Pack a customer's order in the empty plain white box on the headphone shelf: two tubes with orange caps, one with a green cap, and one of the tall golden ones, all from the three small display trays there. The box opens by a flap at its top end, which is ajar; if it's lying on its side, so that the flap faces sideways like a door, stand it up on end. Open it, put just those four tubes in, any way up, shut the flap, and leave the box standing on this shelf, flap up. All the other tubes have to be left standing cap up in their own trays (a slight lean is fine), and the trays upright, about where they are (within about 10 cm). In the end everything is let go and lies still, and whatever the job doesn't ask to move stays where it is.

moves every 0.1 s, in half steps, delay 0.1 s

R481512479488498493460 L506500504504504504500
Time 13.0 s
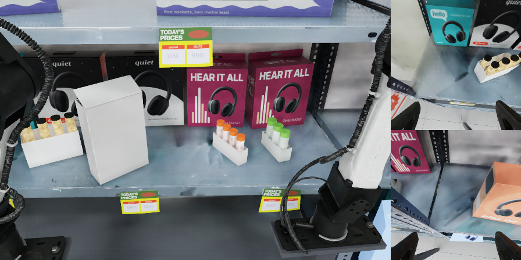C531 R632577398490555583599499512094 L366576391491556582599498512094

R462524458477496487460 L514500509510508506500
R458526458475494487471 L516500509510508506500
R446516451471494481492 L524500509512510507500
R438512449471494479500 L528496511514512507500
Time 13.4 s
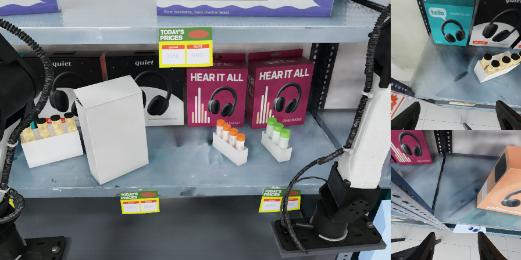C531 R628581394491562578599498513050 L366578391492555583599498511094

R431516445469496481500 L530496511514512507500
R424516446469494481500 L533498514516512505500
R418518448469494483500 L539500516516514503500
R418518454471494487500 L541500516516514503500
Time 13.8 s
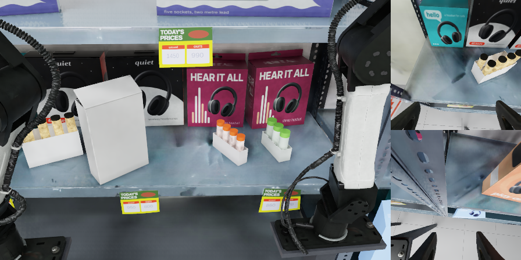C531 R619583386498574568598489514048 L369579392494553585600499508094

R412518456469494487500 L543498516518514503500
R406518460469492489500 L545498518518514501500
R411518466470492491500 L543498516518514501500
R407518476470494495500 L543496518516514499500
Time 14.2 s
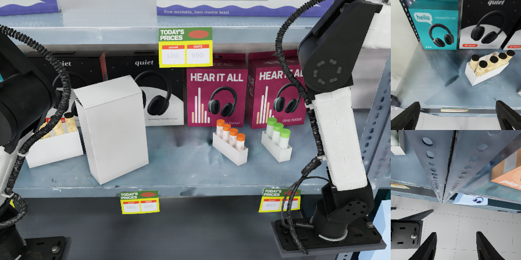C531 R606585379507584554596480518048 L375582393499548588600498502094

R401522483470494497500 L543496520516514495500
R404522490472496499500 L543494520516512495500
R405516510476498509500 L547494520518514495500
R411512530479500521500 L551494520518514495500
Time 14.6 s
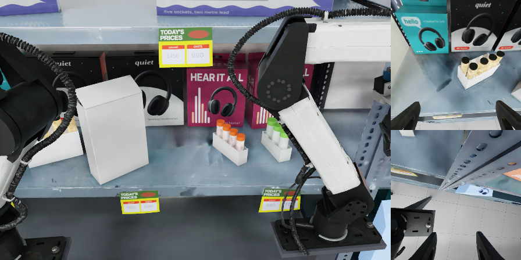C531 R594587378513590543594475524048 L380583396504544590600497497094

R408514540485500531500 L555492521518516493500
R410520538486504537500 L555492521518518493500
R437518519489514531500 L539490514516514495500
R436520509489514531500 L535490512514512495500
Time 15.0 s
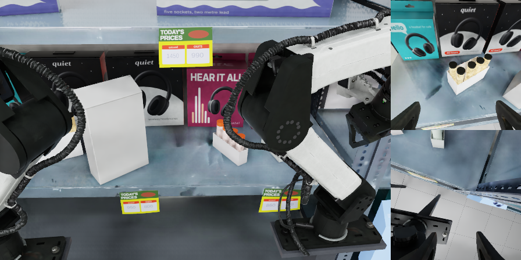C531 R582588386497592539592488537048 L387584398511539591599497490094

R432522505491512530500 L535490512514512495500
R416524508493500532500 L539492512514514495500
R411524514499496532500 L541492512514514495500
R413522522504494534500 L541492512514514495500
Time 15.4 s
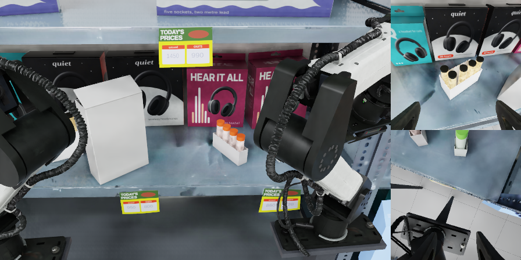C531 R571591388483592534592503540048 L391584400516536592599496484094

R425518529511496531500 L540490510514514495500
R427518529511494531500 L540490510514514495500
R425520529507494532500 L538490508514516495500
R429518525505494530500 L538492508512514495500
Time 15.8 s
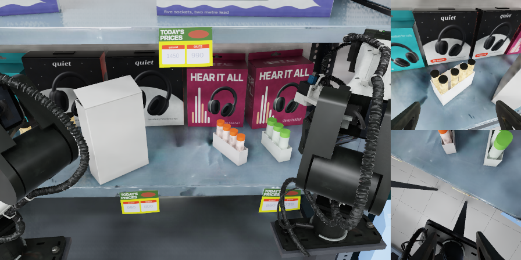C531 R558596389465589530586517549048 L396584401522532592597496478094

R425514519501492530500 L536492506512516495500
R421508516501492530500 L538492506514516495500
R423504512501492528500 L536492504512514495500
R422496502499492528500 L538492504512516495500
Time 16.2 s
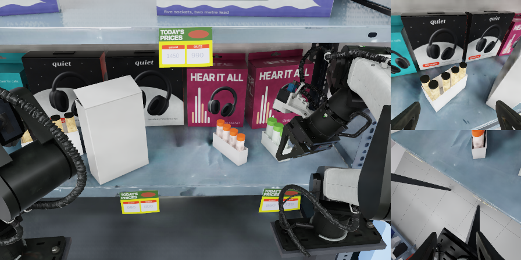C531 R544600388449584519575532558048 L402585402529527592596496471094

R418488494499492528500 L538490504512516497500
R422484490499490526500 L536490504512516497500
R427466487503492524500 L534492502512516495500
R430448489507494522500 L534492502512514495500
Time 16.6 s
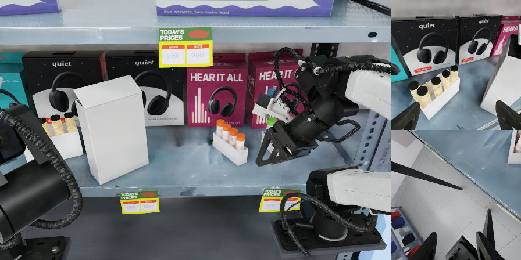C531 R533600384440580509565541564048 L406585403535523591593497465094

R433436487511492523500 L534492500512514497500
R436426491511494521500 L534492500512516497500
R438412497511494519500 L532488499512516497500
R436404497509492518500 L532492499510516496500
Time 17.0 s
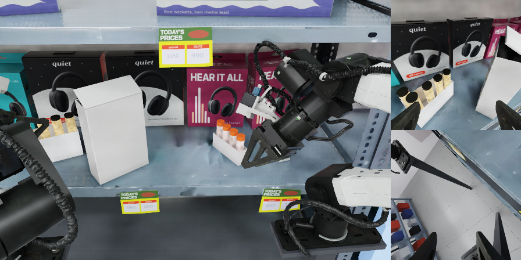C531 R525594376435576499553547571048 L410585403541519589591498459094

R438402497509494518500 L534494498510516496500
R440404495507494518500 L534492496510516498500
R440402491509494520500 L532492495510516498500
R454418502509498520500 L524492497508512498500
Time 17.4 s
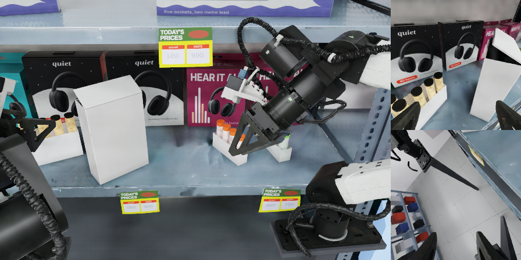C531 R518584372433573493545549574048 L414585403546517587589498453094

R454418500511498521500 L524494495508512498500
R452412496509496520500 L526496495508512498500
R445398485511492523500 L532498493508514498500
R452412496511496523500 L526498495508512498500
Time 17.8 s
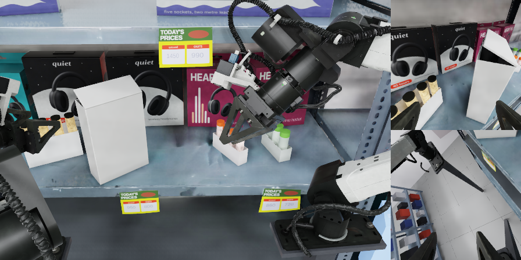C531 R513575368431571488539551577048 L417585402550514585586499449094

R456416494509496520500 L522496495508510498500
R457410488507496520500 L520496497508508498500
R451398478507490520500 L524498495508510500500
R453400474505490520500 L520500497506508500500
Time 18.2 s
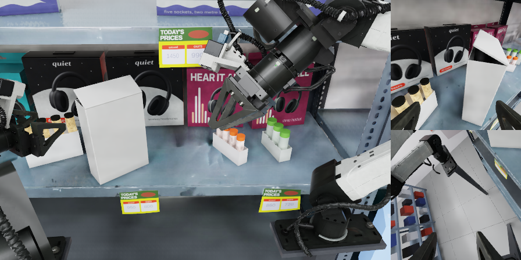C531 R506563363428567482530553580048 L421586402555511583583500444094

R461410480505494516500 L514500501
R469422483503496514500 L510500500
R475432487503498512500 L506502502
R482448493504500510500
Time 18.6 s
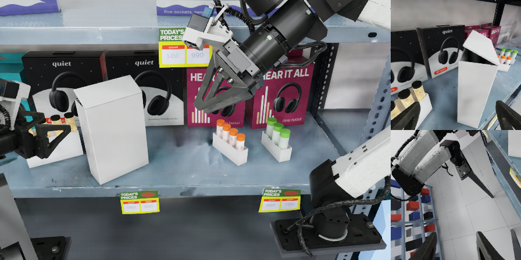C531 R502554359428565477524554581048 L423586401558510581581500442094

R484454495505500512500 L502502502
R488454495505500514500 L504500500502500502500
R486452495505500516500 L504500500
R484452497505500514500 L504502500
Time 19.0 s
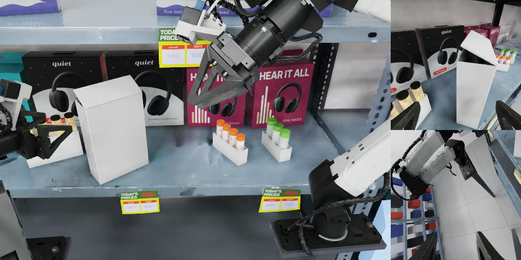C531 R500551357428565475521554581048 L424586401558510581581500441094

R484454497505500514500 L504502500
R484454497503500514500 L506502500502500500500
R486456497503500516500 L504502500
R488460499503500516500
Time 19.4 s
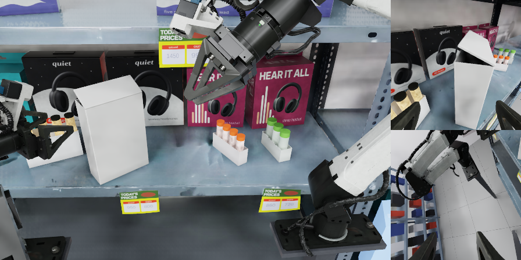C531 R498549356428565474520555581048 L425587401560510580580500440094

R490462500505500516500
R490464502505502516500
R490464504505502516500
R490464506505502516500
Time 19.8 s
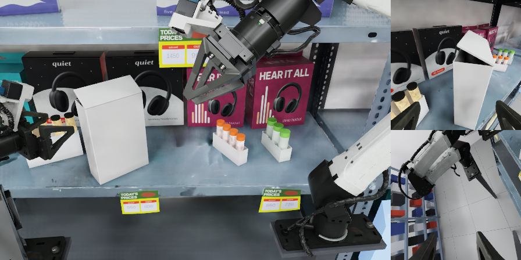C531 R498549355428565473519555582048 L425587401559510580580500441094

R490464506505502516500
R490464506505504516500
R490464506505504516500
R490464506505504516500
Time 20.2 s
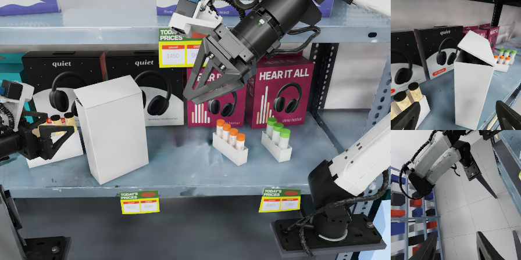C531 R498549355428565473519555581048 L425587401558509581581501441094

R490464506505502516500
R490464506505502516500
R490464506505502516500
R490464508505502516500
R490464508505502516500
R490464508505504516500
R490464506505502516500 L512488497508516502500
R490464508505504516500 L524476493516528505500
R490464508505504516500 L530476495516536503500
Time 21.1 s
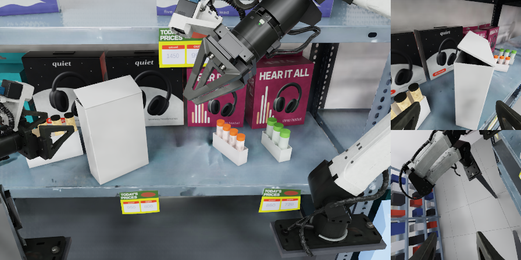C531 R498549355428565473519555581048 L425586401560509580580501440094

R490464508505504516500 L530478495516538501500
R490464508505502516500 L528482501514536501500
R490464508505502516500 L526486505512534499500
R490466506505502516500 L525492523508522500500
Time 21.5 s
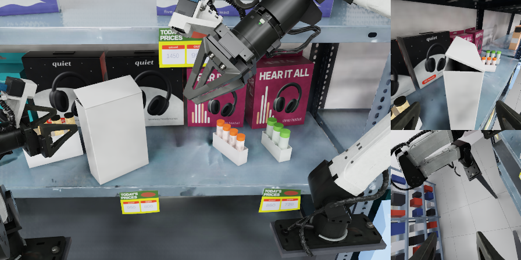C531 R498548355428564473519555581048 L429585402572505569569503428094

R490468506505502514500 L520494539508512502500
R490468506505502514500 L530492551508502504500
R490468506505502514500 L533490564508494502500
R490470506503502514500 L543490556506498500500
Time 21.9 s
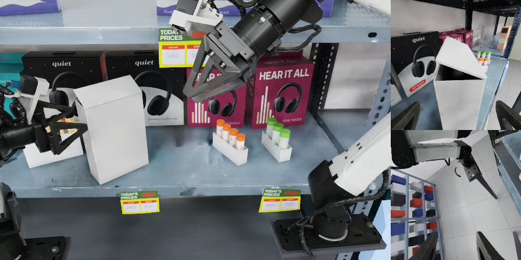C531 R498548355428564474519555582048 L435587406579505560560502420094

R490472506503502514500 L546490548502500498500
R490472506503502514500 L526486535504496500460
R490472506503502514500 L507476528508492500460
R490472506505502514500 L491472526512492501460
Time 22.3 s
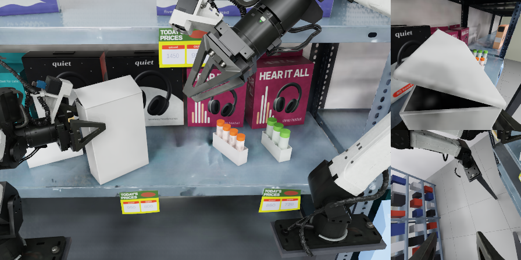C531 R498548355428564474519555582048 L443590410582507557557497418068

R490472506505502514500 L493474520510496500460
R490472506505502514500 L495474518510496500460
R490472506503502514500 L495474516510498500460
R490472506503502514500 L495474516510498500460
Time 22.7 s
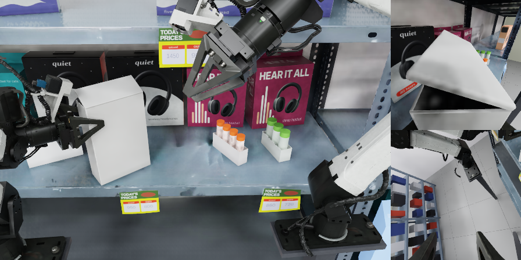C531 R498548355428564474519555582048 L443590411581507559559497419059

R492472504503502514500 L498462506504500500490
R492474504503502512500 L498448496498502500490
R492474504503502512500 L505426482510508502490
R492474504503500512500 L511408470522516507490
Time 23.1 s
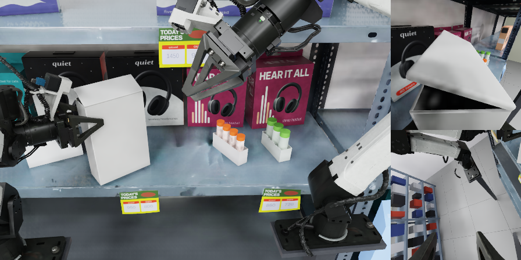C531 R498548355427563474519554582048 L443587410580507559559496420059

R492474502503500512500 L513428475520516507490
R494474502503500512500 L524450465526524509490
R492476502503500512500 L532470457531530511490
R494476502503500512500 L540476450541536514490
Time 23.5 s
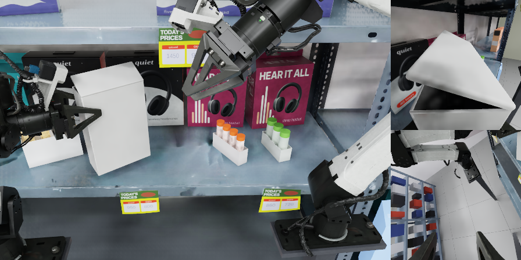C531 R498547355427563475519554582048 L445580406584505555554504416059

R494476502503500512500 L547478442549540514490
R494476502503500512500 L547484438553542515490
R492476502503500512500 L545484438559540515490
R494476502503500512500 L541484440565540513490
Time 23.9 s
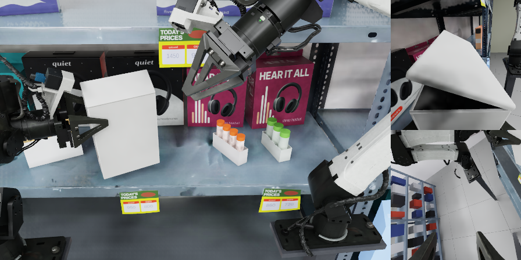C531 R498547355427563475519554582048 L453581397593503537536520409059

R494478502502500510500 L539490442567538513490
R496478502502500510500 L539492444568538511490
R496480502502500510500 L539494446568538509490
R496480502502500510500 L536494448564538507490
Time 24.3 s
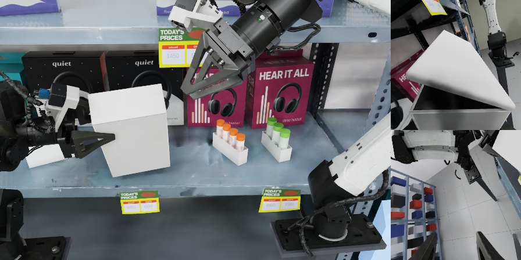C531 R498547355426563475518554582048 L459582389598501519516543411059

R496480502502500510500 L534496452560536505490
R490508504502502502500 L536490456558536503490
R482534505502504494500 L536486458556536501490
R476558503501504488500 L538488458556538499490
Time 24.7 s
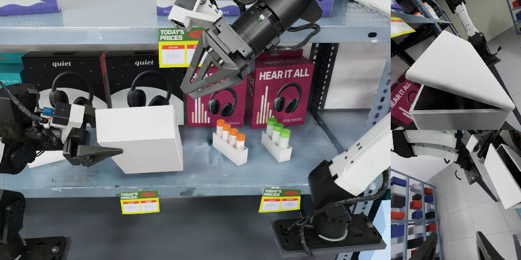C531 R497547355426562475518554582048 L464584382600502503501558419059

R472578499501504482500 L536486460554536497490
R474588497499504480500 L538486464554536497490
R478582497501504482500 L536486468548532496490
R484560499501504488500 L527484479540524494490
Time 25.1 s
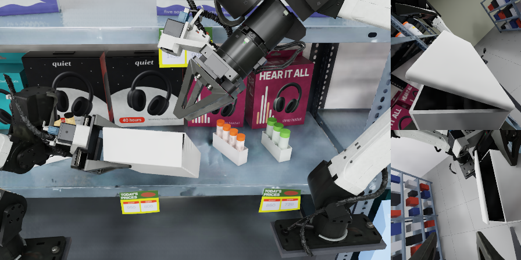C531 R495559354433570475524552582048 L471586374598505482485574434058

R488550499500504490500 L525490485536518496490
R492546498500504492500 L525494489532516495490
R496548496500502490500 L527492489532516495490
R498542498500502490500 L522490497526512495490
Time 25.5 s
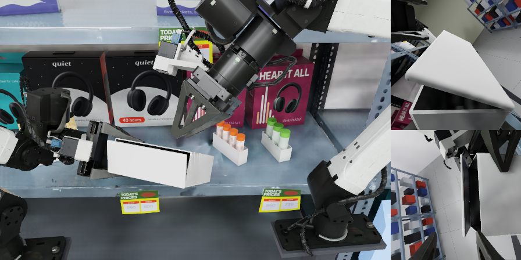C531 R494564354436573475526551582048 L474588370596507474479580443058

R498532500500502492500 L518488499524510495490
R498528500500502494500 L516484499520508493490
R498530498500502494500 L514484497518510493490
R500530498500502492500 L514484495516510493490
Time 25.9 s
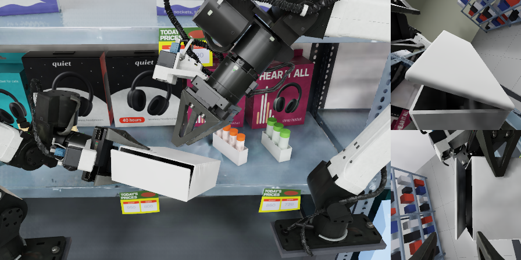C531 R494567353438575475528550582048 L476590367595509470476582449058

R500526498500502494500 L510480498516508493490
R502520498498500494500 L508480500514506493490
R504518498498500494500 L504484502512504493490
R504516498 L502484502510504492490
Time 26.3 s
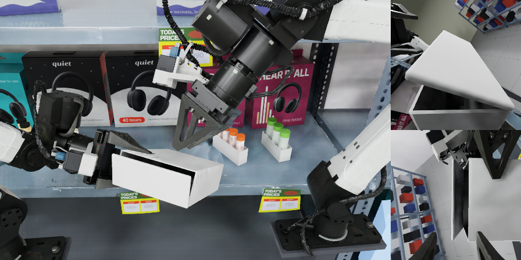C531 R495568353439575475528550582048 L476591366594510468475583451058

R504518500 L502482502510504492490
R504516500 L502482502510504492490
R504518500 L502484502510504492490
R504518500 L502482502510504492490
R504518500 L502482502510504492490
R504518500 L502482502510504492490
R504518500 L502484502510504492490
R504516500 L502482502510504492490
R502512500 L502484502510504492490
R500506500 L502484502510504492490
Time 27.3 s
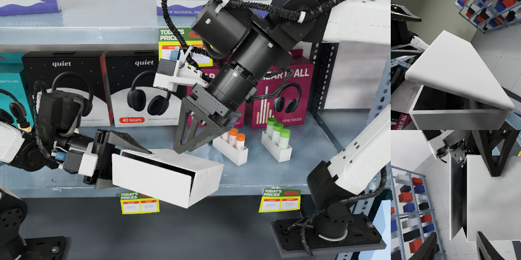C531 R495570353440576475529550582048 L476591366594510468475583451058

R500504500 L502484502510504492490
R500504500 L502484502510504492490
R500504500 L502484502510504492490
R500504500 L502484502508504494490
R500504500 L502486502506504496490
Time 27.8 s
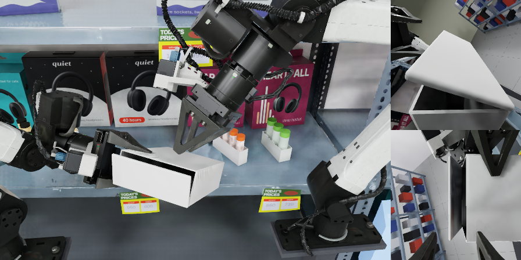C531 R495570353440576475529550582048 L476591366594509468476585453058

R500504500 L502488502504504496490
L502488502
L502490502
L502488500
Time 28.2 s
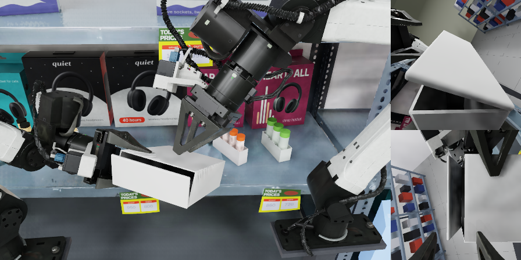C531 R495570353440576475530550582048 L476590366594509467476586454058

L502488502
L502488502
L502488502
L502488502
L502488502
L502490502
L502490502
L502490502
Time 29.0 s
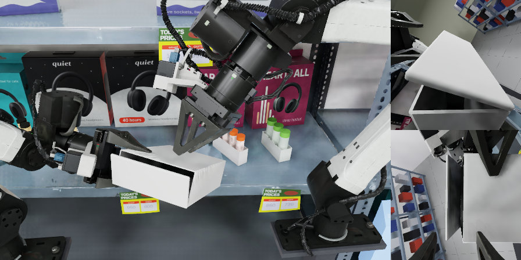C531 R495570353440576475530550582048 L476590366594509467476586454058

R489488487500504502500 L502490502
R475474473498508504500 L502490502
R470484461498506504500 L502496502
R464488460498508506500 L500500500500500500490
R463502470500508508500
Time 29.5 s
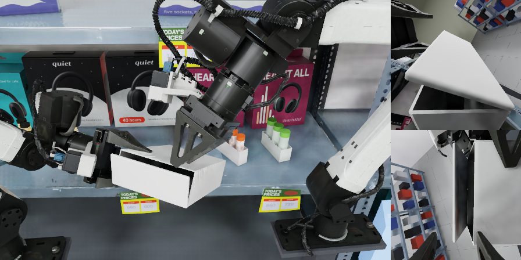C531 R494572346444579474531549581048 L477590366594509467476586455058

R465516478502508508500
R465526476504510506500
R465528468508512504500
R454510450512508507500
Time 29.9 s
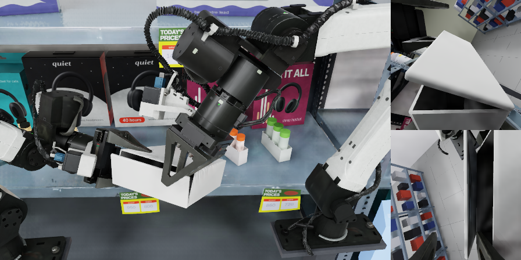C531 R491577341445580475533548581048 L477590366594509467476586455058

R447496439514506511500
R454484460510506510500
R461490474510506510500
R469498489510508510500
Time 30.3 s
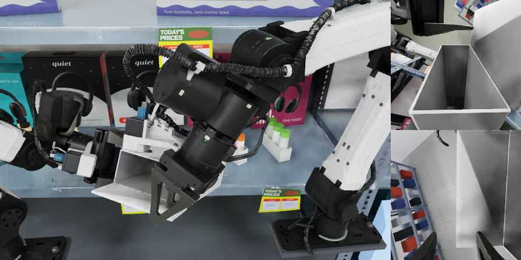C531 R487583332448583481533540585048 L476590366594508467476586455058

R475512487512506507500
R479518485512502503500
R482516491510502502500
R484516499508504502500
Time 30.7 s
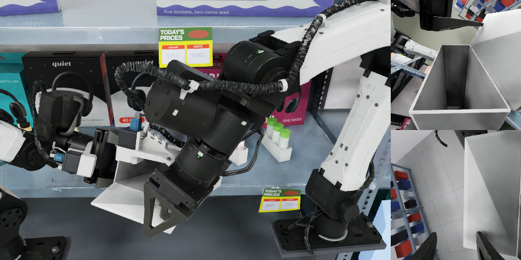C531 R486587329449584485533536587048 L476590366594508467476586455058

R486512501506504504500
R488516503506504502500
R490518504508504502500
R490518504508504502500
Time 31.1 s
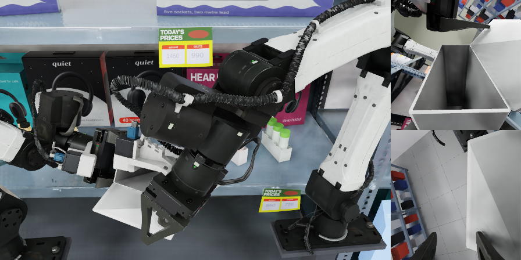C531 R485590329449585488534533588048 L476590366594508467476586455058

R492516504508502502500
R492514506506502502500
R492508504506502502500
R492504504
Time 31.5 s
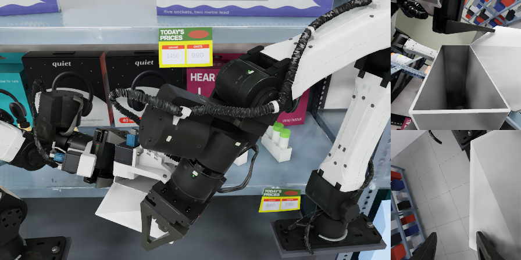C531 R485592329450586489535531588048 L476590366594508467476586455058

R492502504
R492498504
R492498504
R492498504
R492498504
R492498504
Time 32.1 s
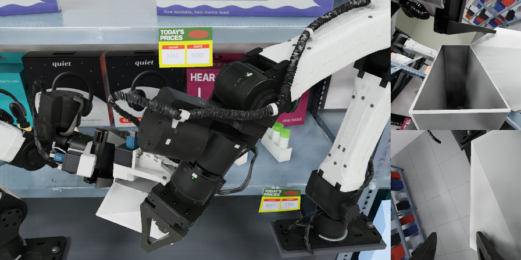C531 R485593329450586490535531589048 L476590366594508467476586455058

R494498504
R494498502
R496498500
hold
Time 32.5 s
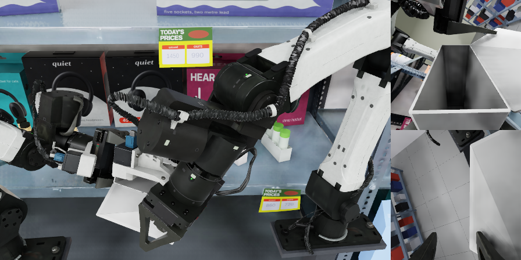C531 R484593329449586492535530589048 L476590366594509467476586455058

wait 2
R534476504502502496500
R568456507504506490500
R593460520507502488500
R602462535507502488500
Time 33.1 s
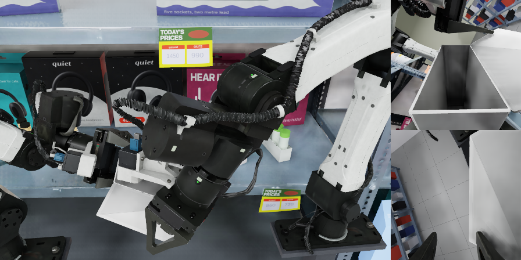C531 R489592328452587493535527590048 L476590366594509467476586455058

R602476547507500488500
R588498542509500486500
R583518556507494482500
R579524568503488484500
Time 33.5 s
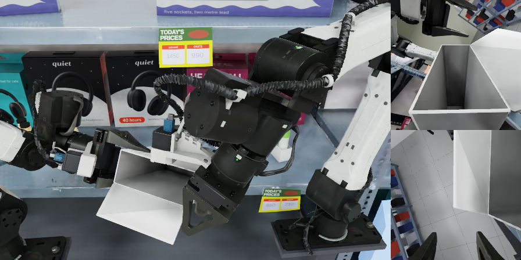C531 R500588332453588493535525590048 L476590366594509467476586455058

R571518565501484486500
R563516567498482490500
R555518565500480492500
R553526565500482490500
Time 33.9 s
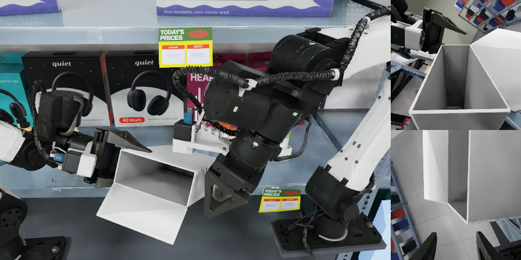C531 R507590344455589494535524591048 L476590366594509467476586455058

R553526565502482494500
R551526562500480496500
R549526558500482496500
R537518560504482502500
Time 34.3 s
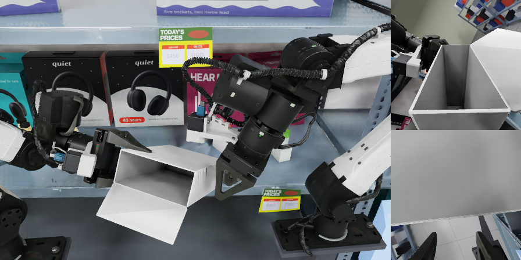C531 R513594358456590497536521591048 L476590366594509467476586455058

R527516559506480508500
R519512561507482514500
R515510561509482518500
R507506560513482521500
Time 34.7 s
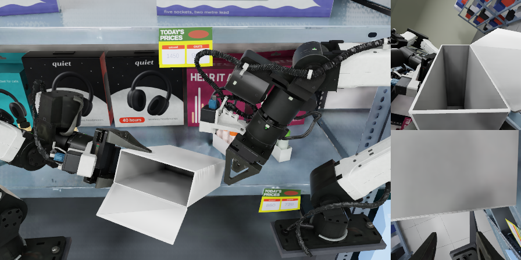C531 R518599374455589503538516591048 L476590366594509467476586455058

R505504564515484523500
R498498542511482521500
R502498542515484521500
R506498546519486523500
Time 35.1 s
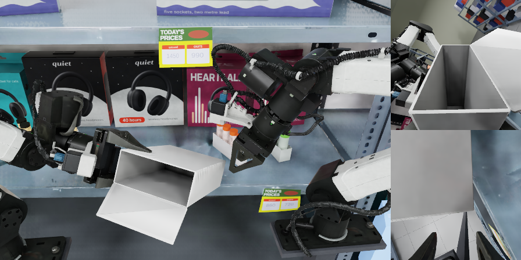C531 R521601384452587509540513591048 L476590366594509467476586455058

R515502563521494525500
R508498550519492523500
R504492550525492527500
R503490556531492531500
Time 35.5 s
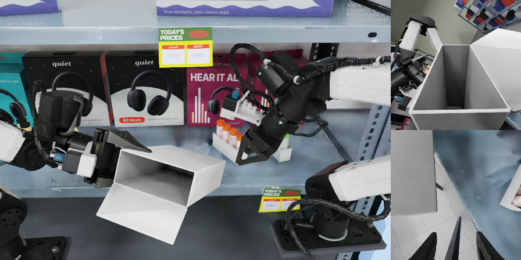C531 R526604395448583519544507590048 L476590366594509467476586455058

R504488550529494529500
R503482556533498532500
R501478562536498536500
R502478552532500534500
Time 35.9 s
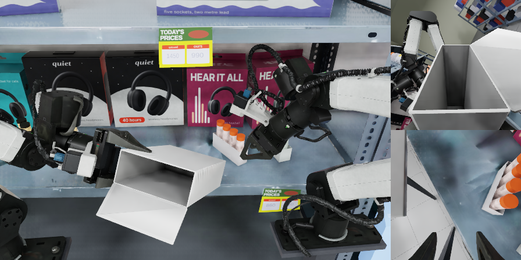C531 R530607405442574533550501587048 L476590366594509467476586455058

R502478548529502531500
R496476542527500529500
R500480542523502529500
R502482536521502527500
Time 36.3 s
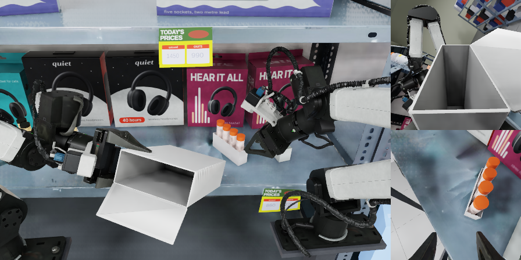C531 R534608413438565545557498582048 L476590366594509467476586455058

R495480524517496521500
R491482516513496519500
R491484514509498518500
R493490512507500518500
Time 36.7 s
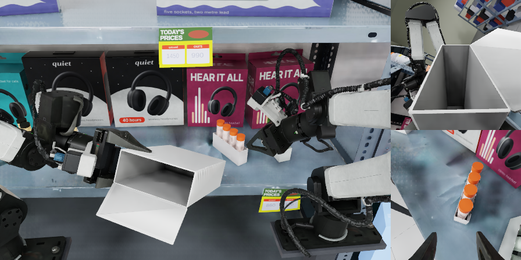C531 R535608417437560549560497580048 L476590366594509467476586455058

R496494510503502518500
R496492510503502518500
R494488508503500516500
R496488506504500510500
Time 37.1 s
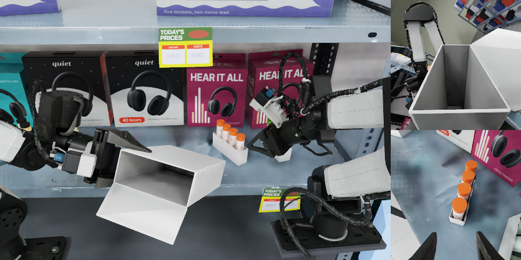C531 R536610419437557552564500577048 L476590366594509467476586455058

R496488504504498506500
R494490500504498506500
R494490500504498506500
R496488500504498506500
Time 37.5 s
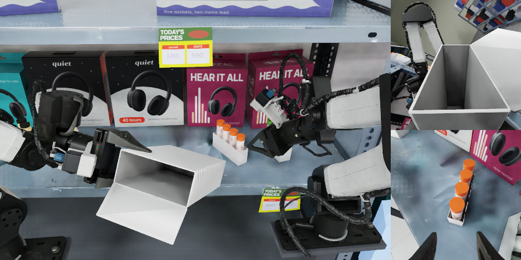C531 R536611419437558552564500577048 L476590366594509467476586455058

R496490500504498504500
R496490500504498504500
R496490500504498504500
R496490500504498506500
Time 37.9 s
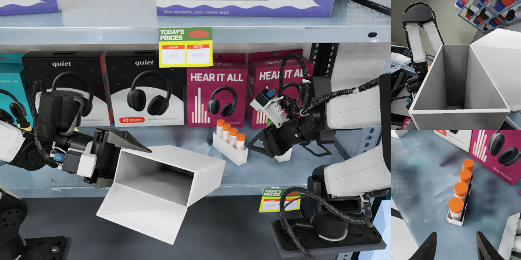C531 R537611419437558552564500577048 L476590366594509467476586455058

R496488500504498506500
R494488498504498506500
R494490498504498506500
R494490498504498506500
R496490498504498506500
R496488498504498506500
R496488500504498506500
R485490517506498506500
R476494537510500506500
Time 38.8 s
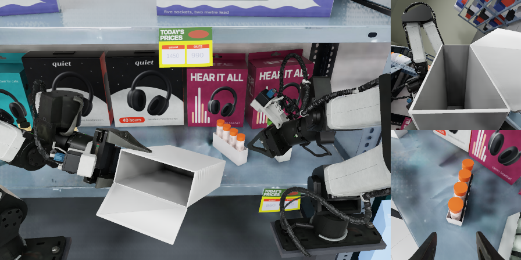C531 R537611420438557553565500576048 L476590366594509467476586455058

R478490535510502506500
R475498531508502506500
R475496527510500506500
R471500527508498506500
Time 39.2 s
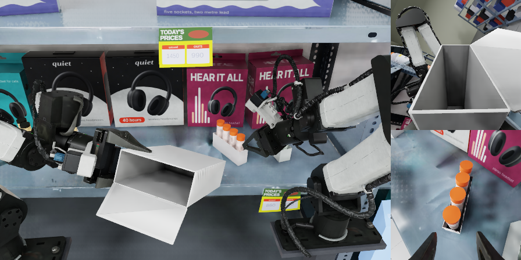C531 R533613424437557553565500576048 L476590366594509467476586455058

R481496519506500506500
R483492515508500506500
R483490513508498506500
R482500507504498504500
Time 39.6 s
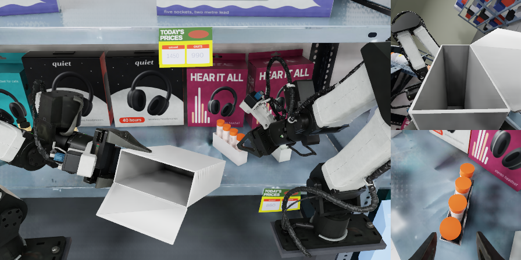C531 R531615426438557553565500576048 L476590366594509467476586455058

R484502505
R484500507
R486500507504498504500
R488492505504498506500
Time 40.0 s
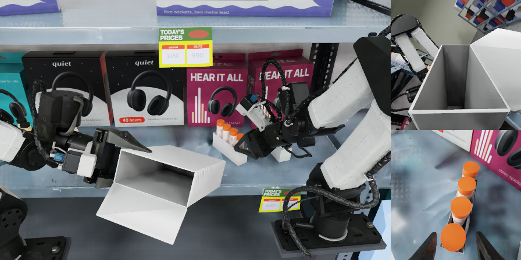C531 R529618426438558552565500576048 L476590366594509467476586455058

R490486504506496506500
R492482504506496506500
R492484502504496506500
R492486502504496506500
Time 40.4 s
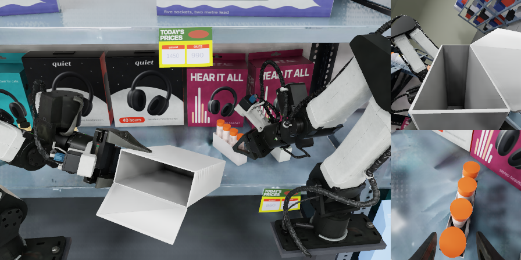C531 R529618427438558553565500576048 L476590366594509467476586455058

R492486502504496506500
R492486502504496506500
R492486502504496506500
R492486502504496506500
R492486500504496506500
R492488500502496506500
R494490498502496506500
R494490498
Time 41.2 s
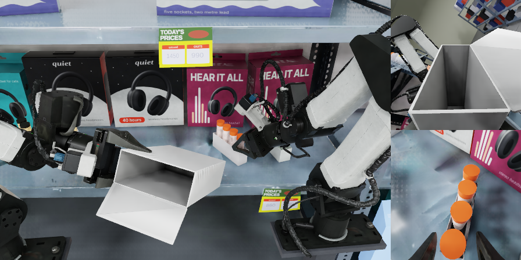C531 R528617427437557553564500577048 L476590366594509467476586455058

R496492498
R496492498
R496494500
R496494498
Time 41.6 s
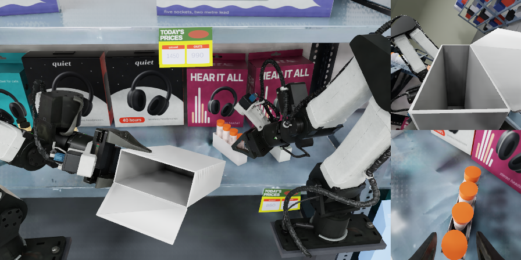C531 R528617427436556553564500577048 L476590366594509467476586455058

R496494498
R496494498
R496494498
R498496498
R498494498
R498494498
R496496498
R496496498
R496496498500498502495
R498496498500498502495
R498496498500498502490
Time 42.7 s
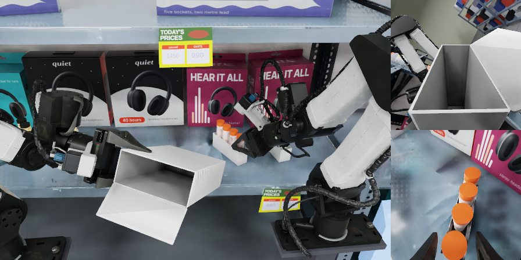C531 R528617427436556553564500577045 L476590366594509467476586455058

R498496498500500502490
R498496498500498502490
R498496498500500502490
R498496498500500502490
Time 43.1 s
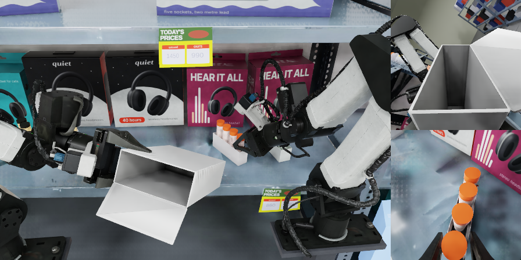C531 R528617427436556553564500577031 L476590366594509467476586455058

R498496498500498502490
R498496498500498502490
R498496498502498502490
R498496498500498502490
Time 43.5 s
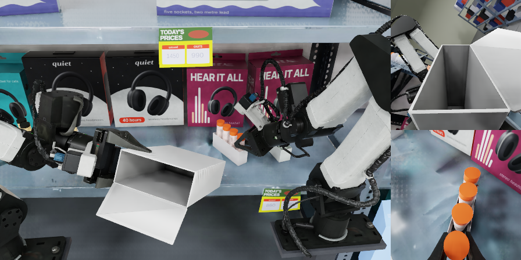C531 R528617427436556553564501577021 L476590366594509467476586455058

R498496498500498502495
R498496498502498502495
R500480490492498500495
R501464482484498497505
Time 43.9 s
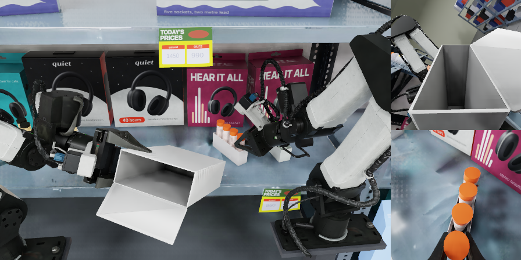C531 R528617427436556553564501577020 L476590366594509467476586455058

R503428484484500497500
R505400488490500498500
R505408474500500490500
R504430458507500480500
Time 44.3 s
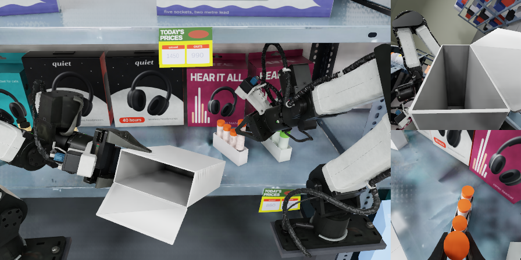C531 R528604428436556553564500577020 L476590366594509467476586455058

R495480432505496472500
R490514421505494468500
R493530428505494468500
R487508427511492469500
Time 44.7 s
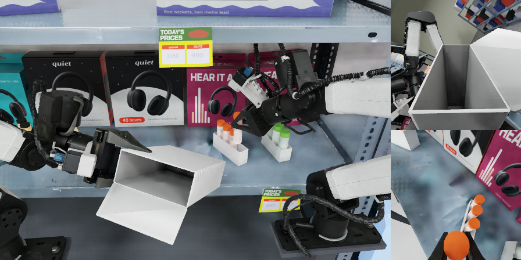C531 R523597418437557553558489581021 L476590366594509467476586455058

R481478429518490467500
R477458431522488467500
R483444443523490469500
R498452466519500473500
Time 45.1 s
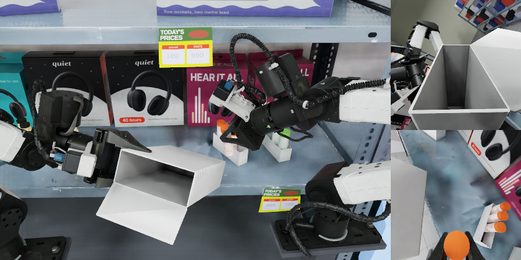C531 R514594401436562547538473588021 L476590366594509467476586455058

R501458468519500473500
R500456464519498473500
R496456464519496475500
R490446453523492473500
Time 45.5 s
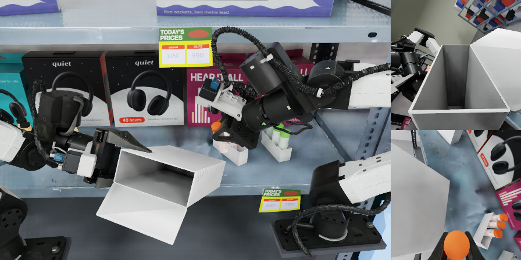C531 R510588393438564546527463589021 L476590366594509467476586455058

R487438443527488471500
R485434439527486473500
R490440449527492477500
R500448462527496477500
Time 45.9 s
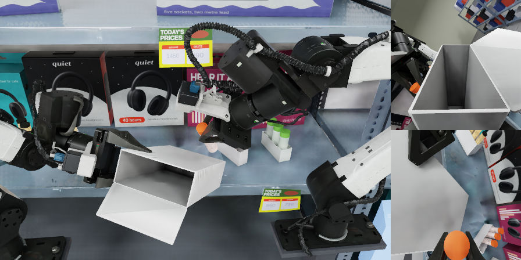C531 R502580379438567541507453588021 L476590366594509467476586455058

R500452462527494477500
R498448460529492479500
R496450458529492481500
R494454456529490481500
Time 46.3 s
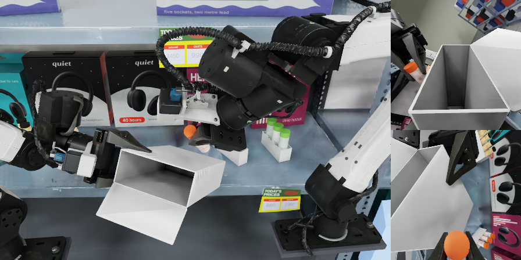C531 R498574367440569541492444583021 L476590366594509467476586455058

R492454456527490481500
R492454456527490483500
R499464476525496487500
R499472474525494487500
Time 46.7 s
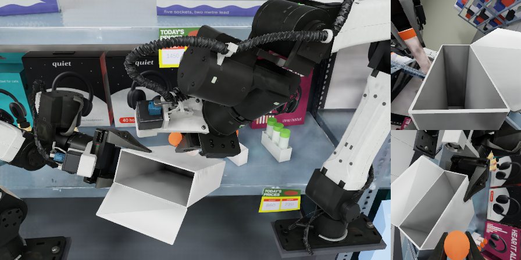C531 R492568353441570540478439576021 L476590366594509467476586455058

R497476468525494485500
R486474451527488485500
R493478468523492489500
R497498476525494487500
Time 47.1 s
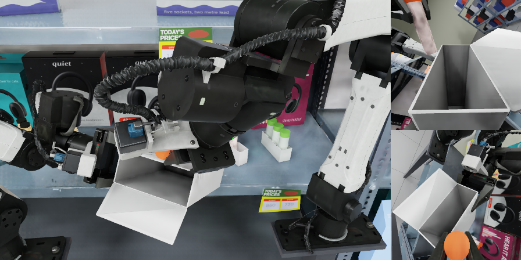C531 R488567342442572539468436570021 L476590366594509467476586455058

R501510480525494487500
R497518474525492485500
R497516478523494487500
R498512492520496493500
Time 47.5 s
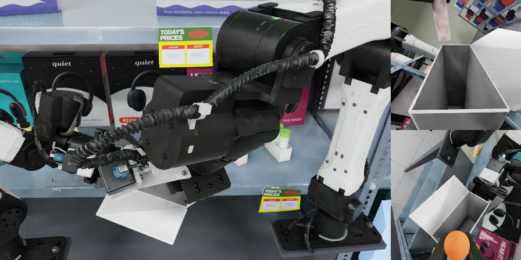C531 R487572336445573540461435565021 L476590366594509467476586455058

R500508502518498495500
R504506510518498497500
R503510512518498497500
R501514512518498497500
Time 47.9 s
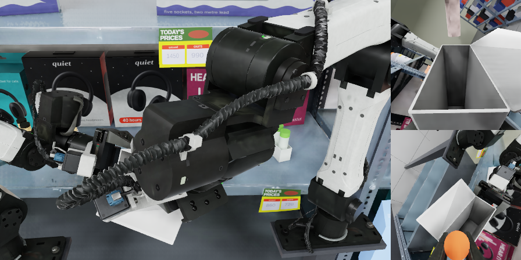C531 R486574333446574540458435563021 L476590366594509467476586455058

R501516512518498497500
R500516510518496495500
R502514510518496497500
R503506512516498497500
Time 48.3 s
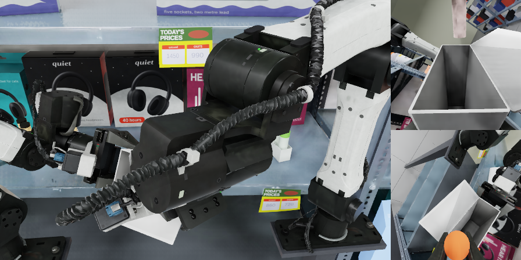C531 R486577333446574541457435562021 L476590366594509467476586455058

R507502516514500499500
R507498516514500499500
R507498516514500499500
R507498518514500499500
R507498518514500499500
R507498518514500499500
R507496518514500499500
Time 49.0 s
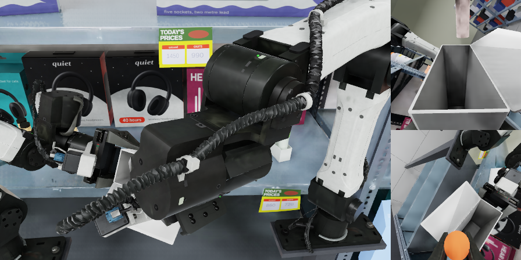C531 R486578332446574540456434562021 L476590366594509467476586455058

R507496518514500497500
R507496516514500497500
R507496516514500497500
R507496516514500497500
R507496516514500497500
R507496516512500497500
R507496516512500497500
R507496514512500497500
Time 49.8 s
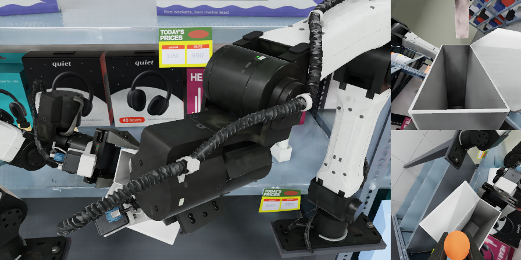C531 R486578332446573541457434561021 L476590366594509467476586455058

R507498512510500496500
R507498512510500496500
R507498512510500496500
R507498512510500496500
R507498512510500496500
R507498512510500496500
R507498512510500496500
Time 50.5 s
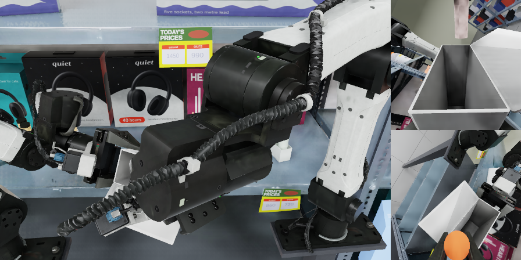C531 R486577333445573542457433560021 L476590366594509467476586455058

R506500510508500496500
R504500508506500496500
R502500504
hold
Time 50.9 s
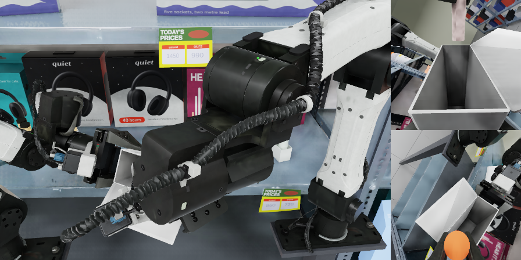C531 R486577334446572544456432558021 L476590366594509467476586455058

hold
hold
hold
R499498518498500506500
R500498536497502512500
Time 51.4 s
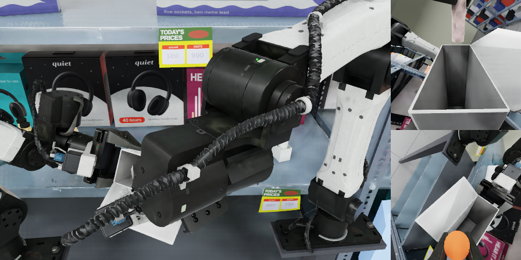C531 R487578334447572545456431558021 L476590366594509467476586455058

R508514544491502512500
R510516545483502511500
R507514532479500513500
R503516518477498511500
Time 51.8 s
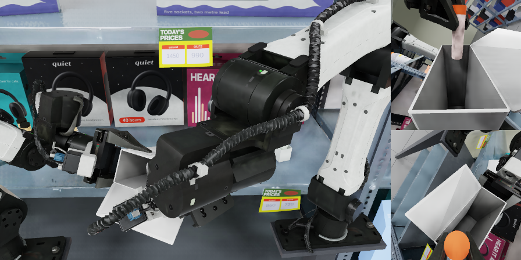C531 R490582343448571547457431557021 L476590366594509467476586455058

R502516506480498509500
R498514502480498507500
R498510500482498507500
R498508502482498507500
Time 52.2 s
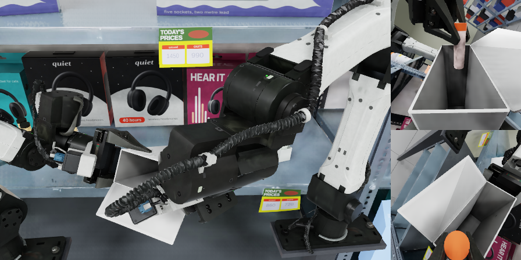C531 R491586345447572544457432559021 L476590366594509467476586455058

R500508502482498507500
R498506502482498507500
R498502498484498507523
R496502496486498505523
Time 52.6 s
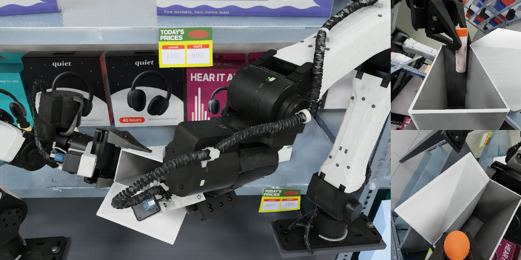C531 R491586347446572543458433561027 L477590366594509467476586455058

R498504492488498503516
R500506492488498503500
R500506492488498503500
R500504492488498503500
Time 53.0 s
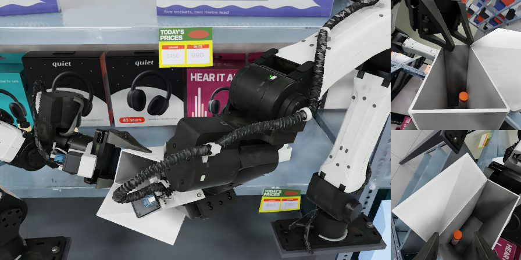C531 R491587347445572542458433561043 L476590366594509468476586455058

R498502496492500504500
R496498498496500506500
R496498498496500506500
R496498500496500506500
R496498500496502506500
R496498500496502506500
R496498500496502506500
R496498500496502506500
R496498500496502506500
R496498500496502506500
R496498500496502506500
hold
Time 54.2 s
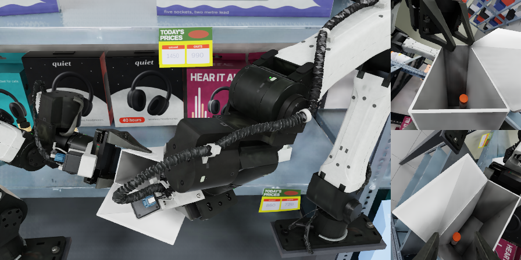C531 R491587346445572542458433561043 L476590366594509467476586454058

hold
hold
hold
R504498502
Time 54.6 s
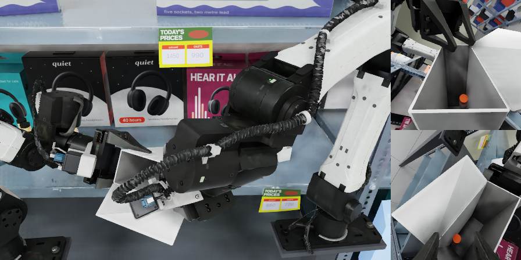C531 R490587346444572541460433562043 L476590366594509467476586454058

R504498502
hold
hold
hold
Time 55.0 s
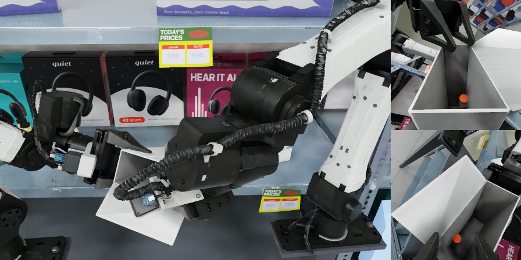C531 R491587346443572541460433562043 L476590366594509467476586454058

hold
R528472505502504494508
R554444511504510490508
R575420520494520500505
R589410528481526511500
R590442550475532515500 L502500504
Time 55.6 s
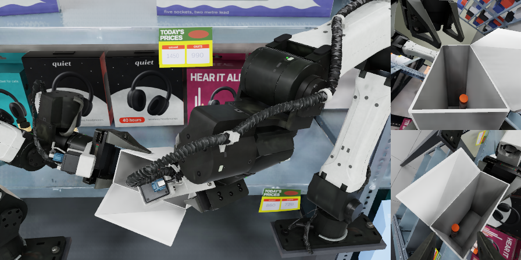C531 R498578347445572542465435567050 L476590365593508465476586454058

R581476562473532513500 L502500506
R556502549482524505500 L502500506
R532518546480520505500 L502502506
R510518545473516511500 L502502506
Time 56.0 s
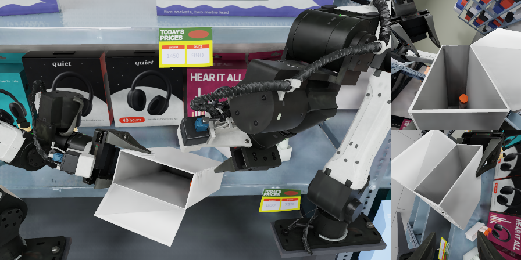C531 R508574355444572541479440577050 L476590365593508465476586454058

R497516556467518520500 L502502506
R487510559465516526500 L502502506
R479504531475506521500 L502502506
R469510527479502521500 L502502506
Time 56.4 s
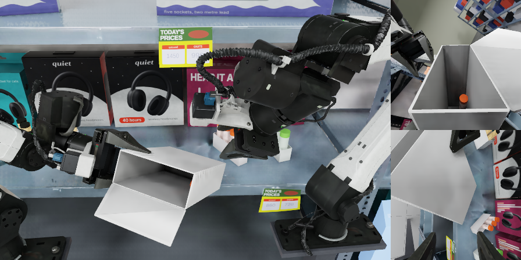C531 R512577369445572542500449586050 L476590365593508465476586455058

R461516530479500523500 L502502506
R464518534479502521500 L502502504
R464508538481500527500 L502502506
R458506536481496531500 L502502504
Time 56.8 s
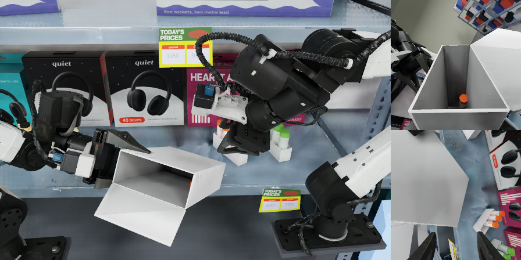C531 R512582380444571543514458590050 L476590365593508465476586455058

R460512542483498531500 L502502504
R466512546484496533500 L502502504
R468510545486494535500 L502502504
R472506549488494537500 L502502504
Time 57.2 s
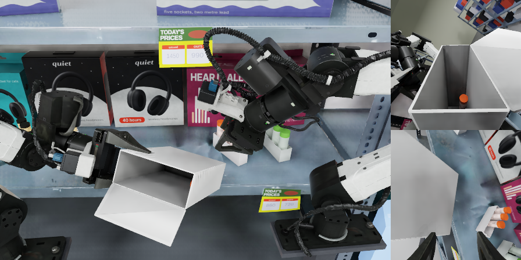C531 R513589390444570544528466590050 L476590365594508466476586455058

R478502547492492538500 L502502504
R482500547494492538500
R488500549498492538500
R477486529503486532500
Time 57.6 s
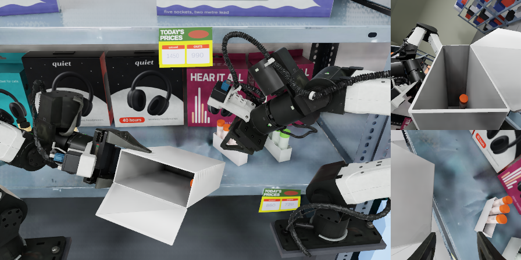C531 R519597402442567546544478587050 L476590366594509467476586455058

R481486529503486530500
R486488535503488530500
R505502554501496530500
R498498544503492526500
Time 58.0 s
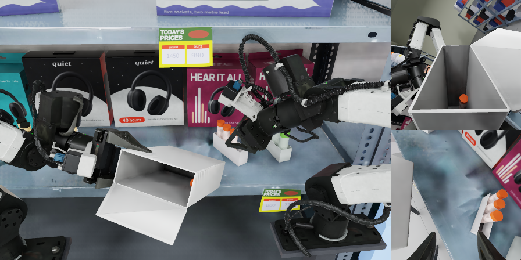C531 R523600409440563549552485584050 L476590366594509467476586455059

R496500540503490526500
R500496542505490526500
R508498548505494526500
R506496544505492524500
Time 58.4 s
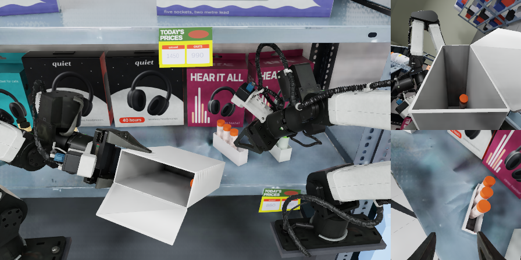C531 R529606416440562550560494580050 L476590366594509467476586455059

R489484530509486522500
R487482523511486519500
R485482521511486517500
R491488524509490514500
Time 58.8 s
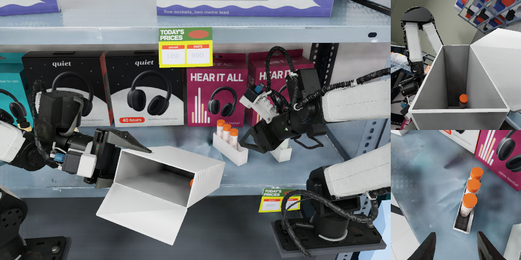C531 R532609420438561550563499578050 L476590366594509467476586455059

R491490520507490514500
R489490518509490512500
R489486518509488512500
R487486515509488512500
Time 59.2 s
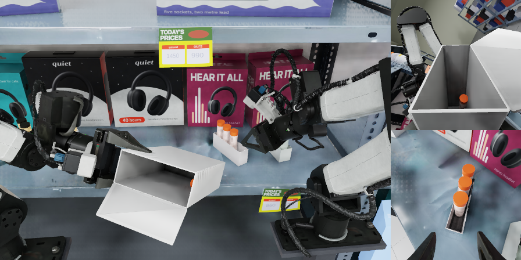C531 R534611422439561551565502576050 L476590366594509467476586455059

R489482516510492510500
R489476516514496509500
R487476511512494509500
R488478509512494509500
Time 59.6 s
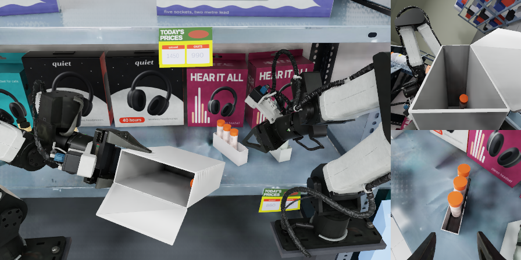C531 R534611424439560552566502575050 L476590366594509467476586455059

R487476511512494507500
R488476509510494506500
R488478509510492506500
R488478509510492506500
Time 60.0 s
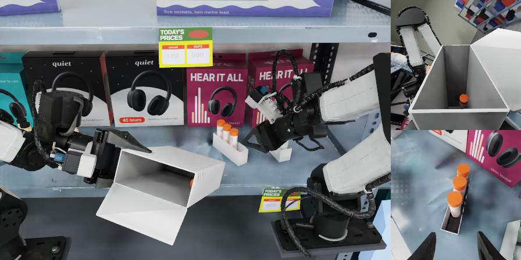C531 R534611424439559552566502575050 L476590366594509467476586455059

R488478509510492506500
R488478509510492506500
R488478509510492506500
R488478509510492506500
R488478509510492506500
R488478509510492506500
R488478509510492506500
R488482507508494506500
R492486506506494504500
R492490504504496504500
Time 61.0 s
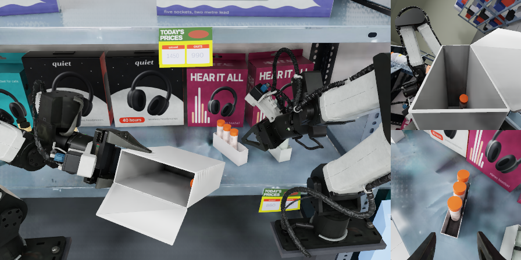C531 R534610425437557553565501576050 L476590366594509467476586455059

R494492502
R494492502
R494494500
R494494500
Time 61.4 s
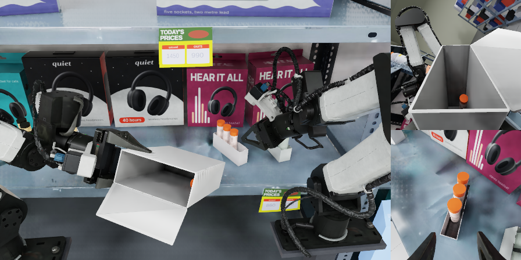C531 R533609425437556553565500576050 L476590366594509467476586455059

R494494500
R494494500
R494494500
R496494500
R496496502
R498496502
hold
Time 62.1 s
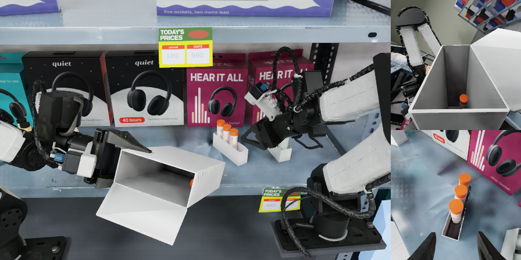C531 R533609425436555553564501577050 L476590366594509467476586455059

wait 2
R489506518502502500500
R478514533506504500500
R470522541504504500500
R470522541504506498500
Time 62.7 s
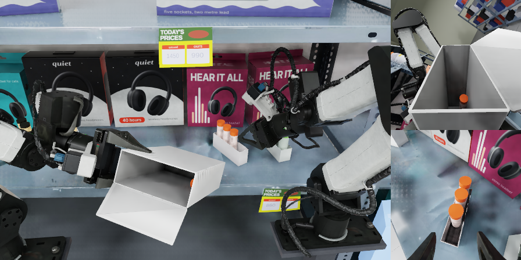C531 R531610427434555552563501578050 L476590366594509467476586455059

R478514537506508498500
R482508535508508498500
R485504531506508498500
R487504529506506498500
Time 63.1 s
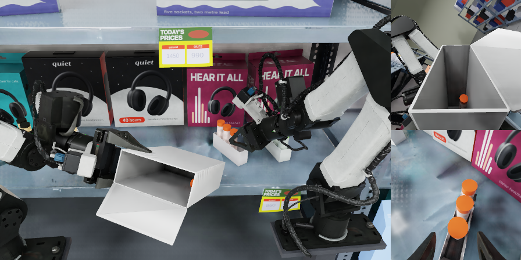C531 R526614430434555551562502578050 L476590366594509467476586455059

R489502528504506498500
R491500528506506498500
R495498520504506498500
R499498512504504498500
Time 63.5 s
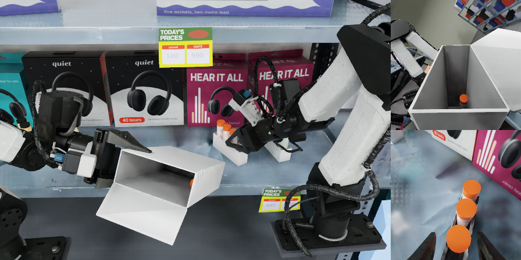C531 R524617431434555551562502578050 L476590366594509467476586455059

R504498506
R504500506
R504500506
R504502504
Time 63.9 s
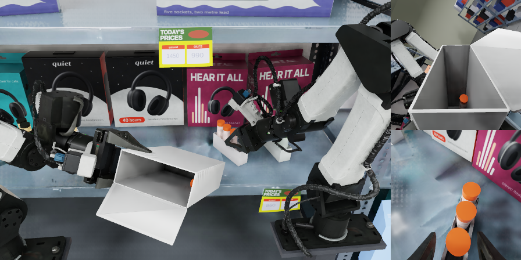C531 R524616432434555551562502578050 L476590366594509467476586455059

R504502504
R504502504
R504502504
R506502504
R504502504
R504502504
R504502504
R504502504
R504502504
R504502502
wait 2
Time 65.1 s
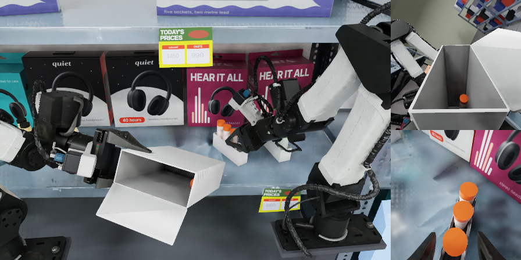C531 R524616432435555553563500577050 L476590366594509467476586455059

hold
hold
R500500498498500500495
R500500498498500500495
R500500498498500500490
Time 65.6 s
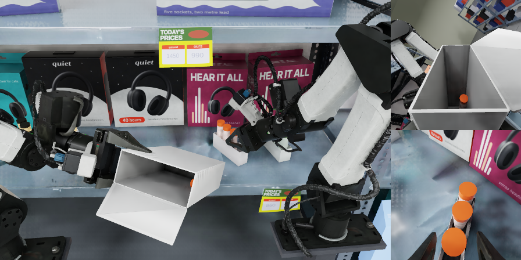C531 R524616432436555553564500577046 L476590366594509467476586455059

R500500498498500500490
R500500498498500500490
R500500498498500500490
R500500498500500500490
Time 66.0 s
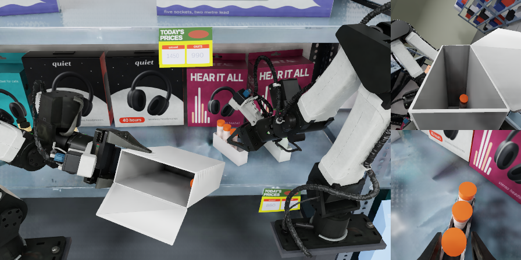C531 R524616432436555553564500577034 L476590366594509467476586455059

R500500498500500500490
R500500500500500500490
R500500500500500500490
R500500500500500500490
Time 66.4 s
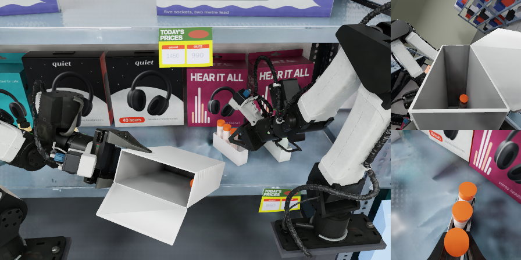C531 R524616432436555553564501577021 L476590366594509467476586455059

R500500500500500500495
R500500498500500500495
R503486488490500498495
R505472478482500495505
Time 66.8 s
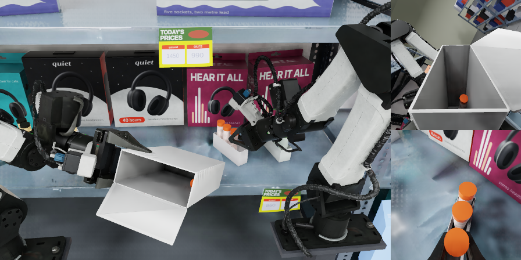C531 R525616432436556553564501577021 L476590366594509467476586455059

R505436482486500495500
R504412490490500496500
R503422476503498488500
R500442456509496480500
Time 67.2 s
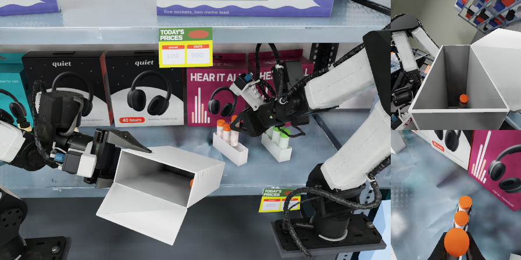C531 R525601432436555554564499577021 L476590366594509467476586455059

R495490430509492472500
R494522422511492469500
R496546422510492466500
R490530417514492465500
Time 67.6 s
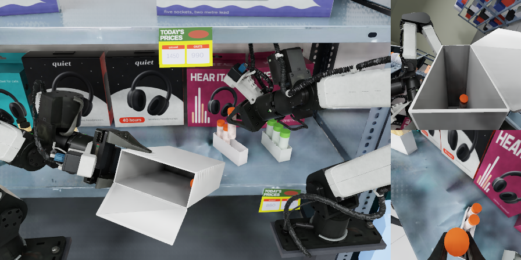C531 R521597422437555554559488580021 L476590366594509467476586455059

R484492421520490465500
R478458421526488465500
R481444427526490465500
R487442441524492465500
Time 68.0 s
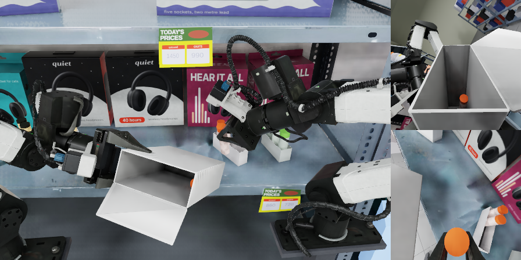C531 R513595404437559550541472587021 L476590366594509467476586455059

R492452452522496465500
R500466464520500467500
R492462452522496467500
R485450439526490467500
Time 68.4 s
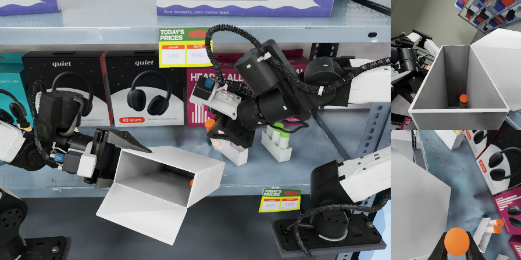C531 R507585390438563548524457587021 L476590366594509467476586455059

R483442437527488471500
R486444449527492475500
R494456460525496477500
R496460458525496477500
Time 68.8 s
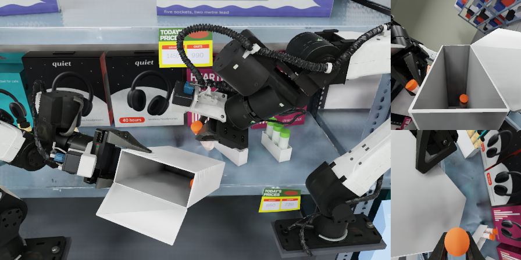C531 R501578377439565545506447585021 L476590366594509467476586455059

R492456454525494479500
R490456453527492479500
R488460453527492479500
R488464451527492479500
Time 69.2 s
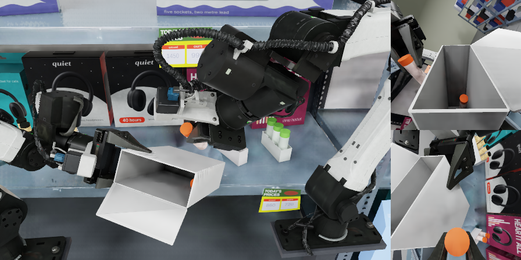C531 R496570363440567544491440579021 L476590366594509467476586455059

R486466449525490481500
R493476470523494485500
R493484470521494485500
R490490461523492483500
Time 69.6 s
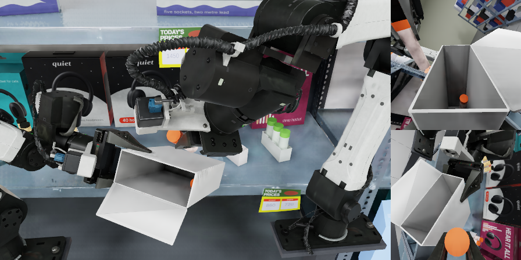C531 R493566354440568543481436575021 L476590366594509467476586455059

R481490441523488481500
R484496455521490485500
R488514461523492483500
R492526468523494483500
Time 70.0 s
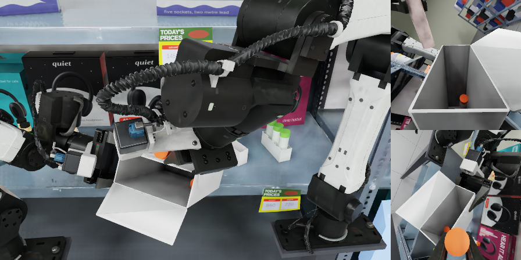C531 R490565343441570541471434569021 L476590366594509467476586455059

R488532461525492483500
R489530471523494487500
R493528486518496491500
R494524498516498495500
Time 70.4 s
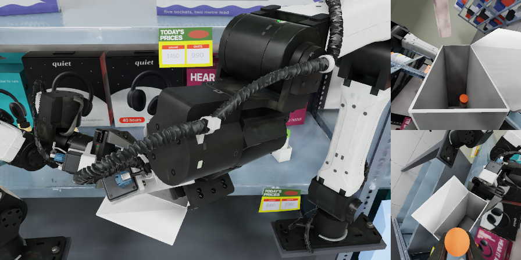C531 R488571335444571542462433563021 L476590366594509467476586455059

R494524502516498495500
R494530502518498495500
R494534502518498493500
R494536504518498493500
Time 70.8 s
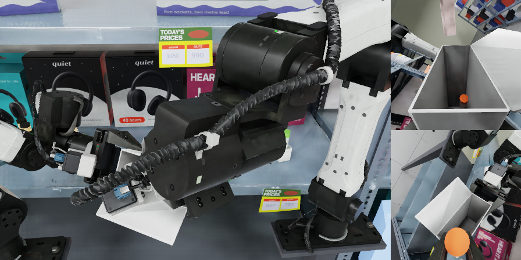C531 R488573333444572542460432562021 L476590366594509467476586455059

R494530506516498495500
R496518510514500497500
R495508514512502499500
R495506514512502497500
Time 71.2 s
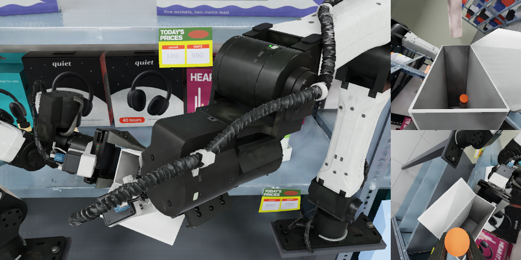C531 R487575333445572542460432562021 L476590366594509467476586455059

R495506514512502497500
R495506514512502497500
R495506514512502497500
R495506512512502497500
R497504512512500499500
R500502510510500498500
R500498510508500500500
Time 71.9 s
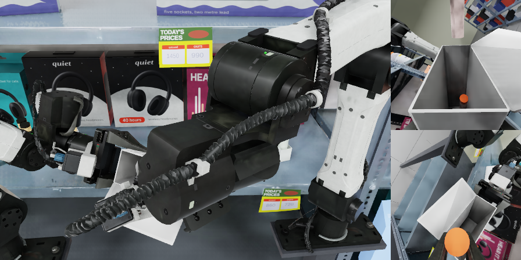C531 R487576333445571544459432561021 L476590366594509467476586455059

R502498510508500498500
R502500510508500498500
R502500510508500498500
R502500510508500498500
R502500510508500498500
R502500510508500498500
R502500508508500498500
R502500508506500498500
R500500508506500498500
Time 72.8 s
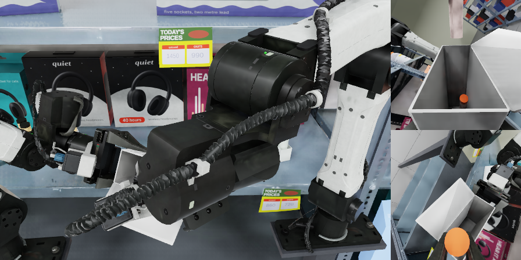C531 R487575333445570545460431560021 L476590366594509467476586455059

R500502508506500498500
R502502506506500498500
R502502506506500498500
R502502506506500498500
R502502506506500496500
R499508516502498502500
R499516526498496506500
R508534536494496506500
R514530539488496505500
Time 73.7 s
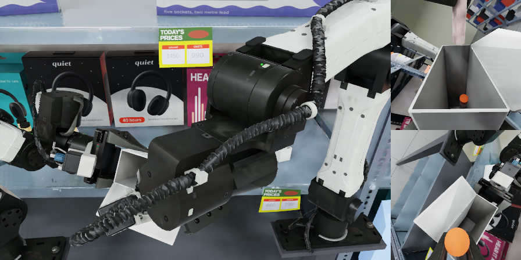C531 R487579336445570546459430558021 L476590366594509467476586455059

R513524529482496507500
R507520514482496505500
R506520508482494503500
R504518506484494503500
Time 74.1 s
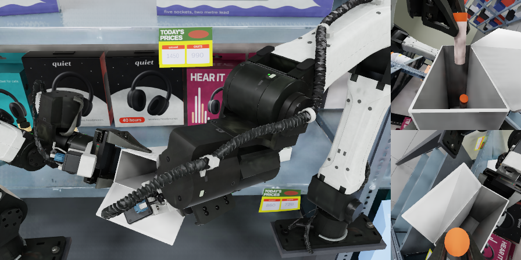C531 R490584342445570544460431560021 L476590366594509467476586455059

R506516506486496503500
R504510504486496505500
R504510502486496505500
R504508504488496505500
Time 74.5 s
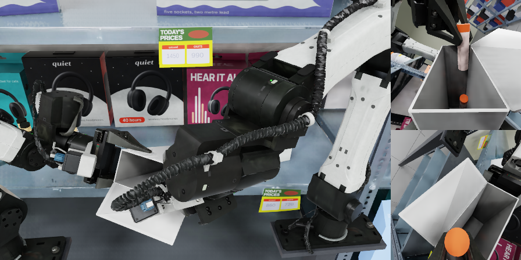C531 R491587345444571542460432562021 L476590366594509467476586455059

R502504500488498503523
R500500496490496504523
R500500494490498504515
R500500494490496502500
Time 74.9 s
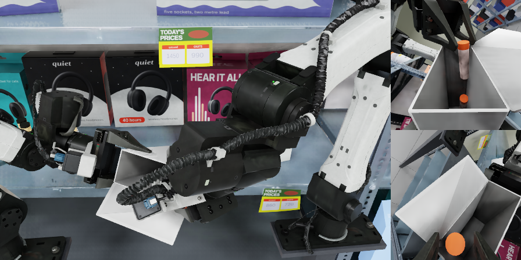C531 R491587346443571541460433562042 L476590366594509467476586455059

R502500494490498502500
R502500494492498502500
R502498500496500502500
R502496504502500502500
R502496504
R502496504
R502496504
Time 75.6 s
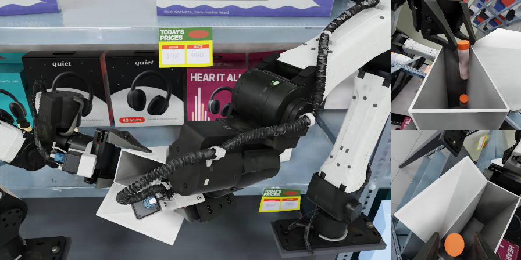C531 R491587346443571541461432562042 L476590366594509467476586455059

R504498504
R504498502
R504498502
R504498502
R504498502
R504498502
R504498502
R504498502
R504498502
R504498502
R510490496508508492500
R519482489517516485500
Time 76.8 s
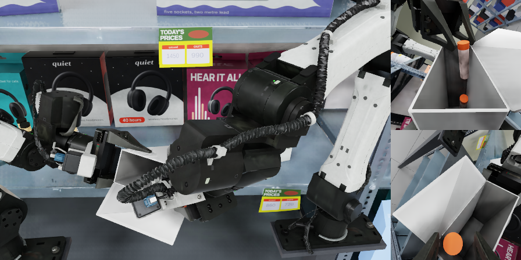C531 R491587346443571542461432562042 L476590366594509467476586455059

R505476468517516483500
R492480456513512487500
R495488472508510490500
R502494490506508494500
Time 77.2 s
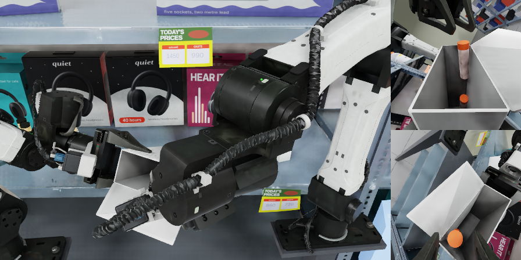C531 R490583340449571548460431560042 L476590366594509467476586455059

R506498498504506496500
R504500498504504496495
R500500496504504498495
R498500494502504498490
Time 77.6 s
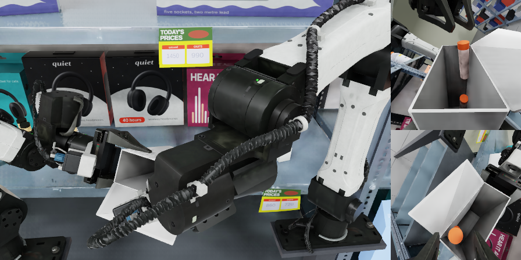C531 R491583340451571550460430559040 L476590366594509467476586455059

R496500494502502498490
R496500492502502498490
R496500492502502498490
R496502492502502498490
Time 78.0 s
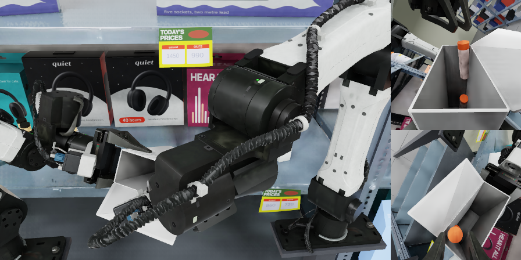C531 R491583341451571550460430559026 L476590366594509467476586455059

R496500492502502498490
R496500492502502498490
R496502492502502498491
R496502492502502498493
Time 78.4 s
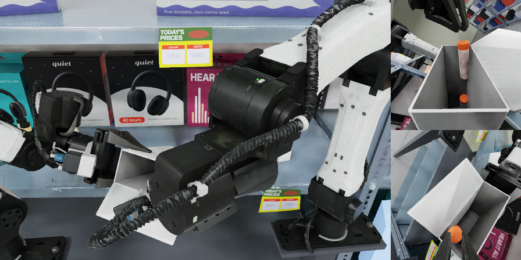C531 R491583341451571551460430560010 L476590366594509467476586455059

R496502492
R496502492
R496502492
R496502494
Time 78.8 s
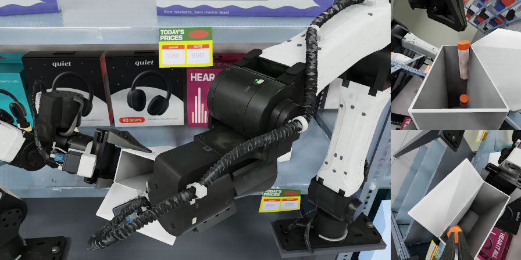C531 R491583340451571551460430559004 L476590366594509467476586455059

hold
R500506508500498502500
R497514518498498506500
R497514518498498504500
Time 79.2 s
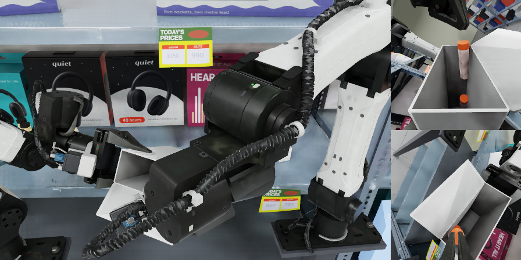C531 R491584340452571551460430559004 L476590366594509467476586455059

R503510522
R503500522498498504500
R509500524
R509500524
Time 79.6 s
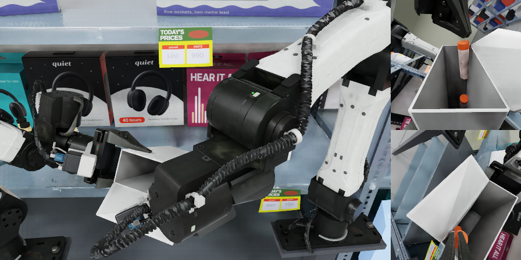C531 R491586342452571552459430558004 L476590366594509467476586455059

R505500520
R505496520
R505496522
R507494524500500502500
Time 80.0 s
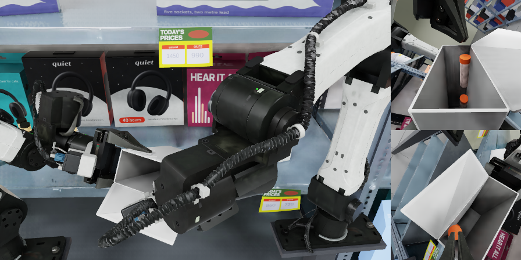C531 R493586344452571552459430558004 L477590366594509467476586455059

R505494520
R503496514
R501498512
R502498510
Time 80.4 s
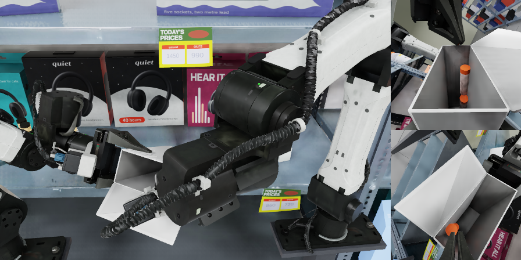C531 R493585345452571552460430558004 L476590366594509467476586455059

R502498510
R502498510
R502498510
R502498510
R502498510
R500500504
hold
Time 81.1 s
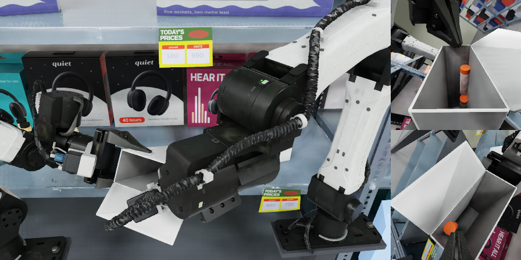C531 R494585347452570552460429558004 L476590366594509467476586455059

hold
hold
R522474505500508502540
R548444510498516506540
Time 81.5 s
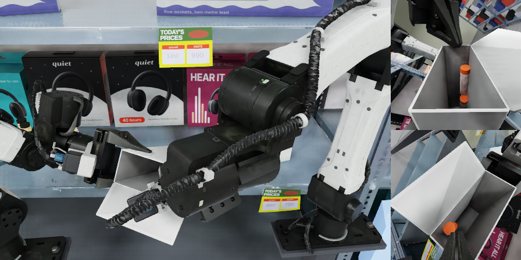C531 R493585347451570552460429558013 L477590366594509467476586455059

R571452527492524508534
R586466542488530507513
R584488550488530507507
R575514562488534507500
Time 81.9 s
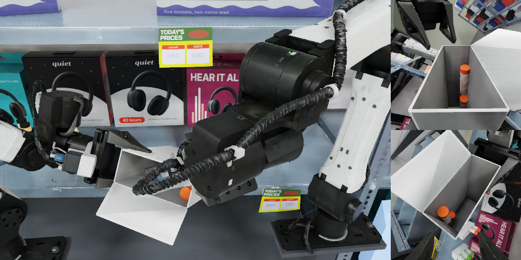C531 R501578350452570553471430565055 L476590366594509467476586455059

R565528569486536509500
R545524556486530507500
R531522560481532513500
R521526561477532519500
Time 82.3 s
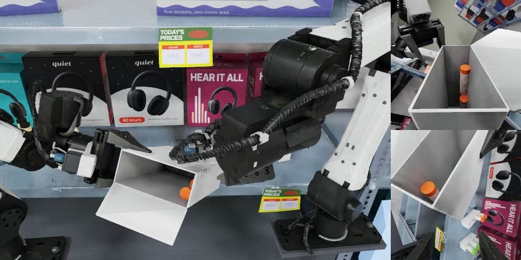C531 R510581361456570556485433572055 L476590366594509467476586455059

R525534569479532517500
R525530569479528515500
R512522541483516511500
R508524542483516511500
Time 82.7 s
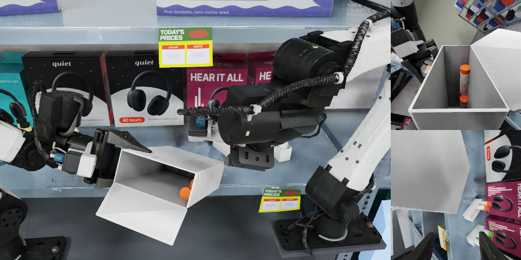C531 R516584375461570560507438578055 L476590366594509467476586455059

R506526546481518513500
R502522536483514511500
R498520538483516515500
R492522542483516519500
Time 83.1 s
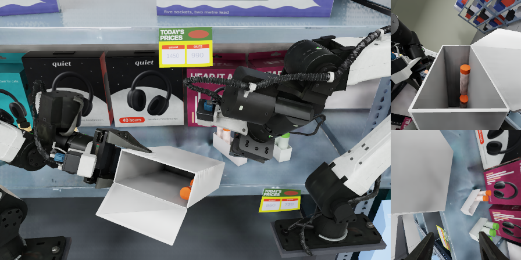C531 R519587385465571561522442579055 L476590366594509467476586455059

R492522534485514515500
R490520538485514521500
R484520541483512525500
R486518537485512523500
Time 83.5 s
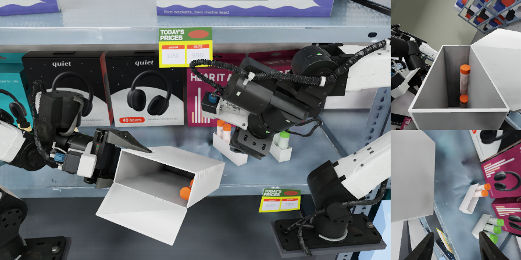C531 R522591393469571563537448577055 L476590366594509467476586455058

R488518539487510525500
R486518541487510529500
R488514537489510528500
R492514540489510530500
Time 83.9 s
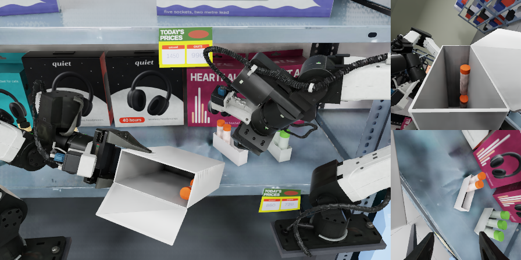C531 R527595403474572564553455572055 L476590366594509467476586455058

R492514542490508534500
R494510538491508530500
R500510538493506532500
R500508540494506538500
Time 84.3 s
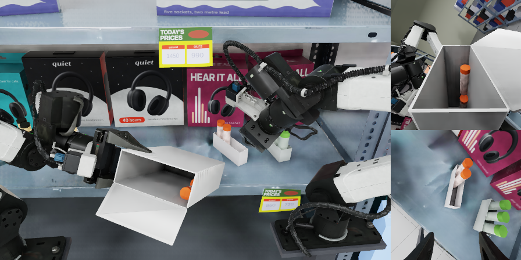C531 R533599410477573565566463565055 L476590366594509467476586455058

R500506536496504534500
R506502534497506532500
R508498534498504534500
R510496533501506532500
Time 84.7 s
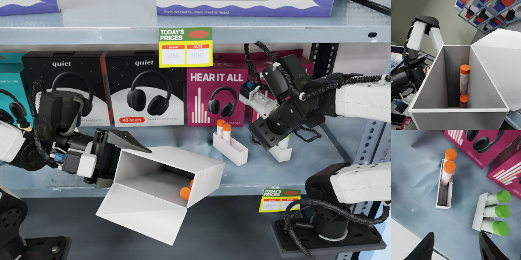C531 R540603416478573565578473557055 L476590366594509467476586455058

R521500527501508532500
R519498523500508534500
R521496523501508530500
R517496517503506530500
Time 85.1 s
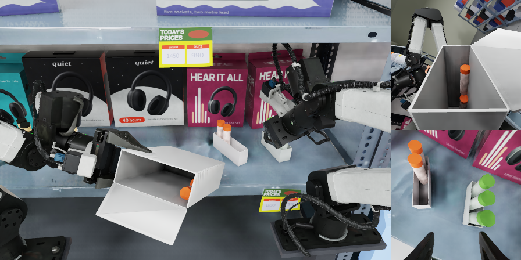C531 R551606420482573566589483543055 L476590366594509467476586455058

R508494510507500528500
R508496508507500526500
R502490508509498524500
R490486510509494520500
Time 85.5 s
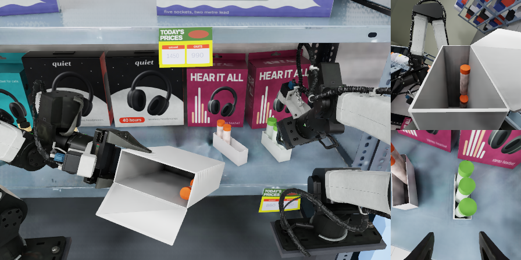C531 R558608420483572567594492533055 L476590366594509467476586455058

R488486507511492519500
R486488507511492517500
R490490506511494515500
R488490505511494515500
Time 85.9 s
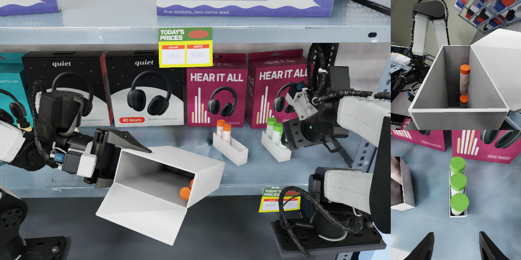C531 R561609419482571568596496529055 L476590366594509467476586455058

R490488506511494515500
R488486507511494513500
R481482511512490511500
R477480515512488511500
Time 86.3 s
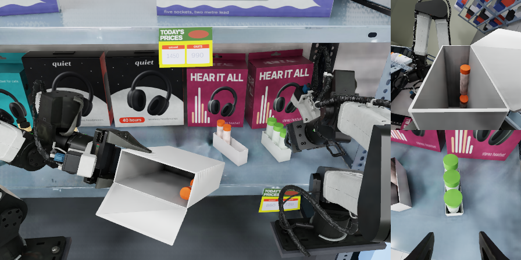C531 R562609419483569570597498525055 L476590366594509467476586455058

R477480515512488511500
R479482515512490509500
R479484513510490508500
R479484513510490508500
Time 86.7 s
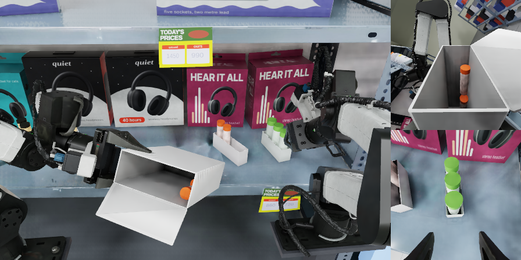C531 R562609419483568571597498526055 L476590366594509467476586455058

R481482513510490508500
R481482513510490508500
R479482513510490508500
R479482513510490508500
R479482513510490508500
R481482513510490508500
R481482513510490508500
R481484511508490508500
R484488509508492506500
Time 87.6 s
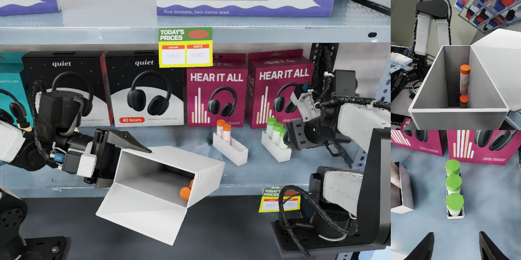C531 R562608419482567572596498527055 L476590366594509467476586455058

R484488507506492506500
R486488507506492506500
R486488507506494506500
R486488507506492506500
R486488507506492506500
R486488507506494506500
R486488507506492506500
R486488507506492506500
R488488507506494506500
R486488507506492506500
R486488507506492506500
R486488507506492506500
R486490507506494506500
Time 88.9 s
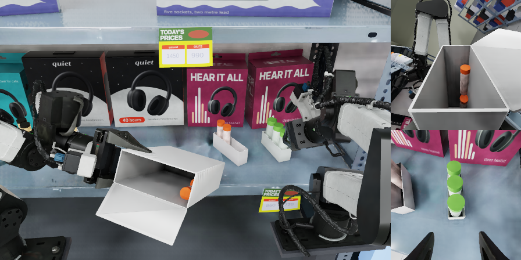C531 R561608420481567572596498527055 L476590366594509467476586455058

R486490507506494506500
R488490507506494504500
R490492506504494504500
R490492506504496504500
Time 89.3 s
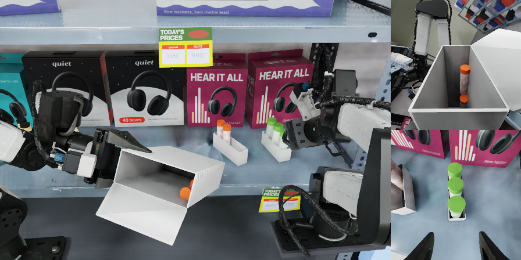C531 R561608420480566572596498528055 L476590366594509467476586455059

R490494504504496504500
R487490523510494506500
R486488543516492509500
R482500551512492511500
R478510551507492512500
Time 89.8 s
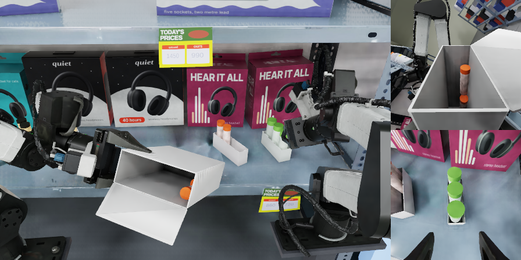C531 R561609423479564573596499529055 L476590366594509467476586455059

R482512547506496508500
R488510541508500504500
R494506538508504502500
R499502530508506500500
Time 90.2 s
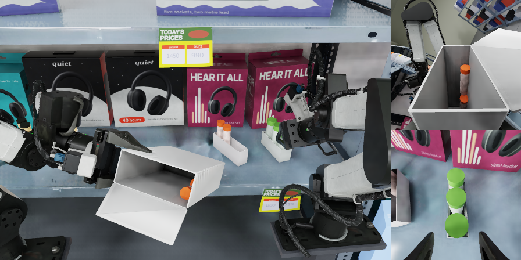C531 R559613428476566572595502530055 L476590366594509467476586455059

R499500524506504500500
R497502520
R493510516
R491514514500502502500
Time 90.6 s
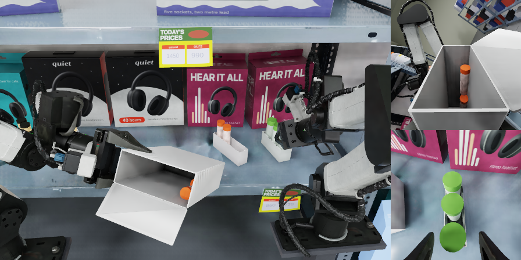C531 R559615430477565573596501529055 L476590366594509467476586455059

R491512512
R496502510500500500500
R496496506
R496496506
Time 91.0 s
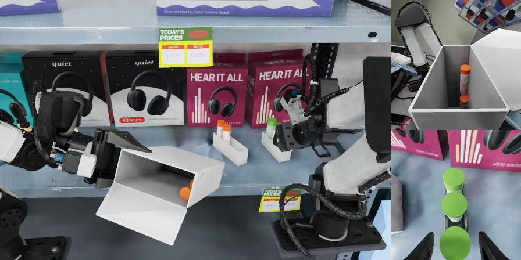C531 R559617431477566572596501529055 L476590366594509467476586455059

R496496506
R496496506
R496496506
R496496506
R496496506
R496496506
R498496506
R498494506
R500492506
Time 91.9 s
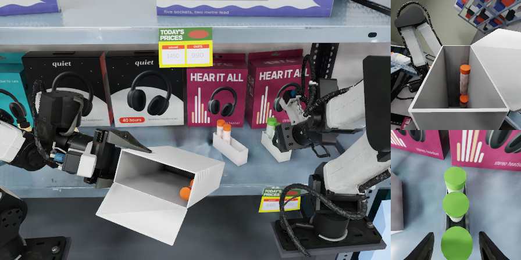C531 R558617431477566571595501530055 L476590366594509467476586455059

R500490506
R500492506
R500490506
R500492506504500500495
R500492506504500500495
R500490506504500500490
R500492506504500500490
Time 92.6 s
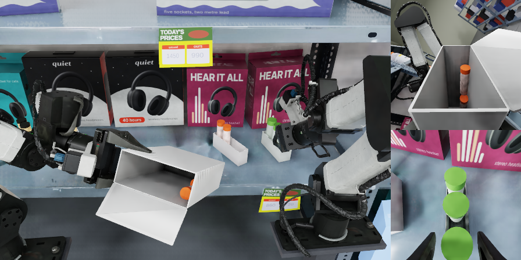C531 R558617431477566571595501530049 L476590366594509467476586455059

R500492506502500500490
R500492506502500500490
R500492506502500500490
R500492504502500500490
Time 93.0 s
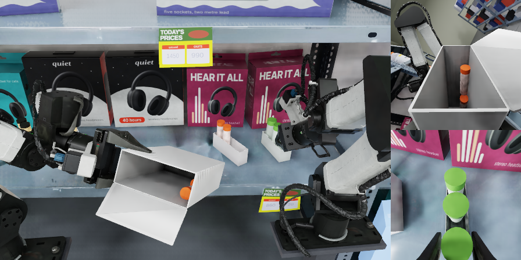C531 R558617431477566571595501530033 L476590366594509467476586455059

R500492504502500500490
R500492504502500500490
R500492504502500500490
R500492504502500500495
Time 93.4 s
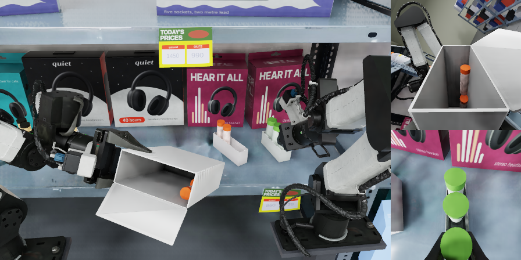C531 R558617431477566571595501530025 L476590366594509467476586455059

R500492504502500500495
R498474492494500502495
R499456480486500501505
R503422482488502499500
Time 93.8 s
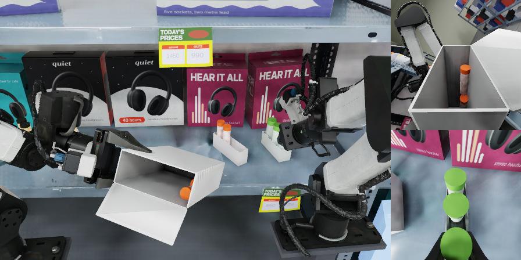C531 R558615431477567571595501530025 L476590366594509467476586455059

R505406482490504500500
R490454457490502492500
R473504435491500486500
R447534425491492478500
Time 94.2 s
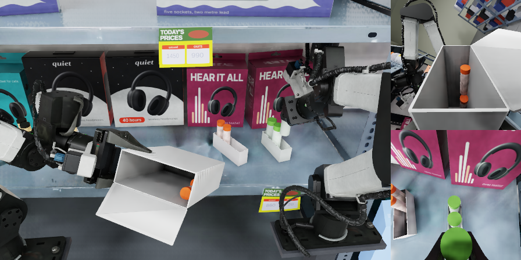C531 R557598431478563574595497530025 L476590366594509467476586455059

R443540433493490472500
R466538452493496474500
R466510460501496472500
R458486460505492470500
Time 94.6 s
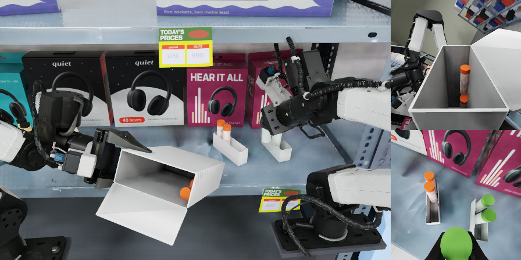C531 R543598422474564572589486544025 L476590366594509467476586455059

R446476451507484468500
R454462454509486470500
R480470467509496474500
R486480463507496472500
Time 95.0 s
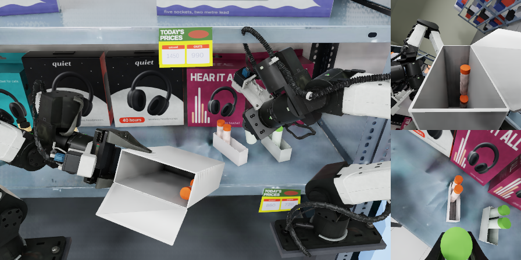C531 R530593413468563571577474558025 L476590366594509467476586455059

R486478461509494472500
R482472459509490474500
R480466459511490474500
R482466459513488475500
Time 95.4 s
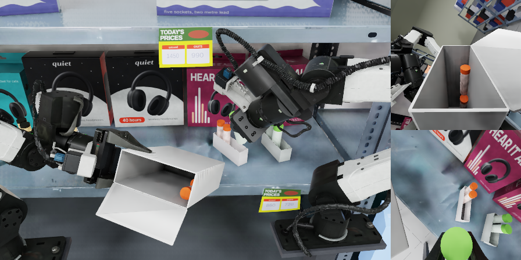C531 R521588403465564569565464567025 L476590366594509467476586455059

R482468459513488475500
R484468459515488475500
R484466457517488473500
R484466457517486473500
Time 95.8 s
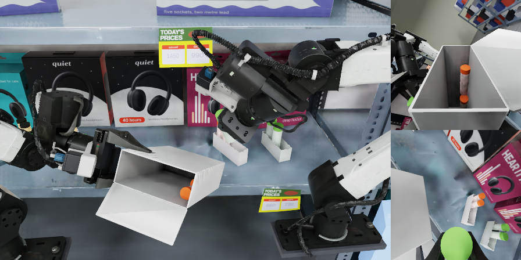C531 R513582393460564566551455573025 L476590366594509467476586455059

R484464457517486473500
R486466457519486473500
R484462457521486475500
R484464455521484473500
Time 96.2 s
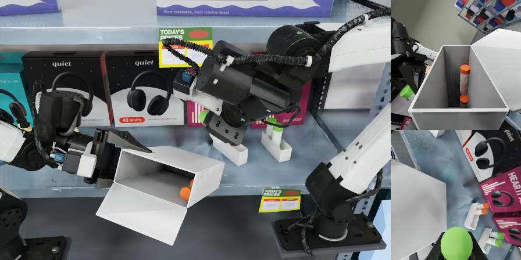C531 R506577384458564564537448577025 L476590366594509467476586455059

R484466457523484473500
R484466457523484473500
R484466455525482471500
R482466455527482471500
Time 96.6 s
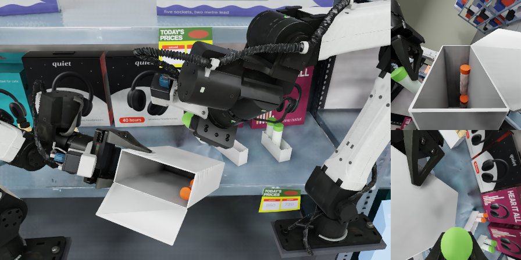C531 R497570371454564561520440578025 L476590366594509467476586455059

R482468455527482471500
R482470455529482471500
R482472455529480471500
R480474455531478471500
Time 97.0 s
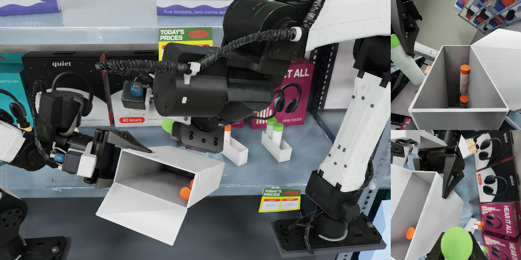C531 R490565359451564559505435576025 L476590366594509467476586455059

R478482455531478471500
R474488453531476471500
R472494451531476471500
R485498475529482475500
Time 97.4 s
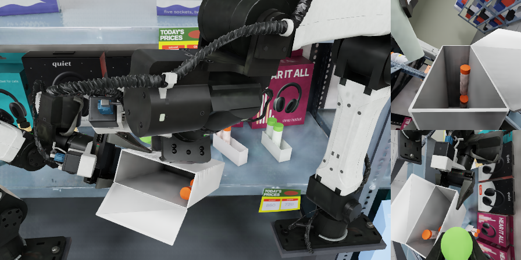C531 R483562347448565556491431572025 L476590366594509467476586455059

R487516477525484477500
R487532475523484475500
R478540465521482475500
R478542463517484477500
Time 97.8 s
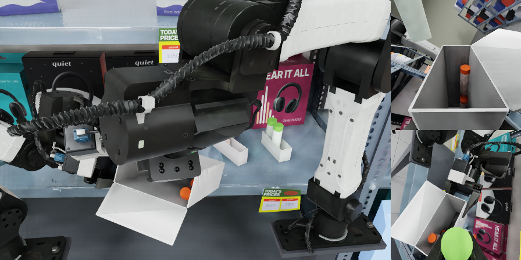C531 R480564341447565555482428567025 L476590366594509467476586455059

R487546477515488479500
R494544490513490483500
R498544498513492485500
R502548502515494483500
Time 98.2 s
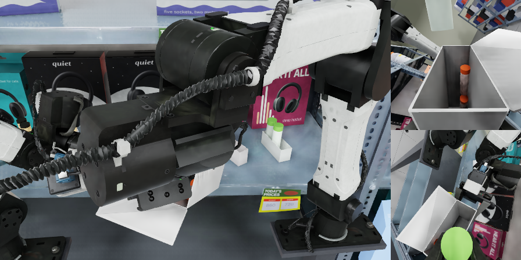C531 R477569337448566554474428564025 L476590366594509467476586455059

R506550502515494481500
R506548502515496481500
R508542504513496483500
R507530514515498487500
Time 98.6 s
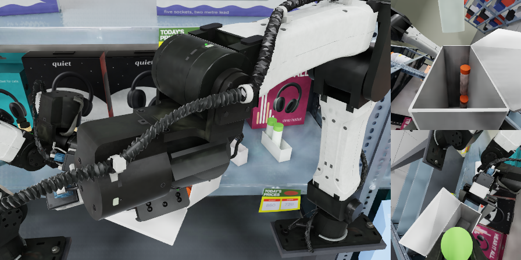C531 R476572335448567553471428563025 L476590366594509467476586455059

R509516524519500489500
R511514525518502491500
R511512525516502491500
R511512525516502491500
R511512525518500491500
R511512525518500491500
R511512525518500491500
R509512522516502491500
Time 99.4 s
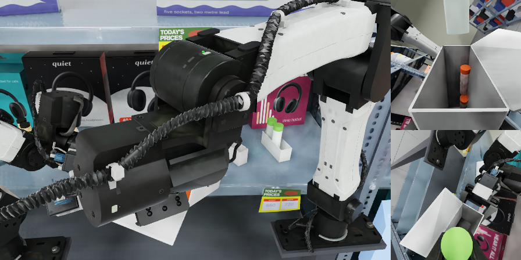C531 R476573335449567554470428562025 L476590366594509467476586455059

R509510522516502491500
R509510520514502493500
R507510520514500493500
R507510520514500491500
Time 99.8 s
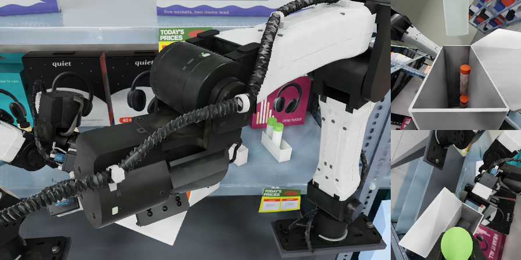C531 R476573336449566554471427562025 L476590366594509467476586455059

R507510518514500493500
R507508516512502493500
R507508516512502493500
R507508518512502493500
R507508518512502493500
R507508518512502493500
R507508516512502493500
R507508516512502493500
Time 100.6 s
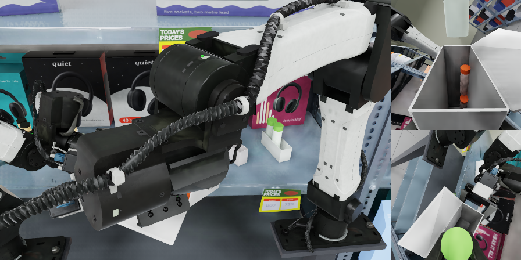C531 R477573336449566555470427561025 L476590366594509467476586455059

R507508516512500493500
R507508514510500492500
R507510514510500492500
R505512524508500496500
R502516536506498502500
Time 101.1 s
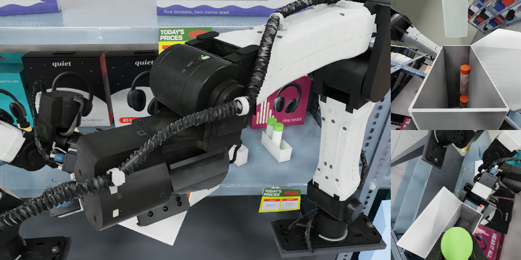C531 R477574336449566556469426560025 L476590366594509467476586455059

R510530547502498500500
R514526551494498504500
R514520543490498506500
R513520531488498503500
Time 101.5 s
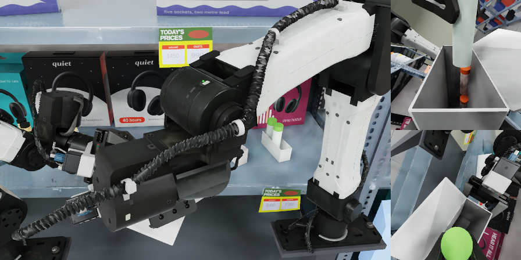C531 R479581343451566557467425558025 L476590366594509467476586455059

R507520520488498503500
R505520516488498501500
R505516514488498503500
R505510512490498504500
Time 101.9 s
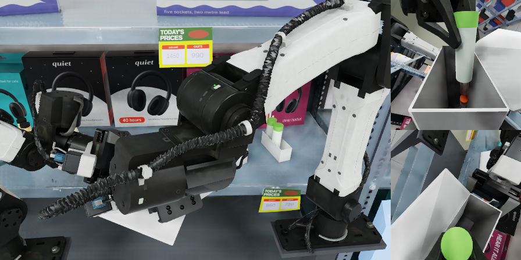C531 R481584348451567555468427560025 L476590366594509467476586455059

R508508510490498504500
R508510510490498502500
R506510510490498502500
R504508506492498502523
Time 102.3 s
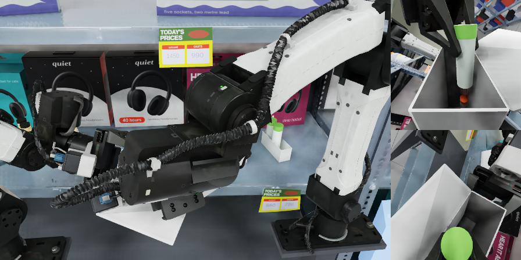C531 R482586350449567554469427561025 L476590366594509467476586455059

R502504500492498502523
R504502498494498500515
R504502500494498500500
R506502500
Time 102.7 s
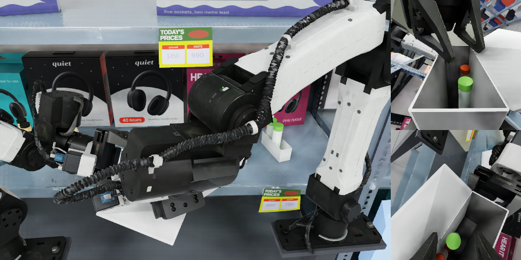C531 R481586350449567553469428562046 L476590366594509467476586455059

R506502500
R506498504498500498500
R506496506502500498500
R506496506
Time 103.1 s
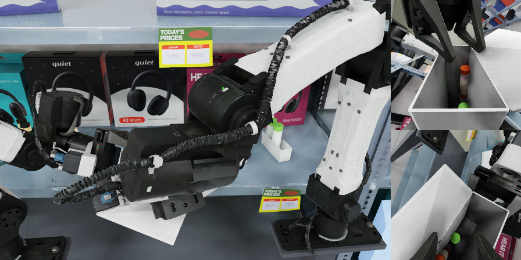C531 R481587350449567553469428562046 L477590366594509467476586455059

R506496506
R506496506
R506496506
R506496506
R506496506
R504496504
R504494504
R504496504
R504496504
R504496504
R504496504
R504496504
R502496504
R502496504
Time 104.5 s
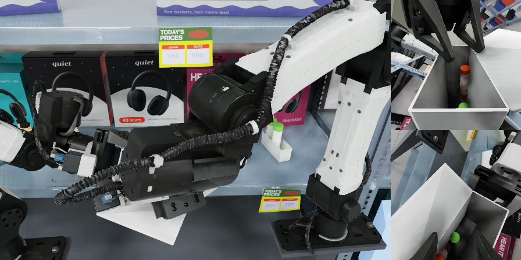C531 R482586350449567553469428561046 L477590366594509467476586455059

R500498502
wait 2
R490460508502500510507
R479424515503500518507
R463388530498502536500
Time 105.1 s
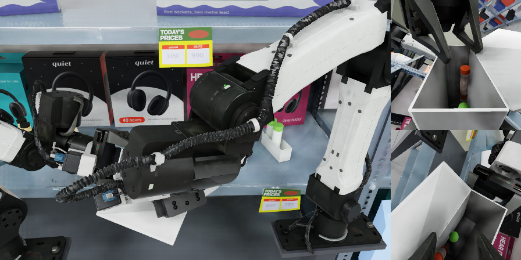C531 R482584351448566554469427560052 L476590366594509467476586455059

R448366542494504548500
R439386553487502553500
R429410553481500555500
R441446527484496541500
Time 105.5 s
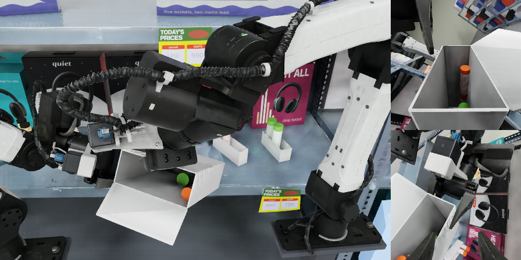C531 R477568360439557555486424563053 L476590366594509467476586455059

R445472527486494535500
R444486533488494535500
R446486546488496539500
R447482556488500543500
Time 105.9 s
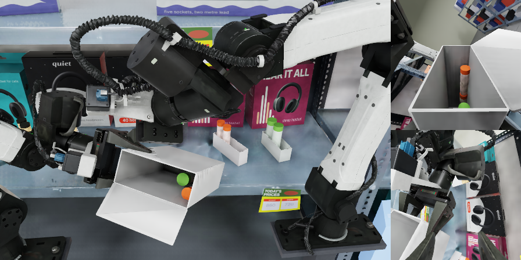C531 R473565370433550556499425566053 L476590366594509467476586455059

R443480553488498547500
R446484550488498545500
R444494551488496541500
R442498549488496539500
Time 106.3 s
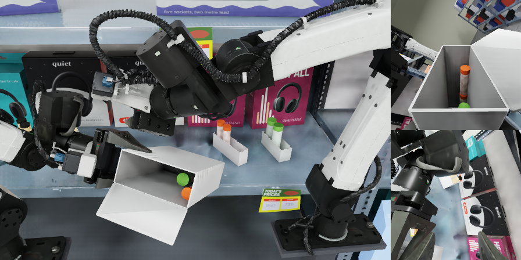C531 R469568385431542560514428567053 L476590366594509467476586455059

R438508551490496538500
R443506527493492530500
R441514529491492532500
R440512539488494535500
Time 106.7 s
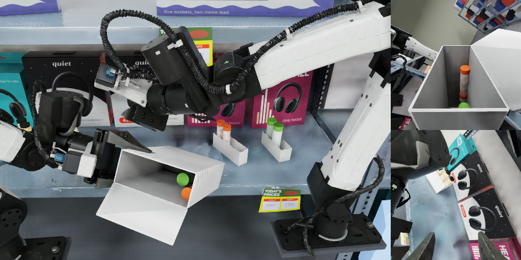C531 R466570393430537561524431568053 L476590366594509467476586455059

R440514551486498539500
R431508557486500543500
R420496550486498549500
R416484546486496551500
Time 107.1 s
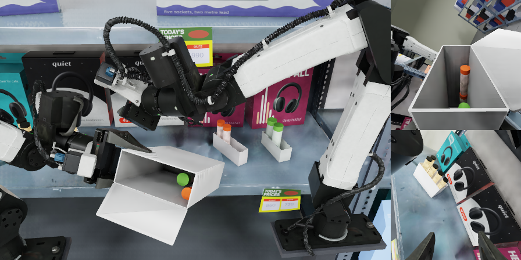C531 R461575404431532564534436569053 L476590366594509467476586455059

R406486540486492551500
R396480533488490551500
R395474525488488551500
R391472521490484550500
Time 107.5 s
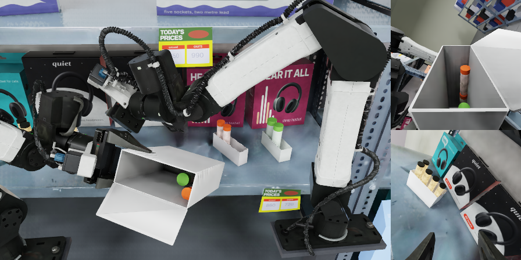C531 R452580413429528565544445571053 L476590366594509467476586455059

R389470519490480548500
R391470517492478546500
R389472511494472544500
R388474507496468542500
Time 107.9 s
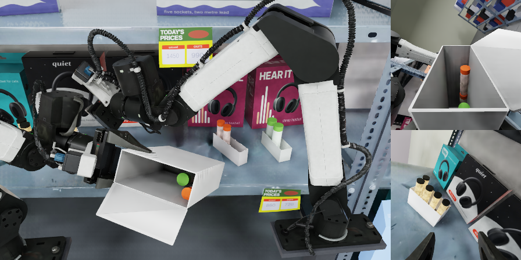C531 R439582418424522561547454575053 L476590366594509467476586455059

R392474503498466538500
R392472497500464538500
R390468493502462540500
R396468487502464538500
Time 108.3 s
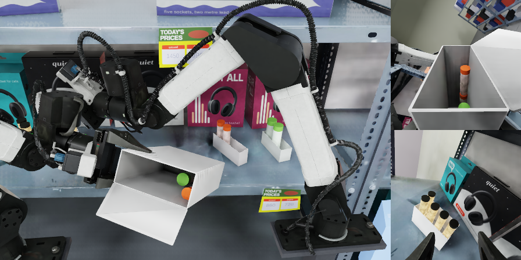C531 R426582421417514553544460580053 L476590366594509467476586455059

R397476481504460542500
R397484473506456544500
R403498467506452548500
R414514462508450546500
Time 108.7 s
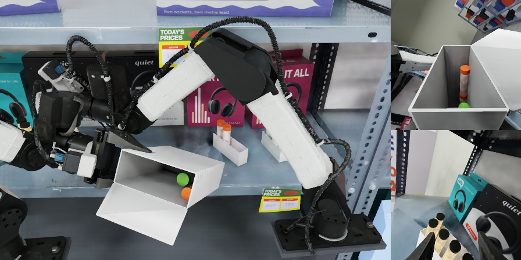C531 R409582422408500540537465586053 L476590366594509467476586455059

R436518463506444542500
R451514468506442540500
R477506481504438534500
R494500492503436528500
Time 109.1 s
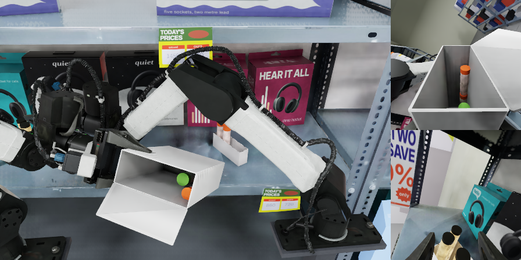C531 R401588421403490523525468592053 L476590366594509467476586455059

R514512503497434514500
R524526507492434504500
R532544505486434491500
R536562504483436483500
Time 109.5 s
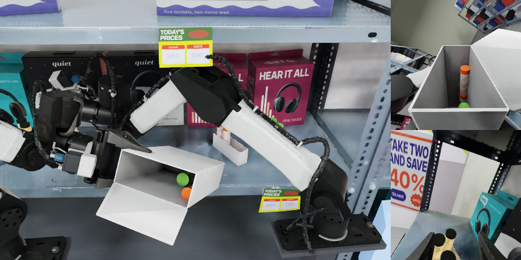C531 R404587428401484501506472596053 L476590366594509467476586455059

R542578498479440475500
R548584498477444473500
R556586497473452469500
R560580495473458469500
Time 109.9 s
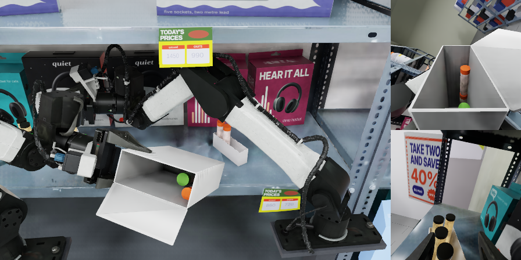C531 R412592435402493481482482597053 L476590366594509467476586455059

R547568486479466475500
R543562482481472477500
R537550480485476481500
R537542484487480483500
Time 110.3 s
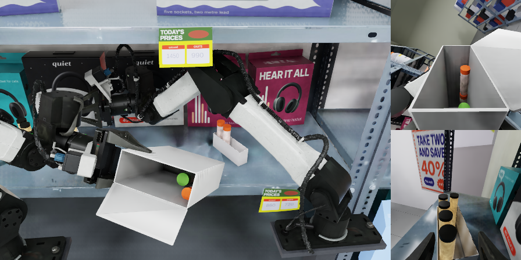C531 R419601438404503473473494596053 L476590366594509467476586455059

R533528484491480488500
R531516487494484490500
R527504487496486494500
R525500483498486494500
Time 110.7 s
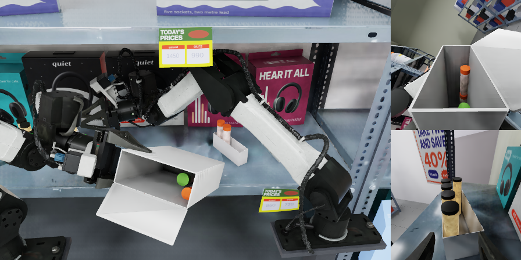C531 R422607439405509471471502596053 L476590366594509467476586455059

R521492483498486496500
R513484485504488502500
R504480490506492506500
R501478488508492508500
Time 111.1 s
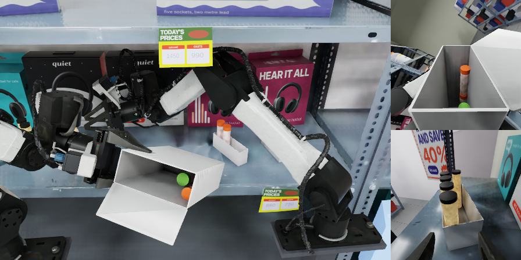C531 R424609440405513471471506596053 L476590366594509467476586455059

R501478486506492508500
R501480486506492508500
R501480486506492508500
R501478486506492508500
R501478488506492508500
R501478488506492508500
R501478488506492508500
R501480486506492508500
R501478486506492508500
R501480488506492508500
R501480488506492508500
R501480488506492508500
R501480488506492508500
R501480488506492508500
R501480488506492508500
R501482488506492506500
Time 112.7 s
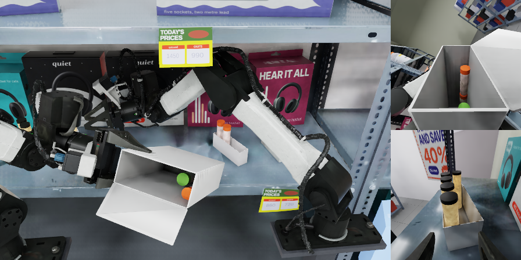C531 R424608439405512470470504595053 L476590366594509467476586455059

R500486492504494504500
R500488494504496504500
R500488496
R500490496
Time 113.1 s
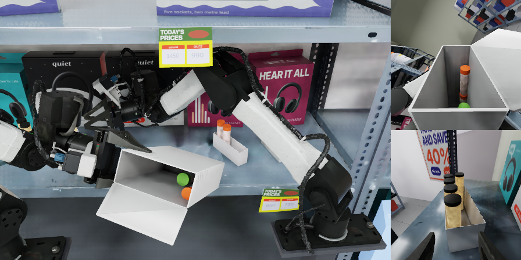C531 R424607439406511469469503595053 L476590366594509467476586455059

R500490496
R500490496
R500492496
R500492496
R486510489498496490500
R475528481495494480500
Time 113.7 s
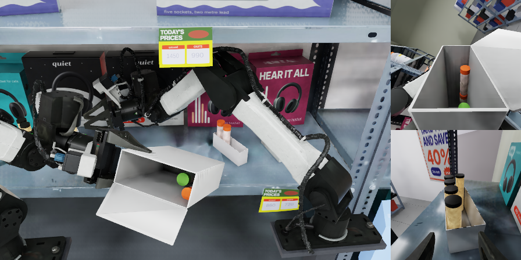C531 R424607439406511468468502595053 L476590366594509467476586455059

R465524484497496478500
R457522482499496478500
R459536478499498476500
R463552482497498474500
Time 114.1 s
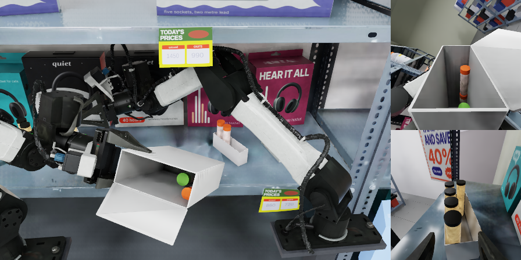C531 R420601438407514466465499594053 L476590366594509467476586455059

R476572489493500474500
R476578491491500476500
R476584491491500476500
R482576491493498482500
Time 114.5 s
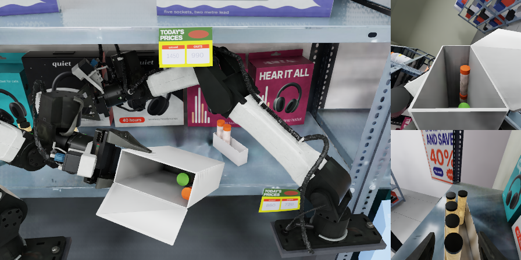C531 R415597436408518465463497593053 L476590366594509467476586455059

R492564490493496488500
R498564492492496490500
R498564494492498490500
R498564494492498490500
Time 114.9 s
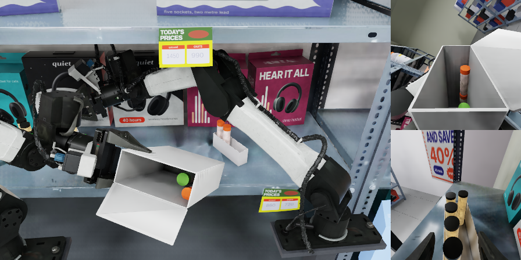C531 R414597436409519464463496593053 L476590366594509467476586455059

R498564494490498490500
R498564494490498490500
R498564494490498490500
R498564494490498490500
R498564494490498490500
R498562494490498490500
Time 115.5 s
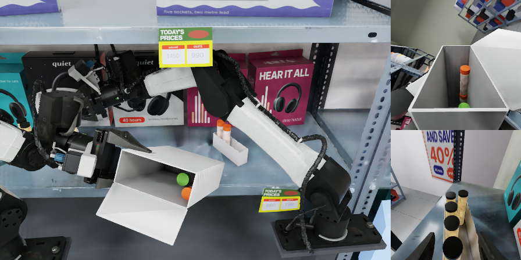C531 R414598436409520464462497593053 L476590366594509467476586455059

R498550496492498492500
R498524496496498496500
R498500496
R498492496
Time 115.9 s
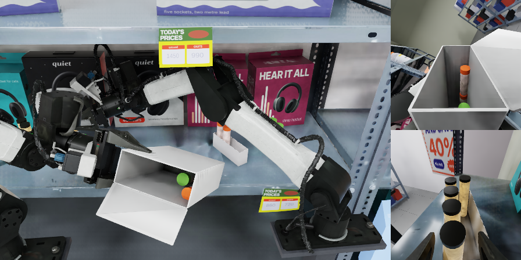C531 R414606435410522463462501593053 L476590366594509467476586455059

R498492496
R498492496
R498492496
R498492496
R498494496
R498494498
R498494498
R498494498
R498496498
R498496498
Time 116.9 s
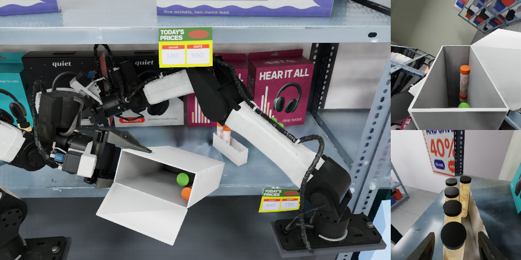C531 R414606435410522462462501592053 L476590366594509467476586455059

R498496498
R498496498
R498496498
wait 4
R500500498500500500495
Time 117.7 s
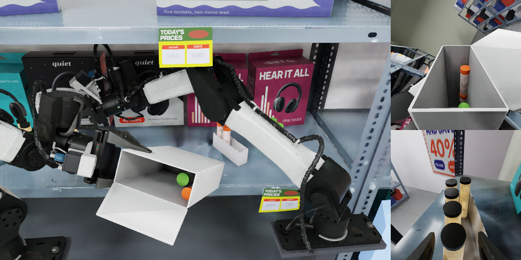C531 R414605435410522462462501592053 L476590366594509467476586455059

R500500498500500500495
R500500498500500500490
R500500498500500500490
R500500500500500500490
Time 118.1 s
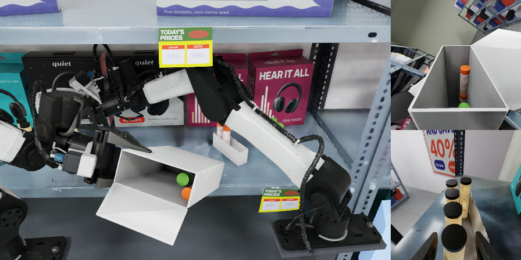C531 R414605435410522462462501592041 L476590366594509467476586455059

R500500500500500500490
R500500500500500500490
R500500500500500500490
R500500500500500500490
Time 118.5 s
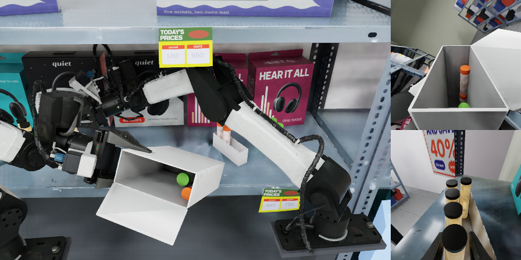C531 R414605435410522462461501592028 L476590366594509467476586455059

R500500500500500500490
R500500500500500500490
R500500500500500500490
R500500500500500500495
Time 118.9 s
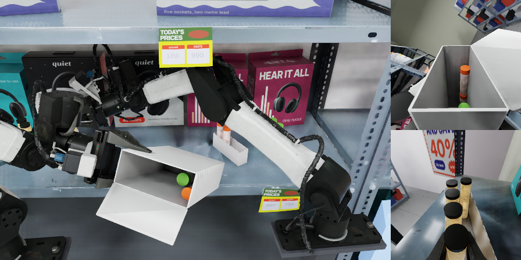C531 R414605435410522462461501592023 L476590366594509467476586455059

R500500500500500500495
R506464506495500512495
R512428511491500526505
R519410513488498533500
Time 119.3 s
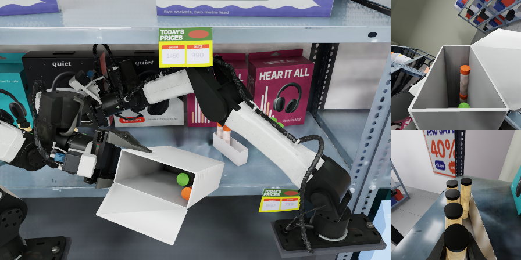C531 R414605435410520462461502592023 L476590366594509467476586455059

R525398515490498538500
R533382518492500538500
R539374520494502540500
R545374520496502538500
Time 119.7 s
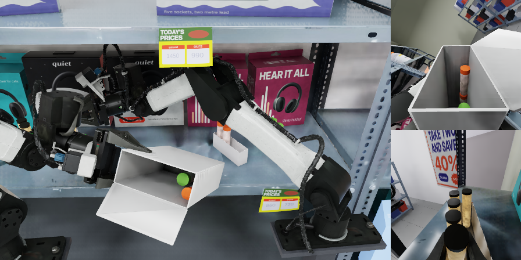C531 R416600435409505459460506591023 L476590366594509467476586455059

R547366518498502540500
R551368520498504540500
R555378521496506540500
R558380495492502534500
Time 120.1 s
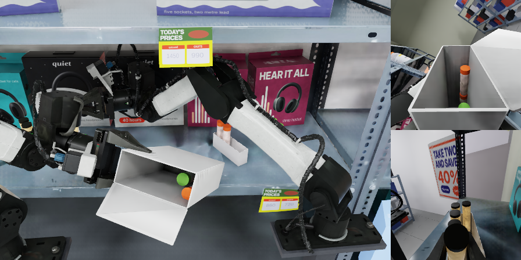C531 R420594437409493459459506591023 L476590366594509467476586455059

R560384469489498530500
R532418457485504525500
R502444458483512523500
R474474463479520523500
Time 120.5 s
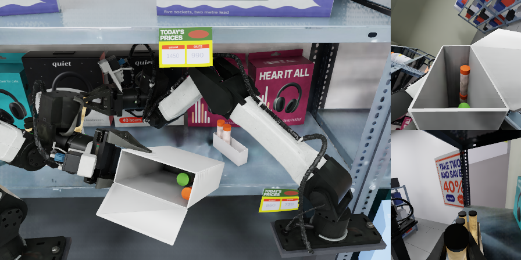C531 R426589433410482459457510590023 L476590366594509467476586455059

R473476473481518519500
R463492480483524511500
R456520492482532503500
R444540497480540497500
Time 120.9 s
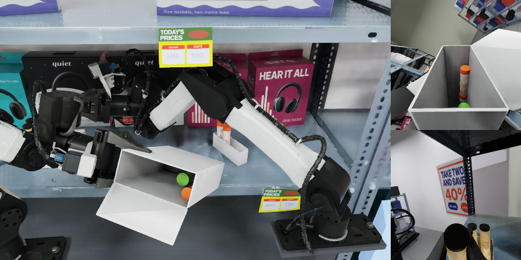C531 R420587424411475463459512590023 L476590366594509467476586455059

R454540504484534495500
R446540495486538489500
R440536495489546485500
R446530501491548484500
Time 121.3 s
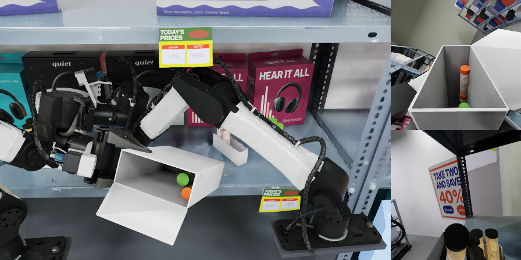C531 R411589419407475473469517593023 L476590366594509467476586455059

R448514492495550482500
R455496486499552480500
R474472495505554478500
R490452498509554476500
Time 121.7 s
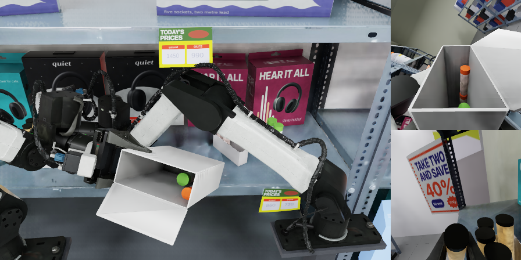C531 R401599411401489492489523597023 L476590366594509467476586455059

R519434515513550477500
R544428534517550477500
R569430557519548477500
R585432572521546479500
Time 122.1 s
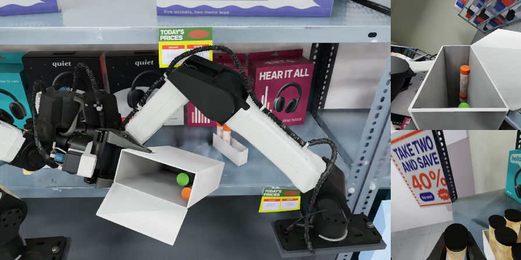C531 R402596407400504506506519598023 L476590366594509467476586455059

R577442568519540485500
R585454566521540487500
R595462563523540485500
R584466550521534487500
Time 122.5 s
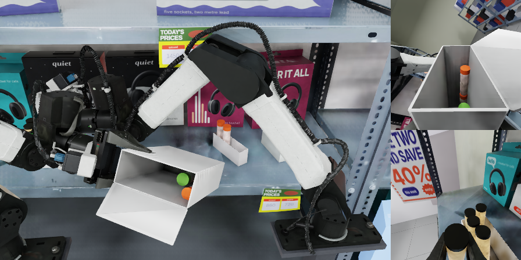C531 R412593413403515520522509597023 L476590366594509467476586455059

R584458538525534487500
R589458528529536487500
R597466523531538479500
R597468523533540478500
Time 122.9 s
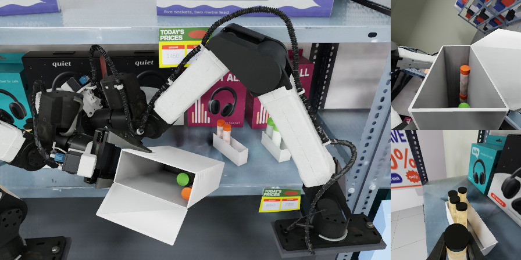C531 R424595415409525533533497594023 L476590366594509467476586455059

R587458514535536476500
R586456510537534474500
R584446508539530474500
R586440504543528474500
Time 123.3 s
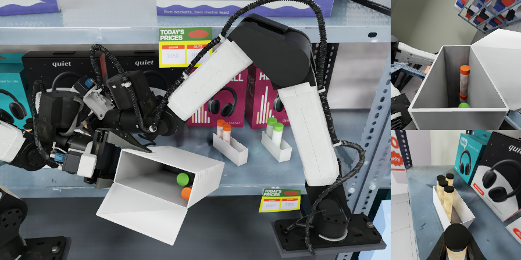C531 R434594414418532546541478588023 L476590366594509467476586455059

R588436500545518476500
R592436498547512476500
R591440488545498478500
R585442476543486478500
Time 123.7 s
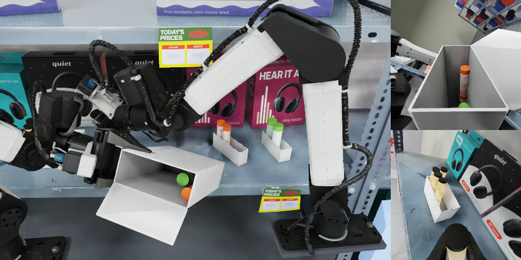C531 R446588411424534555537454580023 L476590366594509467476586455059

R580442462539484480500
R573440447535484482500
R558450453527488487500
R555454444525490485500 L500502508
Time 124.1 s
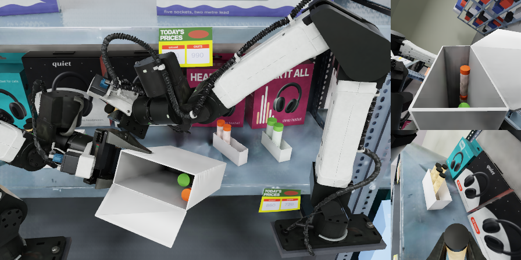C531 R455581404422533553525438574023 L477590365593508465476586456059

R555456442523494485500 L500502508
R550466450521498487500 L500502506
R549444444522500493500
R545424436522498497500
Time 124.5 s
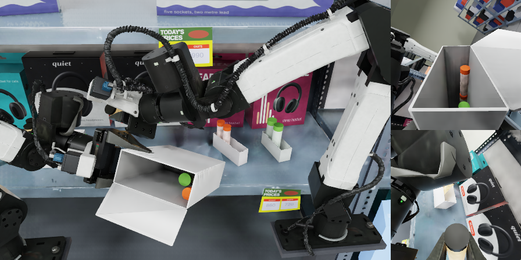C531 R458575393419534548513431571023 L476590366594508466476586456059

R543424428522498495500
R539424434520498497500
R536428454518504501500
R534438458516504499500
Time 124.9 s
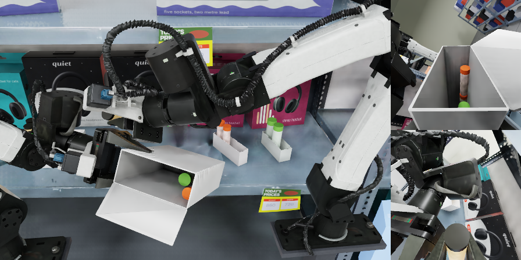C531 R462569377416535542502425566023 L476590366594508466476586455059

R534440454514504499500
R530438455514504501500
R526442453510506500500
R520450453508508500500
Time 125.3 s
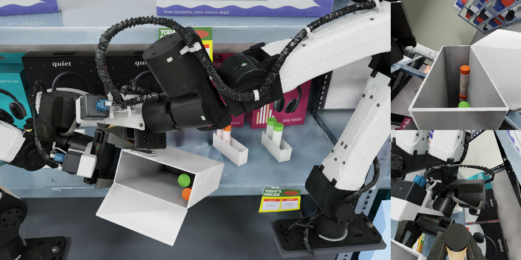C531 R464564363415537537492421560023 L476590366594509467476586454059

R516458451506508500500
R511472446504508498500
R509484446504506496500
R507482444504506498500
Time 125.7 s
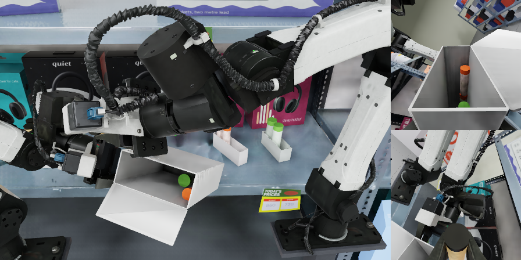C531 R464560351414539533486419557023 L476590366594509467476586454059

R505490446502506500500
R500500448500508502500
R498510456498510502500
R499502482498512504500
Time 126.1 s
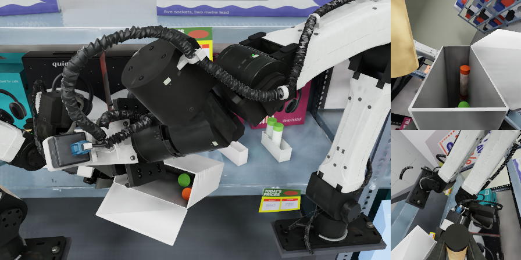C531 R464562337414543529478419555023 L476590366594509467476586454059

R504506502500514504500
R507506516500516506500
R507512514502516504500
R509522512504514502500
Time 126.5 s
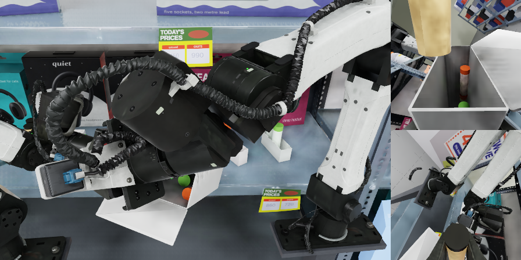C531 R464566333416546528475420555023 L476590366594509467476586454059

R509526514504514500500
R509524518504514500500
R509522522506514502500
R507508518504510504500
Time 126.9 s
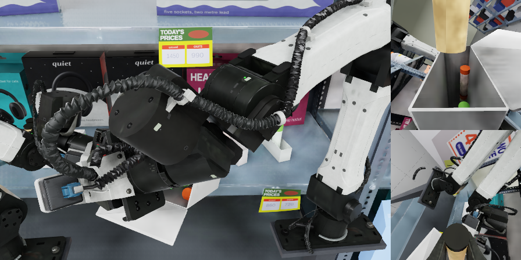C531 R464569331416547528473421555023 L476590366594509467476586454059

R503494514500506506500
R501488514500506508500
R501488514500506508500
R501488514500506508500
R501488514500506508500
R501488516500506508500
R501488516500506508500
R501488516500508508500
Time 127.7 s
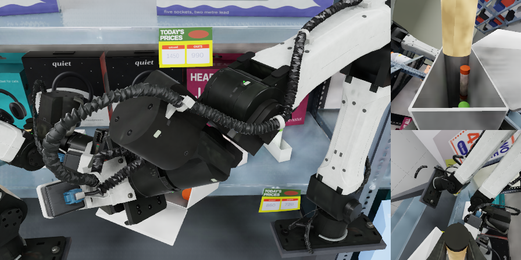C531 R464570331417548528472421554023 L476590366594509467476586454059

R501488516500508508500
R501488516500508508500
R501488516500508508500
R501488516500508508500
R501488516500508508500
R501488516500508508500
R501484532499508516500
R502480546499506522500
R511498565495504522500
R514502577489502520500
R509494555489500520500
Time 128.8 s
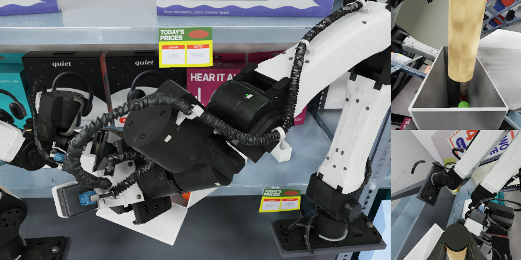C531 R466574337416546529475420554023 L476590366594509467476586454059

R508500540489498516500
R507504530489496514500
R510512533489496512500
R508506534489498512500
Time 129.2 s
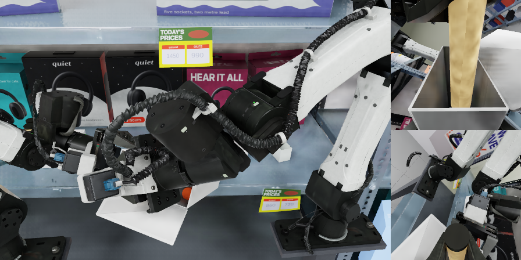C531 R469580345415546528476421556023 L476590366594509467476586454059

R505498524491498512500
R503494518491498512500
R503494514493498512500
R505494516494500510500
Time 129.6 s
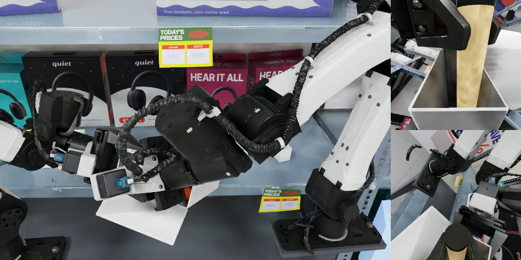C531 R470583349415546526476422558023 L476590366594509467476586454059

R505494514494500510500
R505496514496500508500
R505496514496500508500
R504494510496500508523
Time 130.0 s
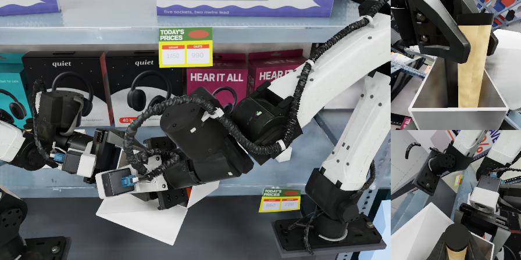C531 R470584350415545526477422559023 L476590366594509467476586454059

R504492506496498508523
R502490504496498508515
R502488506496500508500
R502486508496500508500
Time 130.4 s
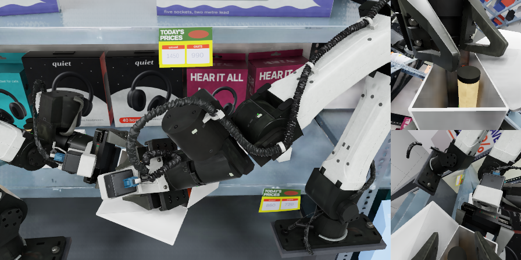C531 R470585350415546525476423559044 L476590366594509467476586454059

R502486508498502508500
R500486506498502506500
R500486504498504504500
R500486504
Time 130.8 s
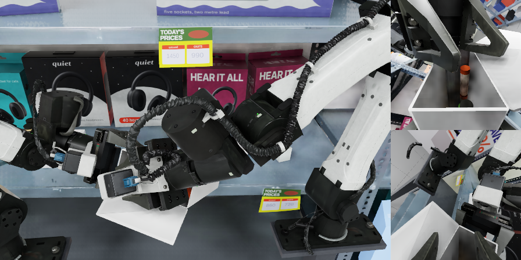C531 R470585350415546525476423559044 L476590366594509467476586454059

R500486506
R500486508498504504500
R500486508498504504500
R500486508
R500486506
R500486506
R500486506
R500486506
R500486506
R500486506
R500486506
R500486504
R514476493494512506495
R531466483488522505495 L500500498498500502490
R544448468481524513490 L498498498490500504490
R552436462475524521490 L496494496484498505490
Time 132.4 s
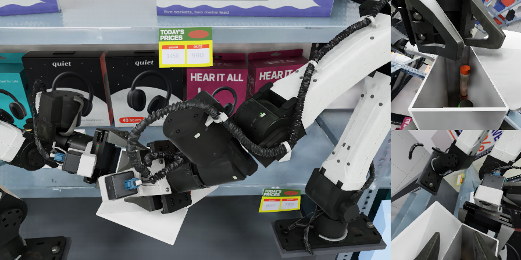C531 R472584347415546526477424561039 L476590366594509467476586454059

R558432467471526525490 L496492494478498507490
R562434469467526526490 L492490494467496510490
R561434471465524526490 L490492494459496512490
R555446483471522525490 L490496494457496514490
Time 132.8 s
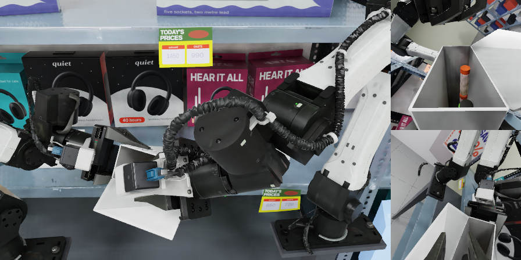C531 R481575335412541524488433574022 L476587365594507468476581446059

R559448487469522527490 L490496494451494516490
R565450487467522528490 L488496491445494519490
R552458494473520523492 L490502494453494516490
R554456497469520527494 L490504494449494518490
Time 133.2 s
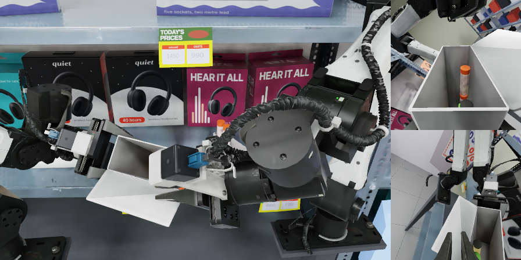C531 R490570328409536520497444583008 L474584364595505468474569433059

R556456497465520528500 L490504494443492519490
R565466489460518532500 L488502493437490523490
R563472489458516532500 L488500495433490523490
R550492498463518530500 L488504497429488525490
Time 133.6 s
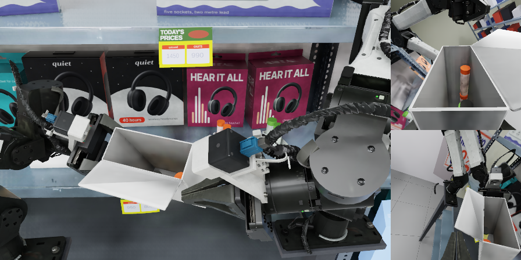C531 R499567322406529517504460591002 L473580362595504469472553420059

R540512506467518526500 L490504502425488525490
R517520521465524524500 L492502500431488523490
R500528534463528522500 L492500500435488523490
R486526537465526518500 L496506502449490518490
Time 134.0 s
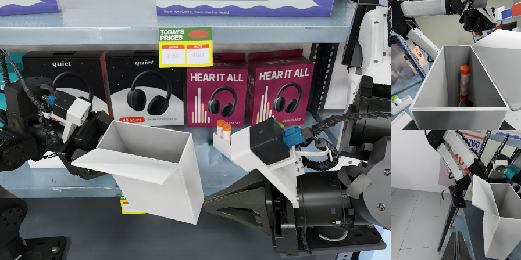C531 R503567320404524517511478597002 L471578361596503471472531409059

R478520535465522514500 L500508508463492514490
R477514531469518511500 L503512512473492511490
R479510525474512509500 L503512512482492509490
R489508516480506505500 L503512512484492509490
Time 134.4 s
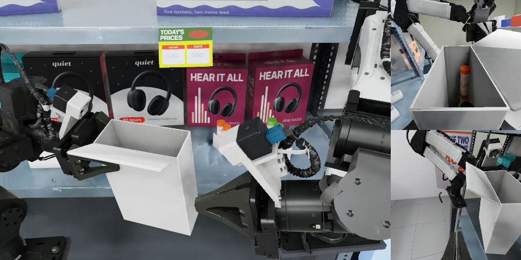C531 R500571324405522523522493597002 L470577360596503471471519406059

R493506518486506505500 L503510512488492507490
R493504520490508504500 L503510512488492507490
R491506526492510504500 L503508514488492507490
R491508528494510504500 L503508514488492507490
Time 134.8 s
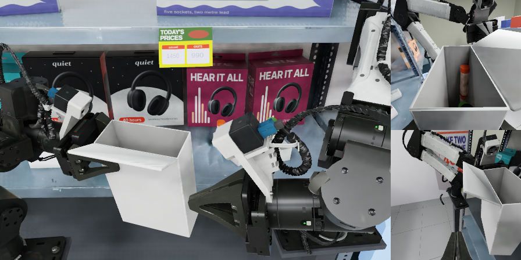C531 R498571325405522524524500597002 L470577360596503471471517406059

R495508520496508502500 L503506514490492506490
R499506516 L503506512490492506490
R501504512 L503508512490492506490
R501504512 L503508514490492506490
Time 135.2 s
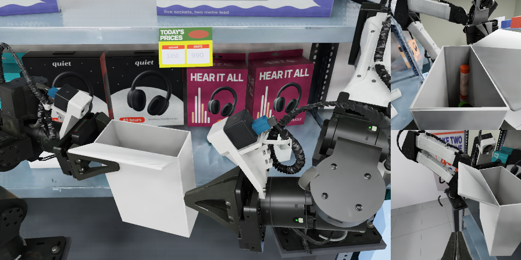C531 R497571326406521526527503596002 L470577360596503471471517406059

R501504512 L503508514490492506490
R501504512 L503508514490492506490
R501504512 L503508512492492506490
R502504510 L503508512492492506490
R502504508 L503508512492492506490
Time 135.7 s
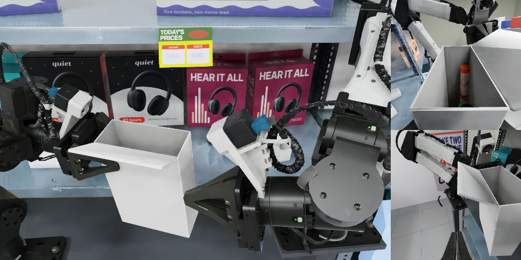C531 R497571327406521526528504596002 L470577360596503472471516406059

R504504508 L503510514490492506490
R504504508 L503510514490492506490
R504506508 L503510514490492506490
R502506506 L503508512492492506490
R502506506 L503508512492494506490
R502506506 L503508512492494506490
R502506506 L503508512492494506490
R502506506 L503506512492494506490
R502506506 L503506512492494506490
R476516499508496496500 L503508512492494506490
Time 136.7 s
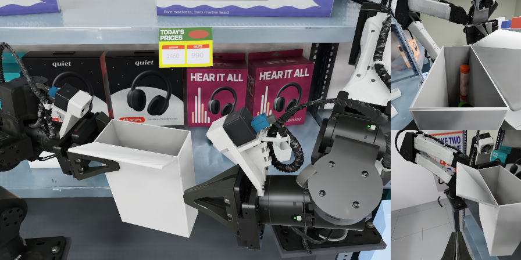C531 R497571327406521527528504596002 L470577360596503472472516406059

R446524491510494492500 L503510512492494506490
R449518488508492492500 L504510510492494506490
R438502489504492490500 L502506506494496504490
R432488501505492488500 L500504502498498502490
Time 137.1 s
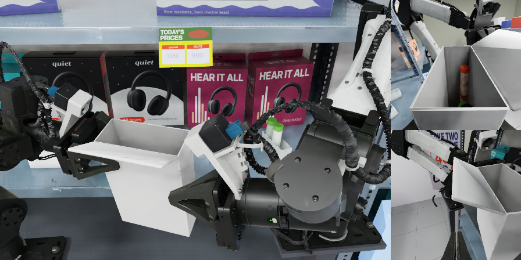C531 R491574330407524529530499595002 L470577360596503472472517406059

R434482505502494490500 L500504500500500500490
R465468512497494480500 L500506502
R499462516493494470500 L502506504
R517452521492492462500 L502506506
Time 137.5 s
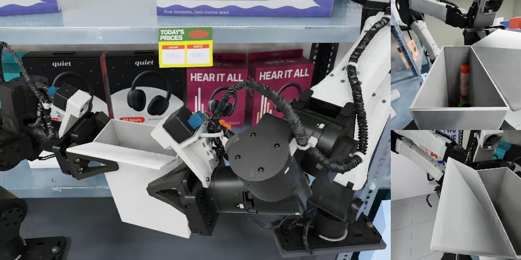C531 R484573335410531531531495595002 L470577359595503470470516406059

R529448531492492458500 L502506508
R532448540492488456500 L502506508
R534450544494484452500 L504506508
R532470552494482454500 L504506506
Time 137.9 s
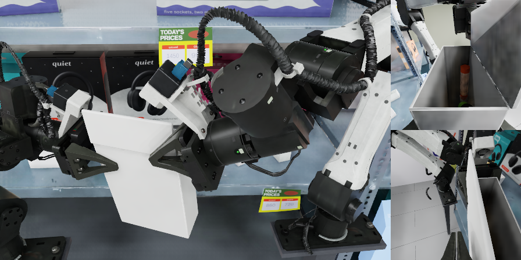C531 R486563340416548527528495596002 L470577359595503470470517406059

R531486556492480454500 L502506506
R514512553494482454500 L502506506
R494524542494484456500 L502506506
R479530523496484464500 L504506506
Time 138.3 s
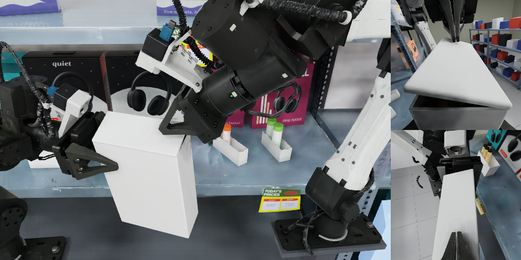C531 R488560354429566524527494596002 L470577360595503470470516406059

R473538513495484470500 L504506506
R478538509497486476500 L504506506
R481546515497492476500 L502504506
R486544507499492478500 L502502504
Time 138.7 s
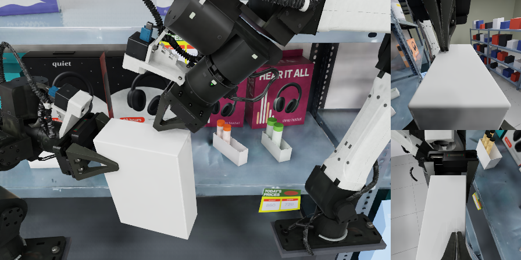C531 R485563358435573521525494597002 L470577360596503471471514405059

R490540500501492480500
R494534492501492484500 L502496500506500496490
R496530490501492484500 L502494500508500496490
R504514490503496486500 L502494500508500496490
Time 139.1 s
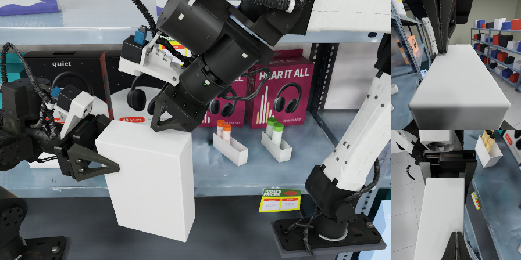C531 R484564360436574521524494597002 L470578360596504472472511405059

R511502488503500486500 L502494500508500496490
R517490489505502486500 L502494500508500496490
R516490491504502490500 L502494502508500496490
R510484490 L502494502506500496490
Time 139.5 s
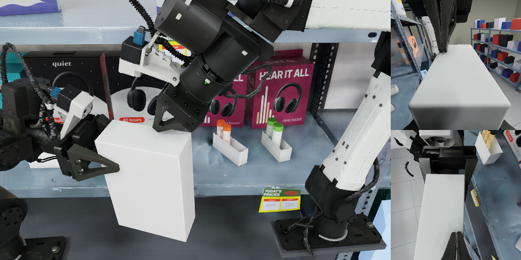C531 R486564359440577521524492597002 L470578360596504472471513405059

R502478492500502500500 L502496502
R500474490 L502496502
R497472488500500504500 L502498502
R495472486 L504500504
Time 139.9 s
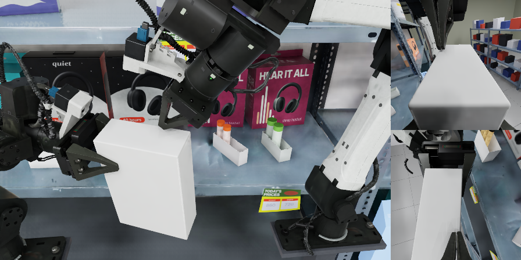C531 R487562359441578522525492597002 L470577360596503471471515406059

R493472486500498504500 L504502504
R491474488498498506500 L504502504
R487478487496498508500 L504502504
R486486489496498506500 L504502506
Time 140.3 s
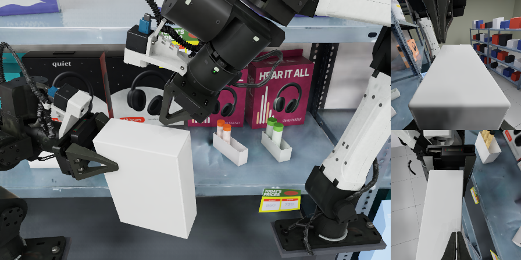C531 R488560358440577521524492597002 L470577360596503471471516406059

R486486489496498506500 L504504506
R486486489496498506500 L504502506
R487486487496498506500 L502502504
R487486487496498506500 L502502506
R486486489496498506500 L504504506
R486486489496498506500 L504504504
R486486489496498506500 L504504506
R486486489498498506500 L504504506
R486486489498498506500 L504504506
R488488489 L504502504
R488490489 L504502506
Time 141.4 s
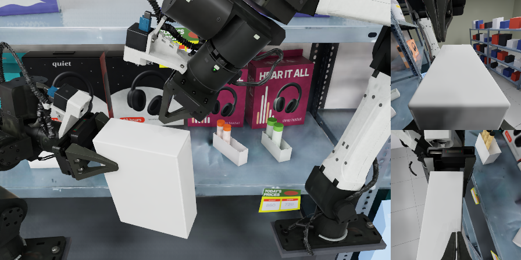C531 R487559358440577521524493597002 L470577360595503470470516406059

R488490489 L504504506
R488492491 L504504506
R488492491 L504504506
R488494491 L504504506
R488492491 L504504506
R488492491 L504504506
R488494491 L504504506
R488494491 L504504508
R488494491 L504504506
R515484481498500500500 L506496536500486498490
R539476472500500496500 L509488564502478496490
R541480478 L509488562504478496490
R537486488504504496500 L508492578498472498490
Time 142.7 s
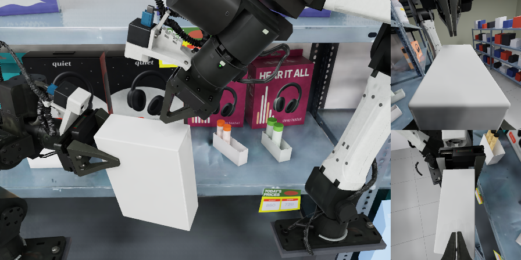C531 R489556353438577517521496598002 L470576363597502474474518405059

R530490495504508496500 L508492586498468498490
R529482487504506500500 L507492604496462498490
R520482495504506502500 L508492586496468498490
R514492505506506500540 L506494588494466498490
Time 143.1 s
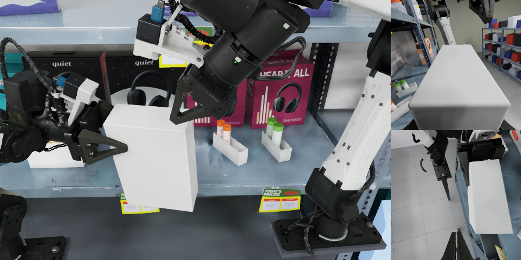C531 R493554349439577516521496598002 L471577374599502484484516403059

R509498512506506498540 L504494594494464498490
R507498512506504498529 L501494608494460498490
R508498510506504498507 L500494590494464498490
R506496510506504500500 L500496592494464496490
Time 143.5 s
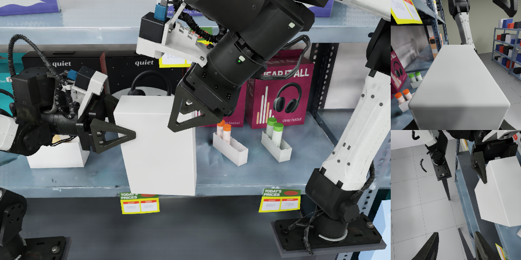C531 R493554349439577517522496597045 L471577385600502497496511401059

R506496510506504500500 L500498596494464496490
R505496512508504500500 L499502612490460496490
R506496510508502500500 L496496592494464496490
R506496510506502500500 L494496592496464496490
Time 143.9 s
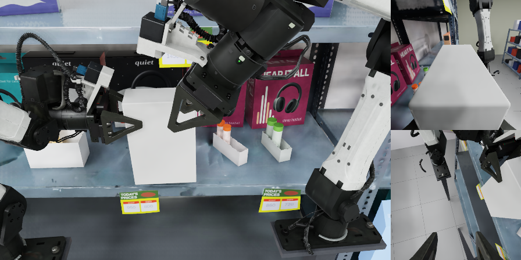C531 R493554349439577518523496597046 L472579397600502508508506401059

R506496508506502500500 L493498598496464494490
R506496508506502500500 L495504608492462496490
R506496508506502500500 L493510612494462496490
R506496508506502500500 L491510606498466496490
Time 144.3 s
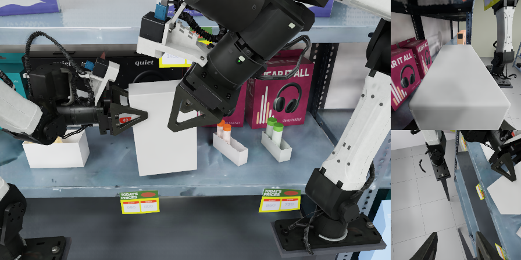C531 R493554349439577518523496597046 L472581408598503519519502402059

R506496508506502500500 L493524574500478496490
R506496508 L494536542500488496490
R504498506 L495550518496494498490
R504498504 L496560506492496500490
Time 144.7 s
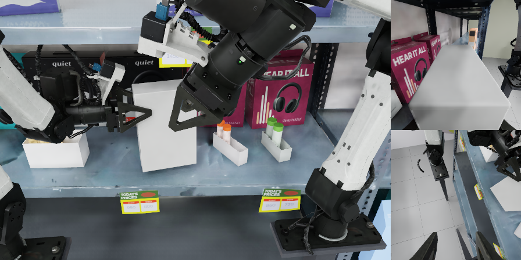C531 R494554350439577520524494597046 L472586418596504526526500404059

R502498502 L494546502492496500490
L492530498494496500490
L492524498494494500536
L492524498492494500536
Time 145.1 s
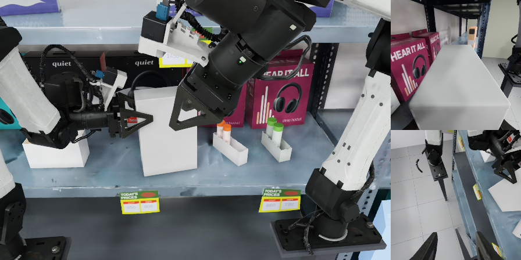C531 R494554350439577521524493597046 L472589418597503525525500403061

L492526498492494500530
L492538498484492501500
L492544500480492503500
L492550500476492505500
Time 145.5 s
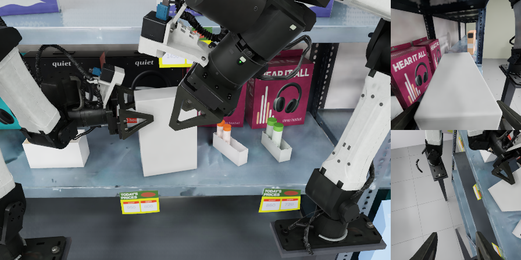C531 R494554350439577521524493597046 L472586418597499524524507403093

L492554500474492505500
L475566487466494508500
L459578474457496510500
L439574471459492510500
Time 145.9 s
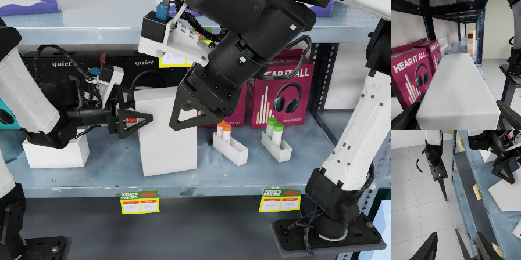C531 R494554350439577521524493597046 L471586418597499524524507403093

L437562467464490508500
L443550469472490505500
L465550474472492505500
L471552481472492503500
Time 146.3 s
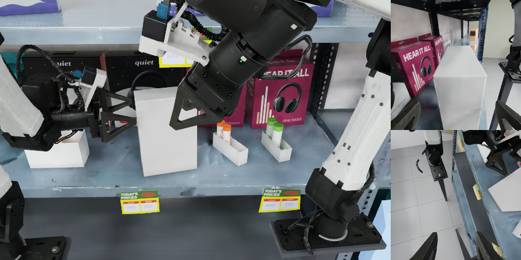C531 R494554350439577521524493597046 L461588416596501528528503404093

L475546485474490503500
L470542489476486503500
L476540489478486503500
L484540493478490501500
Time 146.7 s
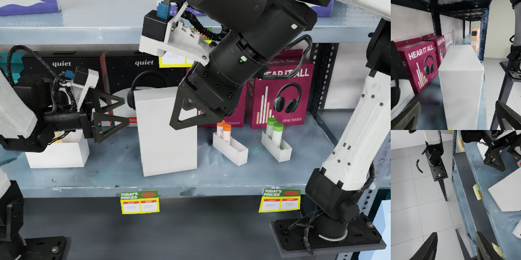C531 R494554350439577521524493597046 L458586415595501530530505405093

L490542498476490501500
L492540500478492501500
L494534504480490501500
L494534504480490501500
L494534504480490501500
L494534504480490501500
L494534504480490501500
L494534502480492501500
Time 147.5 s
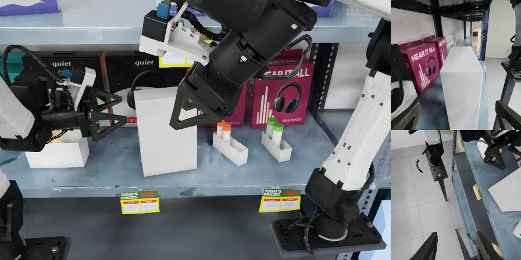C531 R494554350439577521524493597046 L457586415595500531531506405093

L494532500482492501500
L496528500486494501500
L496522500488496499500
L498520500490496500500
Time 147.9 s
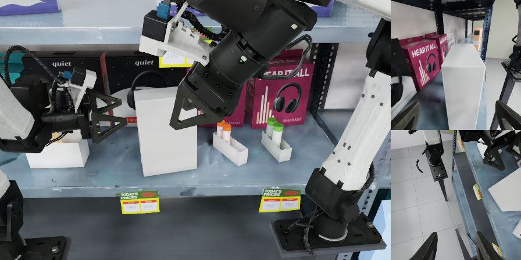C531 R494554350439577521524493597046 L457587416595502532532503405093

L498520500490496500500
L498520500490496500500
L498520500490496500500
L498518500490496500500
L498518500490496500500
L498518500490496500500
L498518500490498500500
L498518500490498500500
L498516500492498500500
L498516500492498500500
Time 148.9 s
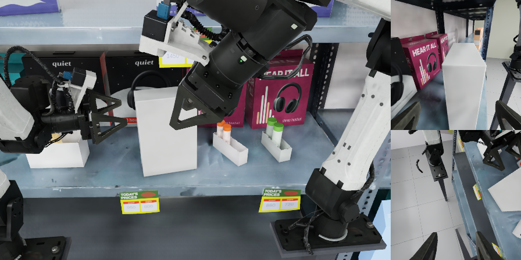C531 R494554350439577521524493597046 L457588416594502533533502406093

L498516500492498500500
L498516500492498500500
L498516500492498500500
L498512500492498500500
L500506502
hold
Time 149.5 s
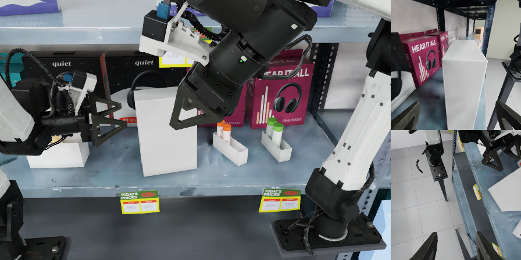C531 R494554350439577521524493597046 L457589415594503533533499406093

hold
hold
hold
hold
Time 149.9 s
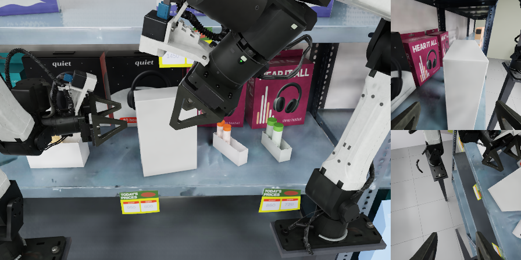C531 R494554350439577521524493597046 L457589416594503534534499406093

hold
hold
hold
hold
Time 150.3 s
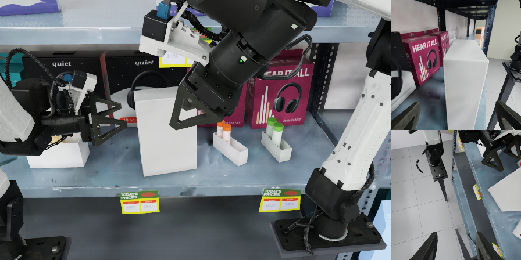C531 R494554350439577521524493597046 L457590416594503534534499406093

hold
hold
hold
hold
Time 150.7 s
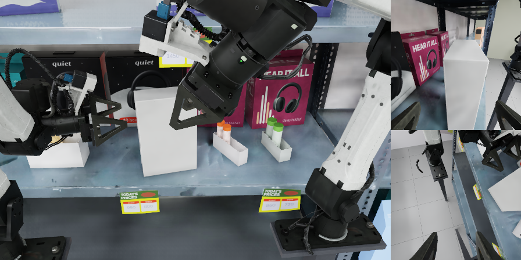C531 R494554350439577521524493597046 L457590416594503534534499406093

done
